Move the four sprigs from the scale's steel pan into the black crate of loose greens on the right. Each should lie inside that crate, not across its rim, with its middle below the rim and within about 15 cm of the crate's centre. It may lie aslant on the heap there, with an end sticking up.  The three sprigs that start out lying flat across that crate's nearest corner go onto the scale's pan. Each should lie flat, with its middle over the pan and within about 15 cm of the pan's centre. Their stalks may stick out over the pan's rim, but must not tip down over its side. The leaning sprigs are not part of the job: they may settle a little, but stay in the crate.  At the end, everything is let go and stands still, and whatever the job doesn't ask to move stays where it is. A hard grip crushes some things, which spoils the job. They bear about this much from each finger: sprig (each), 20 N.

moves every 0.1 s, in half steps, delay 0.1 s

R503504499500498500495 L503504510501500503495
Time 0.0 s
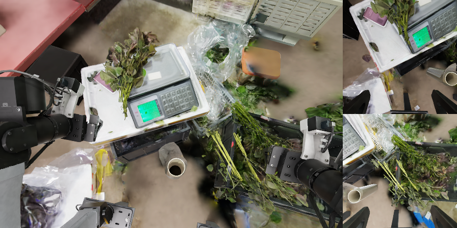C566 R573613272512586549598499479092 L436615296508588546598500483092

R505508498502498501495 L506506519502502505495
R510518495502494501494 L513514547507502511494
R515522495506490500494 L520524571509502516494
R510510495509488499494 L514522564508500513494
R505502498513486498494 L511518572511498517494
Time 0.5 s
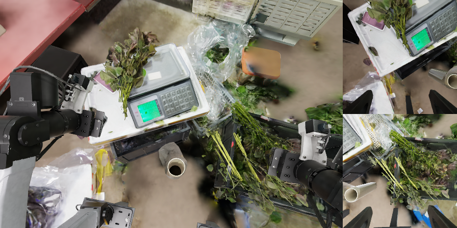C566 R576619271511588546598499479082 L440618303506588547597505478083

R505500498515484499494 L511514578516498520494
R508508494515484501494 L518518587518500521494
R510512495515482501494 L518524593517498523494
R508514496515478499494 L516522599519498524494
R507512498515478499494 L517518597519498524494
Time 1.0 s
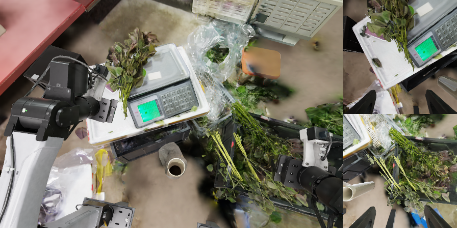C566 R579623269508587549599501483072 L444623315499586551596516475074

R507514498518476498494 L517518597519498524494
R511516498518476498494 L517516597521498524494
R509514499518476498494 L513508589522500522494
R511516500518476498494 L515502590524500523494
R511518498520474498494 L518498595524502523494
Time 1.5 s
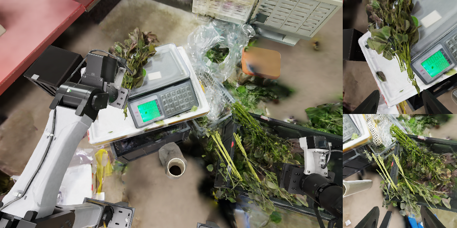C566 R584630267502585552600502491061 L449631331489582556592529475064

R509516499517476500494 L517494584522502521494
R511522498520474498494 L520490589522504521494
R515528499520470498494 L519484591526504524494
R513528500516474502494 L517478580523502519494
R517534500516472502494 L520486583522504521494
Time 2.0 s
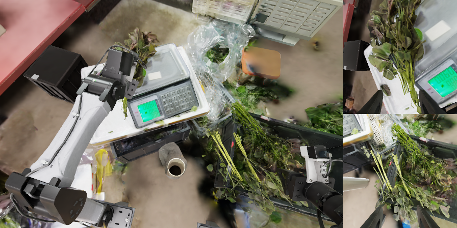C566 R589637264497582557600502501051 L453636345482576562588541475054

R520542498518468502494 L520490588522504522494
R513534498516474503494 L517484574521502518494
R516538497518472504494 L520490577521502520494
R518540498520468503494 L520490581522502522494
R524550491520468503500 L524488595524504523494
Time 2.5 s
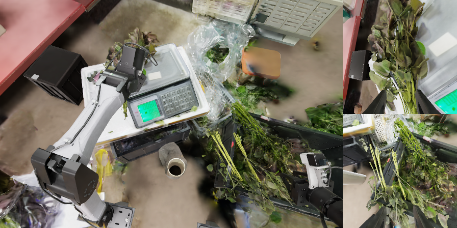C566 R595646262490580559599503513040 L457640357477570567582551475043

R524556491520468505500 L526496596523504525494
R519548494522468503500 L523496586522504522494
R517544495522468503500 L520490581522502522494
R515540495522470503500 L515482565519502517494
R515536495522472503500 L513478553518500515494
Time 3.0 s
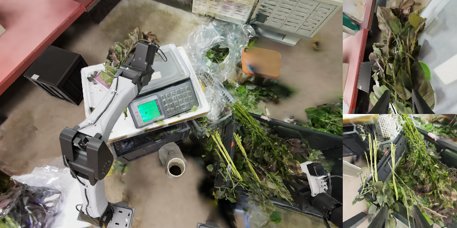C566 R603659259479576561596503529038 L461644372472562573575562476033

R517530495520474503500 L508476532514498509500
R520524497520476503500 L505476523513498507500
R520516497520478503500 L503480516511498506500
R516512497520482505500 L503482516509498505500
R505506498516484508500 L504484514509498505500
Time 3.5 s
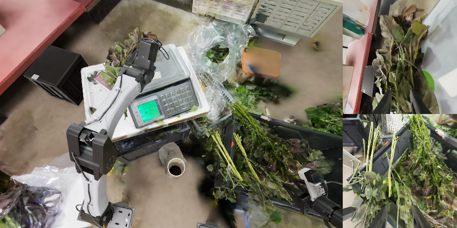C566 R609670256471573562591501542038 L462644376470559575572566478029

R498500499516488510500 L504484514508498503500
R494494500515490512500 L504486512508498503500
R490492499512492515500 L502490507
R490492499511494517500 L501496504
R487490500511496517500
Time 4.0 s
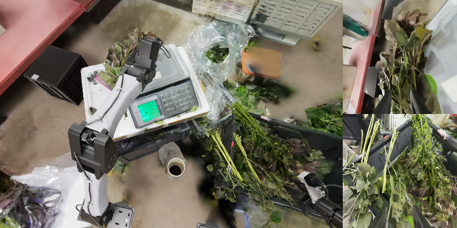C566 R612675255468572562587496549038 L463642377468555577571567481029

R485490499510496518500
R486490497510496518500
R485486499509498518500
R483482500508500520500
R480478503508502520500
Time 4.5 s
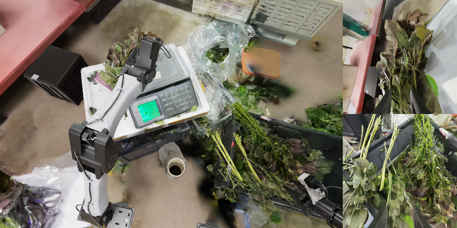C566 R614677254466571562585495552038 L463642377468555577571568481029

R480478503508502520500
R478478503508502520500
R478478503508502520500
R478482501506502519500
R479486499503502516500
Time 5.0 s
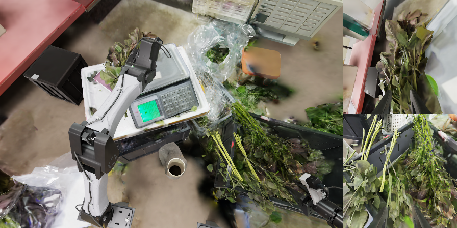C566 R613676255465569564585495552038 L463642377468555577571568481029

R482490498500502513500
R488492498499500508500
R492496499
hold
hold
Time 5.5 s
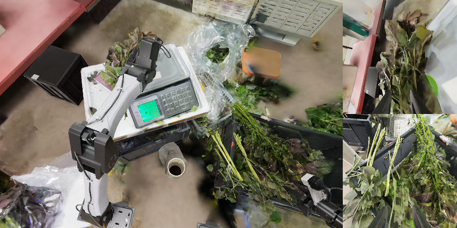C566 R611674255461565565586500552038 L463642377468555577571568481029

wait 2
R498512506 L500504500
R494522511500496500500 L499506502
R488546523504492501500 L499514504
R484570535506490502500 L498522506
R478586543506488500500 L495536509
R478590545507486498500 L494548511
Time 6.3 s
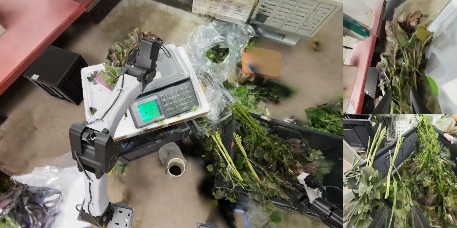C566 R609680257457564564584503553038 L463641378468554578571568482029

R487580538508490494500 L490564511493500502500
R491572531506494494500 L487578512493500502500
R494560523505498491500 L487582512491500501500
R493556521505498493500 L483580511493498502500
R494544517504498495500 L481570512494498500500
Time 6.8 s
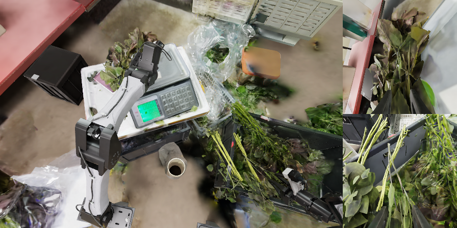C566 R607692262453562563582503558038 L464649381468554578571568482029

R495538515 L482564510
R494526511501500496495 L480556510
R492518510501500496495 L480556508
R491514507501500498494 L481552506494500500500
R491512507500500500494 L482550504493502502500
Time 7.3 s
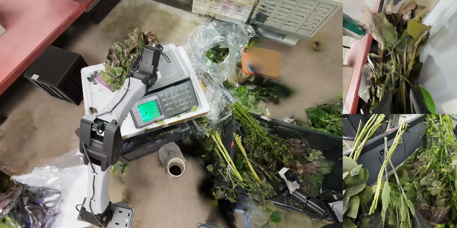C566 R607697263454562564581500558033 L462655384467554578571568483029

R491510507500500500494 L482546502493502502500
R491510507500500500494 L482542502494502500500
R493510508500500500494 L482542502494502500500
R496506505500500500494 L483544500492502499500
R499504502500502500494 L484544498492502499500
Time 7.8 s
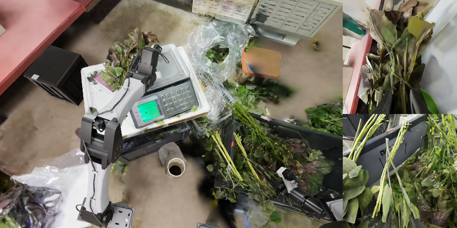C566 R606698264454562564581500559022 L460658385467553578571569484029

R500502500500502500494 L486544497492502499500
R500502500500500500494 L486540497492502499500
R500502500498500499495 L487540495492502499500
R501502498498500499495 L487540495492502499500
R501502498498500499507 L489538496492502499500
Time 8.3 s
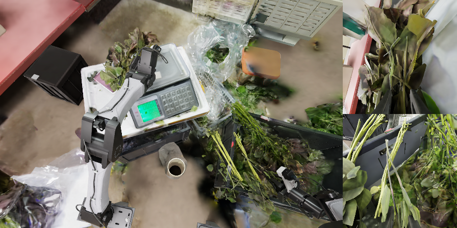C566 R606698264454562564581500558019 L460659386467553578571568484029

R498496499 L489536494492502499500
R498490499 L489538494492502499500
R497478501 L489536494492502499500
R497466503 L491530495492502499500
R496450505 L495520496
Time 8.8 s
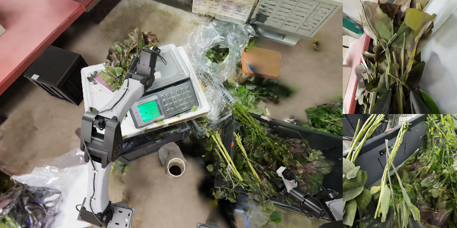C566 R606698264454562564582500558019 L459661386467555577571568482029

R494440504 L499512497
R494434504 L497510497
R496442501 L497510497
R494448500 L497510497
R494450500 L497510497
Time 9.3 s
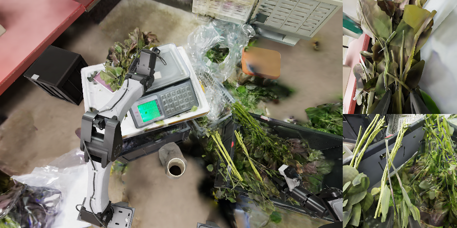C566 R605693265455562564582500558019 L458662386467555577571568482029

R496448501 L497508497
R497444501 L497508497
R499450502 L497508497
R499450502 L497508497
R501450503 L497508497
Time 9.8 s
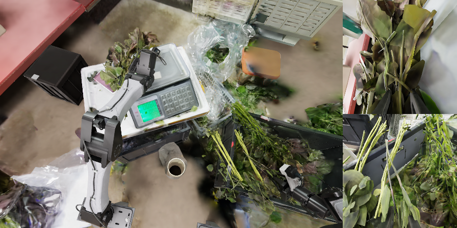C566 R604691265454562564582502558019 L458662386467555577571568482029

R503452503 L497508497
R503454503 L497508497
R505458504 L497508497
R506460502 L497508497
R508460503 L499506497
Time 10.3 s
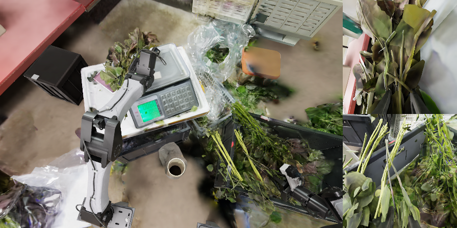C566 R604689265453562563582503558019 L458662386467555577571568482029

R508460503 L499506497
R508466503 L499506497
R504478501 L499506497
R498494499 L499506497
L499506497
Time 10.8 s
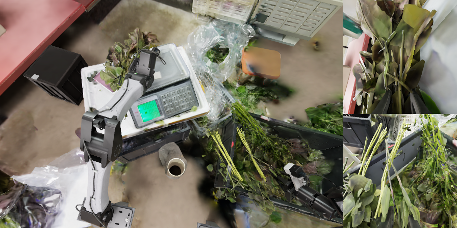C566 R605684266455562564582500558019 L458662386467555577571568481029

L499506497
L499506497
L499506497
R497494509 L499506497497500501495
R495486520 L499506497497500501495
R488466540502502501500 L499508497497500501494
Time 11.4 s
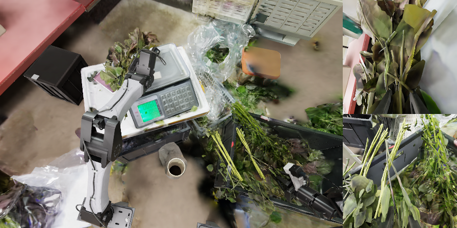C566 R604684266454562563581501558019 L458662386467555577571568482027

R487448557 L501508496497500501494
R492446552503508499500 L501510496497500501494
R495442557504510499500 L502510494497500501494
R498444561504512501500 L504512495496500501494
R496442571504512499500 L504512495496500501494
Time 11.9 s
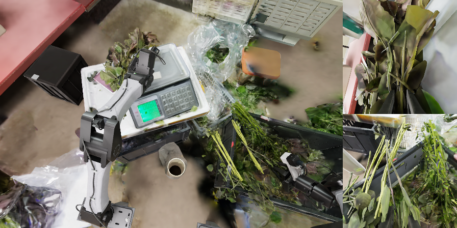C566 R599676274453563562580502560019 L458661386467554577571568482019

R496438579507512498500 L504514495496500501494
R493438580507514498500 L505512493496500501495
R499442576507514498500 L505514493496502501507
R495448581507514498500 L505514493
R494450585510514497500 L505514493
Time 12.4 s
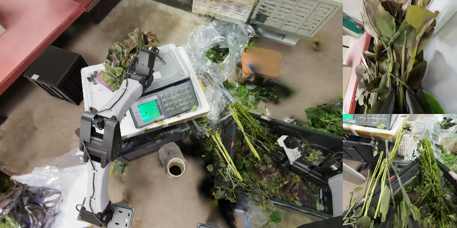C566 R593666287453563562582504558019 L458661386467554577571568483018

R494456576510514497500 L505514493
R495456581510514495500 L505512493
R497454586511516493500 L505510493
R499456582512514491500 L505508493
R496456585512514491500 L505502491
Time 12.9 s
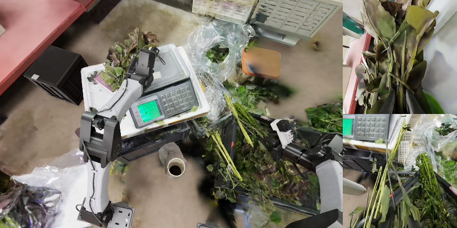C566 R586661300453562563583507555019 L458661386467554577571568483018

R497454588512516489500 L506498489494500498500
R499456587512516489500 L504494489494500498500
R494456589513516488500 L505484485494500494500
R491456592513516488500 L506474483493500489500
R493460587512516489500 L505468480493500489500
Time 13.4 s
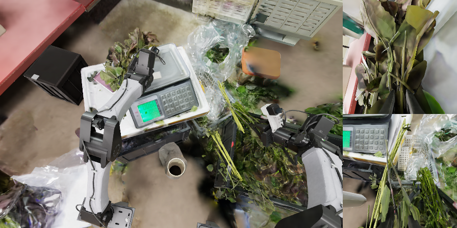C566 R578656312454562563584507553019 L458661386467554577572568482018

R488462589514516490500 L505462479491500484500
R487468591514518490500 L505454474490500480500
R488472589513516492500 L505448474491498478500
R484474594513516492500 L505444472490498473500
R485478598513518492500 L506440470489496471500
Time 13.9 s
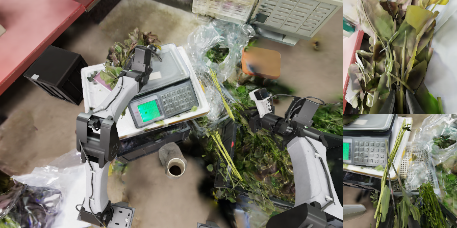C566 R568650323457562565586506551019 L458661386475561575578558478018

R485486597513518494500 L506438470491496471500
R479490596513518494500 L506436470492496468500
R478488598513518494500 L508434471493496466500
R482486595513518494500 L507430473493496466500
R475484595515518495500 L509428474493496466500
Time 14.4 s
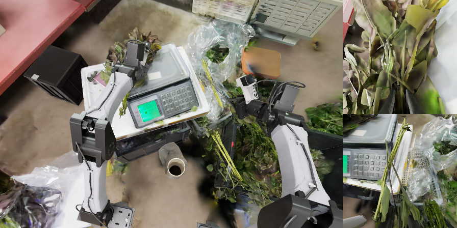C566 R557647334459563566587505549019 L458660384488570570588540475018

R471486594515520495500 L510426476494496464500
R470490591515520495500 L514424479497496465500
R465490594517520495500 L515422482498496463500
R463490595517520495500 L519418488501496462500
R470488591518520496500 L520416490502496465500
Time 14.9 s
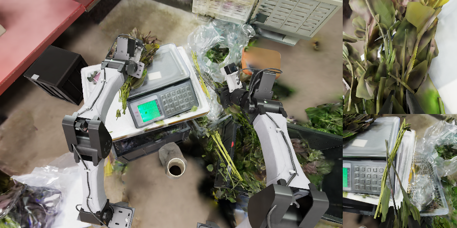C566 R544646344461564567588505547019 L456660381502578562595518474018

R466486592518520496500 L523412495503496461500
R463486593518520498500 L527412501506498458500
R478488581518518498500 L527416507510498465500
R471494577518518498500 L526424509509498469500
R467498577516520497500 L528424510511498470500
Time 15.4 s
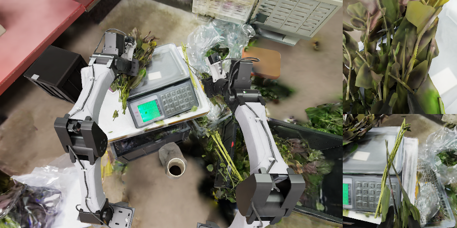C566 R532645353464563569590503544019 L456656377518581556597495476018

R479498571516518497500 L529426514514500477500
R467498571515518499500 L525434513513500481500
R461502569515518499500 L523434514513500486500
R475502565515518499500 L522432516517500489500
R466508560513516500500 L521434518517500493500
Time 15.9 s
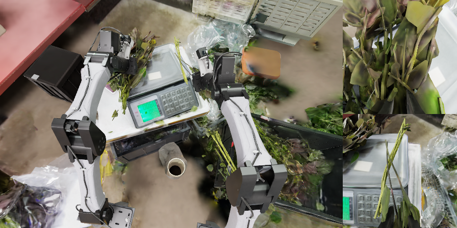C566 R522644360466562571591502542019 L457655377527580553596483477018

R466510560511518500500 L521436518518500496500
R464506566513520500500 L519438517518500498500
R459508562513518500500 L519436519518498498500
R464512555511518500500 L517442517518498498500
R472512556511518500500 L511458512513498498500
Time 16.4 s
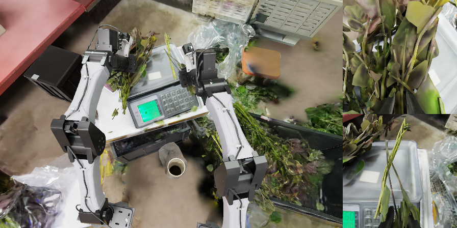C566 R510645365467561572591501540019 L457651378529578556596481478018

R483516555511518500500 L511476506508500501500
R487520555511518500500 L509478505508500501500
R494534555511516500500 L504478506508500501500
R495544557510516501500 L498478506508500503500
R502550554510514501500 L495482502
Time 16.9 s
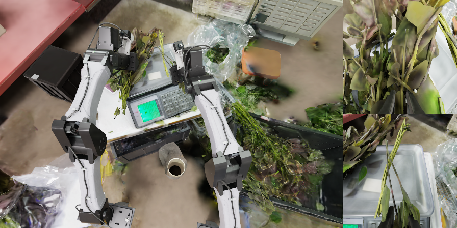C566 R503647369469561573592501538019 L459649379530576558595481477018

R507548551511514500500 L496484501
R509538548513512500500 L496484501
R509522546515512501500 L496484499
R509514546516512502500 L496486499
R508510545518512502500 L496486499
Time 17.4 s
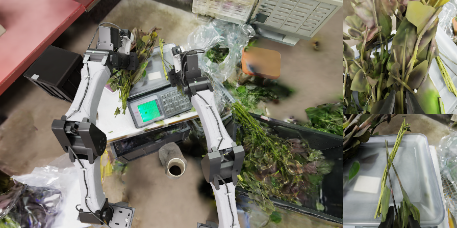C566 R502655371470564571593502538019 L459649379529576558595481477018

R510512544518512502500 L498488499
R509516546520512503500 L498494499
R510522544518512502500
R509526541518512502500
R509512541518512502500
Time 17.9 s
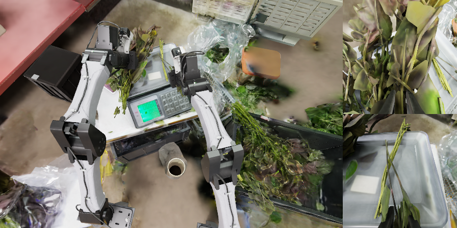C566 R502658371470564571593502537019 L459647379529575559595481477018

R509504541520512503500
R511494542521512501500
R509496541521512501500
R510496539521512501500
R510496539518510502500
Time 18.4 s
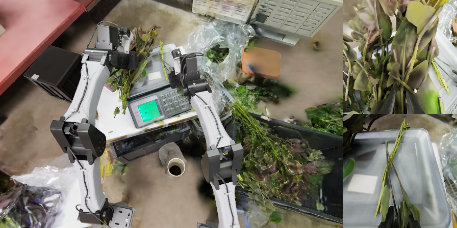C566 R502660372471564571593502537019 L459647379529575559595482476018

R506496536518508502500
R503492533518506504500
R503488529516504503500
R501488522512502502500
R501490515510502501500
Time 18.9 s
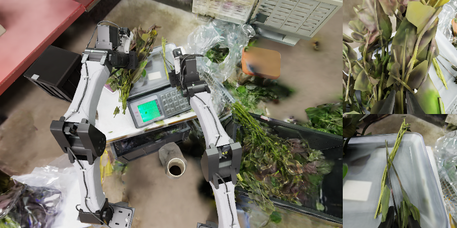C566 R503660375474561575594500533019 L459647379529575560595482476018

R500490511506500502500
R500492506
R501496503
R501494503
R500490500
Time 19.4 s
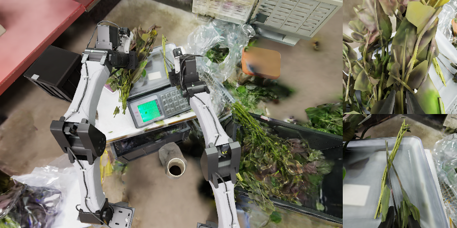C566 R503660376474558577594499533019 L459647379529575560595482476018

R500490500
R500492500
R500492500
R499496497
R499504496
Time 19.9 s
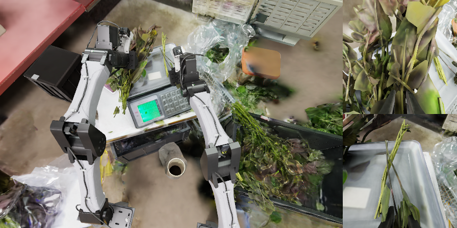C566 R503658377474557578594499533019 L459647379529575560595482476018

R500508494
R500508494
R499506496
R501506496
R501504496
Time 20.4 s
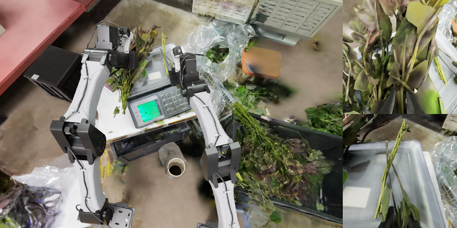C566 R503659377474557578594499533019 L459647379529575560595482476018

R499504497
hold
R499502497500500500518
R501502498500500500518
R501502498500500500511
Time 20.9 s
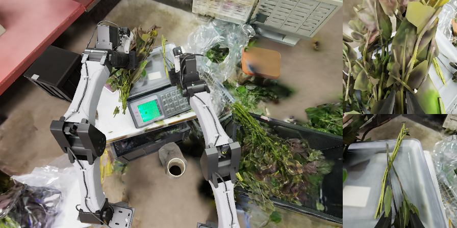C566 R503660377474558577594499533030 L459647379529575559595482476018

R500492500
R499488502
R499488502
R500478500
R501470496
R504446489
R505424480
R508396471
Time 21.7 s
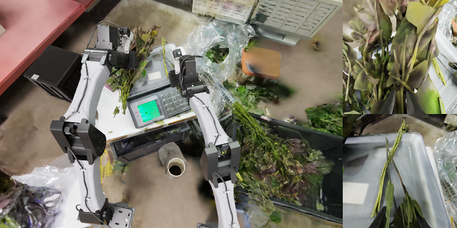C566 R503662376474560576594500533036 L459647379529575559595482476018

R509376461506500500500
R513374451
R515386444
R522412444499504502500
R525432447498506506500
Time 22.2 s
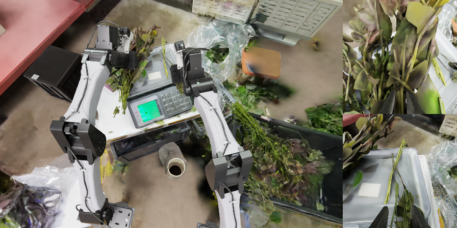C566 R505644369473557578594499533036 L459647379529575559595482476018

R528452455497510509500
R534462463497514514500
R542462472498518518500 L509500499499500497500
R550454477503520522500 L516500497499502497500
R554446479506524525500 L532500492498504493500
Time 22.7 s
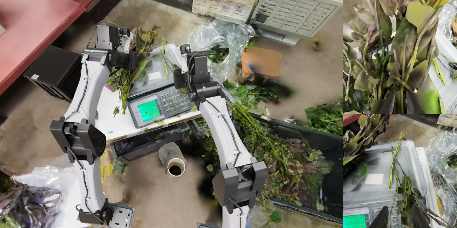C566 R510642360475562575596507526036 L459646379529575560595482476018

R553440476507524528500 L551500486496506492500
R551434475508526530500 L575498480496510488500
R552436474508526530500 L592498473495514483500
R538442483509518524500 L572498476496510486500
R539444484509518524500 L573496473495512483500
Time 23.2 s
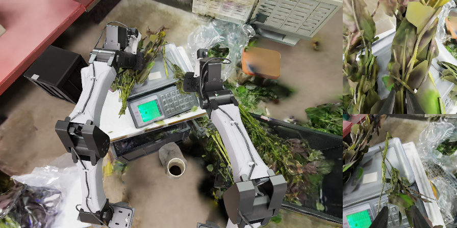C566 R518640354478561576597520511036 L469647377533575557594480472018

R540448482507520524500 L578488470497512480500
R540456476504520525500 L583480470499512478500
R545450473505522527522 L595478463497516478500
R548448472507524528522 L601474461498516476500
R548452472505522527511 L594474463498516476500
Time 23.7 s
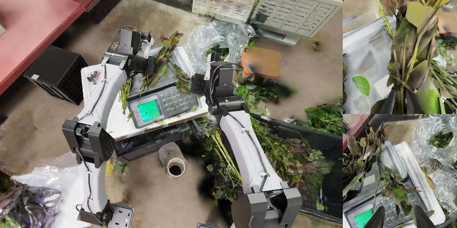C566 R526638350480560578594533499051 L482648372542575551590473466018

R545454473505524527500 L591476458498514476500
R545460473505524529500 L592476456498516476500
R542464472505524527500 L588476454497516478500
R543466468505524529500 L591476453497516478500
R545466469505526529500 L590478449495516477500
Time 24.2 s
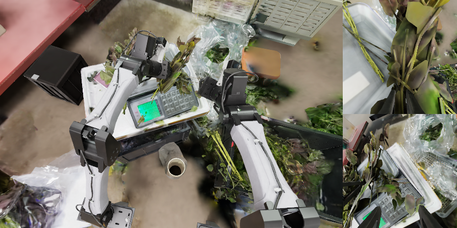C566 R534638343483560579587546483057 L498647365552573545584465460018

R542466470505524527500 L584480447495516477500
R544466471505526527500 L585480445493516476500
R545468469505526529500 L584480441493516476500
R545470469505524529500 L581480444493516476500
R545470467505524529500 L581480437493518478500
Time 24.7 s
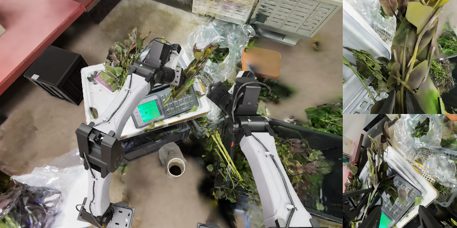C566 R542638336487560579575559468057 L513648356561570537578456454018

R545472467505526529500 L580480435493518478500
R541472468503524529500 L576482435493518478500
R540472471503524527500 L576482429491518478500
R540474471503522527500 L574482426491518478500
R533480471502520524500 L569482431490516480500
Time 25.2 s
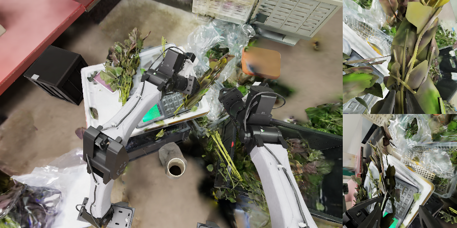C566 R550638330490560580558569456057 L526649345569567527570449450018

R528480476502516520500 L564482433490516480500
R519478483504512514500 L557480441492516480500
R513478486505508510500 L547484444491514482500
R511482487504506508500 L537482456495512485500
R510480491504504506500 L531480460495510485500
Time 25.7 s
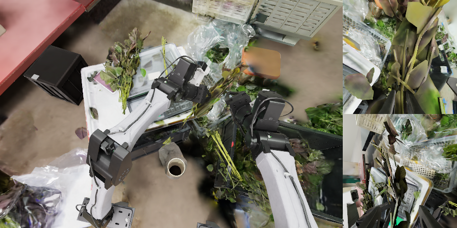C566 R554638327491560580546573450057 L537650335574564518563442448018

R508478494506504502500 L528480463496510486500
R506478494 L526482462495508485500
R506478496 L523482464496508488500
R508476496 L523482466496508488500
R507478498 L522480467496508488500
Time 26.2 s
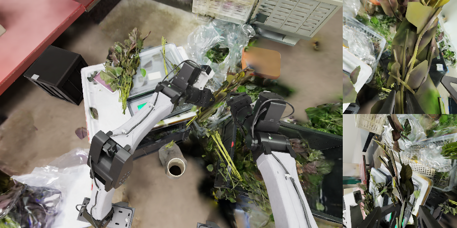C566 R554638326491560580544574450057 L540650331576563515560439448018

R506486500 L520482467496510488500
R504492501 L518484466496508488500
L514484471497508490500
L511484474497506490500
L509480480497506490500
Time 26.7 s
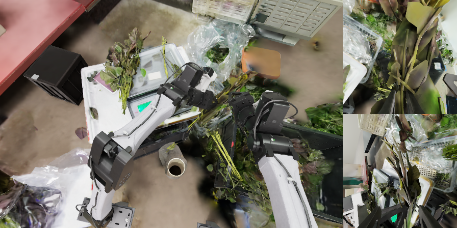C566 R555636326492558581544575451057 L542650329577562513558438447018

L508480482497506490500
L508480482497506490500
L508480482499506491500
L508484484499504491500
L507488487500504494500
L505494493
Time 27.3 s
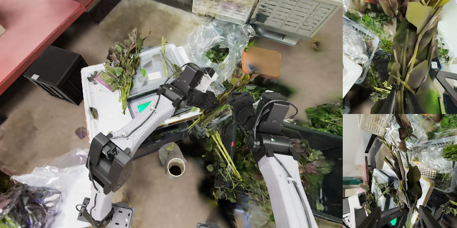C566 R555636326492558581544575451057 L543648327580560511555436447018

hold
L500506500
L497506501
L497506501
L497506501
L497506501
L499504502
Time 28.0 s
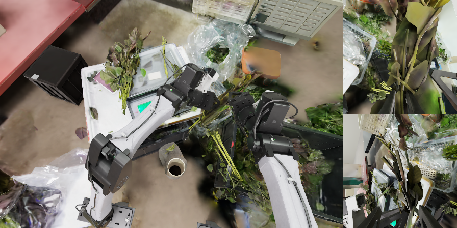C566 R555636326492558581544575451057 L543647326581558510554435446018

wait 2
R501502504
R500506506
R501516515
R502526520
R502542530
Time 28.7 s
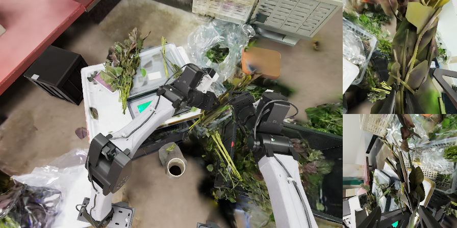C566 R555635326492556582544576452057 L543647326581558510554435446018

R501558539
R499564544493498502500
R497558544
R494538534
R493530532
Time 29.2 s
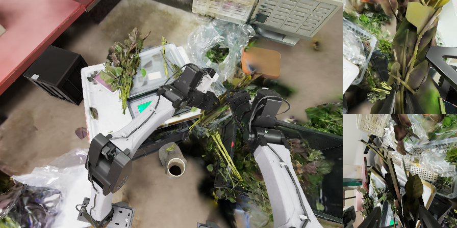C566 R556642332492558581544575451057 L543647326581558510554435446018

R492528529
R489532530
R490536524
R489536519
R489534519
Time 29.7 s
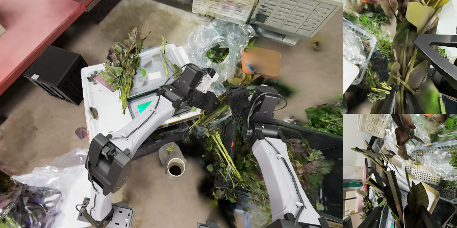C566 R557643336492556582544576452057 L543647326581558510554435446018

R488534521
R487534519
R486536516 L498504499
R484534516 L498506499
R485532514 L498506499
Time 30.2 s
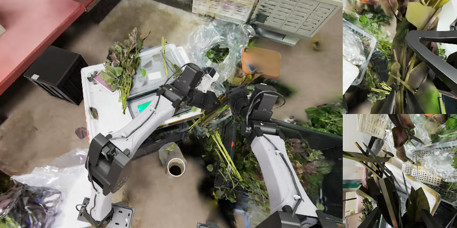C566 R557645339492556582544576452057 L544647327581558510553435446018

R483530511 L498504499
R485530507494498500495 L498506499
R483528507494498500495 L498506499
R483530507494498500494 L498504499
R483528507494498500494 L498504499
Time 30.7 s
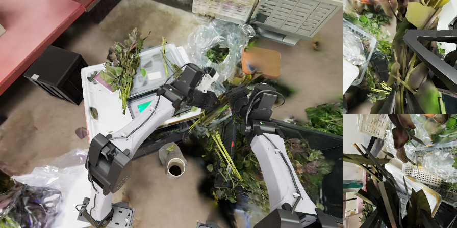C566 R557645340492556583544576452052 L544647327581558510553435446018

R487526506496498501494 L498504499
R495518502496500501494 L498504499
R502506501498502499494 L498504499
R502500501500502500494 L498506499
R500500500500500500494 L498504499
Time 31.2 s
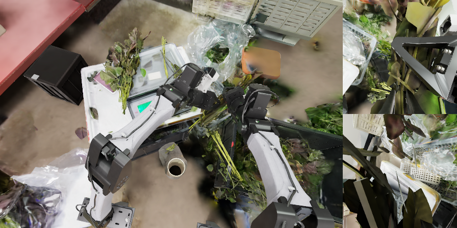C566 R555649340492558581544575451041 L544647327581558510553435446018

R500500500500500500494 L498504499
R500500500500500500494 L498504499
R500500500500500500494 L501504498
R498500499500500500494 L501504498
R498500499500500500494 L500504500
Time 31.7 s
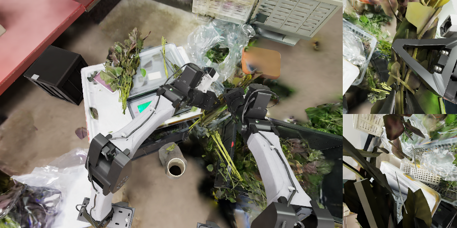C566 R555649340492558581544575451031 L544647327581558510554435446018

R500500500500500500494 L498504499
R500500500500500500494
R501500498500500500494
R503500499500500500494
R503502499500500500494
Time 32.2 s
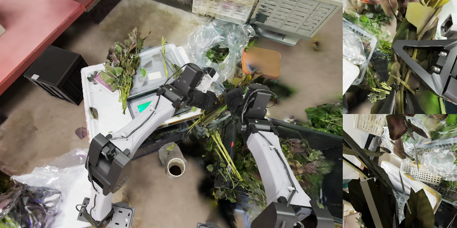C566 R555648340492558581544575451022 L543647327581558510554435446018

R501502498500500500495
R503500499500500500495
R503500499500500500507
hold
hold
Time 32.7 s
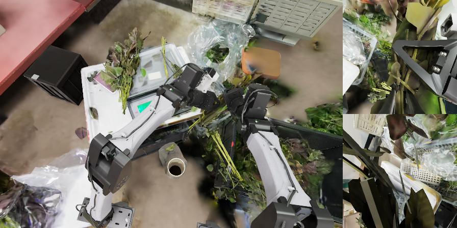C566 R555648340492558581544575451021 L543647327581558510554435446018

hold
L501502498497500501525
L501502498497500501525
L500500500498500499515
hold
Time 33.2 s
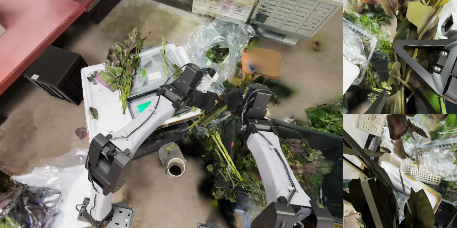C566 R555648340492558581544575451021 L543647326580559510554435446041

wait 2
L494494498
L484488497
R512504491497504501500 L464474494
R525508483497508501500 L444456491
R549516470495514502500 L429436503504498499495
R573522456492520504500 L426420512511496500495
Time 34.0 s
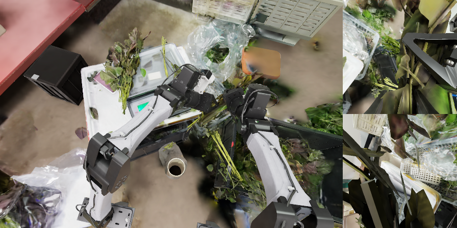C566 R555649340492559581544575450021 L539649326579561509556435449041

R580514454493522502500 L433426515513494500494
R579500451496522501500 L441442524514492503494
R574494452497522501500 L444452533515490505494
R579500445496524501500 L441456547516484508495
R565502455496520501500 L451452544517486506500
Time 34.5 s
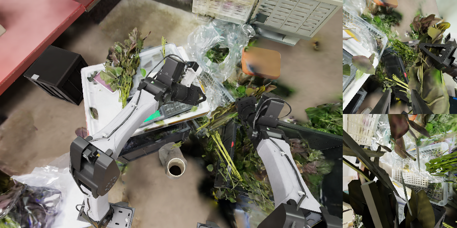C566 R570655333501563578536573441021 L527644331576563515561438451031

R563506452493522502500 L450446552521484507500
R566506451493522502500 L447448556522484510500
R575510442491524501500 L437452565523480512500
R565508448491522501500 L445460555519482511500
R562510445490522503500 L443470554517482512500
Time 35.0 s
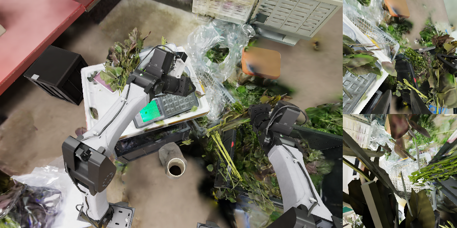C566 R584658326510565575527571435021 L517640341570566527570445454030

R562514443489522502500 L440476555516482514500
R572520434488524504500 L431476563517480517500
R558516442489520502500 L442482556516482514500
R558518442488520504500 L439494553514482515500
R558518442488520504500 L437504554511480517500
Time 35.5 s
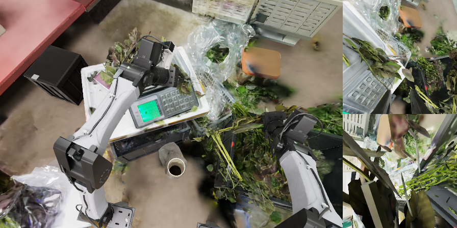C566 R598660319519568571517569430021 L505637350561568541579454459030

R569522435486524504500 L426502559512478519500
R556522443486520504500 L438498555512482515500
R554528443485520505500 L435500553511482517500
R556532443485520507500 L431502552511480517500
R570538438483524507500 L423502556510478518500
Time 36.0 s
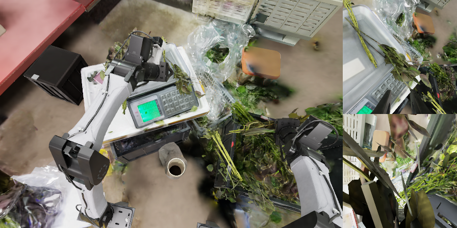C566 R610662311527570566508567426021 L494637357551571549586462466030

R557536446483520507500 L434502549509482516500
R558540450483520507500 L430502548510482518500
R561536452483520507500 L427504544510482518500
R575534448485524505500 L418504547510478520500
R563528452485520505500 L430502543509482518500
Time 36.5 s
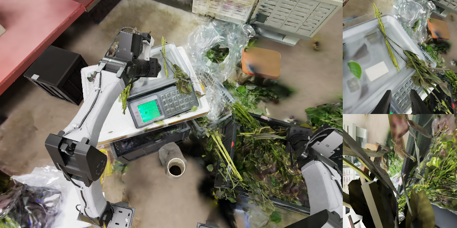C566 R622666303533573559497564423021 L482638363540573556592470474030

R561530452485520505500 L426504542509480518500
R561532452485520507500 L424504541509480518500
R574536445483524507500 L413504542510478520500
R560534451485520507500 L425504537509482518500
R558534448485520507500 L421506538508482520500
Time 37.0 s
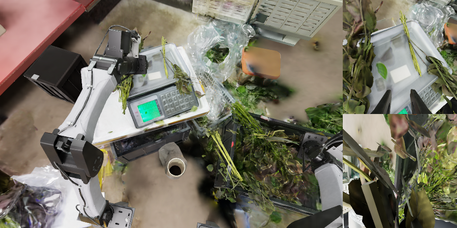C566 R636669296539576552487560421021 L469640368526574562596479484030

R558534448484520509500 L419508537510480520500
R571536442482524509500 L408508540509478522500
R553534451485520507500 L426504536510482518500
R548542449484520509500 L422506534510480518500
R548552449484520509500 L418508535510480520500
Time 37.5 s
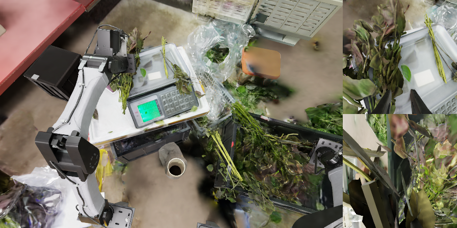C566 R648673289544578544477557421021 L455641371513575565599488495030

R551552452486520510500 L420512534508480520500
R544570452486520510500 L426516529507482517500
R533582459487518508500 L440516528505486515500
R525578471489514507500 L455512525506490513500
R522582478492514504500 L469510521507492511500
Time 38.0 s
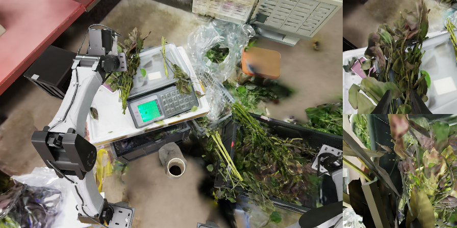C566 R656685283544583534467551420021 L443642374501574567600496504030

R524584481493512502500 L476510519506494508500
R524588481494512500500 L483510517504494506500
R521598478493512502500 L483508517504496506500
R519600477493512502500 L483508517504496506500
R515588476493512502500 L483506517504496506500
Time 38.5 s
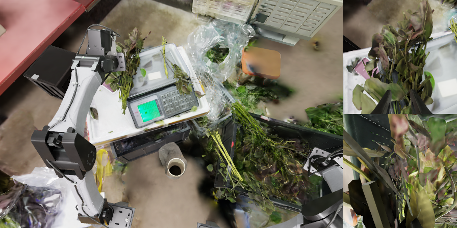C566 R659698283545583532465549421021 L442643374499574567600497504030

R512582477496510501500 L487506514504496506500
R510570478496510501500 L490502509
R510564478496510501500 L495496507
R503556478495508502500 L499498502
R502550477495508502500
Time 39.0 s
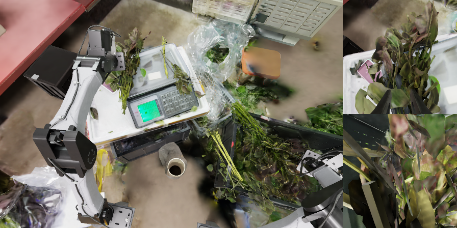C566 R661710282546583530463549421021 L440643376496573569600500506030

R502544477495508502500
R502544477495506502500
R498546476492506504500
R498546476492506506500
R497544478492506506500
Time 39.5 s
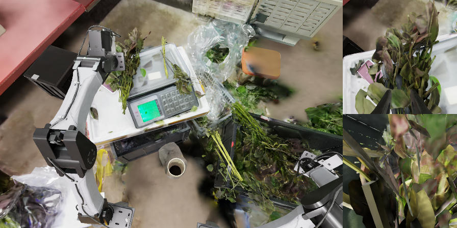C566 R661715282547583531463550422021 L440644376496573569600500506030

R497542478492506504500
R501534479495506502500
R502526482495506502500
R500522481495506502500
R498524480494506504500
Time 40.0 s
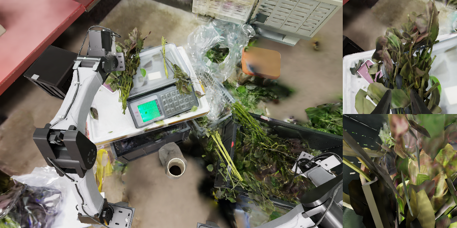C566 R661717282547583530462550422021 L440644376496573569600500506030

R499524478494506504500
R497524478494506504500
R498522480494504504500
R498514487495504502500
R498508493
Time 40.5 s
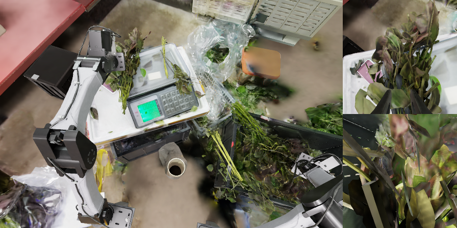C566 R661720280547584528460548422021 L440644376496573569600500506030

R497502497
hold
R496502501
R496502501
R496502501
R496502501
R496502501
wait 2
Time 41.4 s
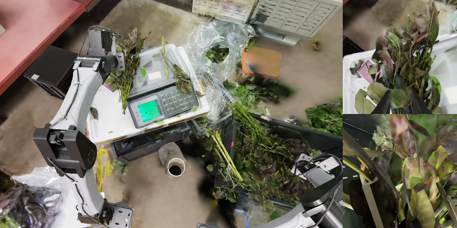C566 R661720279547584527460547422021 L440644376496573569600500506030

hold
hold
hold
R500500500500500500515
R500498500500500500515
R500498500500500500509
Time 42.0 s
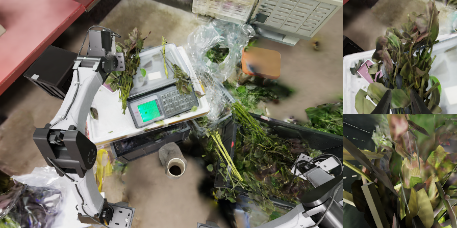C566 R661720279546585526459547422031 L440644376496573569600500506030

hold
hold
hold
R498490499
R496480499
R493456495
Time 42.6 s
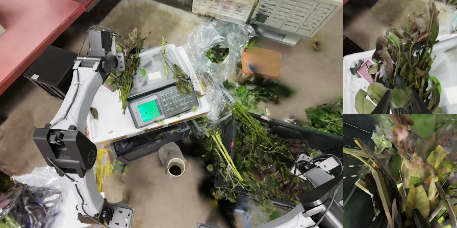C566 R661721279546585526459547421035 L440644376496573569600500506030

R489432494
R486402493503498499500
R489376494504496495500
R487368495507490492500
R478376497506480494500
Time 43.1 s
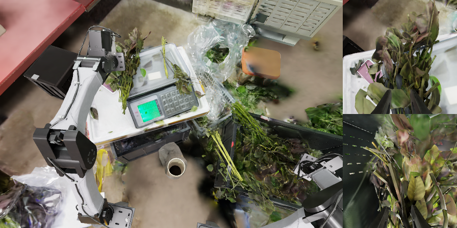C566 R659710278545585526459546421035 L440644376496573569600500506030

R466388494508468494500
R461396495510456495500
R460394494511448493500
R460388499514442490500
R454390503515438488500
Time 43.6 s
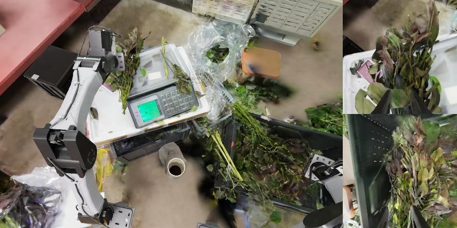C566 R655692276543582537473550418035 L440644376496573569600500506030

R450398504517436489500
R442422503517434489495
R435444498517434489495
R427464496517434489500
R425472497519434488500
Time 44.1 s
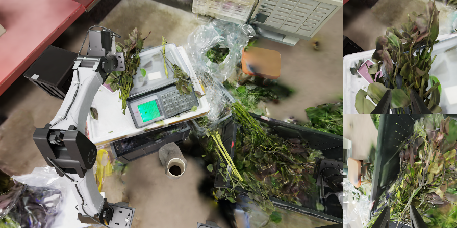C566 R648680275532578555502557418031 L440644376496573568600500506030

R428470500520434484500
R430466501523434483500
R430464501524434481500
R429464498526434481500
R427464498525434483500
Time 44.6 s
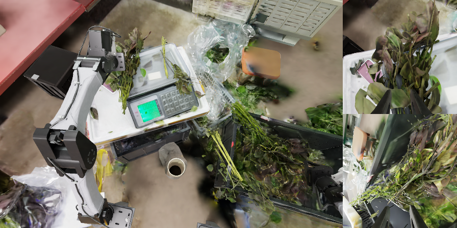C566 R638681273513573567530562427031 L440644376496573568600500506030

R425466495527434484500
R424468494526434486500
R425470495526436486500
R430472495525440488500
R434476496527442488500
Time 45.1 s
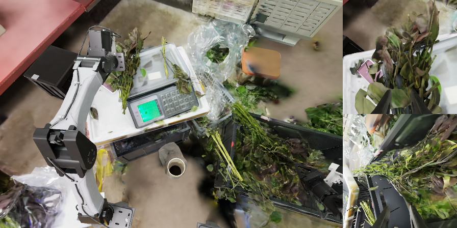C566 R627680270493567574556564447031 L440644376496573568600500506030

R436480495526444492500
R435484492525446494500
R435482492527446497500
R435480492527448497500
R434480490526450498500
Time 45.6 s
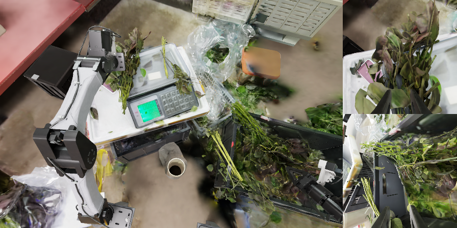C566 R618680269473563573573562473031 L440644376496573568600500506030

R432480489526450498500
R430478488527450501500
R429478490527448501500
R427478489525450502500
R429476490523454502500
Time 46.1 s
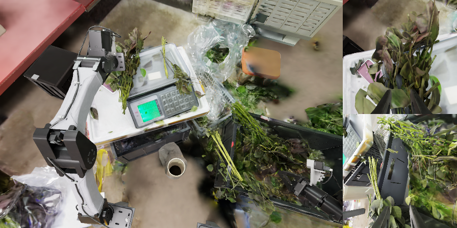C566 R610681266455559567580560502031 L440644376496573568600500506030

R436478490518460504500
R443478493515464505500
R449480495513470507500
R453482494512474508500
R453482494511476510500
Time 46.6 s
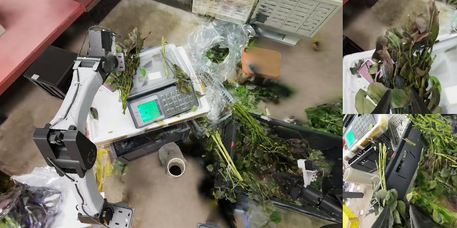C566 R603681264443557560580555524031 L440644376496573568600500506030

R459482496509482512500
R460480499507484511500
R460478499507484511500
R464478500507486511500
R468478500506490513500
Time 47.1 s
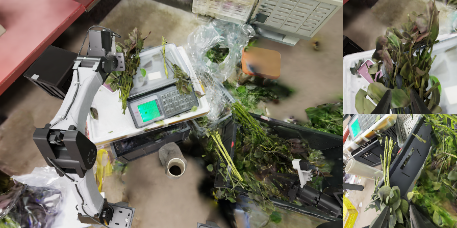C566 R600681263438556555578553533031 L440644376496573568600500506030

R475478500504494514500
R477480500504498514500
R476480502504498514500
R476480502503498516500
R478480503503500516500
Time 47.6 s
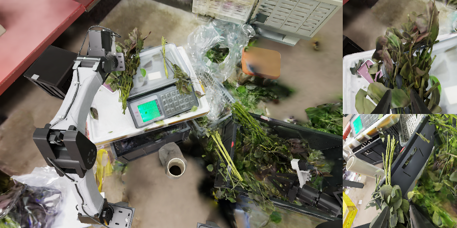C566 R599681262437556553577552536031 L440644376496573568600500506030

R482482504502500513500
R490486505503502510500
R494490504502502505500
R499494504
hold
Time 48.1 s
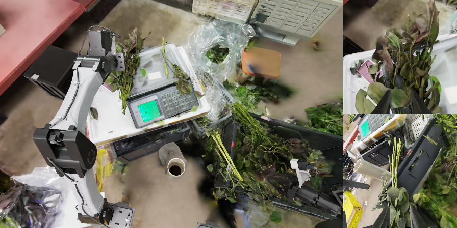C566 R596679263433552553574556537031 L440644376496573568600500506030

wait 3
R498506499 L499502502
R494512500 L499506504
R480526502 L500514506
R470540502 L499522510
R461556503 L499534515
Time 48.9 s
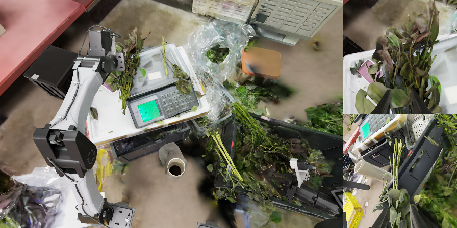C566 R594679263432551553573557538031 L440644376496573568600500506030

R461564508 L499542521503498499500
R465566509501504492500 L498550529
R467568510501504492500 L498558535
R478560509501506492500 L498564537
R484554509503506492500 L498576537
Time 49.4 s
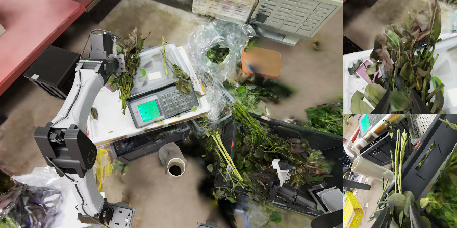C566 R584689263430550552571559539031 L440647377496572569600500506030

R489546507503506492500 L498588535500498500500
R490540505502506494500 L497592533
R492534504499504496500 L496584530
R493532502 L496574528
R493528502 L495568526
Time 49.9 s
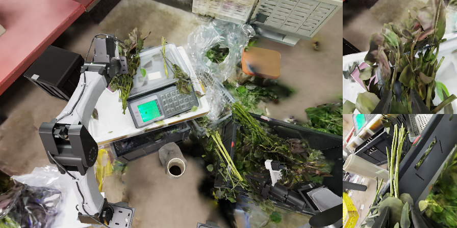C566 R581695264432551553573557539031 L440652380496571571600499506030

R492524499 L496570524
R496520501 L494572523
R498516499 L495574521494498500500
R498514499 L493572519494498500500
R498514499 L494568517494498500500
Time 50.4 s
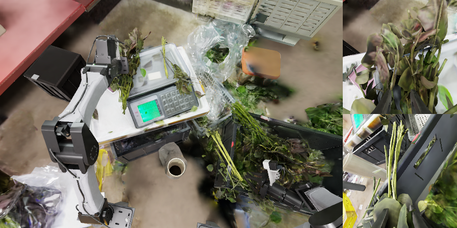C566 R581696264432551553573556539031 L441654381496570571600499506030

R496512499498504499495 L494564517
R498510499498504499495 L494562517
R500506500501502498494 L494562517
R502506501501500498494 L494562517
R503506499501500496494 L494562517
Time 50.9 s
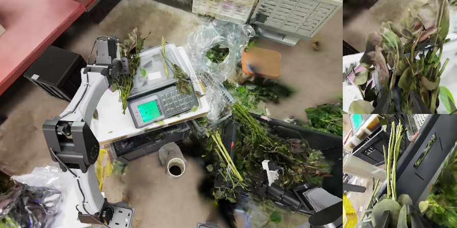C566 R580697264433551554573557537024 L441655382496570571600499506030

R503506499499498496494 L494560517
R501502498499498497494 L493552513
R501502498499498497494 L495530509
R501502498499498497494 L498506506
R501502498499498497495 L501492504
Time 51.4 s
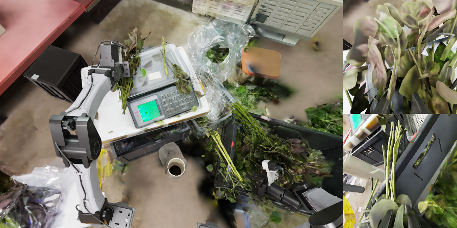C566 R580698264433551555574557537018 L440664383496573569600500507030

R501502498499498497495 L501494503
R501502498499498497507 L502496501
R503496499 L500496500
R502492501
R505478504
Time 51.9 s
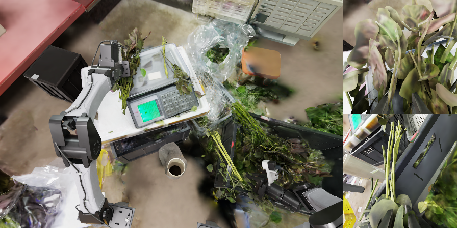C566 R580698264433551554574556537018 L440663383496572569600499507030

R506466506
R507452509
R509440512
R511434512
R507440509
R504446508500504506500
R502448507500504506500
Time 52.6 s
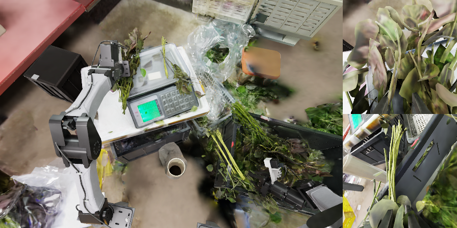C566 R581693266434553553575554538018 L440663383496572569600499507030

R503446510500502506500
R505444510
R505448510
R504448508
R504448508
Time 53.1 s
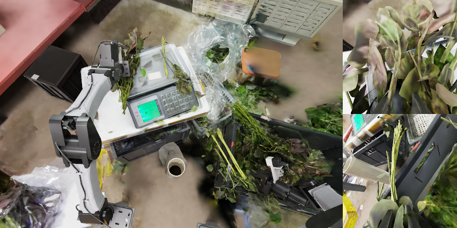C566 R582690266434553553574555538018 L440663383496572569600499507030

R504452508
R504456508
R502460507
R502460507
R502460507
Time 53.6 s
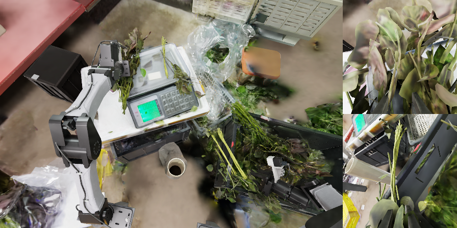C566 R582689266433553552574556538018 L440663384496572570600499507030

R502460507
R502466505
R499476504
R497488503502504505500
R497494503
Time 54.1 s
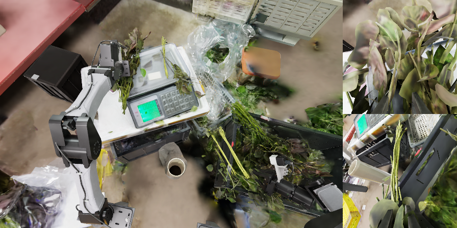C566 R582685267434553553574556538018 L440663384496572570600499507030

R499496502
hold
hold
hold
R499504497
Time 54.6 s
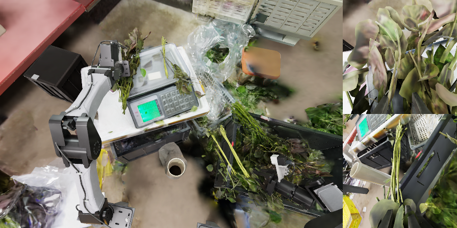C566 R582684268434552554574556537018 L440663383496572569600499507030

R499504497
R499504497
R499504497
hold
hold
hold
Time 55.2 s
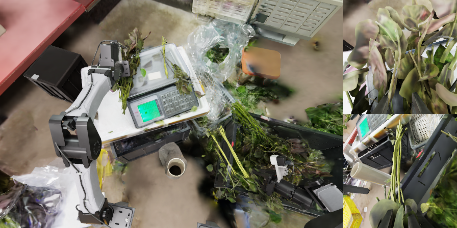C566 R582684267433551554574557537018 L440663383496572569600499507030

hold
R500494511 L500500500502500501495
R497484520 L500498500502500501495
R494464540501500496500 L500500500502500501494
R490448560502502494500 L500498500502500501494
R495452556504502495500 L500500500500500500494
R502448562505506493500 L500500500502500501494
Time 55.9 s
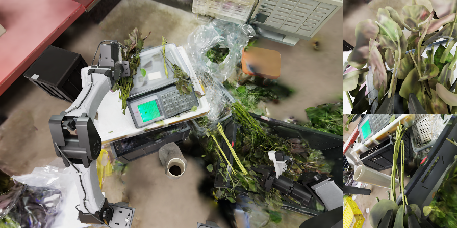C566 R578679271433552553573557537018 L440663383496572569600499507021

R506446568505506493500 L500500500500500500494
R501440577506506494500 L500500500500500500494
R497436586509506493500 L500500500500500500495
R497436586509508493500 L500500500500500500495
R499442582507508492500 L500500500500500500495
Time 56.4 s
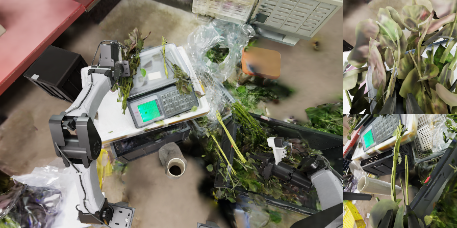C566 R575669283435553554575555537018 L440663383496572569600499507016

R497446588509508493500 L500500500500500500507
R495448594510508491500
R497454588512508491500
R495452592512508489500 L500498500
R494450597515510488500 L500496500
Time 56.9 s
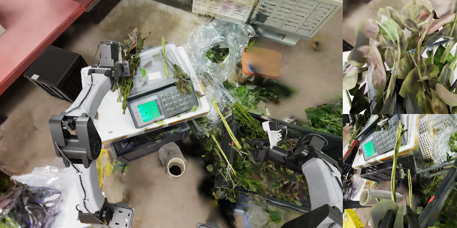C566 R570663295436554554576555535018 L440663383496572569600499507016

R494452595515508486500 L498496499
R491450599516508484500 L499492497
R494450602515510482500 L499486497
R495454600515510482500 L498484495
R488456602517510483500 L496474492
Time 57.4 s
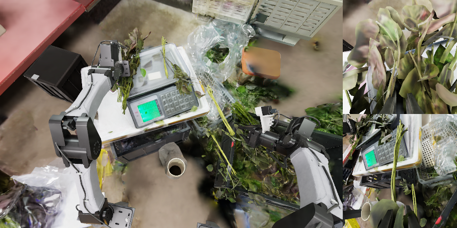C566 R563657307437554556577554534018 L440663383496572569600499507016

R483460602517512483500 L493464489
R485466598517512483500 L493460489
R481466602517512483500 L489448483
R481468608517512483500 L486436480
R483472604517512483500 L485430482
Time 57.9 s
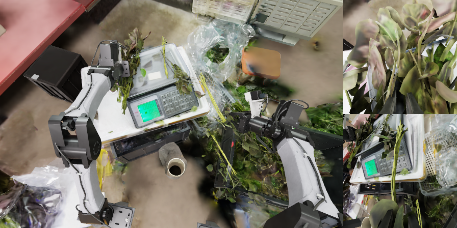C566 R554651319440556558580550534018 L439663382495573568600500507016

R479480607516512484500 L485422482
R475484608514514484500 L485418482
R481484603515514486500 L487422483
R474482603518514485500 L489424483
R470480604518514485500 L491428484504504499500
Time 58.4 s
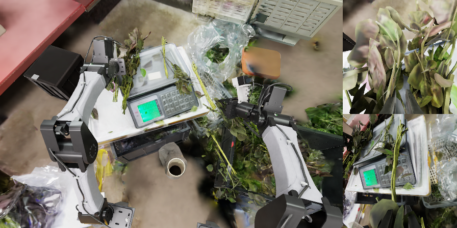C566 R544648331444557559582546534018 L437656380494573568600500509016

R474482599518514485500 L495438485
R465482600520514486500 L496442488504504499500
R459484598520514486500 L498446489504504499500
R463486595519514488500 L497448490504504499500
R457484597521514488500 L498448493504504499500
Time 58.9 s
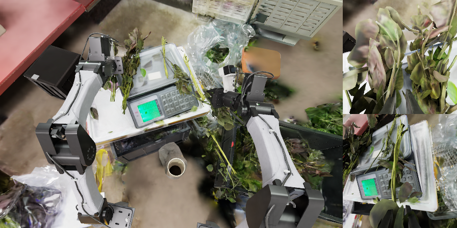C566 R533647341447559561585542533018 L435652378494573568600500509016

R455484599521516488500 L499450496506504500500
R471482589523516489500 L499452496506506500500
R465482589523514489500 L499456496506506500500
R460482590523516489500 L499456496504504499500
R447484596523516489500 L499460496505504498500
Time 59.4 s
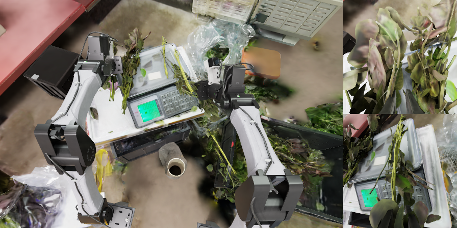C566 R522646349451560563587538532018 L435650378493573568600501509016

R435490589521514488500 L501472498
R434496585520514490500 L503490497
R438498580518516490500 L504506499
R447502573516518491500 L504512499
R452502570516518491500 L504510501
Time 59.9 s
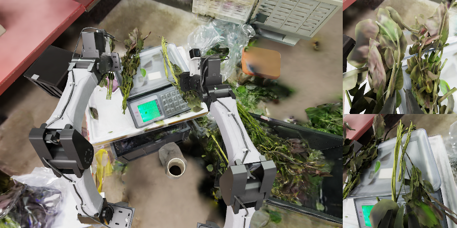C566 R505646359454559566589532533018 L435645377495571570600500508016

R459504564515516493500 L501510503
R464504561515516493500 L501508503
R469508559515516493500 L501508503
R471510558513514494500 L501508503
R478522558513514494500 L501508503
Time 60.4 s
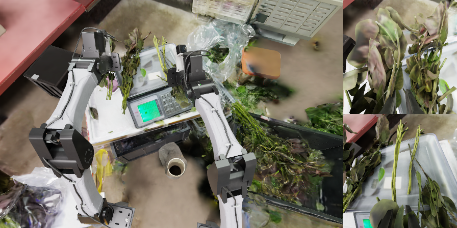C566 R496646364456559568590529532018 L435645377495571570600499507016

R484534558512512496500 L501508503
R494544553512512496500 L501508503
R497544550512512496500 L501508503
R498532548514512496500 L501508503
R498514548518510498500 L499508502
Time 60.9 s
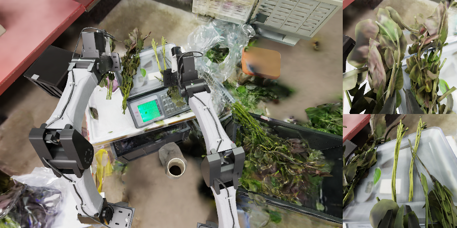C566 R494654367458561567591528530018 L435645377495571570600499507016

R497506545520510498500 L499508502
R497502545522510499500 L499508502
R497504545522510499500 L501508503
R497510544522510499500 L501508503
R496516541520510498500 L499508502
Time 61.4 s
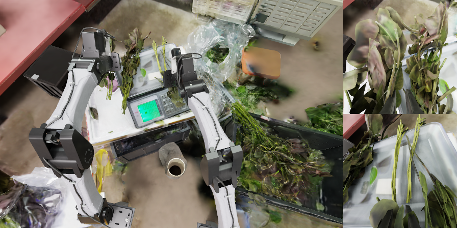C566 R494656368459562567591528530018 L435645377495571570600499507016

R497522539517508500500 L499506502
R497510539519508500500 L499506502
R496504541522508499500 L499504502
R499506540520510498500
R499502540520510498500
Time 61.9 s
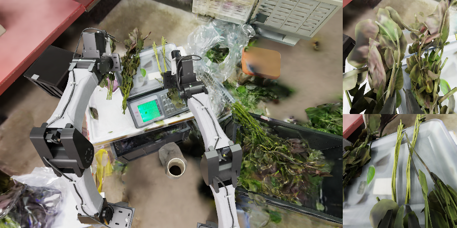C566 R494659368459562567591528530018 L435646377495572569600499507016

R497500539520508498500
R498500537519508500500
R496500535517508500500
R498498529515506501500
R498490523513504500500
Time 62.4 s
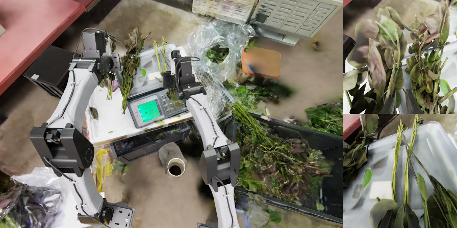C566 R493661370461560570592526528018 L435646377495572569600499507016

R500480517512502502500
R500482513508502503500
R500484506
R499490504
R499490502
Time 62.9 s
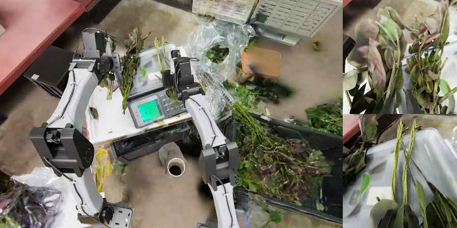C566 R493660373463557573593525528018 L435646377495572569600499507016

R499490502
R500492500
R501496498
hold
hold
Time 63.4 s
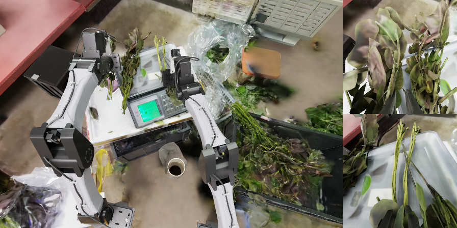C566 R493659373462556574593525528018 L435646377495572569600499507016

R501500498500498500518
R501500498500498500518
R501500498500500500511
hold
hold
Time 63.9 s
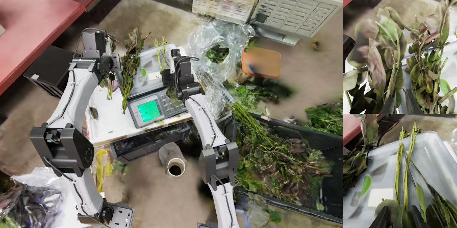C566 R493659373462556574593525528035 L435646377495572569600499507016

hold
R502492494
R503484492
R505460485
R508434477
R512410466
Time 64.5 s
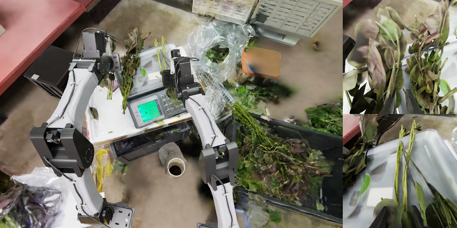C566 R493660373462556574593525528035 L435646377495572570600499507016

R516386455
R519374445 L509500499
R524380438 L517498500501502498500
R530404438497504501500 L537498498500506494500
R532428444495506502500 L550498496501510492500
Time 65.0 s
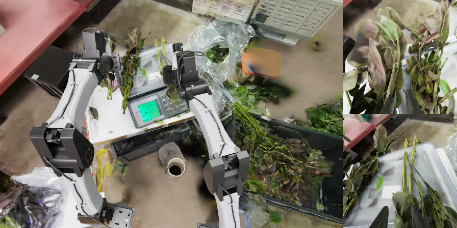C566 R495644367462555575592525529035 L435646378495572570600499507016

R538454452494510506500 L579498494500516487500
R547472457490512509500 L601496491500520483500
R542476470495512509500 L582498490499516485500
R545464480499514510500 L581498486499516485500
R543454481502514511500 L582496484500516483500
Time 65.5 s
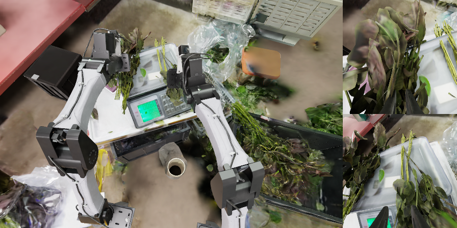C566 R499642359464558573593529523035 L448646377505571570600494499016

R541446480504514512500 L584496483498516482500
R547442480505516515500 L597498477498520480500
R552440480507518515500 L603500472497520480500
R552446480505518515500 L597500470497520480500
R552446478505520517500 L597502466494520481500
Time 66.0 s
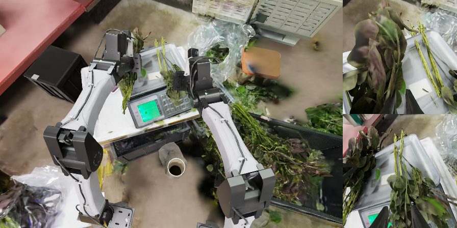C566 R506641355466559574592536514035 L463645376518570569598485489016

R555446477505520517500 L599504460492520480500
R555450475505520517500 L592502460492520480500
R560448472504522518500 L594504455492522480500
R564448469503524520500 L595504453492522480500
R561448471503524520500 L589504451491520482500
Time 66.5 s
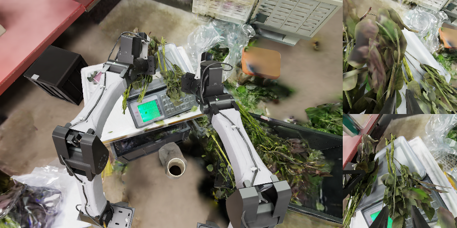C566 R515639351470558576590544503035 L480645372533568565594475478016

R564450469503524520522 L592498448491522482500
R564454467503526522522 L592496443492522480500
R561460464501524522512 L586496443491520482500
R562464462501526522500 L585496439490522482500
R562466462501526522500 L588488437492522480500
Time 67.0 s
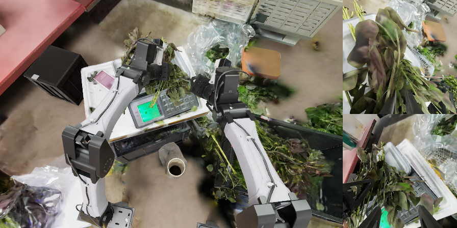C566 R527637345476557578583554486057 L498647365548567556588465467016

R557468463501526522500 L583486438492522480500
R560470462501528522500 L583488432491522482500
R563470460500528523500 L583484427491524482500
R563474459500528523500 L578484430491522482500
R566472457500530523500 L577482425490522482500
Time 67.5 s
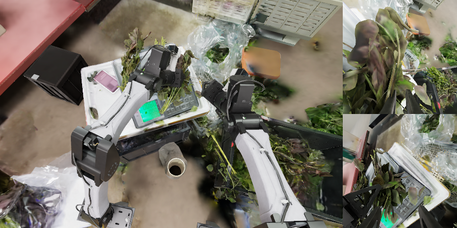C566 R537637338482558579572563471057 L514648356560565547580456459016

R566476455500530525500 L576480423490524482500
R561476458500528523500 L571478423490522482500
R559478457500528523500 L571480417490524482500
R555480458500526523500 L571480412490524482500
R548480460501524522500 L563478416491524484500
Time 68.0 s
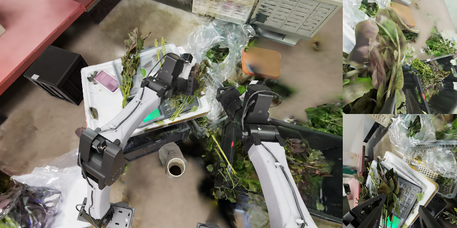C566 R549638331489559580556570456057 L528650346570563535571447453016

R539480467500518517500 L558470419491522484500
R526480473502512513500 L551464427493520483500
R519482477500508511500 L543468432493518485500
R512486479501506509500 L529470442494514487500
R507484481502504507500 L525466447496512488500
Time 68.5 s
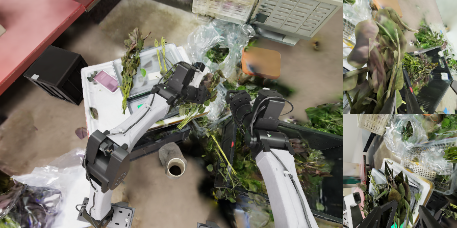C566 R555637328492559581547574451057 L537651337576560525563441449016

R504484482 L520468450495512490500
R503482484 L517468451497512490500
R503482484 L517466451497512490500
R503482484 L514468454496510492500
R503484486 L514468454496510492500
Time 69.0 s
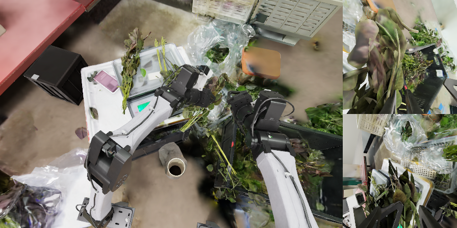C566 R555637327492558581544575450057 L541651333579558521559438448016

R501492492 L514468454496510492500
R499504496 L511470455496510492500
R499510497 L508470460498510493500
R499510497 L502472465498508493500
R499510497 L500472468499506496500
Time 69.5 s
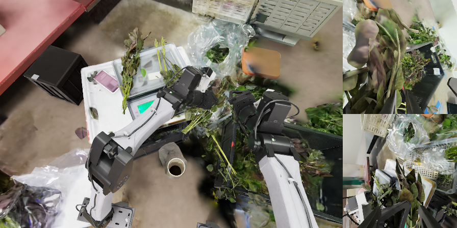C566 R555634326492556582544576452057 L543650331580557518557437448016

R501508498 L499472468499506496500
R501508498 L499470468499506496500
R500504500 L501470473499506496500
L502476484
L501492492
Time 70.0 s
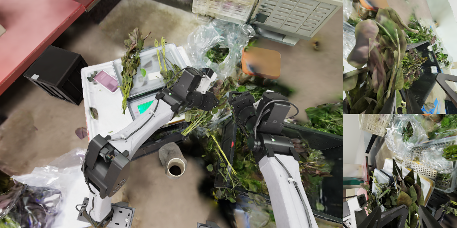C566 R555635326492558581544575451057 L543647328582555517555436446016

L499506497
L498510499
L498510499
L498510499
L498510499
L498510499
L498510499
L498510499
L498508499
L498508499
L498506499
L500506500
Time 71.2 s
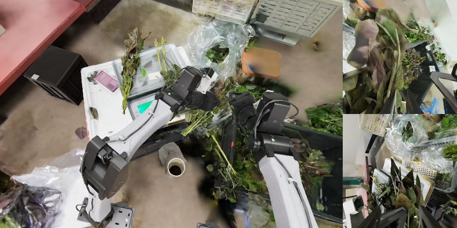C566 R555635326492558581544575451057 L543646327582555516554435446016

L499504502
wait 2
R500504506
R499506508
R498512518
R496518528
R496520541
R495514551
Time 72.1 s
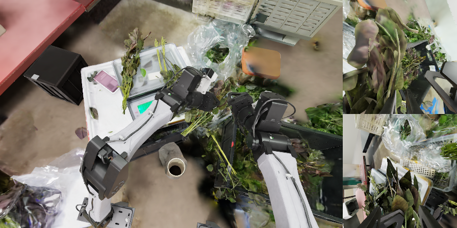C566 R555639326491561579543574448057 L543646327582555516554435446016

R494504559510500497500
R492496561511500498500
R491488550513498498500
R490488545513500498500
R490488541511500498500
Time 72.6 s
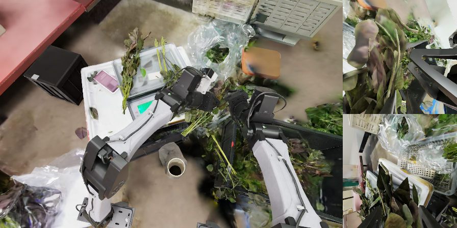C566 R556645333491562578543573447057 L543646327582555516554435446016

R489488543511500498500
R489486537511500498500
R491486533510500497500
R491486533510500495500
R492488535510500495500
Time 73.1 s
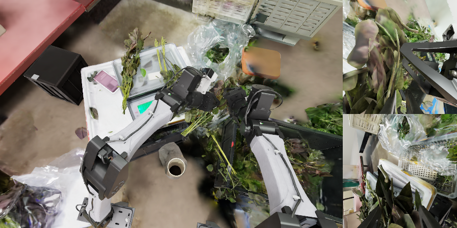C566 R555647337491561578543574448057 L543646327582555516554435446016

R491490531510500497500
R492490529510500497500
R492486529510500497500
R493482527510500497500
R491480525510500497500
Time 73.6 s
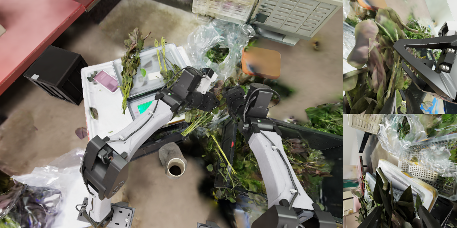C566 R555649339491561578543574448057 L543646327582555516554435446016

R491482520510500497495
R491484520510500497495
R491484520510500497494
R492486516508500496494
R498488512505500498494
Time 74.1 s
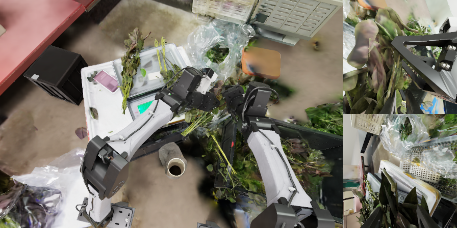C566 R554647341491560580544574449050 L543647327582555515554435446016

R502492505503502499494
R503498503502502501494
R501502498500500500494
R501504498500500500494
R499506497498500499494
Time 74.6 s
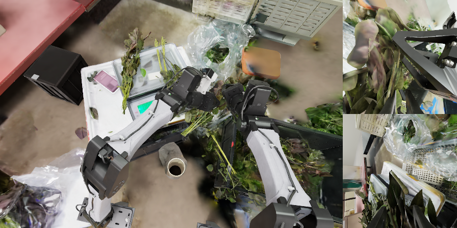C566 R554645342492557582544575451040 L543647327582555515554435446016

R501506496498500499494
R499506496497500501494
R499506496497500501494
R499506496497500501494
R499506497497500501494
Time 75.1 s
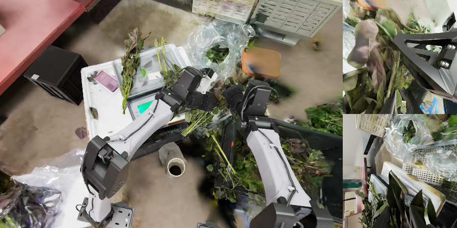C566 R554645342492557582544575451029 L543647327582555516554435446016

R499506497497500501494
R499506497497498501494
R497506497497498501494
R497506497497498501494
R499504497498500499494
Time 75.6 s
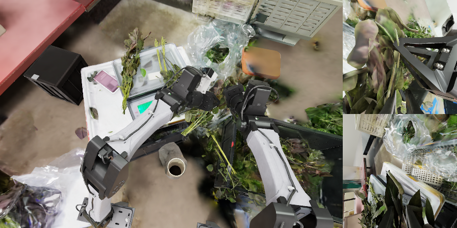C566 R554646342493558581544575451018 L543646327582555516554435446016

R499502497500498500494
R499502497500498500494
R499502497500498500495
R499502497500500500495
R499502497500500500507
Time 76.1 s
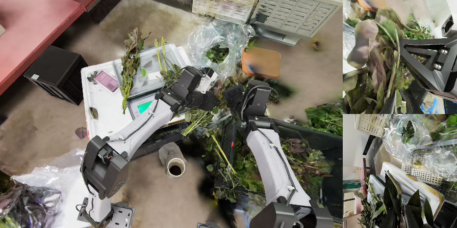C566 R554646342493558581544575451015 L543646327582555516554435446016

hold
hold
hold
hold
hold
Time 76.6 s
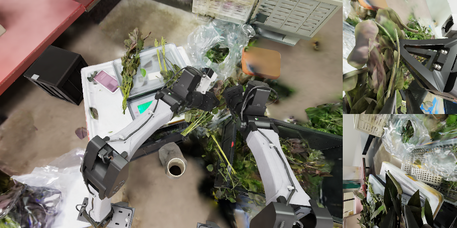C566 R554647342493558581544575450015 L543647327582556516554435447016

hold
R500496500
L503498499501500498527
R500496500 L503498499501500498527
R500494500 L503498499501500498516
R499494502
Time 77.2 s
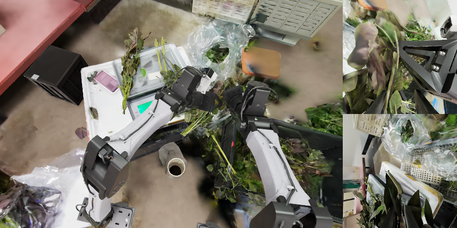C566 R554647342493558581544575450015 L543646327582555516554435446042

R499494502
R499494502
R499494502 L489498496
R499494502 L479492495
R511498493500502500500 L456474491
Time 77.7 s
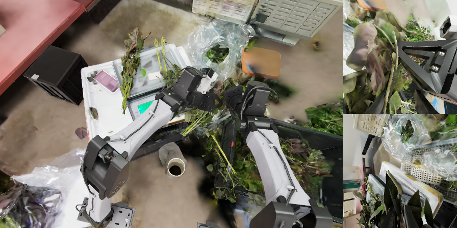C566 R554647342493558581544575450015 L543647327582555516554435446042

R520500486499504502500 L438448491
R543508468497512501500 L420428504506496500512
R561512453495516502500 L411414518513492500512
R568502456497518501500 L424424516514494503507
R577492457499520502500 L432446525513492507500
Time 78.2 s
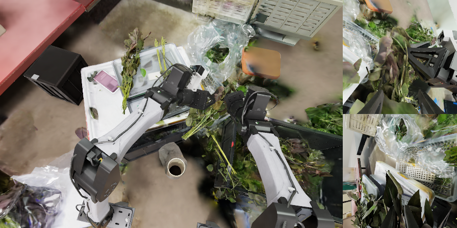C566 R558652337495562578542572445015 L534643329581556519557436448053

R576494452499520502500 L434462536512488513500
R580504446497522501500 L431462552514484513500
R564500457499518502500 L442456550517484512500
R564500457499518502500 L440460557519482513500
R566502455497518501500 L435472560517480517500
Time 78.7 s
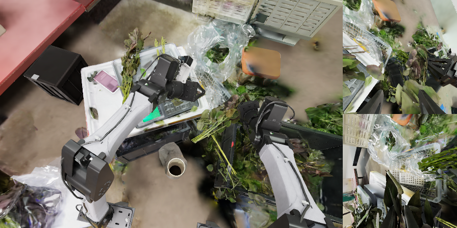C566 R571655328503565576534571438015 L524639337576558529564442449053

R578504447497522501500 L424474571517478519500
R566500455497520501500 L434478562516480516500
R563504452497518501500 L431490563513480517500
R564506450496518501500 L428504562510480520500
R576512440495522502500 L421504570511476523500
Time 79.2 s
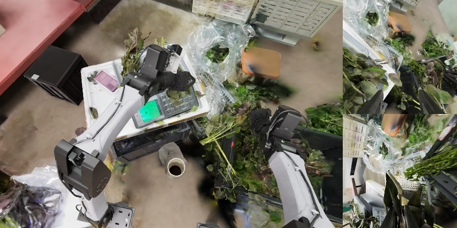C566 R582658321510567573526569433015 L515635347570559541571449451053

R561508452496518501500 L429500558510480520500
R558510450496516501500 L425502556510480520500
R558510450494516500500 L421502555511480523500
R572514440493520502500 L412502563513476524500
R560508451494516500500 L425502552510480520500
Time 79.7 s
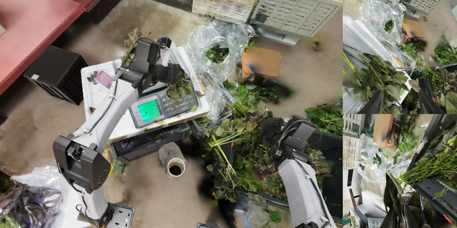C566 R596661311519570569516567428015 L502636358558562553581460457053

R555512447493514502500 L421502551510480520500
R553516444491514501500 L416502551509478522500
R565522436489518502500 L406504556510476525500
R551518446489514500500 L420502546507480522500
R548520447489512500500 L415504544507480522500
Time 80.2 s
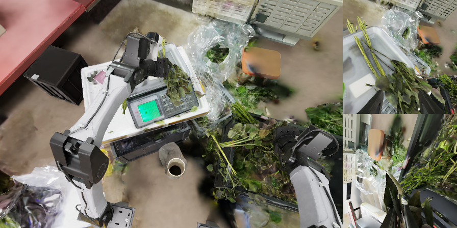C566 R607663304526572565506566425015 L491637366548563561588468464053

R551526444487512502500 L411506543507478524500
R565534434486516504500 L401508548509476524500
R551532444486512504500 L416504541507480522500
R551538446486512504500 L412504539507480522500
R553544444483512505500 L410500539509478524500
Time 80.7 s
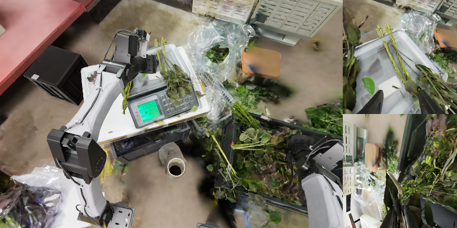C566 R618664296532573561499564424015 L478640372535566567594478473053

R567550436483516507500 L398502543509476524500
R555544447485512505500 L413498537507480522500
R555536451486512504500 L415498536508480520500
R561528452486512504500 L419496533510482520500
R575530444486516504500 L412496533509480522500
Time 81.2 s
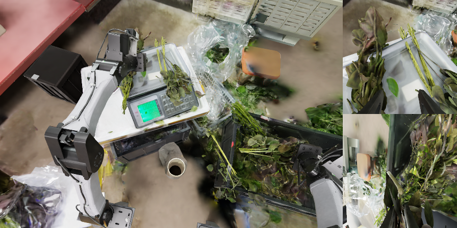C566 R627670287536577553490560421015 L465643377522567571598487483053

R565526448487514502500 L423496532510482520500
R561530447486514504500 L433498527507484517500
R563532446484514503500 L445494523507488515500
R576536440484518503500 L450490523508488513500
R562532445486516504500 L455486520509490512500
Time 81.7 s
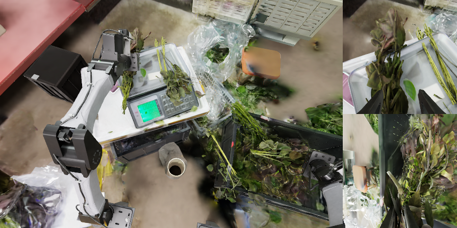C566 R639674279540579547480557420015 L456645380512567573599494489053

R556542448486514504500 L462488518507490511500
R556554450485514505500 L469490517506492508500
R557558452486514504500 L472490514506494508500
R551572456487514502500 L474488514506494508500
R544578466487510500500 L474486514506494508500
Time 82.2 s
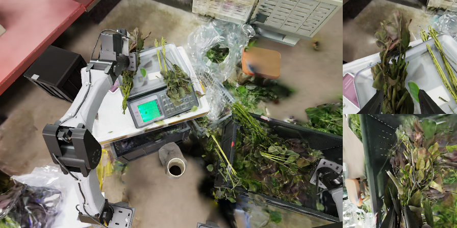C566 R649682271541583539470552420015 L454645381510567574599496491053

R540574478491508497500 L477488511504494506500
R537580479493508495500 L485490507503496503500
R537584479493508495500 L492494504
R533578480495508496500 L499496502
R527588478492508497500
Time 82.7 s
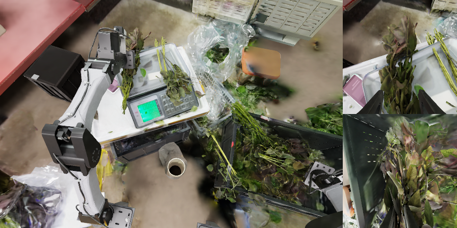C566 R653696269542584535467549419015 L451643382506565576600499493053

R525588477494510498500
R522574478494510498500
R519570477494508498500
R519562477494508498500
R518558479496508499500
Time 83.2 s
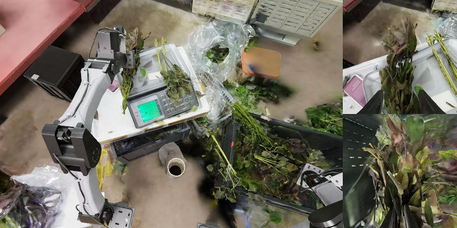C566 R655709269543584533467548419015 L451643382506565576600499493053

R514550477496508499500
R516544478496508499500
R515538480496508499500
R514540479496508501500
R512540479496508501500
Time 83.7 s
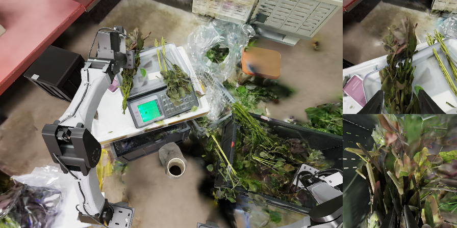C566 R655716269544584532466548419015 L451643382506565576600499493053

R512536479496508501500
R514534479496508501500
R514534479497506501500
R513530481497506501500
R513524481498506499500
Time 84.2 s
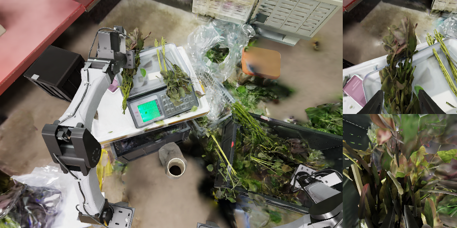C566 R655719268543584532466548419015 L451643382506565576600499493053

R514518484498506499500
R514516484498506499500
R510518482497506501500
R508520482496506501500
R508516484496506501500
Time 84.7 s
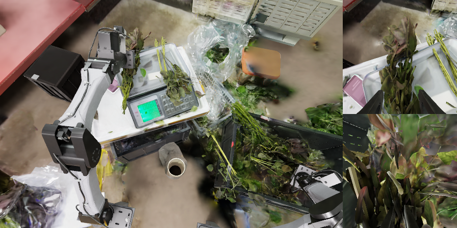C566 R656720268544584532466548419015 L451643382506565576600499493053

R508510490
R508500496
R506498500
hold
hold
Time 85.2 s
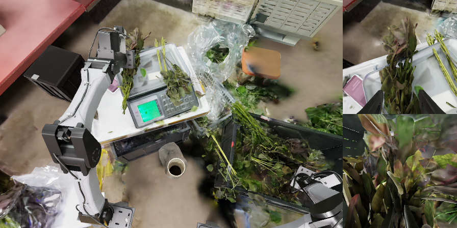C566 R657722266545584529464547419015 L451643382506565576600499493053

hold
hold
R498502499501500503515
R496502499501500503515
R498502499499500502510
hold
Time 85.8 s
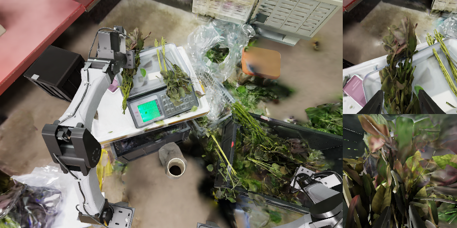C566 R657722266545584529464547420029 L451643382506565576600499493053

R496502501
R496502501
R492494497
R491486497
R487466495
R484444492
R481416489
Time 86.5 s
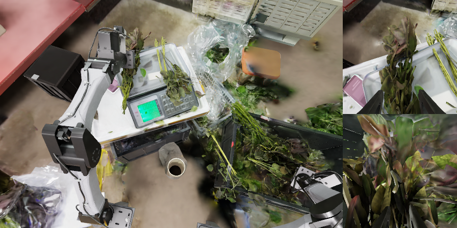C566 R657722266545585529463547419030 L451643382506565576600499493053

R481392489
R478386490501492496500
R470394488501488496500
R458408487500478494500
R448414490499468491500
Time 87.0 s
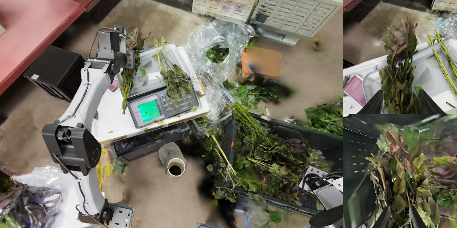C566 R656705265547583530466549420030 L451643382506565576600499493053

R446414498498458487500
R447408505500452483500
R449404506500448481500
R447402507502446482500
R441412505501444479506
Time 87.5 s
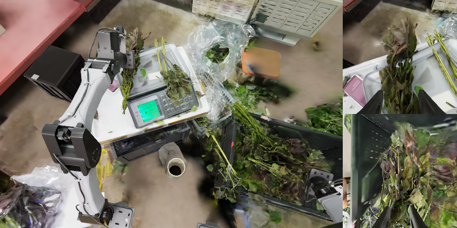C566 R649688264547578541489551415030 L451643382506565576600499493053

R433420504501442479506
R423442503501440479500
R420458504501440479500
R416472503502438477500
R416478503504438476500
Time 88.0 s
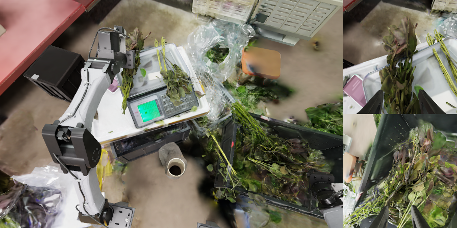C566 R640679263542574553517551416035 L451643382506565576600499493053

R418476503505438474500
R421472506508438471500
R423468509509436467500
R423468509509436467500
R421470506509436467500
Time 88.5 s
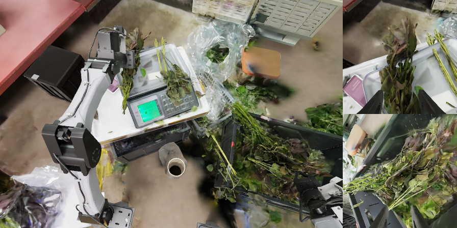C566 R627679262530570564547548426035 L451643382506565576600499493053

R420472506509436467500
R412476503510438472500
R408480502509436474500
R406480501509436474500
R404482500509436474500
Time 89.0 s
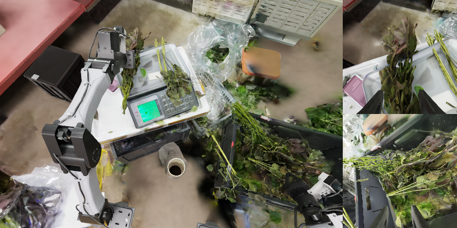C566 R617678261519565574575539446035 L451643382506565576600499493053

R401482499510438476500
R401482497510438476500
R399484497510438478500
R398484496510438478500
R396486495511438481500
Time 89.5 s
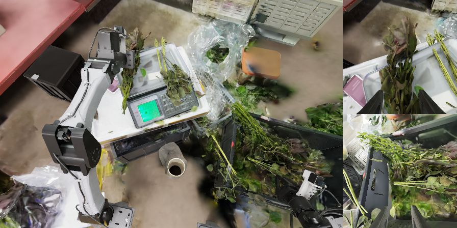C566 R606677261503563578593527474035 L451643382506565576600499493053

R396484495511438481500
R394484495513438481500
R394480495513438481500
R398478496515442482500
R403476498513446486500
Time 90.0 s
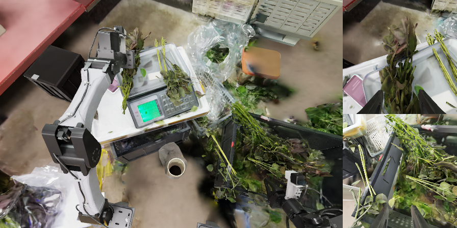C566 R594677259487564576599513505035 L451643382506565576600499493053

R411476501512452489500
R420478499513460494500
R430478501512466496500
R437476499512470496500
R439476500511472498500
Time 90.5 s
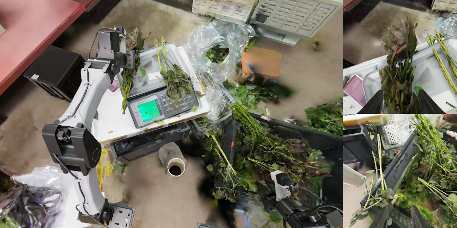C566 R586677258476565572596504528035 L451643382506565576600499493053

R442478501511476500500
R442478501508478501500
R443478499508478501500
R448480499508482503500
R455482497507486505500
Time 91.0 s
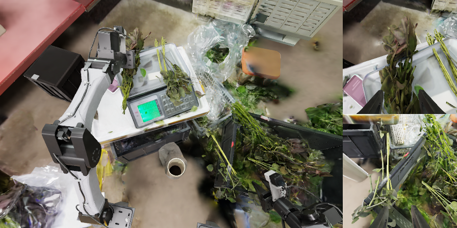C566 R582676258472565571593499538035 L451643382506565576600499493053

R458484498506490506500
R460484499506490506500
R460484499506492508500
R460484499506492508500
R465486498506494508500
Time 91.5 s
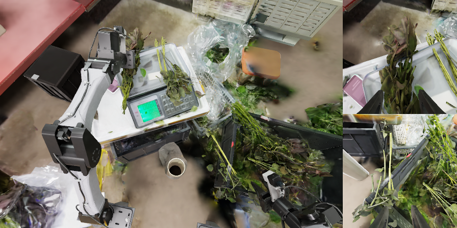C566 R581676258471565570591497541035 L451643382506565576600499493053

R471490498503496510500
R479496499503498510500
R489498500
R496498501
hold
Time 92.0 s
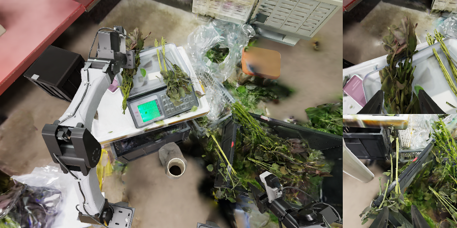C566 R577674258466562571590500543035 L451643382506565576600499493053

hold
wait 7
R501508504 L499504502
R499514510 L499506502
R493528521 L501516504
R491540531 L502524507
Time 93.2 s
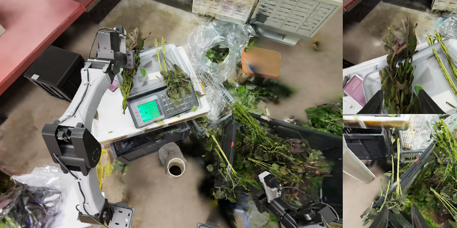C566 R575675258465562571590501544035 L451643382506565576600499493053

R494552540 L502536511
R499558546501506496500 L500546517
R506558549502508494500 L501550522
R511556548503508492500 L502550524
R519554543503508492500 L504544525506502500500
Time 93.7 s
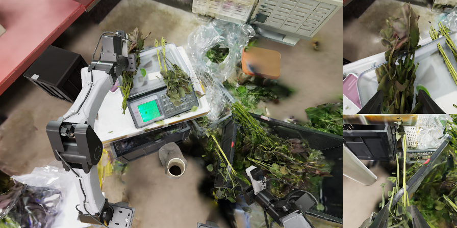C566 R568686264462561569589504546035 L451652384505568574600499493053

R523554538503508491500 L503538527506502500500
R525552530501508490500 L502532524507502498500
R522548527502508488500 L503526522509500499500
R524538523502508488500 L502520520508500501500
R521530518502506488500 L502516518508500501500
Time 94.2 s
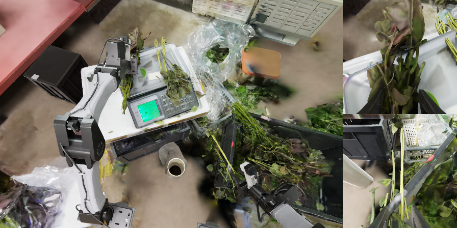C566 R568694268462561570589504545035 L451659386505568574600499493053

R521522514501506490495 L500516517506500500500
R518516508499504491495 L499516515
R514512507498504493494 L500516513
R513512505498504495494 L502514513
R513512505498504495494 L502512513
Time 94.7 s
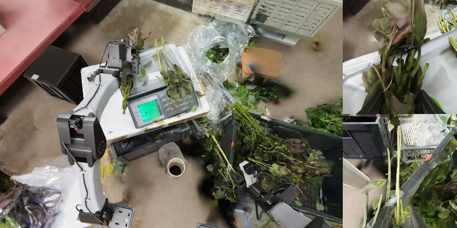C566 R569696269464561571590502544028 L451662387506567574600499493053

R511512504498504495494 L500510511
R509510503497504497494 L500506511
R508506503497502497494 L500502511506502500500
R504504501498502499494 L501502509506502500500
R502502501500500500494 L501504509
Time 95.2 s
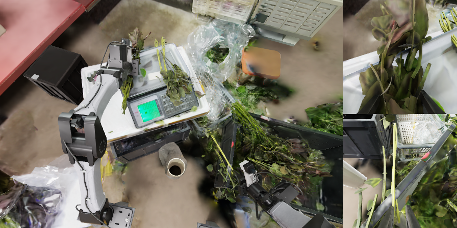C566 R570697270466562571590501543018 L451663388506567574600499493053

R502502501500500500495 L499504508
R502500501501500498495 L500504506
R502500501501500498495 L499504504
R502500501501500498507
R502496501
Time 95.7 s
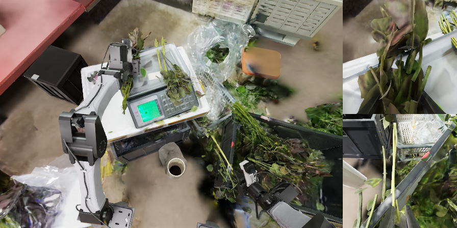C566 R570697270466562571590501543017 L451663389506565576600499493053

R501492503
R501480503
R499468504
R499452508
R497444508
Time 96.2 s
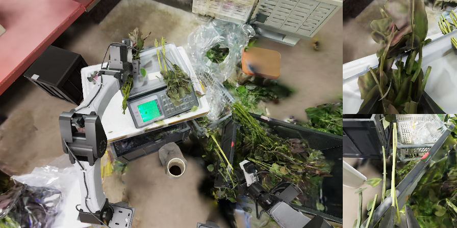C566 R570696270467563571590499543017 L451663389506565576600500493053

R497446508
R498460506
R498464506
R499464504
R500460506
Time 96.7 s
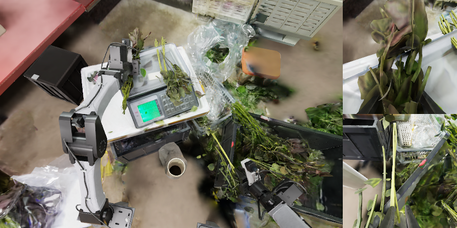C566 R570691270467563570591500543017 L451663389506565576600500493053

R503458510
R501464509
R502464507
R502462507
R502464507
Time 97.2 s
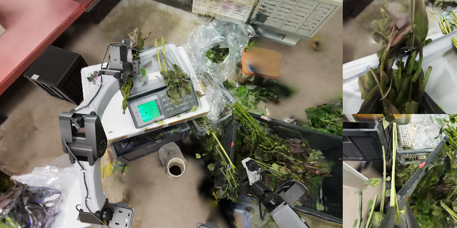C566 R569688271467563570591500542017 L451663389506565576600500493053

R504468508
R502474507
R502476507
R504474508
R504474508
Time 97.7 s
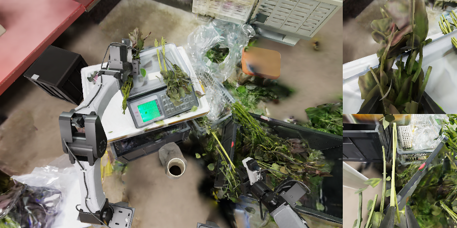C566 R569687271467563570591501542017 L451663389506565576600500493053

R504478508
R501486504
R497496501
R497498501
R499496502
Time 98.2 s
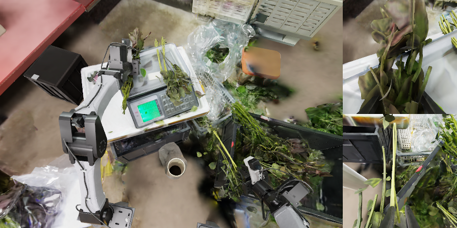C566 R570684271467563571591499542017 L451663389506565576600500493053

R499496502
R499496502
R499496502
hold
hold
hold
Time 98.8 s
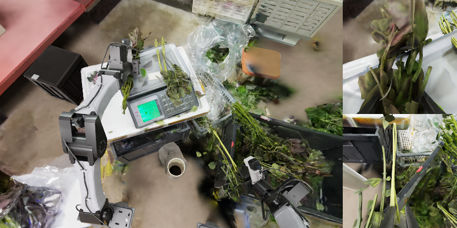C566 R570684272467562571591500543017 L451663389506565576600500493053

hold
R499494508 L500500500498500499495
R497486514 L500500500498500499495
R493470532 L500500500500500500494
R490456545 L501496503501500498494
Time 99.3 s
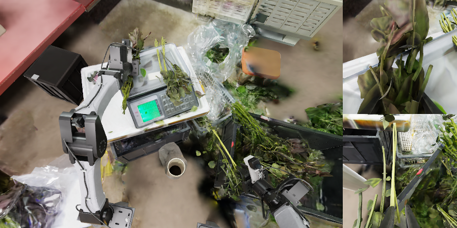C566 R569681274466561571590499544017 L451664389506566575600500493048

R489448556497506501500 L501494503503500499494
R492448559495508502500 L501494503503500499494
R497466544493512502500 L501494503503500499494
R501468545491512501500 L501494503503500499494
R500464549492512499500 L501494503503500499494
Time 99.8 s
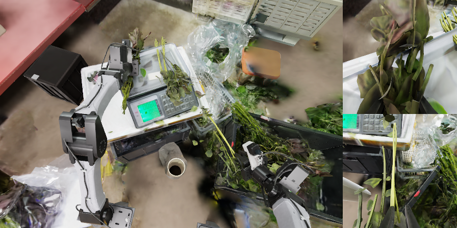C566 R565671284463559572589499546017 L451664389506566575600500493039

R503466546492512497500 L501494503503500499494
R500468553495512496500 L501494503503500499494
R495474556492514497500 L501494503502500501494
R498482548492512497500 L501494503502500501495
R497484556494512498500 L501494503502500501495
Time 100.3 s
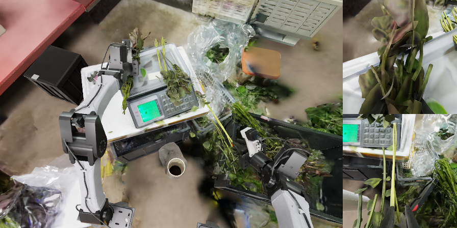C566 R561661294463559572589500546017 L451664389506566575600500493034

R497494563492514499500 L501494503502500501507
R497502556492512497500 L501494503
R497496564495514496500 L501494503
R496490571496516494500 L501494503
R501494564498514495500 L501494503
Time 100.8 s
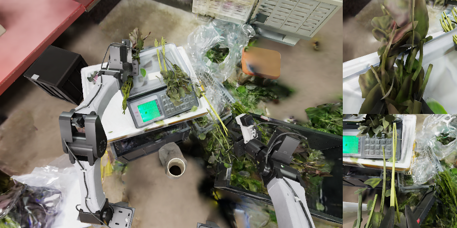C566 R556656304463559571589502545017 L451664389506566575600500493034

R497492569499514496500 L501494503
R496494573498514495500 L501494503
R498496567500514494500 L499494502
R489494568500514494500 L499492502
R484498569500516494500 L499492502
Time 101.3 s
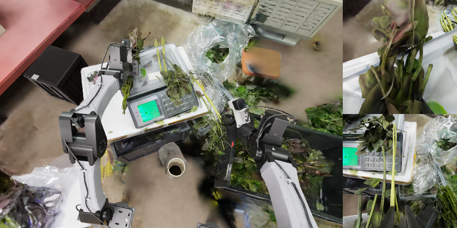C566 R549651315463559571589502545017 L451664389506566575600500493034

R490500566500514494500 L500490500
R484500571500514494500 L498484499
R482500574502516494500 L498480499
R488502566500514494500 L498480499
R483504566500514494500 L496468494
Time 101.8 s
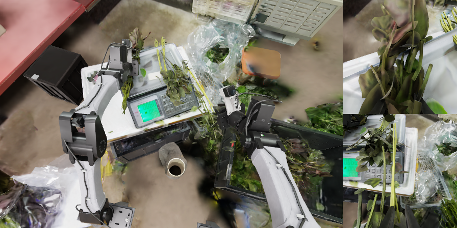C566 R541647326463559572590502544017 L451664389506566575600500493034

R484502569500516494500 L493456491
R475502576502516494500 L486440487
R469504576500516494500 L481424481
R463510574500516494500 L476410477
R461512575500516494500 L474394472
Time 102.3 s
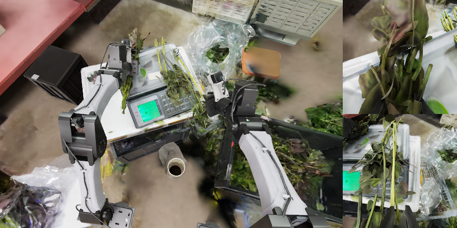C566 R531644336464558573590502544017 L450664388505567574600500493034

R456516571500518494500 L476386472507502498500
R452518570500518494500 L481386474509502499500
R455518567500518494500 L489402477507504498500
R460520565500518494500 L494418481506504500500
R466520562500518494500 L498434482504504499500
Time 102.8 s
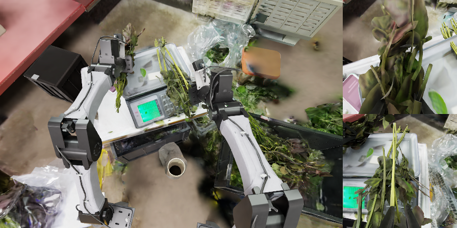C566 R517642347464558573590502543017 L446655386504567574600499495034

R469522559500518494500 L497440484504504499500
R465526558502518494500 L497438484506504500500
R462528554502518494500 L498436487506504500500
R459532551502516494500 L498436489508504501500
R455534550500516494500 L498436489508504501500
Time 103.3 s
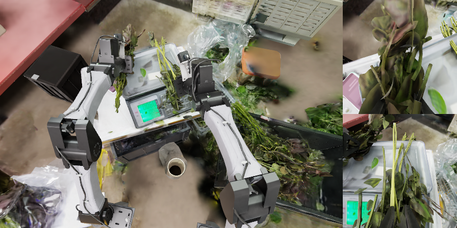C566 R505641354465558574591502542017 L446655385504568573600499495034

R458534549502516494500 L497438490508504501500
R460534547502518494500 L498454495506502500500
R466536543500518494500 L499480497
R470536543502518494500 L501508498
R475536540502516494500 L501524498
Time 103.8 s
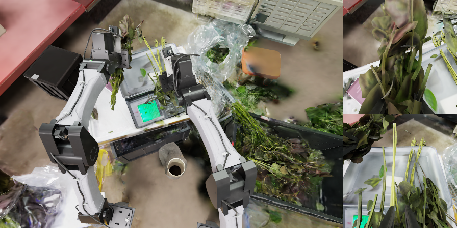C566 R492641359465557574591502541017 L445644384505564577600500493034

R479538537500516494500 L501522498
R484540539501516492500 L502520501
R486544540501516492500 L502520501
R492560540501516492500 L502518501
R496572543500516494500 L502518501
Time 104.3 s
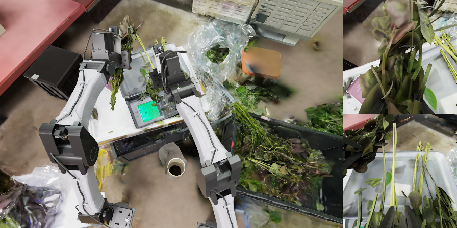C566 R484642363466557575591502540017 L446644384506564576600500493034

R503580539500514494500 L502518501
R508576539503514492500 L502518501
R509568535503514492500 L502516501
R510556533506512494500 L500516500
R510552533506512494500 L499516502
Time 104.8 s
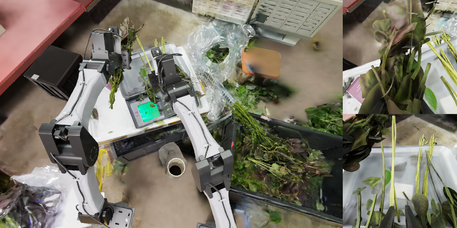C566 R482650365467559573592502539017 L446644384506564576600500493034

R508548530508512494500 L499516502
R508552530508512494500 L499516502
R508558530508512494500 L500514500
R509562529506512494500 L500510500
R509558529506512494500 L500506500
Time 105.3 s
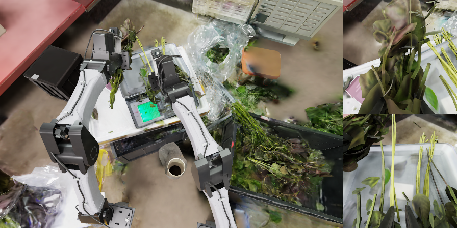C566 R482652366467559573592502539017 L446646384505565576600500493034

R509550529508512494500
R510550527508512494500
R512550525506512494500
R512542525506512494500
R510536525508512494500
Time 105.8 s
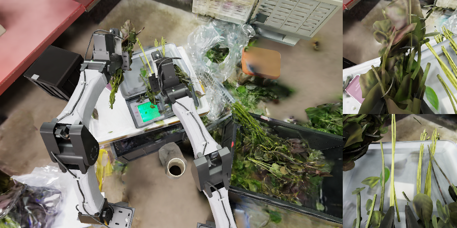C566 R482654366467559573592502539017 L445647384505566575600500493034

R510536525508512494500 L499496502
R509536522506510496500
R508526520505508498500
R506510513504506499500
R502492507504504501500
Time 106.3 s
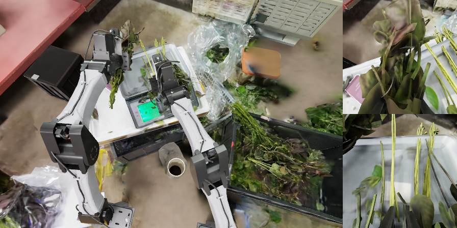C566 R483660369472559576593499536017 L445647384505566575600500493034

R502492505
R499494502
R500494500
R500494500
R498494499
R498492499
R500492500
R500494500
R500494500
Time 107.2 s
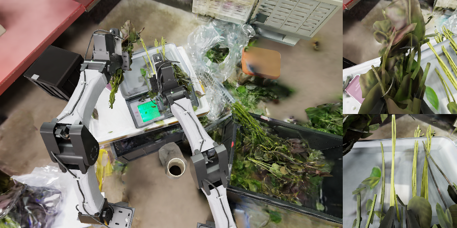C566 R484660369473558577594499534017 L445647384505566575600500493034

hold
hold
R501504498
R499508496
R501506498
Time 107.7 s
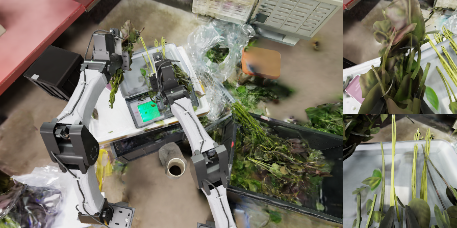C566 R483658370473557577594499534017 L446647384505566575600500493034

R501506498
R501504498
R500504500500500500518
R500502500500500500518
R500502500500500500511
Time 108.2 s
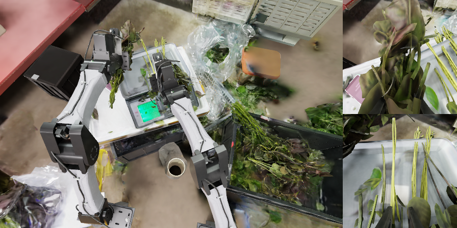C566 R484659369473558577594499534029 L446647384505566575600500493034

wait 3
R501494496
R502484494
R507462487
R510440478
R514416467
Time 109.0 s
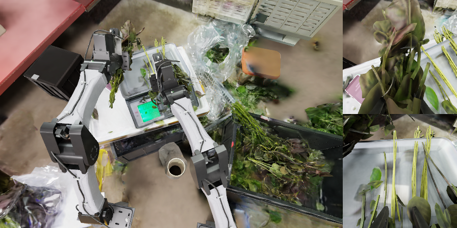C566 R484659369473559576594499534034 L446647384505566575600500493034

R517386457
R522362448508500503500
R526352443509500503500
R531374443506504506500 L509498499501502498500
R536400447504506508500 L515498499
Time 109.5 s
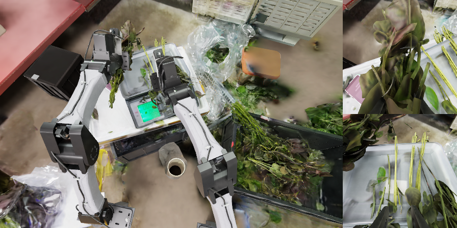C566 R486647363473559576594499534034 L446647384505566575600500493034

R544434454499510510500 L531496496500506494500
R547452461497512514500 L546496491501508492500
R556454467500516519500 L573494485499514485500
R563446471503520522500 L594494480498518482500
R564430476508520526500 L603496472497520480500
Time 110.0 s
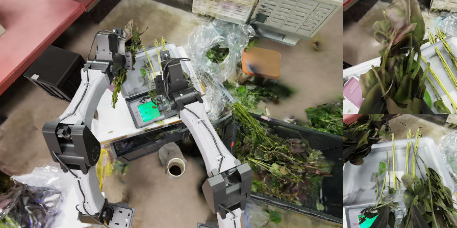C566 R492644355475563574596505528034 L451646384509565576599497490034

R558418480512520527500 L604494469497520478500
R546418484513516524500 L587494469497516480500
R546422482512516525500 L585492464497516480500
R550430477510518525500 L586486460497516480500
R551436475509516524500 L582482459497516480500
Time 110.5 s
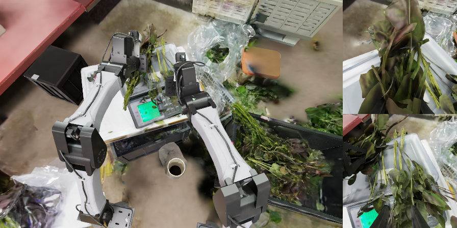C566 R501641351477561576597516516034 L469648381524565573597487480033

R558432474510520527500 L586476454497518480500
R562430473511522529500 L589470451497518478500
R559432472510520527500 L580468452498516480500
R561432471509522529523 L582462446499516478500
R564434469508522530523 L584456442499518478500
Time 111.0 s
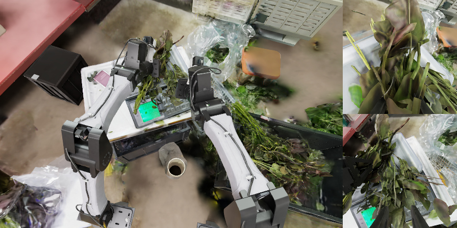C566 R512640346480561577596528502040 L485651375536565567593478472033

R561440466508522530512 L575450444499518478500
R563444465508524530500 L577446442500518477500
R562448462508524532500 L579448437500518477500
R555450464508522530500 L572452438499518478500
R557452465508524530500 L576454433497520478500
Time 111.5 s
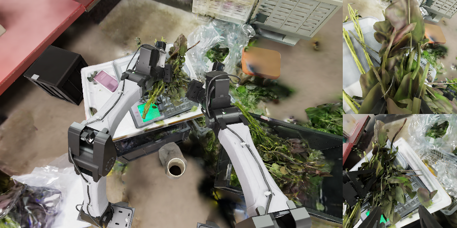C566 R524638341483561578589542486057 L499651368548563561588468464033

R559454464508524532500 L577454432497520478500
R555456464508522530500 L568454433497518480500
R558458461508524530500 L570454427495518479500
R558458461508526530500 L571452425495520479500
R552460461507524528500 L564454427495518479500
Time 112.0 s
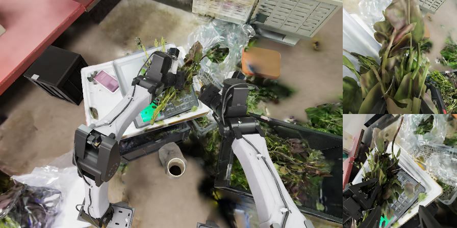C566 R535638335487560579578556470057 L513651359559561553580458457033

R556460460507524530500 L565454423495520479500
R557462458506524532500 L566456419493520478500
R554466460507522530500 L559456423494520481500
R552468459505522527500 L560456419494520481500
R548470460505522527500 L559456415492522480500
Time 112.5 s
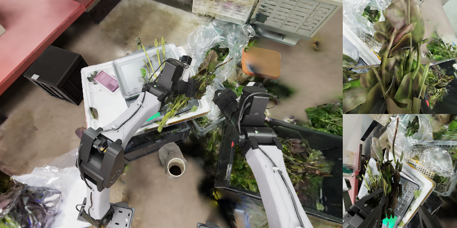C566 R546638329490560579561566457057 L526652349569559542572450452033

R540470463505518523500 L551456420492520480500
R531472466506514519500 L549456422493520483500
R521474471505510515500 L540456427493516483500
R514478471504506512500 L534456433495516485500
R510476476506504508500 L522456444496512486500
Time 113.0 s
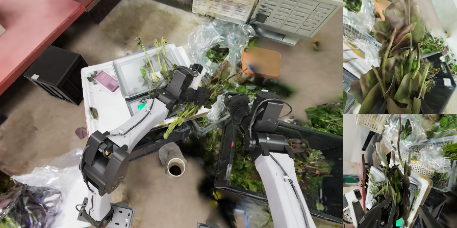C566 R553637325492560580547572450057 L537652338576556532564442450033

R508476477504502506500 L518456449498512487500
R503476478505500504500 L513458451498510489500
R503476480 L514458454498510489500
R503476480 L514458454500510489500
R503476480 L511458457499510491500
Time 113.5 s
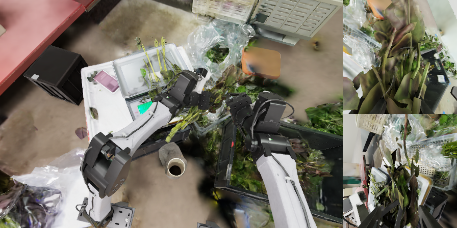C566 R554637325491560580545574449057 L541652334579554528560438449033

R502480482 L509458456499510491500
R500490487 L508458458499510491500
R500504494 L506458458499510491500
R501510498 L503458461499508491500
R500508500 L499460466500508494500
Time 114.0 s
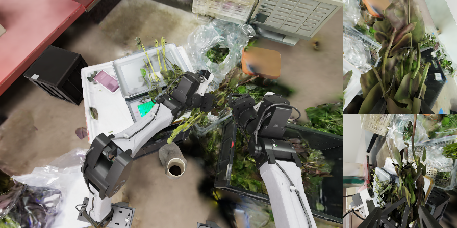C566 R554633323491557582544576452057 L543652331581553525558437448033

R502504501 L498460470500506494500
R501504503 L497458471502506494500
R501504503 L497458471502506494500
L497458471502506494500
L498462474502506494500
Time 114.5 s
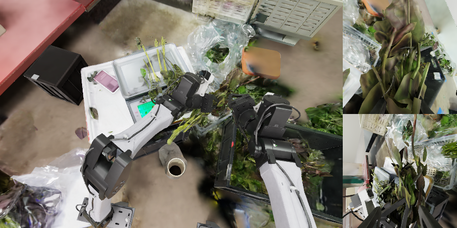C566 R554633322491558581544575451057 L543651330581553524557436448033

L498472482499504496500
L497492490
L497508497
L498516499
L497512501
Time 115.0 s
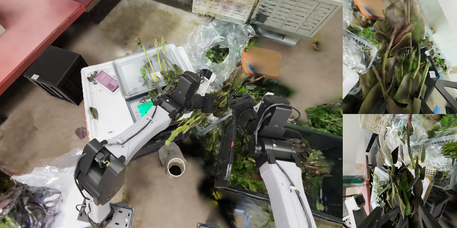C566 R554633322491558581544575451057 L543646327584550523553435446033

L497510501
L497510501
L499508502
L499508502
L499508502
L499508502
L499508502
L499506502
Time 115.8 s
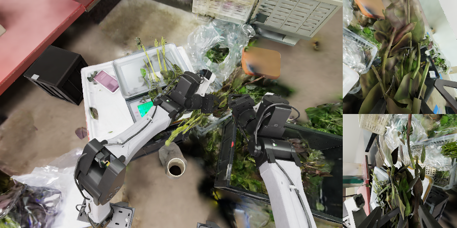C566 R554634322491558581544575451057 L543646327584550523554435446033

L499506502
L499506502
L499504502
L499504502
L499504502
L499504502
L501504503
L501504503
L501504503
L501504503
hold
R499502504 L501504503
R499504508
R500512519
R499516527
R497518539
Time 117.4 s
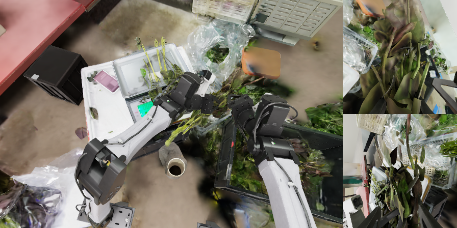C566 R554637323491560580544574449057 L543647327583551522554435447033

R494516547507502498500 L500496500
R494510555510500497500 L500496500
R492504559511500498500 L500496500
R489496562511500498500 L499496502
R488492559511500498500 L500496500
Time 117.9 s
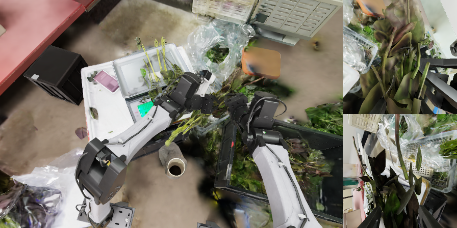C566 R555646330491562578543573447057 L543647327583551522554435447033

R489484545511502498500 L500496500
R491486539511502498500
R489486537511502498500 L499496502
R491488539510502497500 L499496502
R489486532510502497500
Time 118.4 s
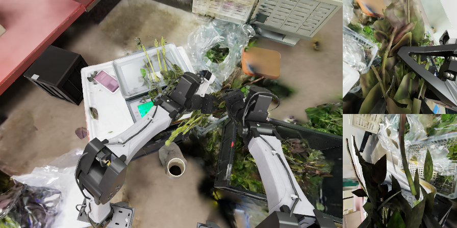C566 R554649336491561579543574448057 L543647327583551522554435447033

R489484530510500497500
R490484528509500499500
R489486530509500499500 L500496500
R489486526507500498500
R487484525507500498500
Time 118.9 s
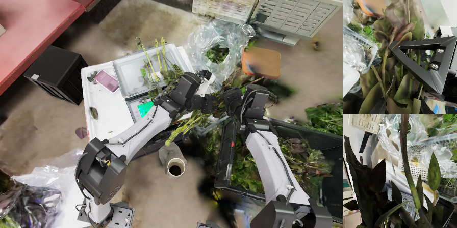C566 R554651340491561579544574448057 L543647327583551522554435447033

R487482525507500498500
R488482521507500498500
R490484518507502498500
R491484514507502498495
R489482513507502498495
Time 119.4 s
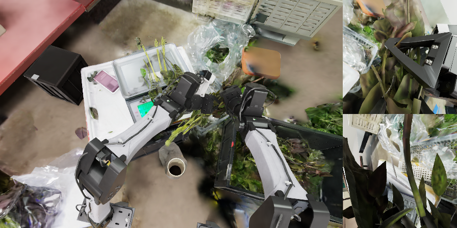C566 R554651341491560579544574449056 L543647327583551522554435447033

R489484513507500498494
R489484513507500498494
R492486512505500498494
R497488509504500499494
R501492504503502499494
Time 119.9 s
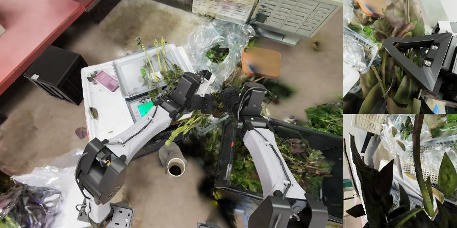C566 R553650343491559580544575450046 L543647327583551522554435447033

R502498501502500501494
R500500500500500500494
R501500498500500500494
R499502497500500500494
R499502497498500499494
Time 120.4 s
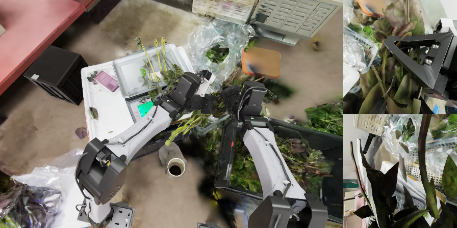C566 R553649343492558581544575451035 L543647327583551522554435447033

R499502497498500499494
R499502497498500499494
R499502497498500499494
R499502497498500499494
R499502497500498500494
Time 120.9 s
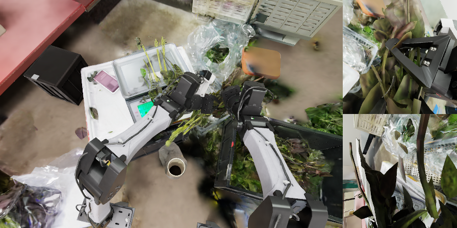C566 R553649343492558581544575451025 L543647327583551522554435447033

R499502497499498502494
R497502497499498502494
R497502497499498502494
R499502497498498499494
R499502497498498499494
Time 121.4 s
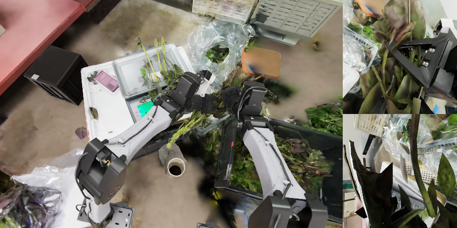C566 R553649343492557581544575451018 L543647327583551522554435447033

R499502497498500499494
R501502498498500499494
R501504498498500499495
R501502498498500499507
hold
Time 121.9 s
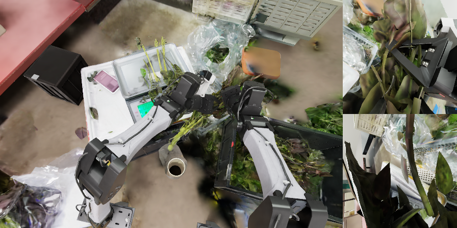C566 R553649343492557581544575451016 L543647327583551522554435447033

hold
hold
hold
hold
hold
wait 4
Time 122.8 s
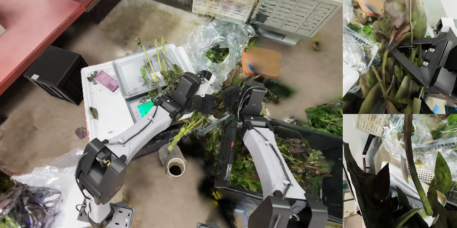C566 R553649343492558581544575451016 L543647326583551522554435447033

L500498500503500499514
L502498501503500499510
L500498500503500499505
hold
R497498501
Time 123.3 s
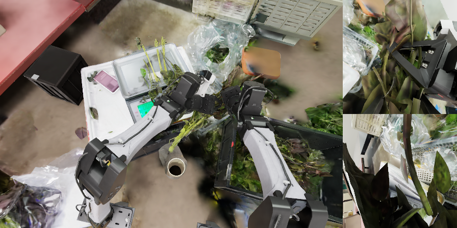C566 R553650343493559580544574449016 L543647327583551523554435447044

hold
L492494497
L485490495
R510500495502502501500 L466480488
R522504486499506502500 L448474484
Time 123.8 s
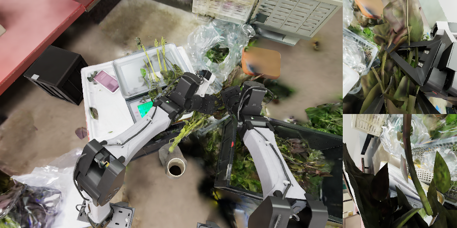C566 R553650343493559580544574449016 L543645326584549524554435446044

R548510472497512501500 L438476489496498505495
R566516457495518502500 L439484493495496507495
R575508456497520503500 L450506491490498509494
R582492453501522503500 L458530500486492516494
R582480453504524501500 L462542512485486520494
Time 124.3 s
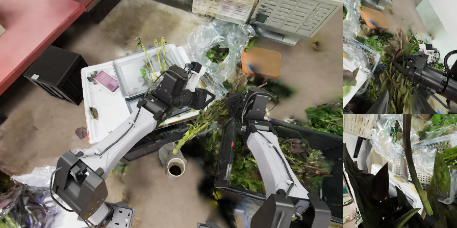C566 R560657338497564577540571442016 L533634328584545531554437444037

R584484447501526503500 L462542523486480523500
R566482464504520501500 L469534521489484519500
R564488461501522503500 L467524533492480518500
R569494454499522504500 L468518542493476519500
R581496444499526504500 L465520551495470521500
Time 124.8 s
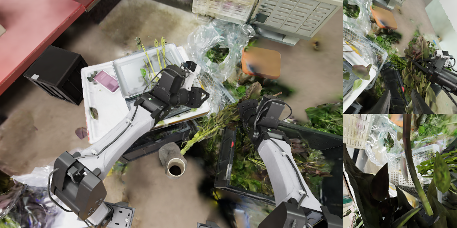C566 R572658331504566575534570437015 L529636331578551536562440450033

R567490454499522502500 L471530541492476518500
R565492453499522502500 L468544542489472519500
R565496453499524504500 L463554546486470521500
R580502441497528503500 L460554554486466523500
R568496452497524503500 L467554546485472520500
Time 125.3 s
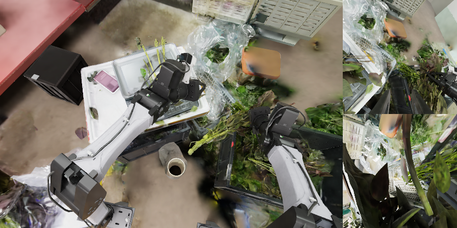C566 R585661324511569572525568431015 L525631338569552550572446456033

R566496451497524503500 L465566545485470520500
R567496449497524501500 L461574546484468522500
R580500441497528501500 L456574552483466524500
R565498448497524501500 L463568544485472520500
R563500448497524501500 L460566543486470521500
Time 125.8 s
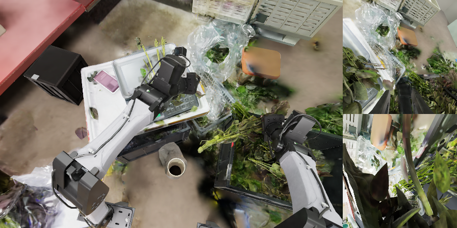C566 R598664316519571567516566426015 L520631345558554561581452466033

R565500448496524501500 L456570542486468521500
R579506439493528502500 L452570547486464523500
R565504447495524502500 L461568539485472518500
R565508448493524502500 L457568538487470519500
R567512449493524502500 L453570539486468521500
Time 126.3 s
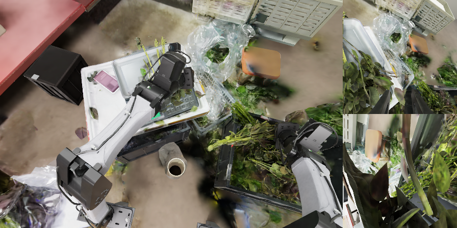C566 R609665308525574563506563423015 L515631351545556570587457478033

R580516441491526501500 L447570543488464521500
R568514452494524500500 L456570535487470519500
R569518454491522501500 L452572534486470521500
R572520457491522501500 L450570535488468521500
R585522449489526500500 L444570538490464522500
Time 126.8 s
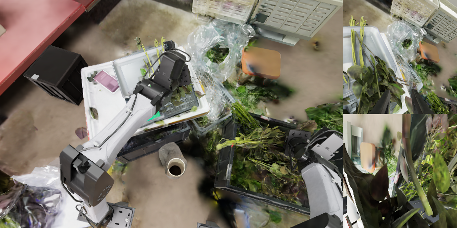C566 R620668301531576557496561421015 L509632356531556577592462490033

R573516456492522499500 L451570530487470519500
R571514455492522499500 L450570529489468519500
R573514454491522501500 L447568530491466520500
R587518446489526500500 L440570532491464520500
R570516452489522500500 L452568528490470518500
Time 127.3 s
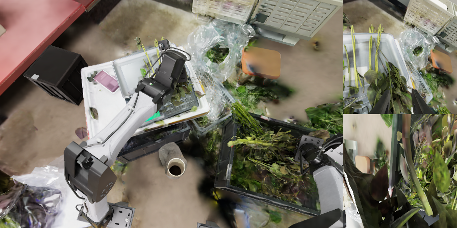C566 R632671294536579550486558420015 L502634361516555582595468503033

R567520449489522500500 L450566527492470518500
R568522450489522500500 L451562525492470518500
R582524442487524500500 L449562525493468519500
R586538437487526502500 L453562524494470517500
R581548439487526502500 L457562521492472516500
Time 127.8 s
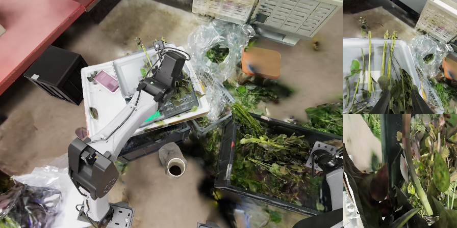C566 R645675286541581543476554420015 L495635364501553585595473515033

R561546452489520502500 L466558520491478514500
R545560463489518500500 L473556516492484512500
R538568471492516499500 L479554512490488509500
R538566477495514496500 L483554511488490509500
R538576477498516495500 L484556509488490509500
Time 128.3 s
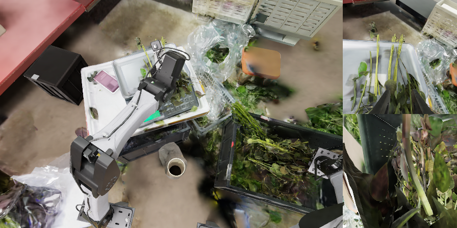C566 R652688281541585534468548418015 L492636365494552585594475521033

R538580477498516495500 L486556510488490509500
R534578476498516495500 L487552506488492509500
R528588474497516497500 L491540501489494507500
R526586473497516497500 L492520497494498504500
R524574473499516496500 L497502497
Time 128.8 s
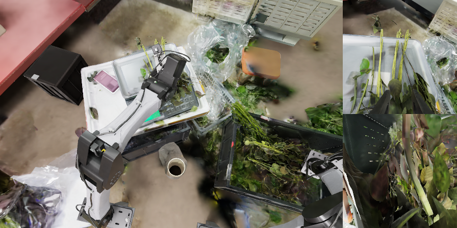C566 R656700280542585532466547418015 L491643367489555583594479526033

R520568473499516497500 L499498497
R519558475499516496500
R519552477499516496500
R517544476499514497500
R515538476499514497500
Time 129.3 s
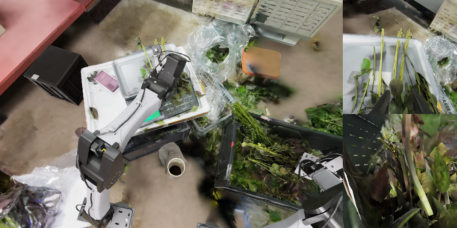C566 R657712280543585530465547419015 L490643367489555583594480527033

R515534476501514498500
R514532477501514498500
R512532477501514498500
R512530477498514499500
R510530476498512499500
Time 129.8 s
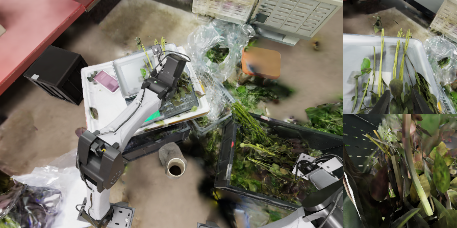C566 R658715280544585531465547419015 L490643367489555583594480527033

R510532476498512499500
R512526477501512498500
R512520477500512500500
R510518476498512499500 L500496500
R509518475498512499500 L500494500
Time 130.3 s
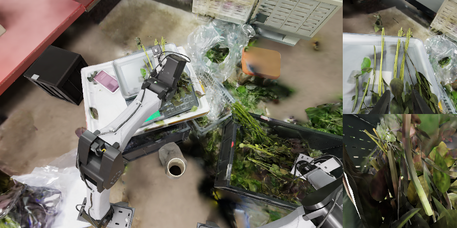C566 R658717280544584531465547419015 L490644366488556582594480527033

R509518475498512499500 L500492500
R509518475498512499500 L500492500
R506516477497512501500 L500492500
R502512482499508502500 L500492500
R500508489 L500492500
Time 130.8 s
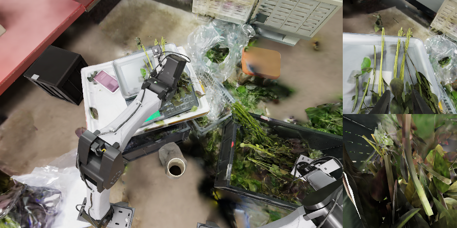C566 R659719278546584529462547420015 L490644366488556582594480527033

R497504497 L500494500
R496502501 L500494500
L500494500
L500494500
hold
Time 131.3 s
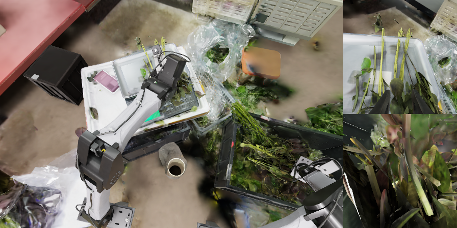C566 R659720276546585528461547421015 L490644366489555582594480527033

hold
hold
R501498503
R501498503
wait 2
R499498502500500500515
R499498502500500500515
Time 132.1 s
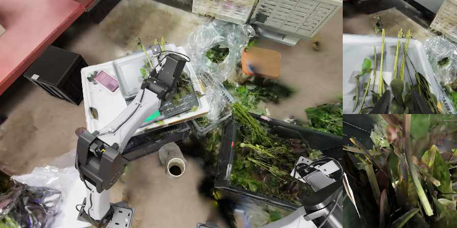C566 R659720276546585528461547421018 L490643366489555583594480527033

R501498503500500500509
hold
hold
hold
R499488502 L504504501
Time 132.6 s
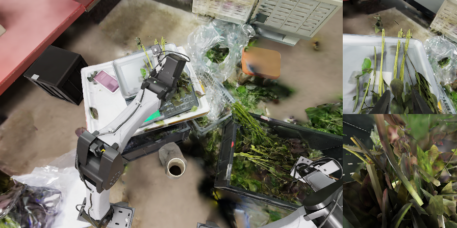C566 R659720276546585528461547421029 L490643366489555583594480527033

R497480501 L503508503
R492458497 L504516506
R489434494 L506522508
R484406490 L509532512
R486382491 L509544516
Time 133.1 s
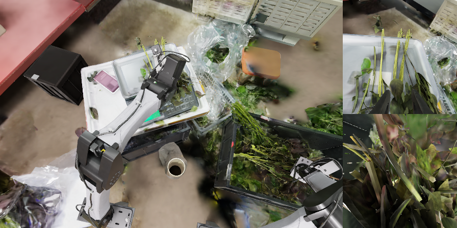C566 R658718276545585527460546421029 L490643367489555583594479526033

R491398495 L510544514
R488406492 L509558516
R479416486 L510572518492500504500
R477420486495500507500 L512580519492500504500
R483404488 L512588519490500505500
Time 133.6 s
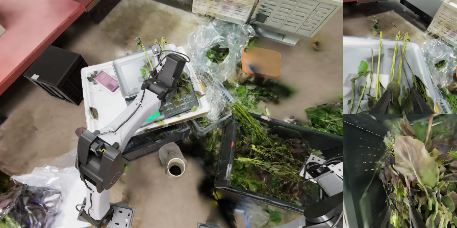C566 R657700275546584528461548421029 L491644368490553584594477526033

R488394492 L510582518492500504500
R493382495 L510576518492500504500
R498370499 L511574517495500502500
R498366499 L511576517492500504500
R495378496 L510576514492500504500
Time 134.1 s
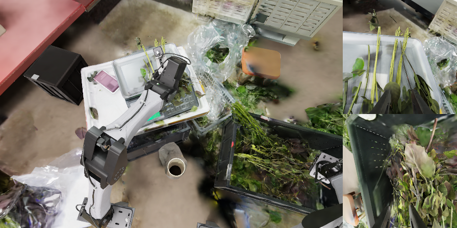C566 R657686275545585528461547421029 L492648370490553584594477526033

R490394492 L508574513492500504500
R486410491 L509568512492500504500
R486420491 L507566511492500504500
R488426492 L507566509492500504500
R492428493 L507568509492500504500
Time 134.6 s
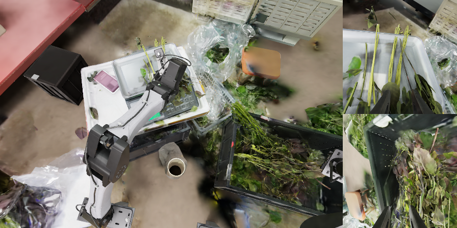C566 R657673275544585527461546420029 L493651371490553584594477526033

R492430493 L507568509492500504500
R494434494 L506570506492500504500
R495440496 L506572506492500504500
R495444496502502494500 L506576506492500506500
R497448497502502494500 L507576509492500506500
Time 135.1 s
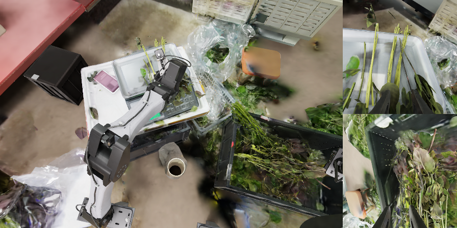C566 R656670275543586527460545420029 L493652371490553584594477526033

R498448495502502494500 L508576507492500506500
R499448496503502492500 L506574506492500506500
R499448496503502492500 L507570505492500506500
R501452496503502492500 L507568505492500506500
R501468498 L505568504490500505500
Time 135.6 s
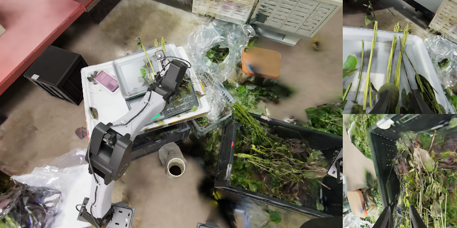C566 R656666275544585527460546420029 L493654372490552585594477526033

R501492498 L505568504490500505500
R497510497 L505566504490500505500
R496514499 L505566504492500506500
R498512499 L505564504492500506500
R500510500 L504556501492500504500
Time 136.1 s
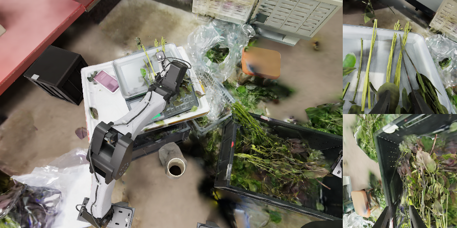C566 R657662274547584527461547421029 L493657372490553584594478526033

R497510501 L502534501
R498510499 L501524498
R498510499 L501522498
R497510501 L501522496
R500510500 L499522496495498502500
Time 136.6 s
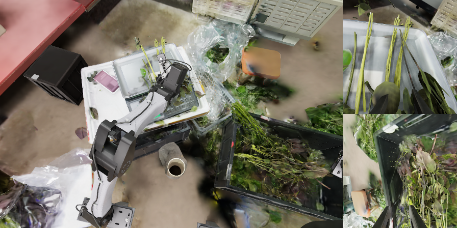C566 R657662274547584527461547421029 L494660373490553584594478526033

R500510500 L499522496495498502500
R500510500 L499520496495498502500
R498510499 L499520497495500502500
R500510500 L499520497493500502500
R500510500 L499520496493500502500
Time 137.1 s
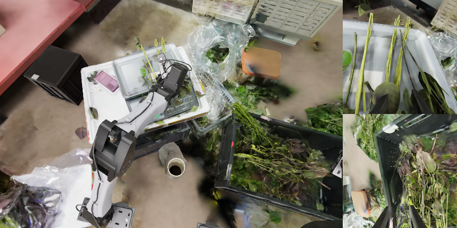C566 R657662274547584527461547421029 L494660373489553584594478526033

R500510500 L499522496493500502500
R498508499 L499522496493500502500
R500508500 L499520496493500502500
R500508500 L499520496493500502500
R500508500 L499522496493500502500
R500504500 L499520496493500502500
L499520496493500502500
L499520496493500502500
L499520496493500502500
L499520496493500502500
L499520496493500502500
L499520496489500500500
L499518496487500500500
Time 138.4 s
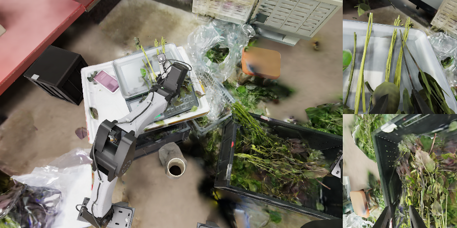C566 R656663274546585527460546421029 L494660373489553584594478526033

L500516494485500499500
L499514491482500498500
L497510490480498497500
L497508490479498495500
L497502490477498492500
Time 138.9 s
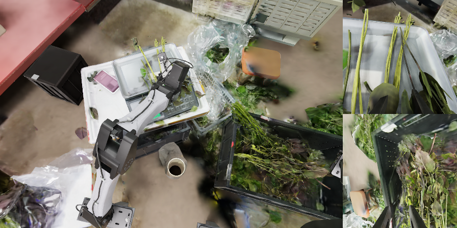C566 R656663274546585527460546421029 L494661374488557581594481528033

L497498490477500492500
L495494490479500493500
L496490488482500492500
L496488488484498492500
L496486488486498493500
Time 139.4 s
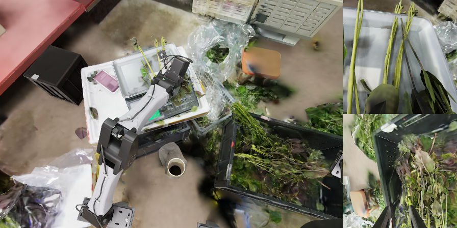C566 R656663274546585527460546421029 L495663374490565575594481530033

L496488488487498493500
L496488488489498494500
L495490490489498494500
L495490490491498497500
L495492490491498497500
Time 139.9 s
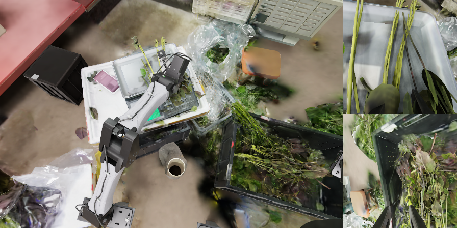C566 R656663274546585527460547421029 L495664374491569571593480531033

L495492490492498497500
L495492490493500495500
L495492490495500496500
L495492490495500496500
L495492490494500498500
L495492490494500498500
L493492491494498498500
L494490492496498499495
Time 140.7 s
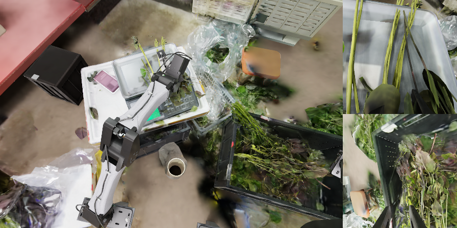C566 R656663274546585527460547421029 L495664374491570570593480532033

L494490492496498499495
L498488495498500499494
L498484499503500499494
L499482502504500499494
L503482503504500499494
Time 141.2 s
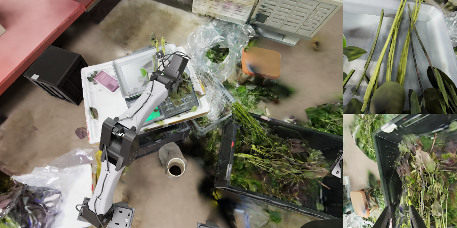C566 R656663274546585527460547421029 L494665372491573567592481533024

L504484501504500499494
L504482501504500499494
L503482503504500499494
L501484504504500499495
L501484504504500499495
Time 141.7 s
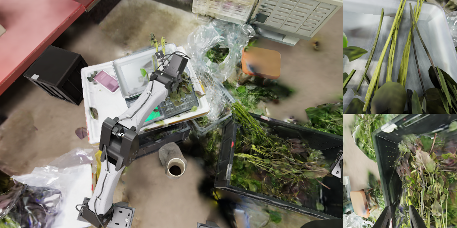C566 R656663274546585527460547421029 L493665372491574567592481533019

L501484504504500499507
L501484504
L501484504
L501484504
L501484504
L501484504
L501486504
L501486504
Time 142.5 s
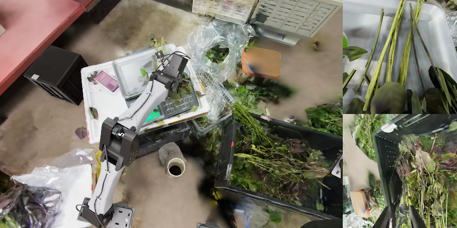C566 R656663274546585527460547421029 L493665372491574567592481533019

L501486504
L501486504
L501486504
L501488504
L501490504
L501492504
L501496504
L501498504
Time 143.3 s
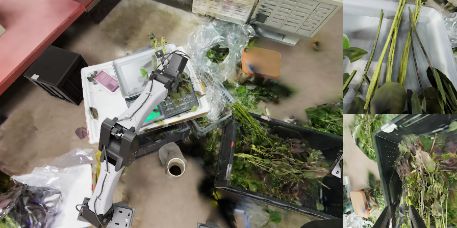C566 R656663274546585527460547421029 L493664372491573567592481533019

L501498504
hold
hold
hold
hold
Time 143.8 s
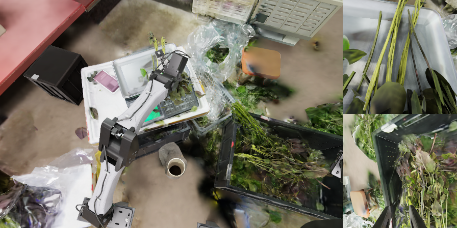C566 R656663274546585527460547421029 L493663372491572568592480533019

hold
hold
L501502498
L501500498
L501498496
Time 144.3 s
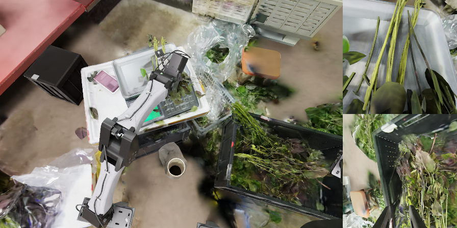C566 R656663274546585527460547421029 L493663373491572568592480533019

L501494496
L501490492496500499500
L502486488
L503488478492500499500
L502494469489500500500
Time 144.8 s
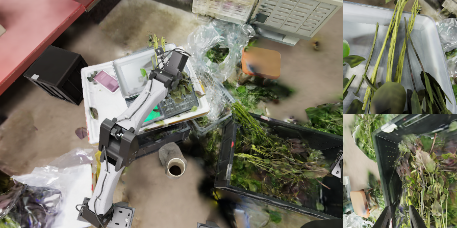C566 R656663274546585527460547421029 L494660373492571570592478533019

L506494458489500502500
L510492453489500500500
L513494443489500500500
L508506439487500502500
L501526448484498503500
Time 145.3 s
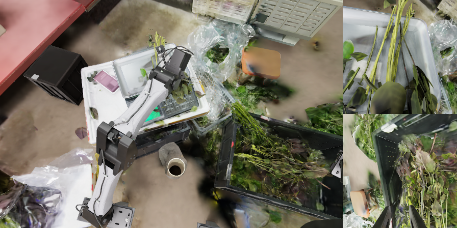C566 R656663274546585527460547421029 L496653369494571571592477532019

L498534453483498505500
L496540456483498505500
L496540456483498507500
L497534461485498505500
L497528461487498506500
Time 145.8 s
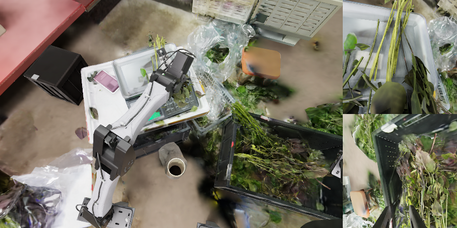C566 R656663274546585527460547421029 L498653365494572569592477532019

L495528460487498506500
L494528462487498506500
L495530465488498504500
L495532466485498505500
L493534470485498505500
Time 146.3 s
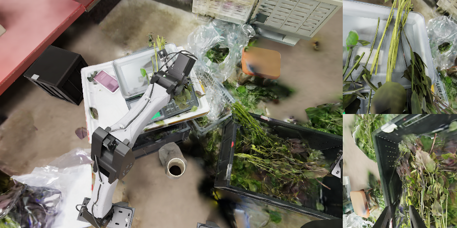C566 R656663274546585527460547421029 L499652362494572569592477532019

L495534473487498506500
L494532475488498504500
L493532476488498504500
L493532476488498504500
L493532476487498506500
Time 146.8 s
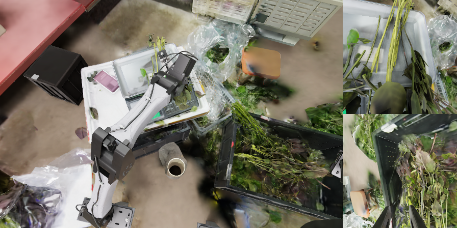C566 R656663274546585527460547421029 L499652361494573568592477533019

L495530479490500505500
L495522483492500504500
L497514490
hold
hold
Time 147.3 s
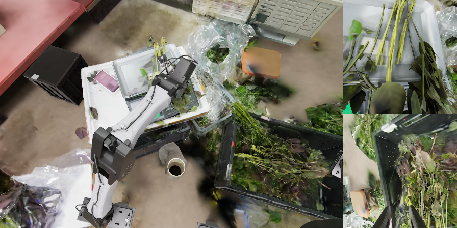C566 R656663274546585527460547421029 L498656358492576565592481534019

L501496503
hold
L501496503
L501496503
L501496503
hold
L501496503
hold
L497494503
L495492502
L486488504499500502500
L479482505499500504500
L466480505499500510500
L454476509497500514500
L435478511495500521500
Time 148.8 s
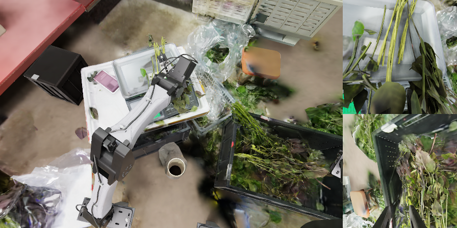C566 R656663274546585527460547421029 L496655358491576564592482534019

L423478513495498528500
L415488513493498533500
L411498511491498539500
L412508509487500542500
L411516511487500544500
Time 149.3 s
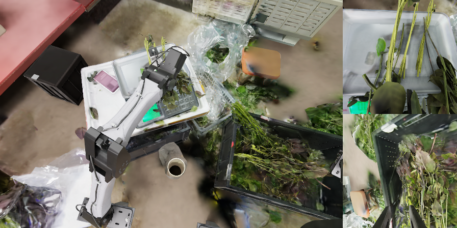C566 R656663274546585527460547421029 L484650360479575562593496536019

L418528511485500542500
L425540510484500541500
L435550509485500537500
L444560508484500533500
L458572506484500526500
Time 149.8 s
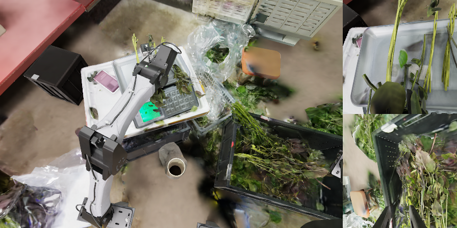C566 R656663274546585527460547421029 L471648362465572560592513537019

L464582506484500522500
L474580508488500517500
L480576510491500514500
L482568509492498512500
L484560509492498510500
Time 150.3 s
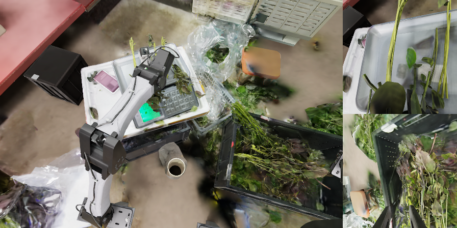C566 R656663274546585527460547421029 L467653361460571558591521536019

L486558510492498510500
L486564510492498510500
L487568508492498510500
L485572507490500509500
L485570505490500509500
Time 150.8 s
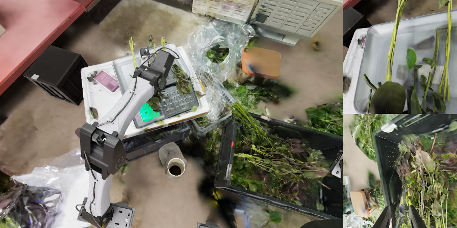C566 R656663274546585527460547421029 L467654362460571558591521537019

L487564506490500509500
L487558506491498507500
L487554506491498507500
L487556506491498507500
L487556506491498507500
L487554506491498507500
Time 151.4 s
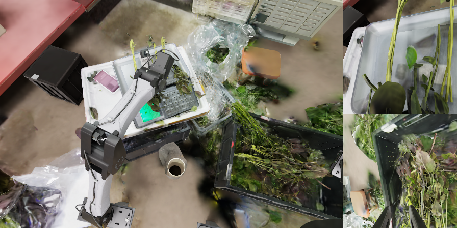C566 R656663274546585527460547421029 L467656362460571558590522537019

L488552504491500507500
L490540503494500506500
L494522500496500505500
hold
hold
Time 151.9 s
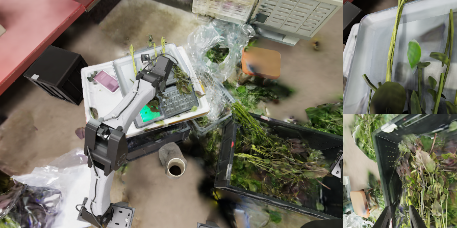C566 R656663274546585527460547421029 L465663362457572555589526536019

hold
hold
hold
L503498499500500500518
L503498499500500500518
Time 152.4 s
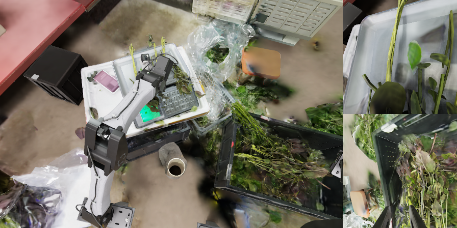C566 R656663274546585527460547421029 L465663362456571555589526536022

L503500499500500500511
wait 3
L501496498
L503492499
L503482497
L504472495
L501454490
L501440485
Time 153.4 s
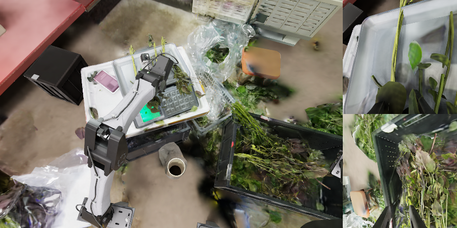C566 R656663274546585527460547421029 L465661362456571555589527537036

L499426478
L496412469
L494404462501502498500
L490396456
L489388452506504494500
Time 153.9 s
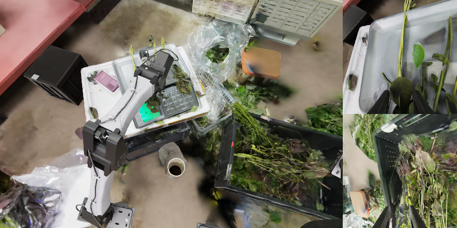C566 R656663274546585527460547421029 L464656360455572553589530536036

L489386452510504491500
L491402452508506488500
L493430449503508491500
L494454449498512489500
L498462451498514487500
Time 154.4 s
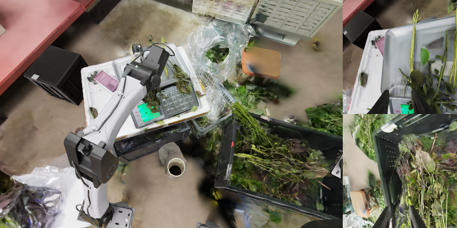C566 R656663274546585527460547421029 L461643354456571556589527536036

L499456453502516484500
L501446454507516481500
L503440455510516478500
L501440454510518478500
L499442453508518477500
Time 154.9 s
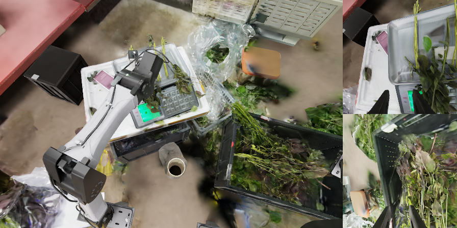C566 R656663274546585527460547421029 L459640344463574556592525529036

L498444451508518477500
L499446449509520475500
L500448445507520475500
L498446444507522475500
L500444445509522475500
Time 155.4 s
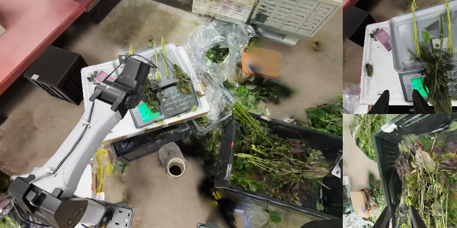C566 R656663274546585527460547421029 L457634334473576559596517522036

L504456459507518479500
L509460463507518479500
L509466467507516481500
L506470464504516482500
L508466471506514483500
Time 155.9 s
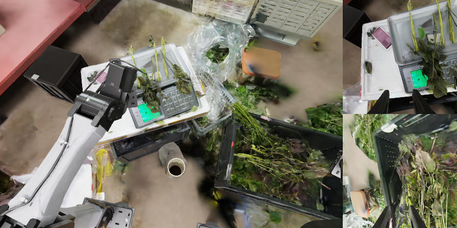C566 R656663274546585527460547421029 L455630328482577561598510516036

L507464473508514484500
L507470473505512485500
L506472470505512485500
L507470473505512485500
L506472470505512487500
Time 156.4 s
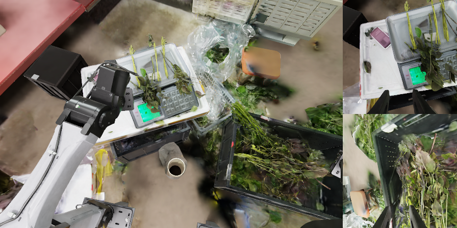C566 R656663274546585527460547421029 L454627325487577563599506513036

L506472470505512487500
L507478475504510489500
L508480477504510489500
L508482482501508490500
L508482482501508490500
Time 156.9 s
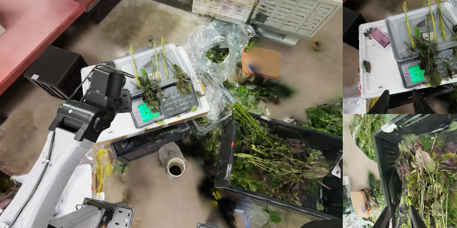C566 R656663274546585527460547421029 L454626323490576564599504511036

L508482484503508491500
L508482484503508491500
L507484486503506492500
L506490489502504494500
L504500495
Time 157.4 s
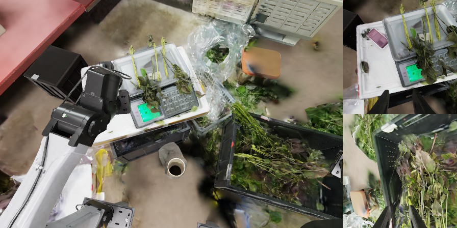C566 R656663274546585527460547421029 L454623321494576565600501508036

L501504498
L500504500
hold
hold
hold
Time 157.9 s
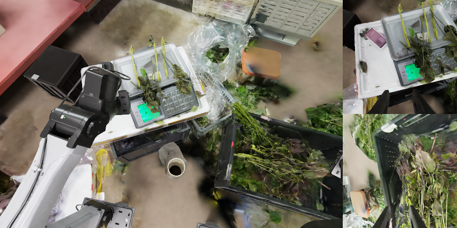C566 R656663274546585527460547421029 L455623321496576565600500507036

hold
hold
hold
hold
hold
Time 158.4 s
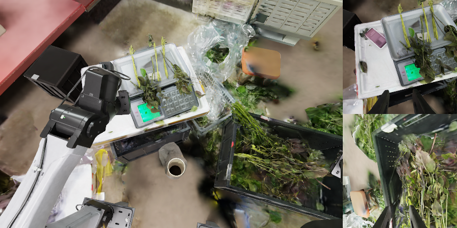C566 R656663274546585527460547421029 L455623321496576565600500507036

hold
hold
hold
hold
hold
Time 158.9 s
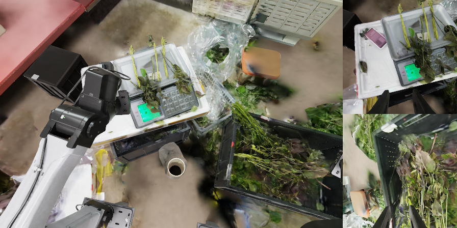C566 R656663274546585527460547421029 L455623321496576565600500507036

done
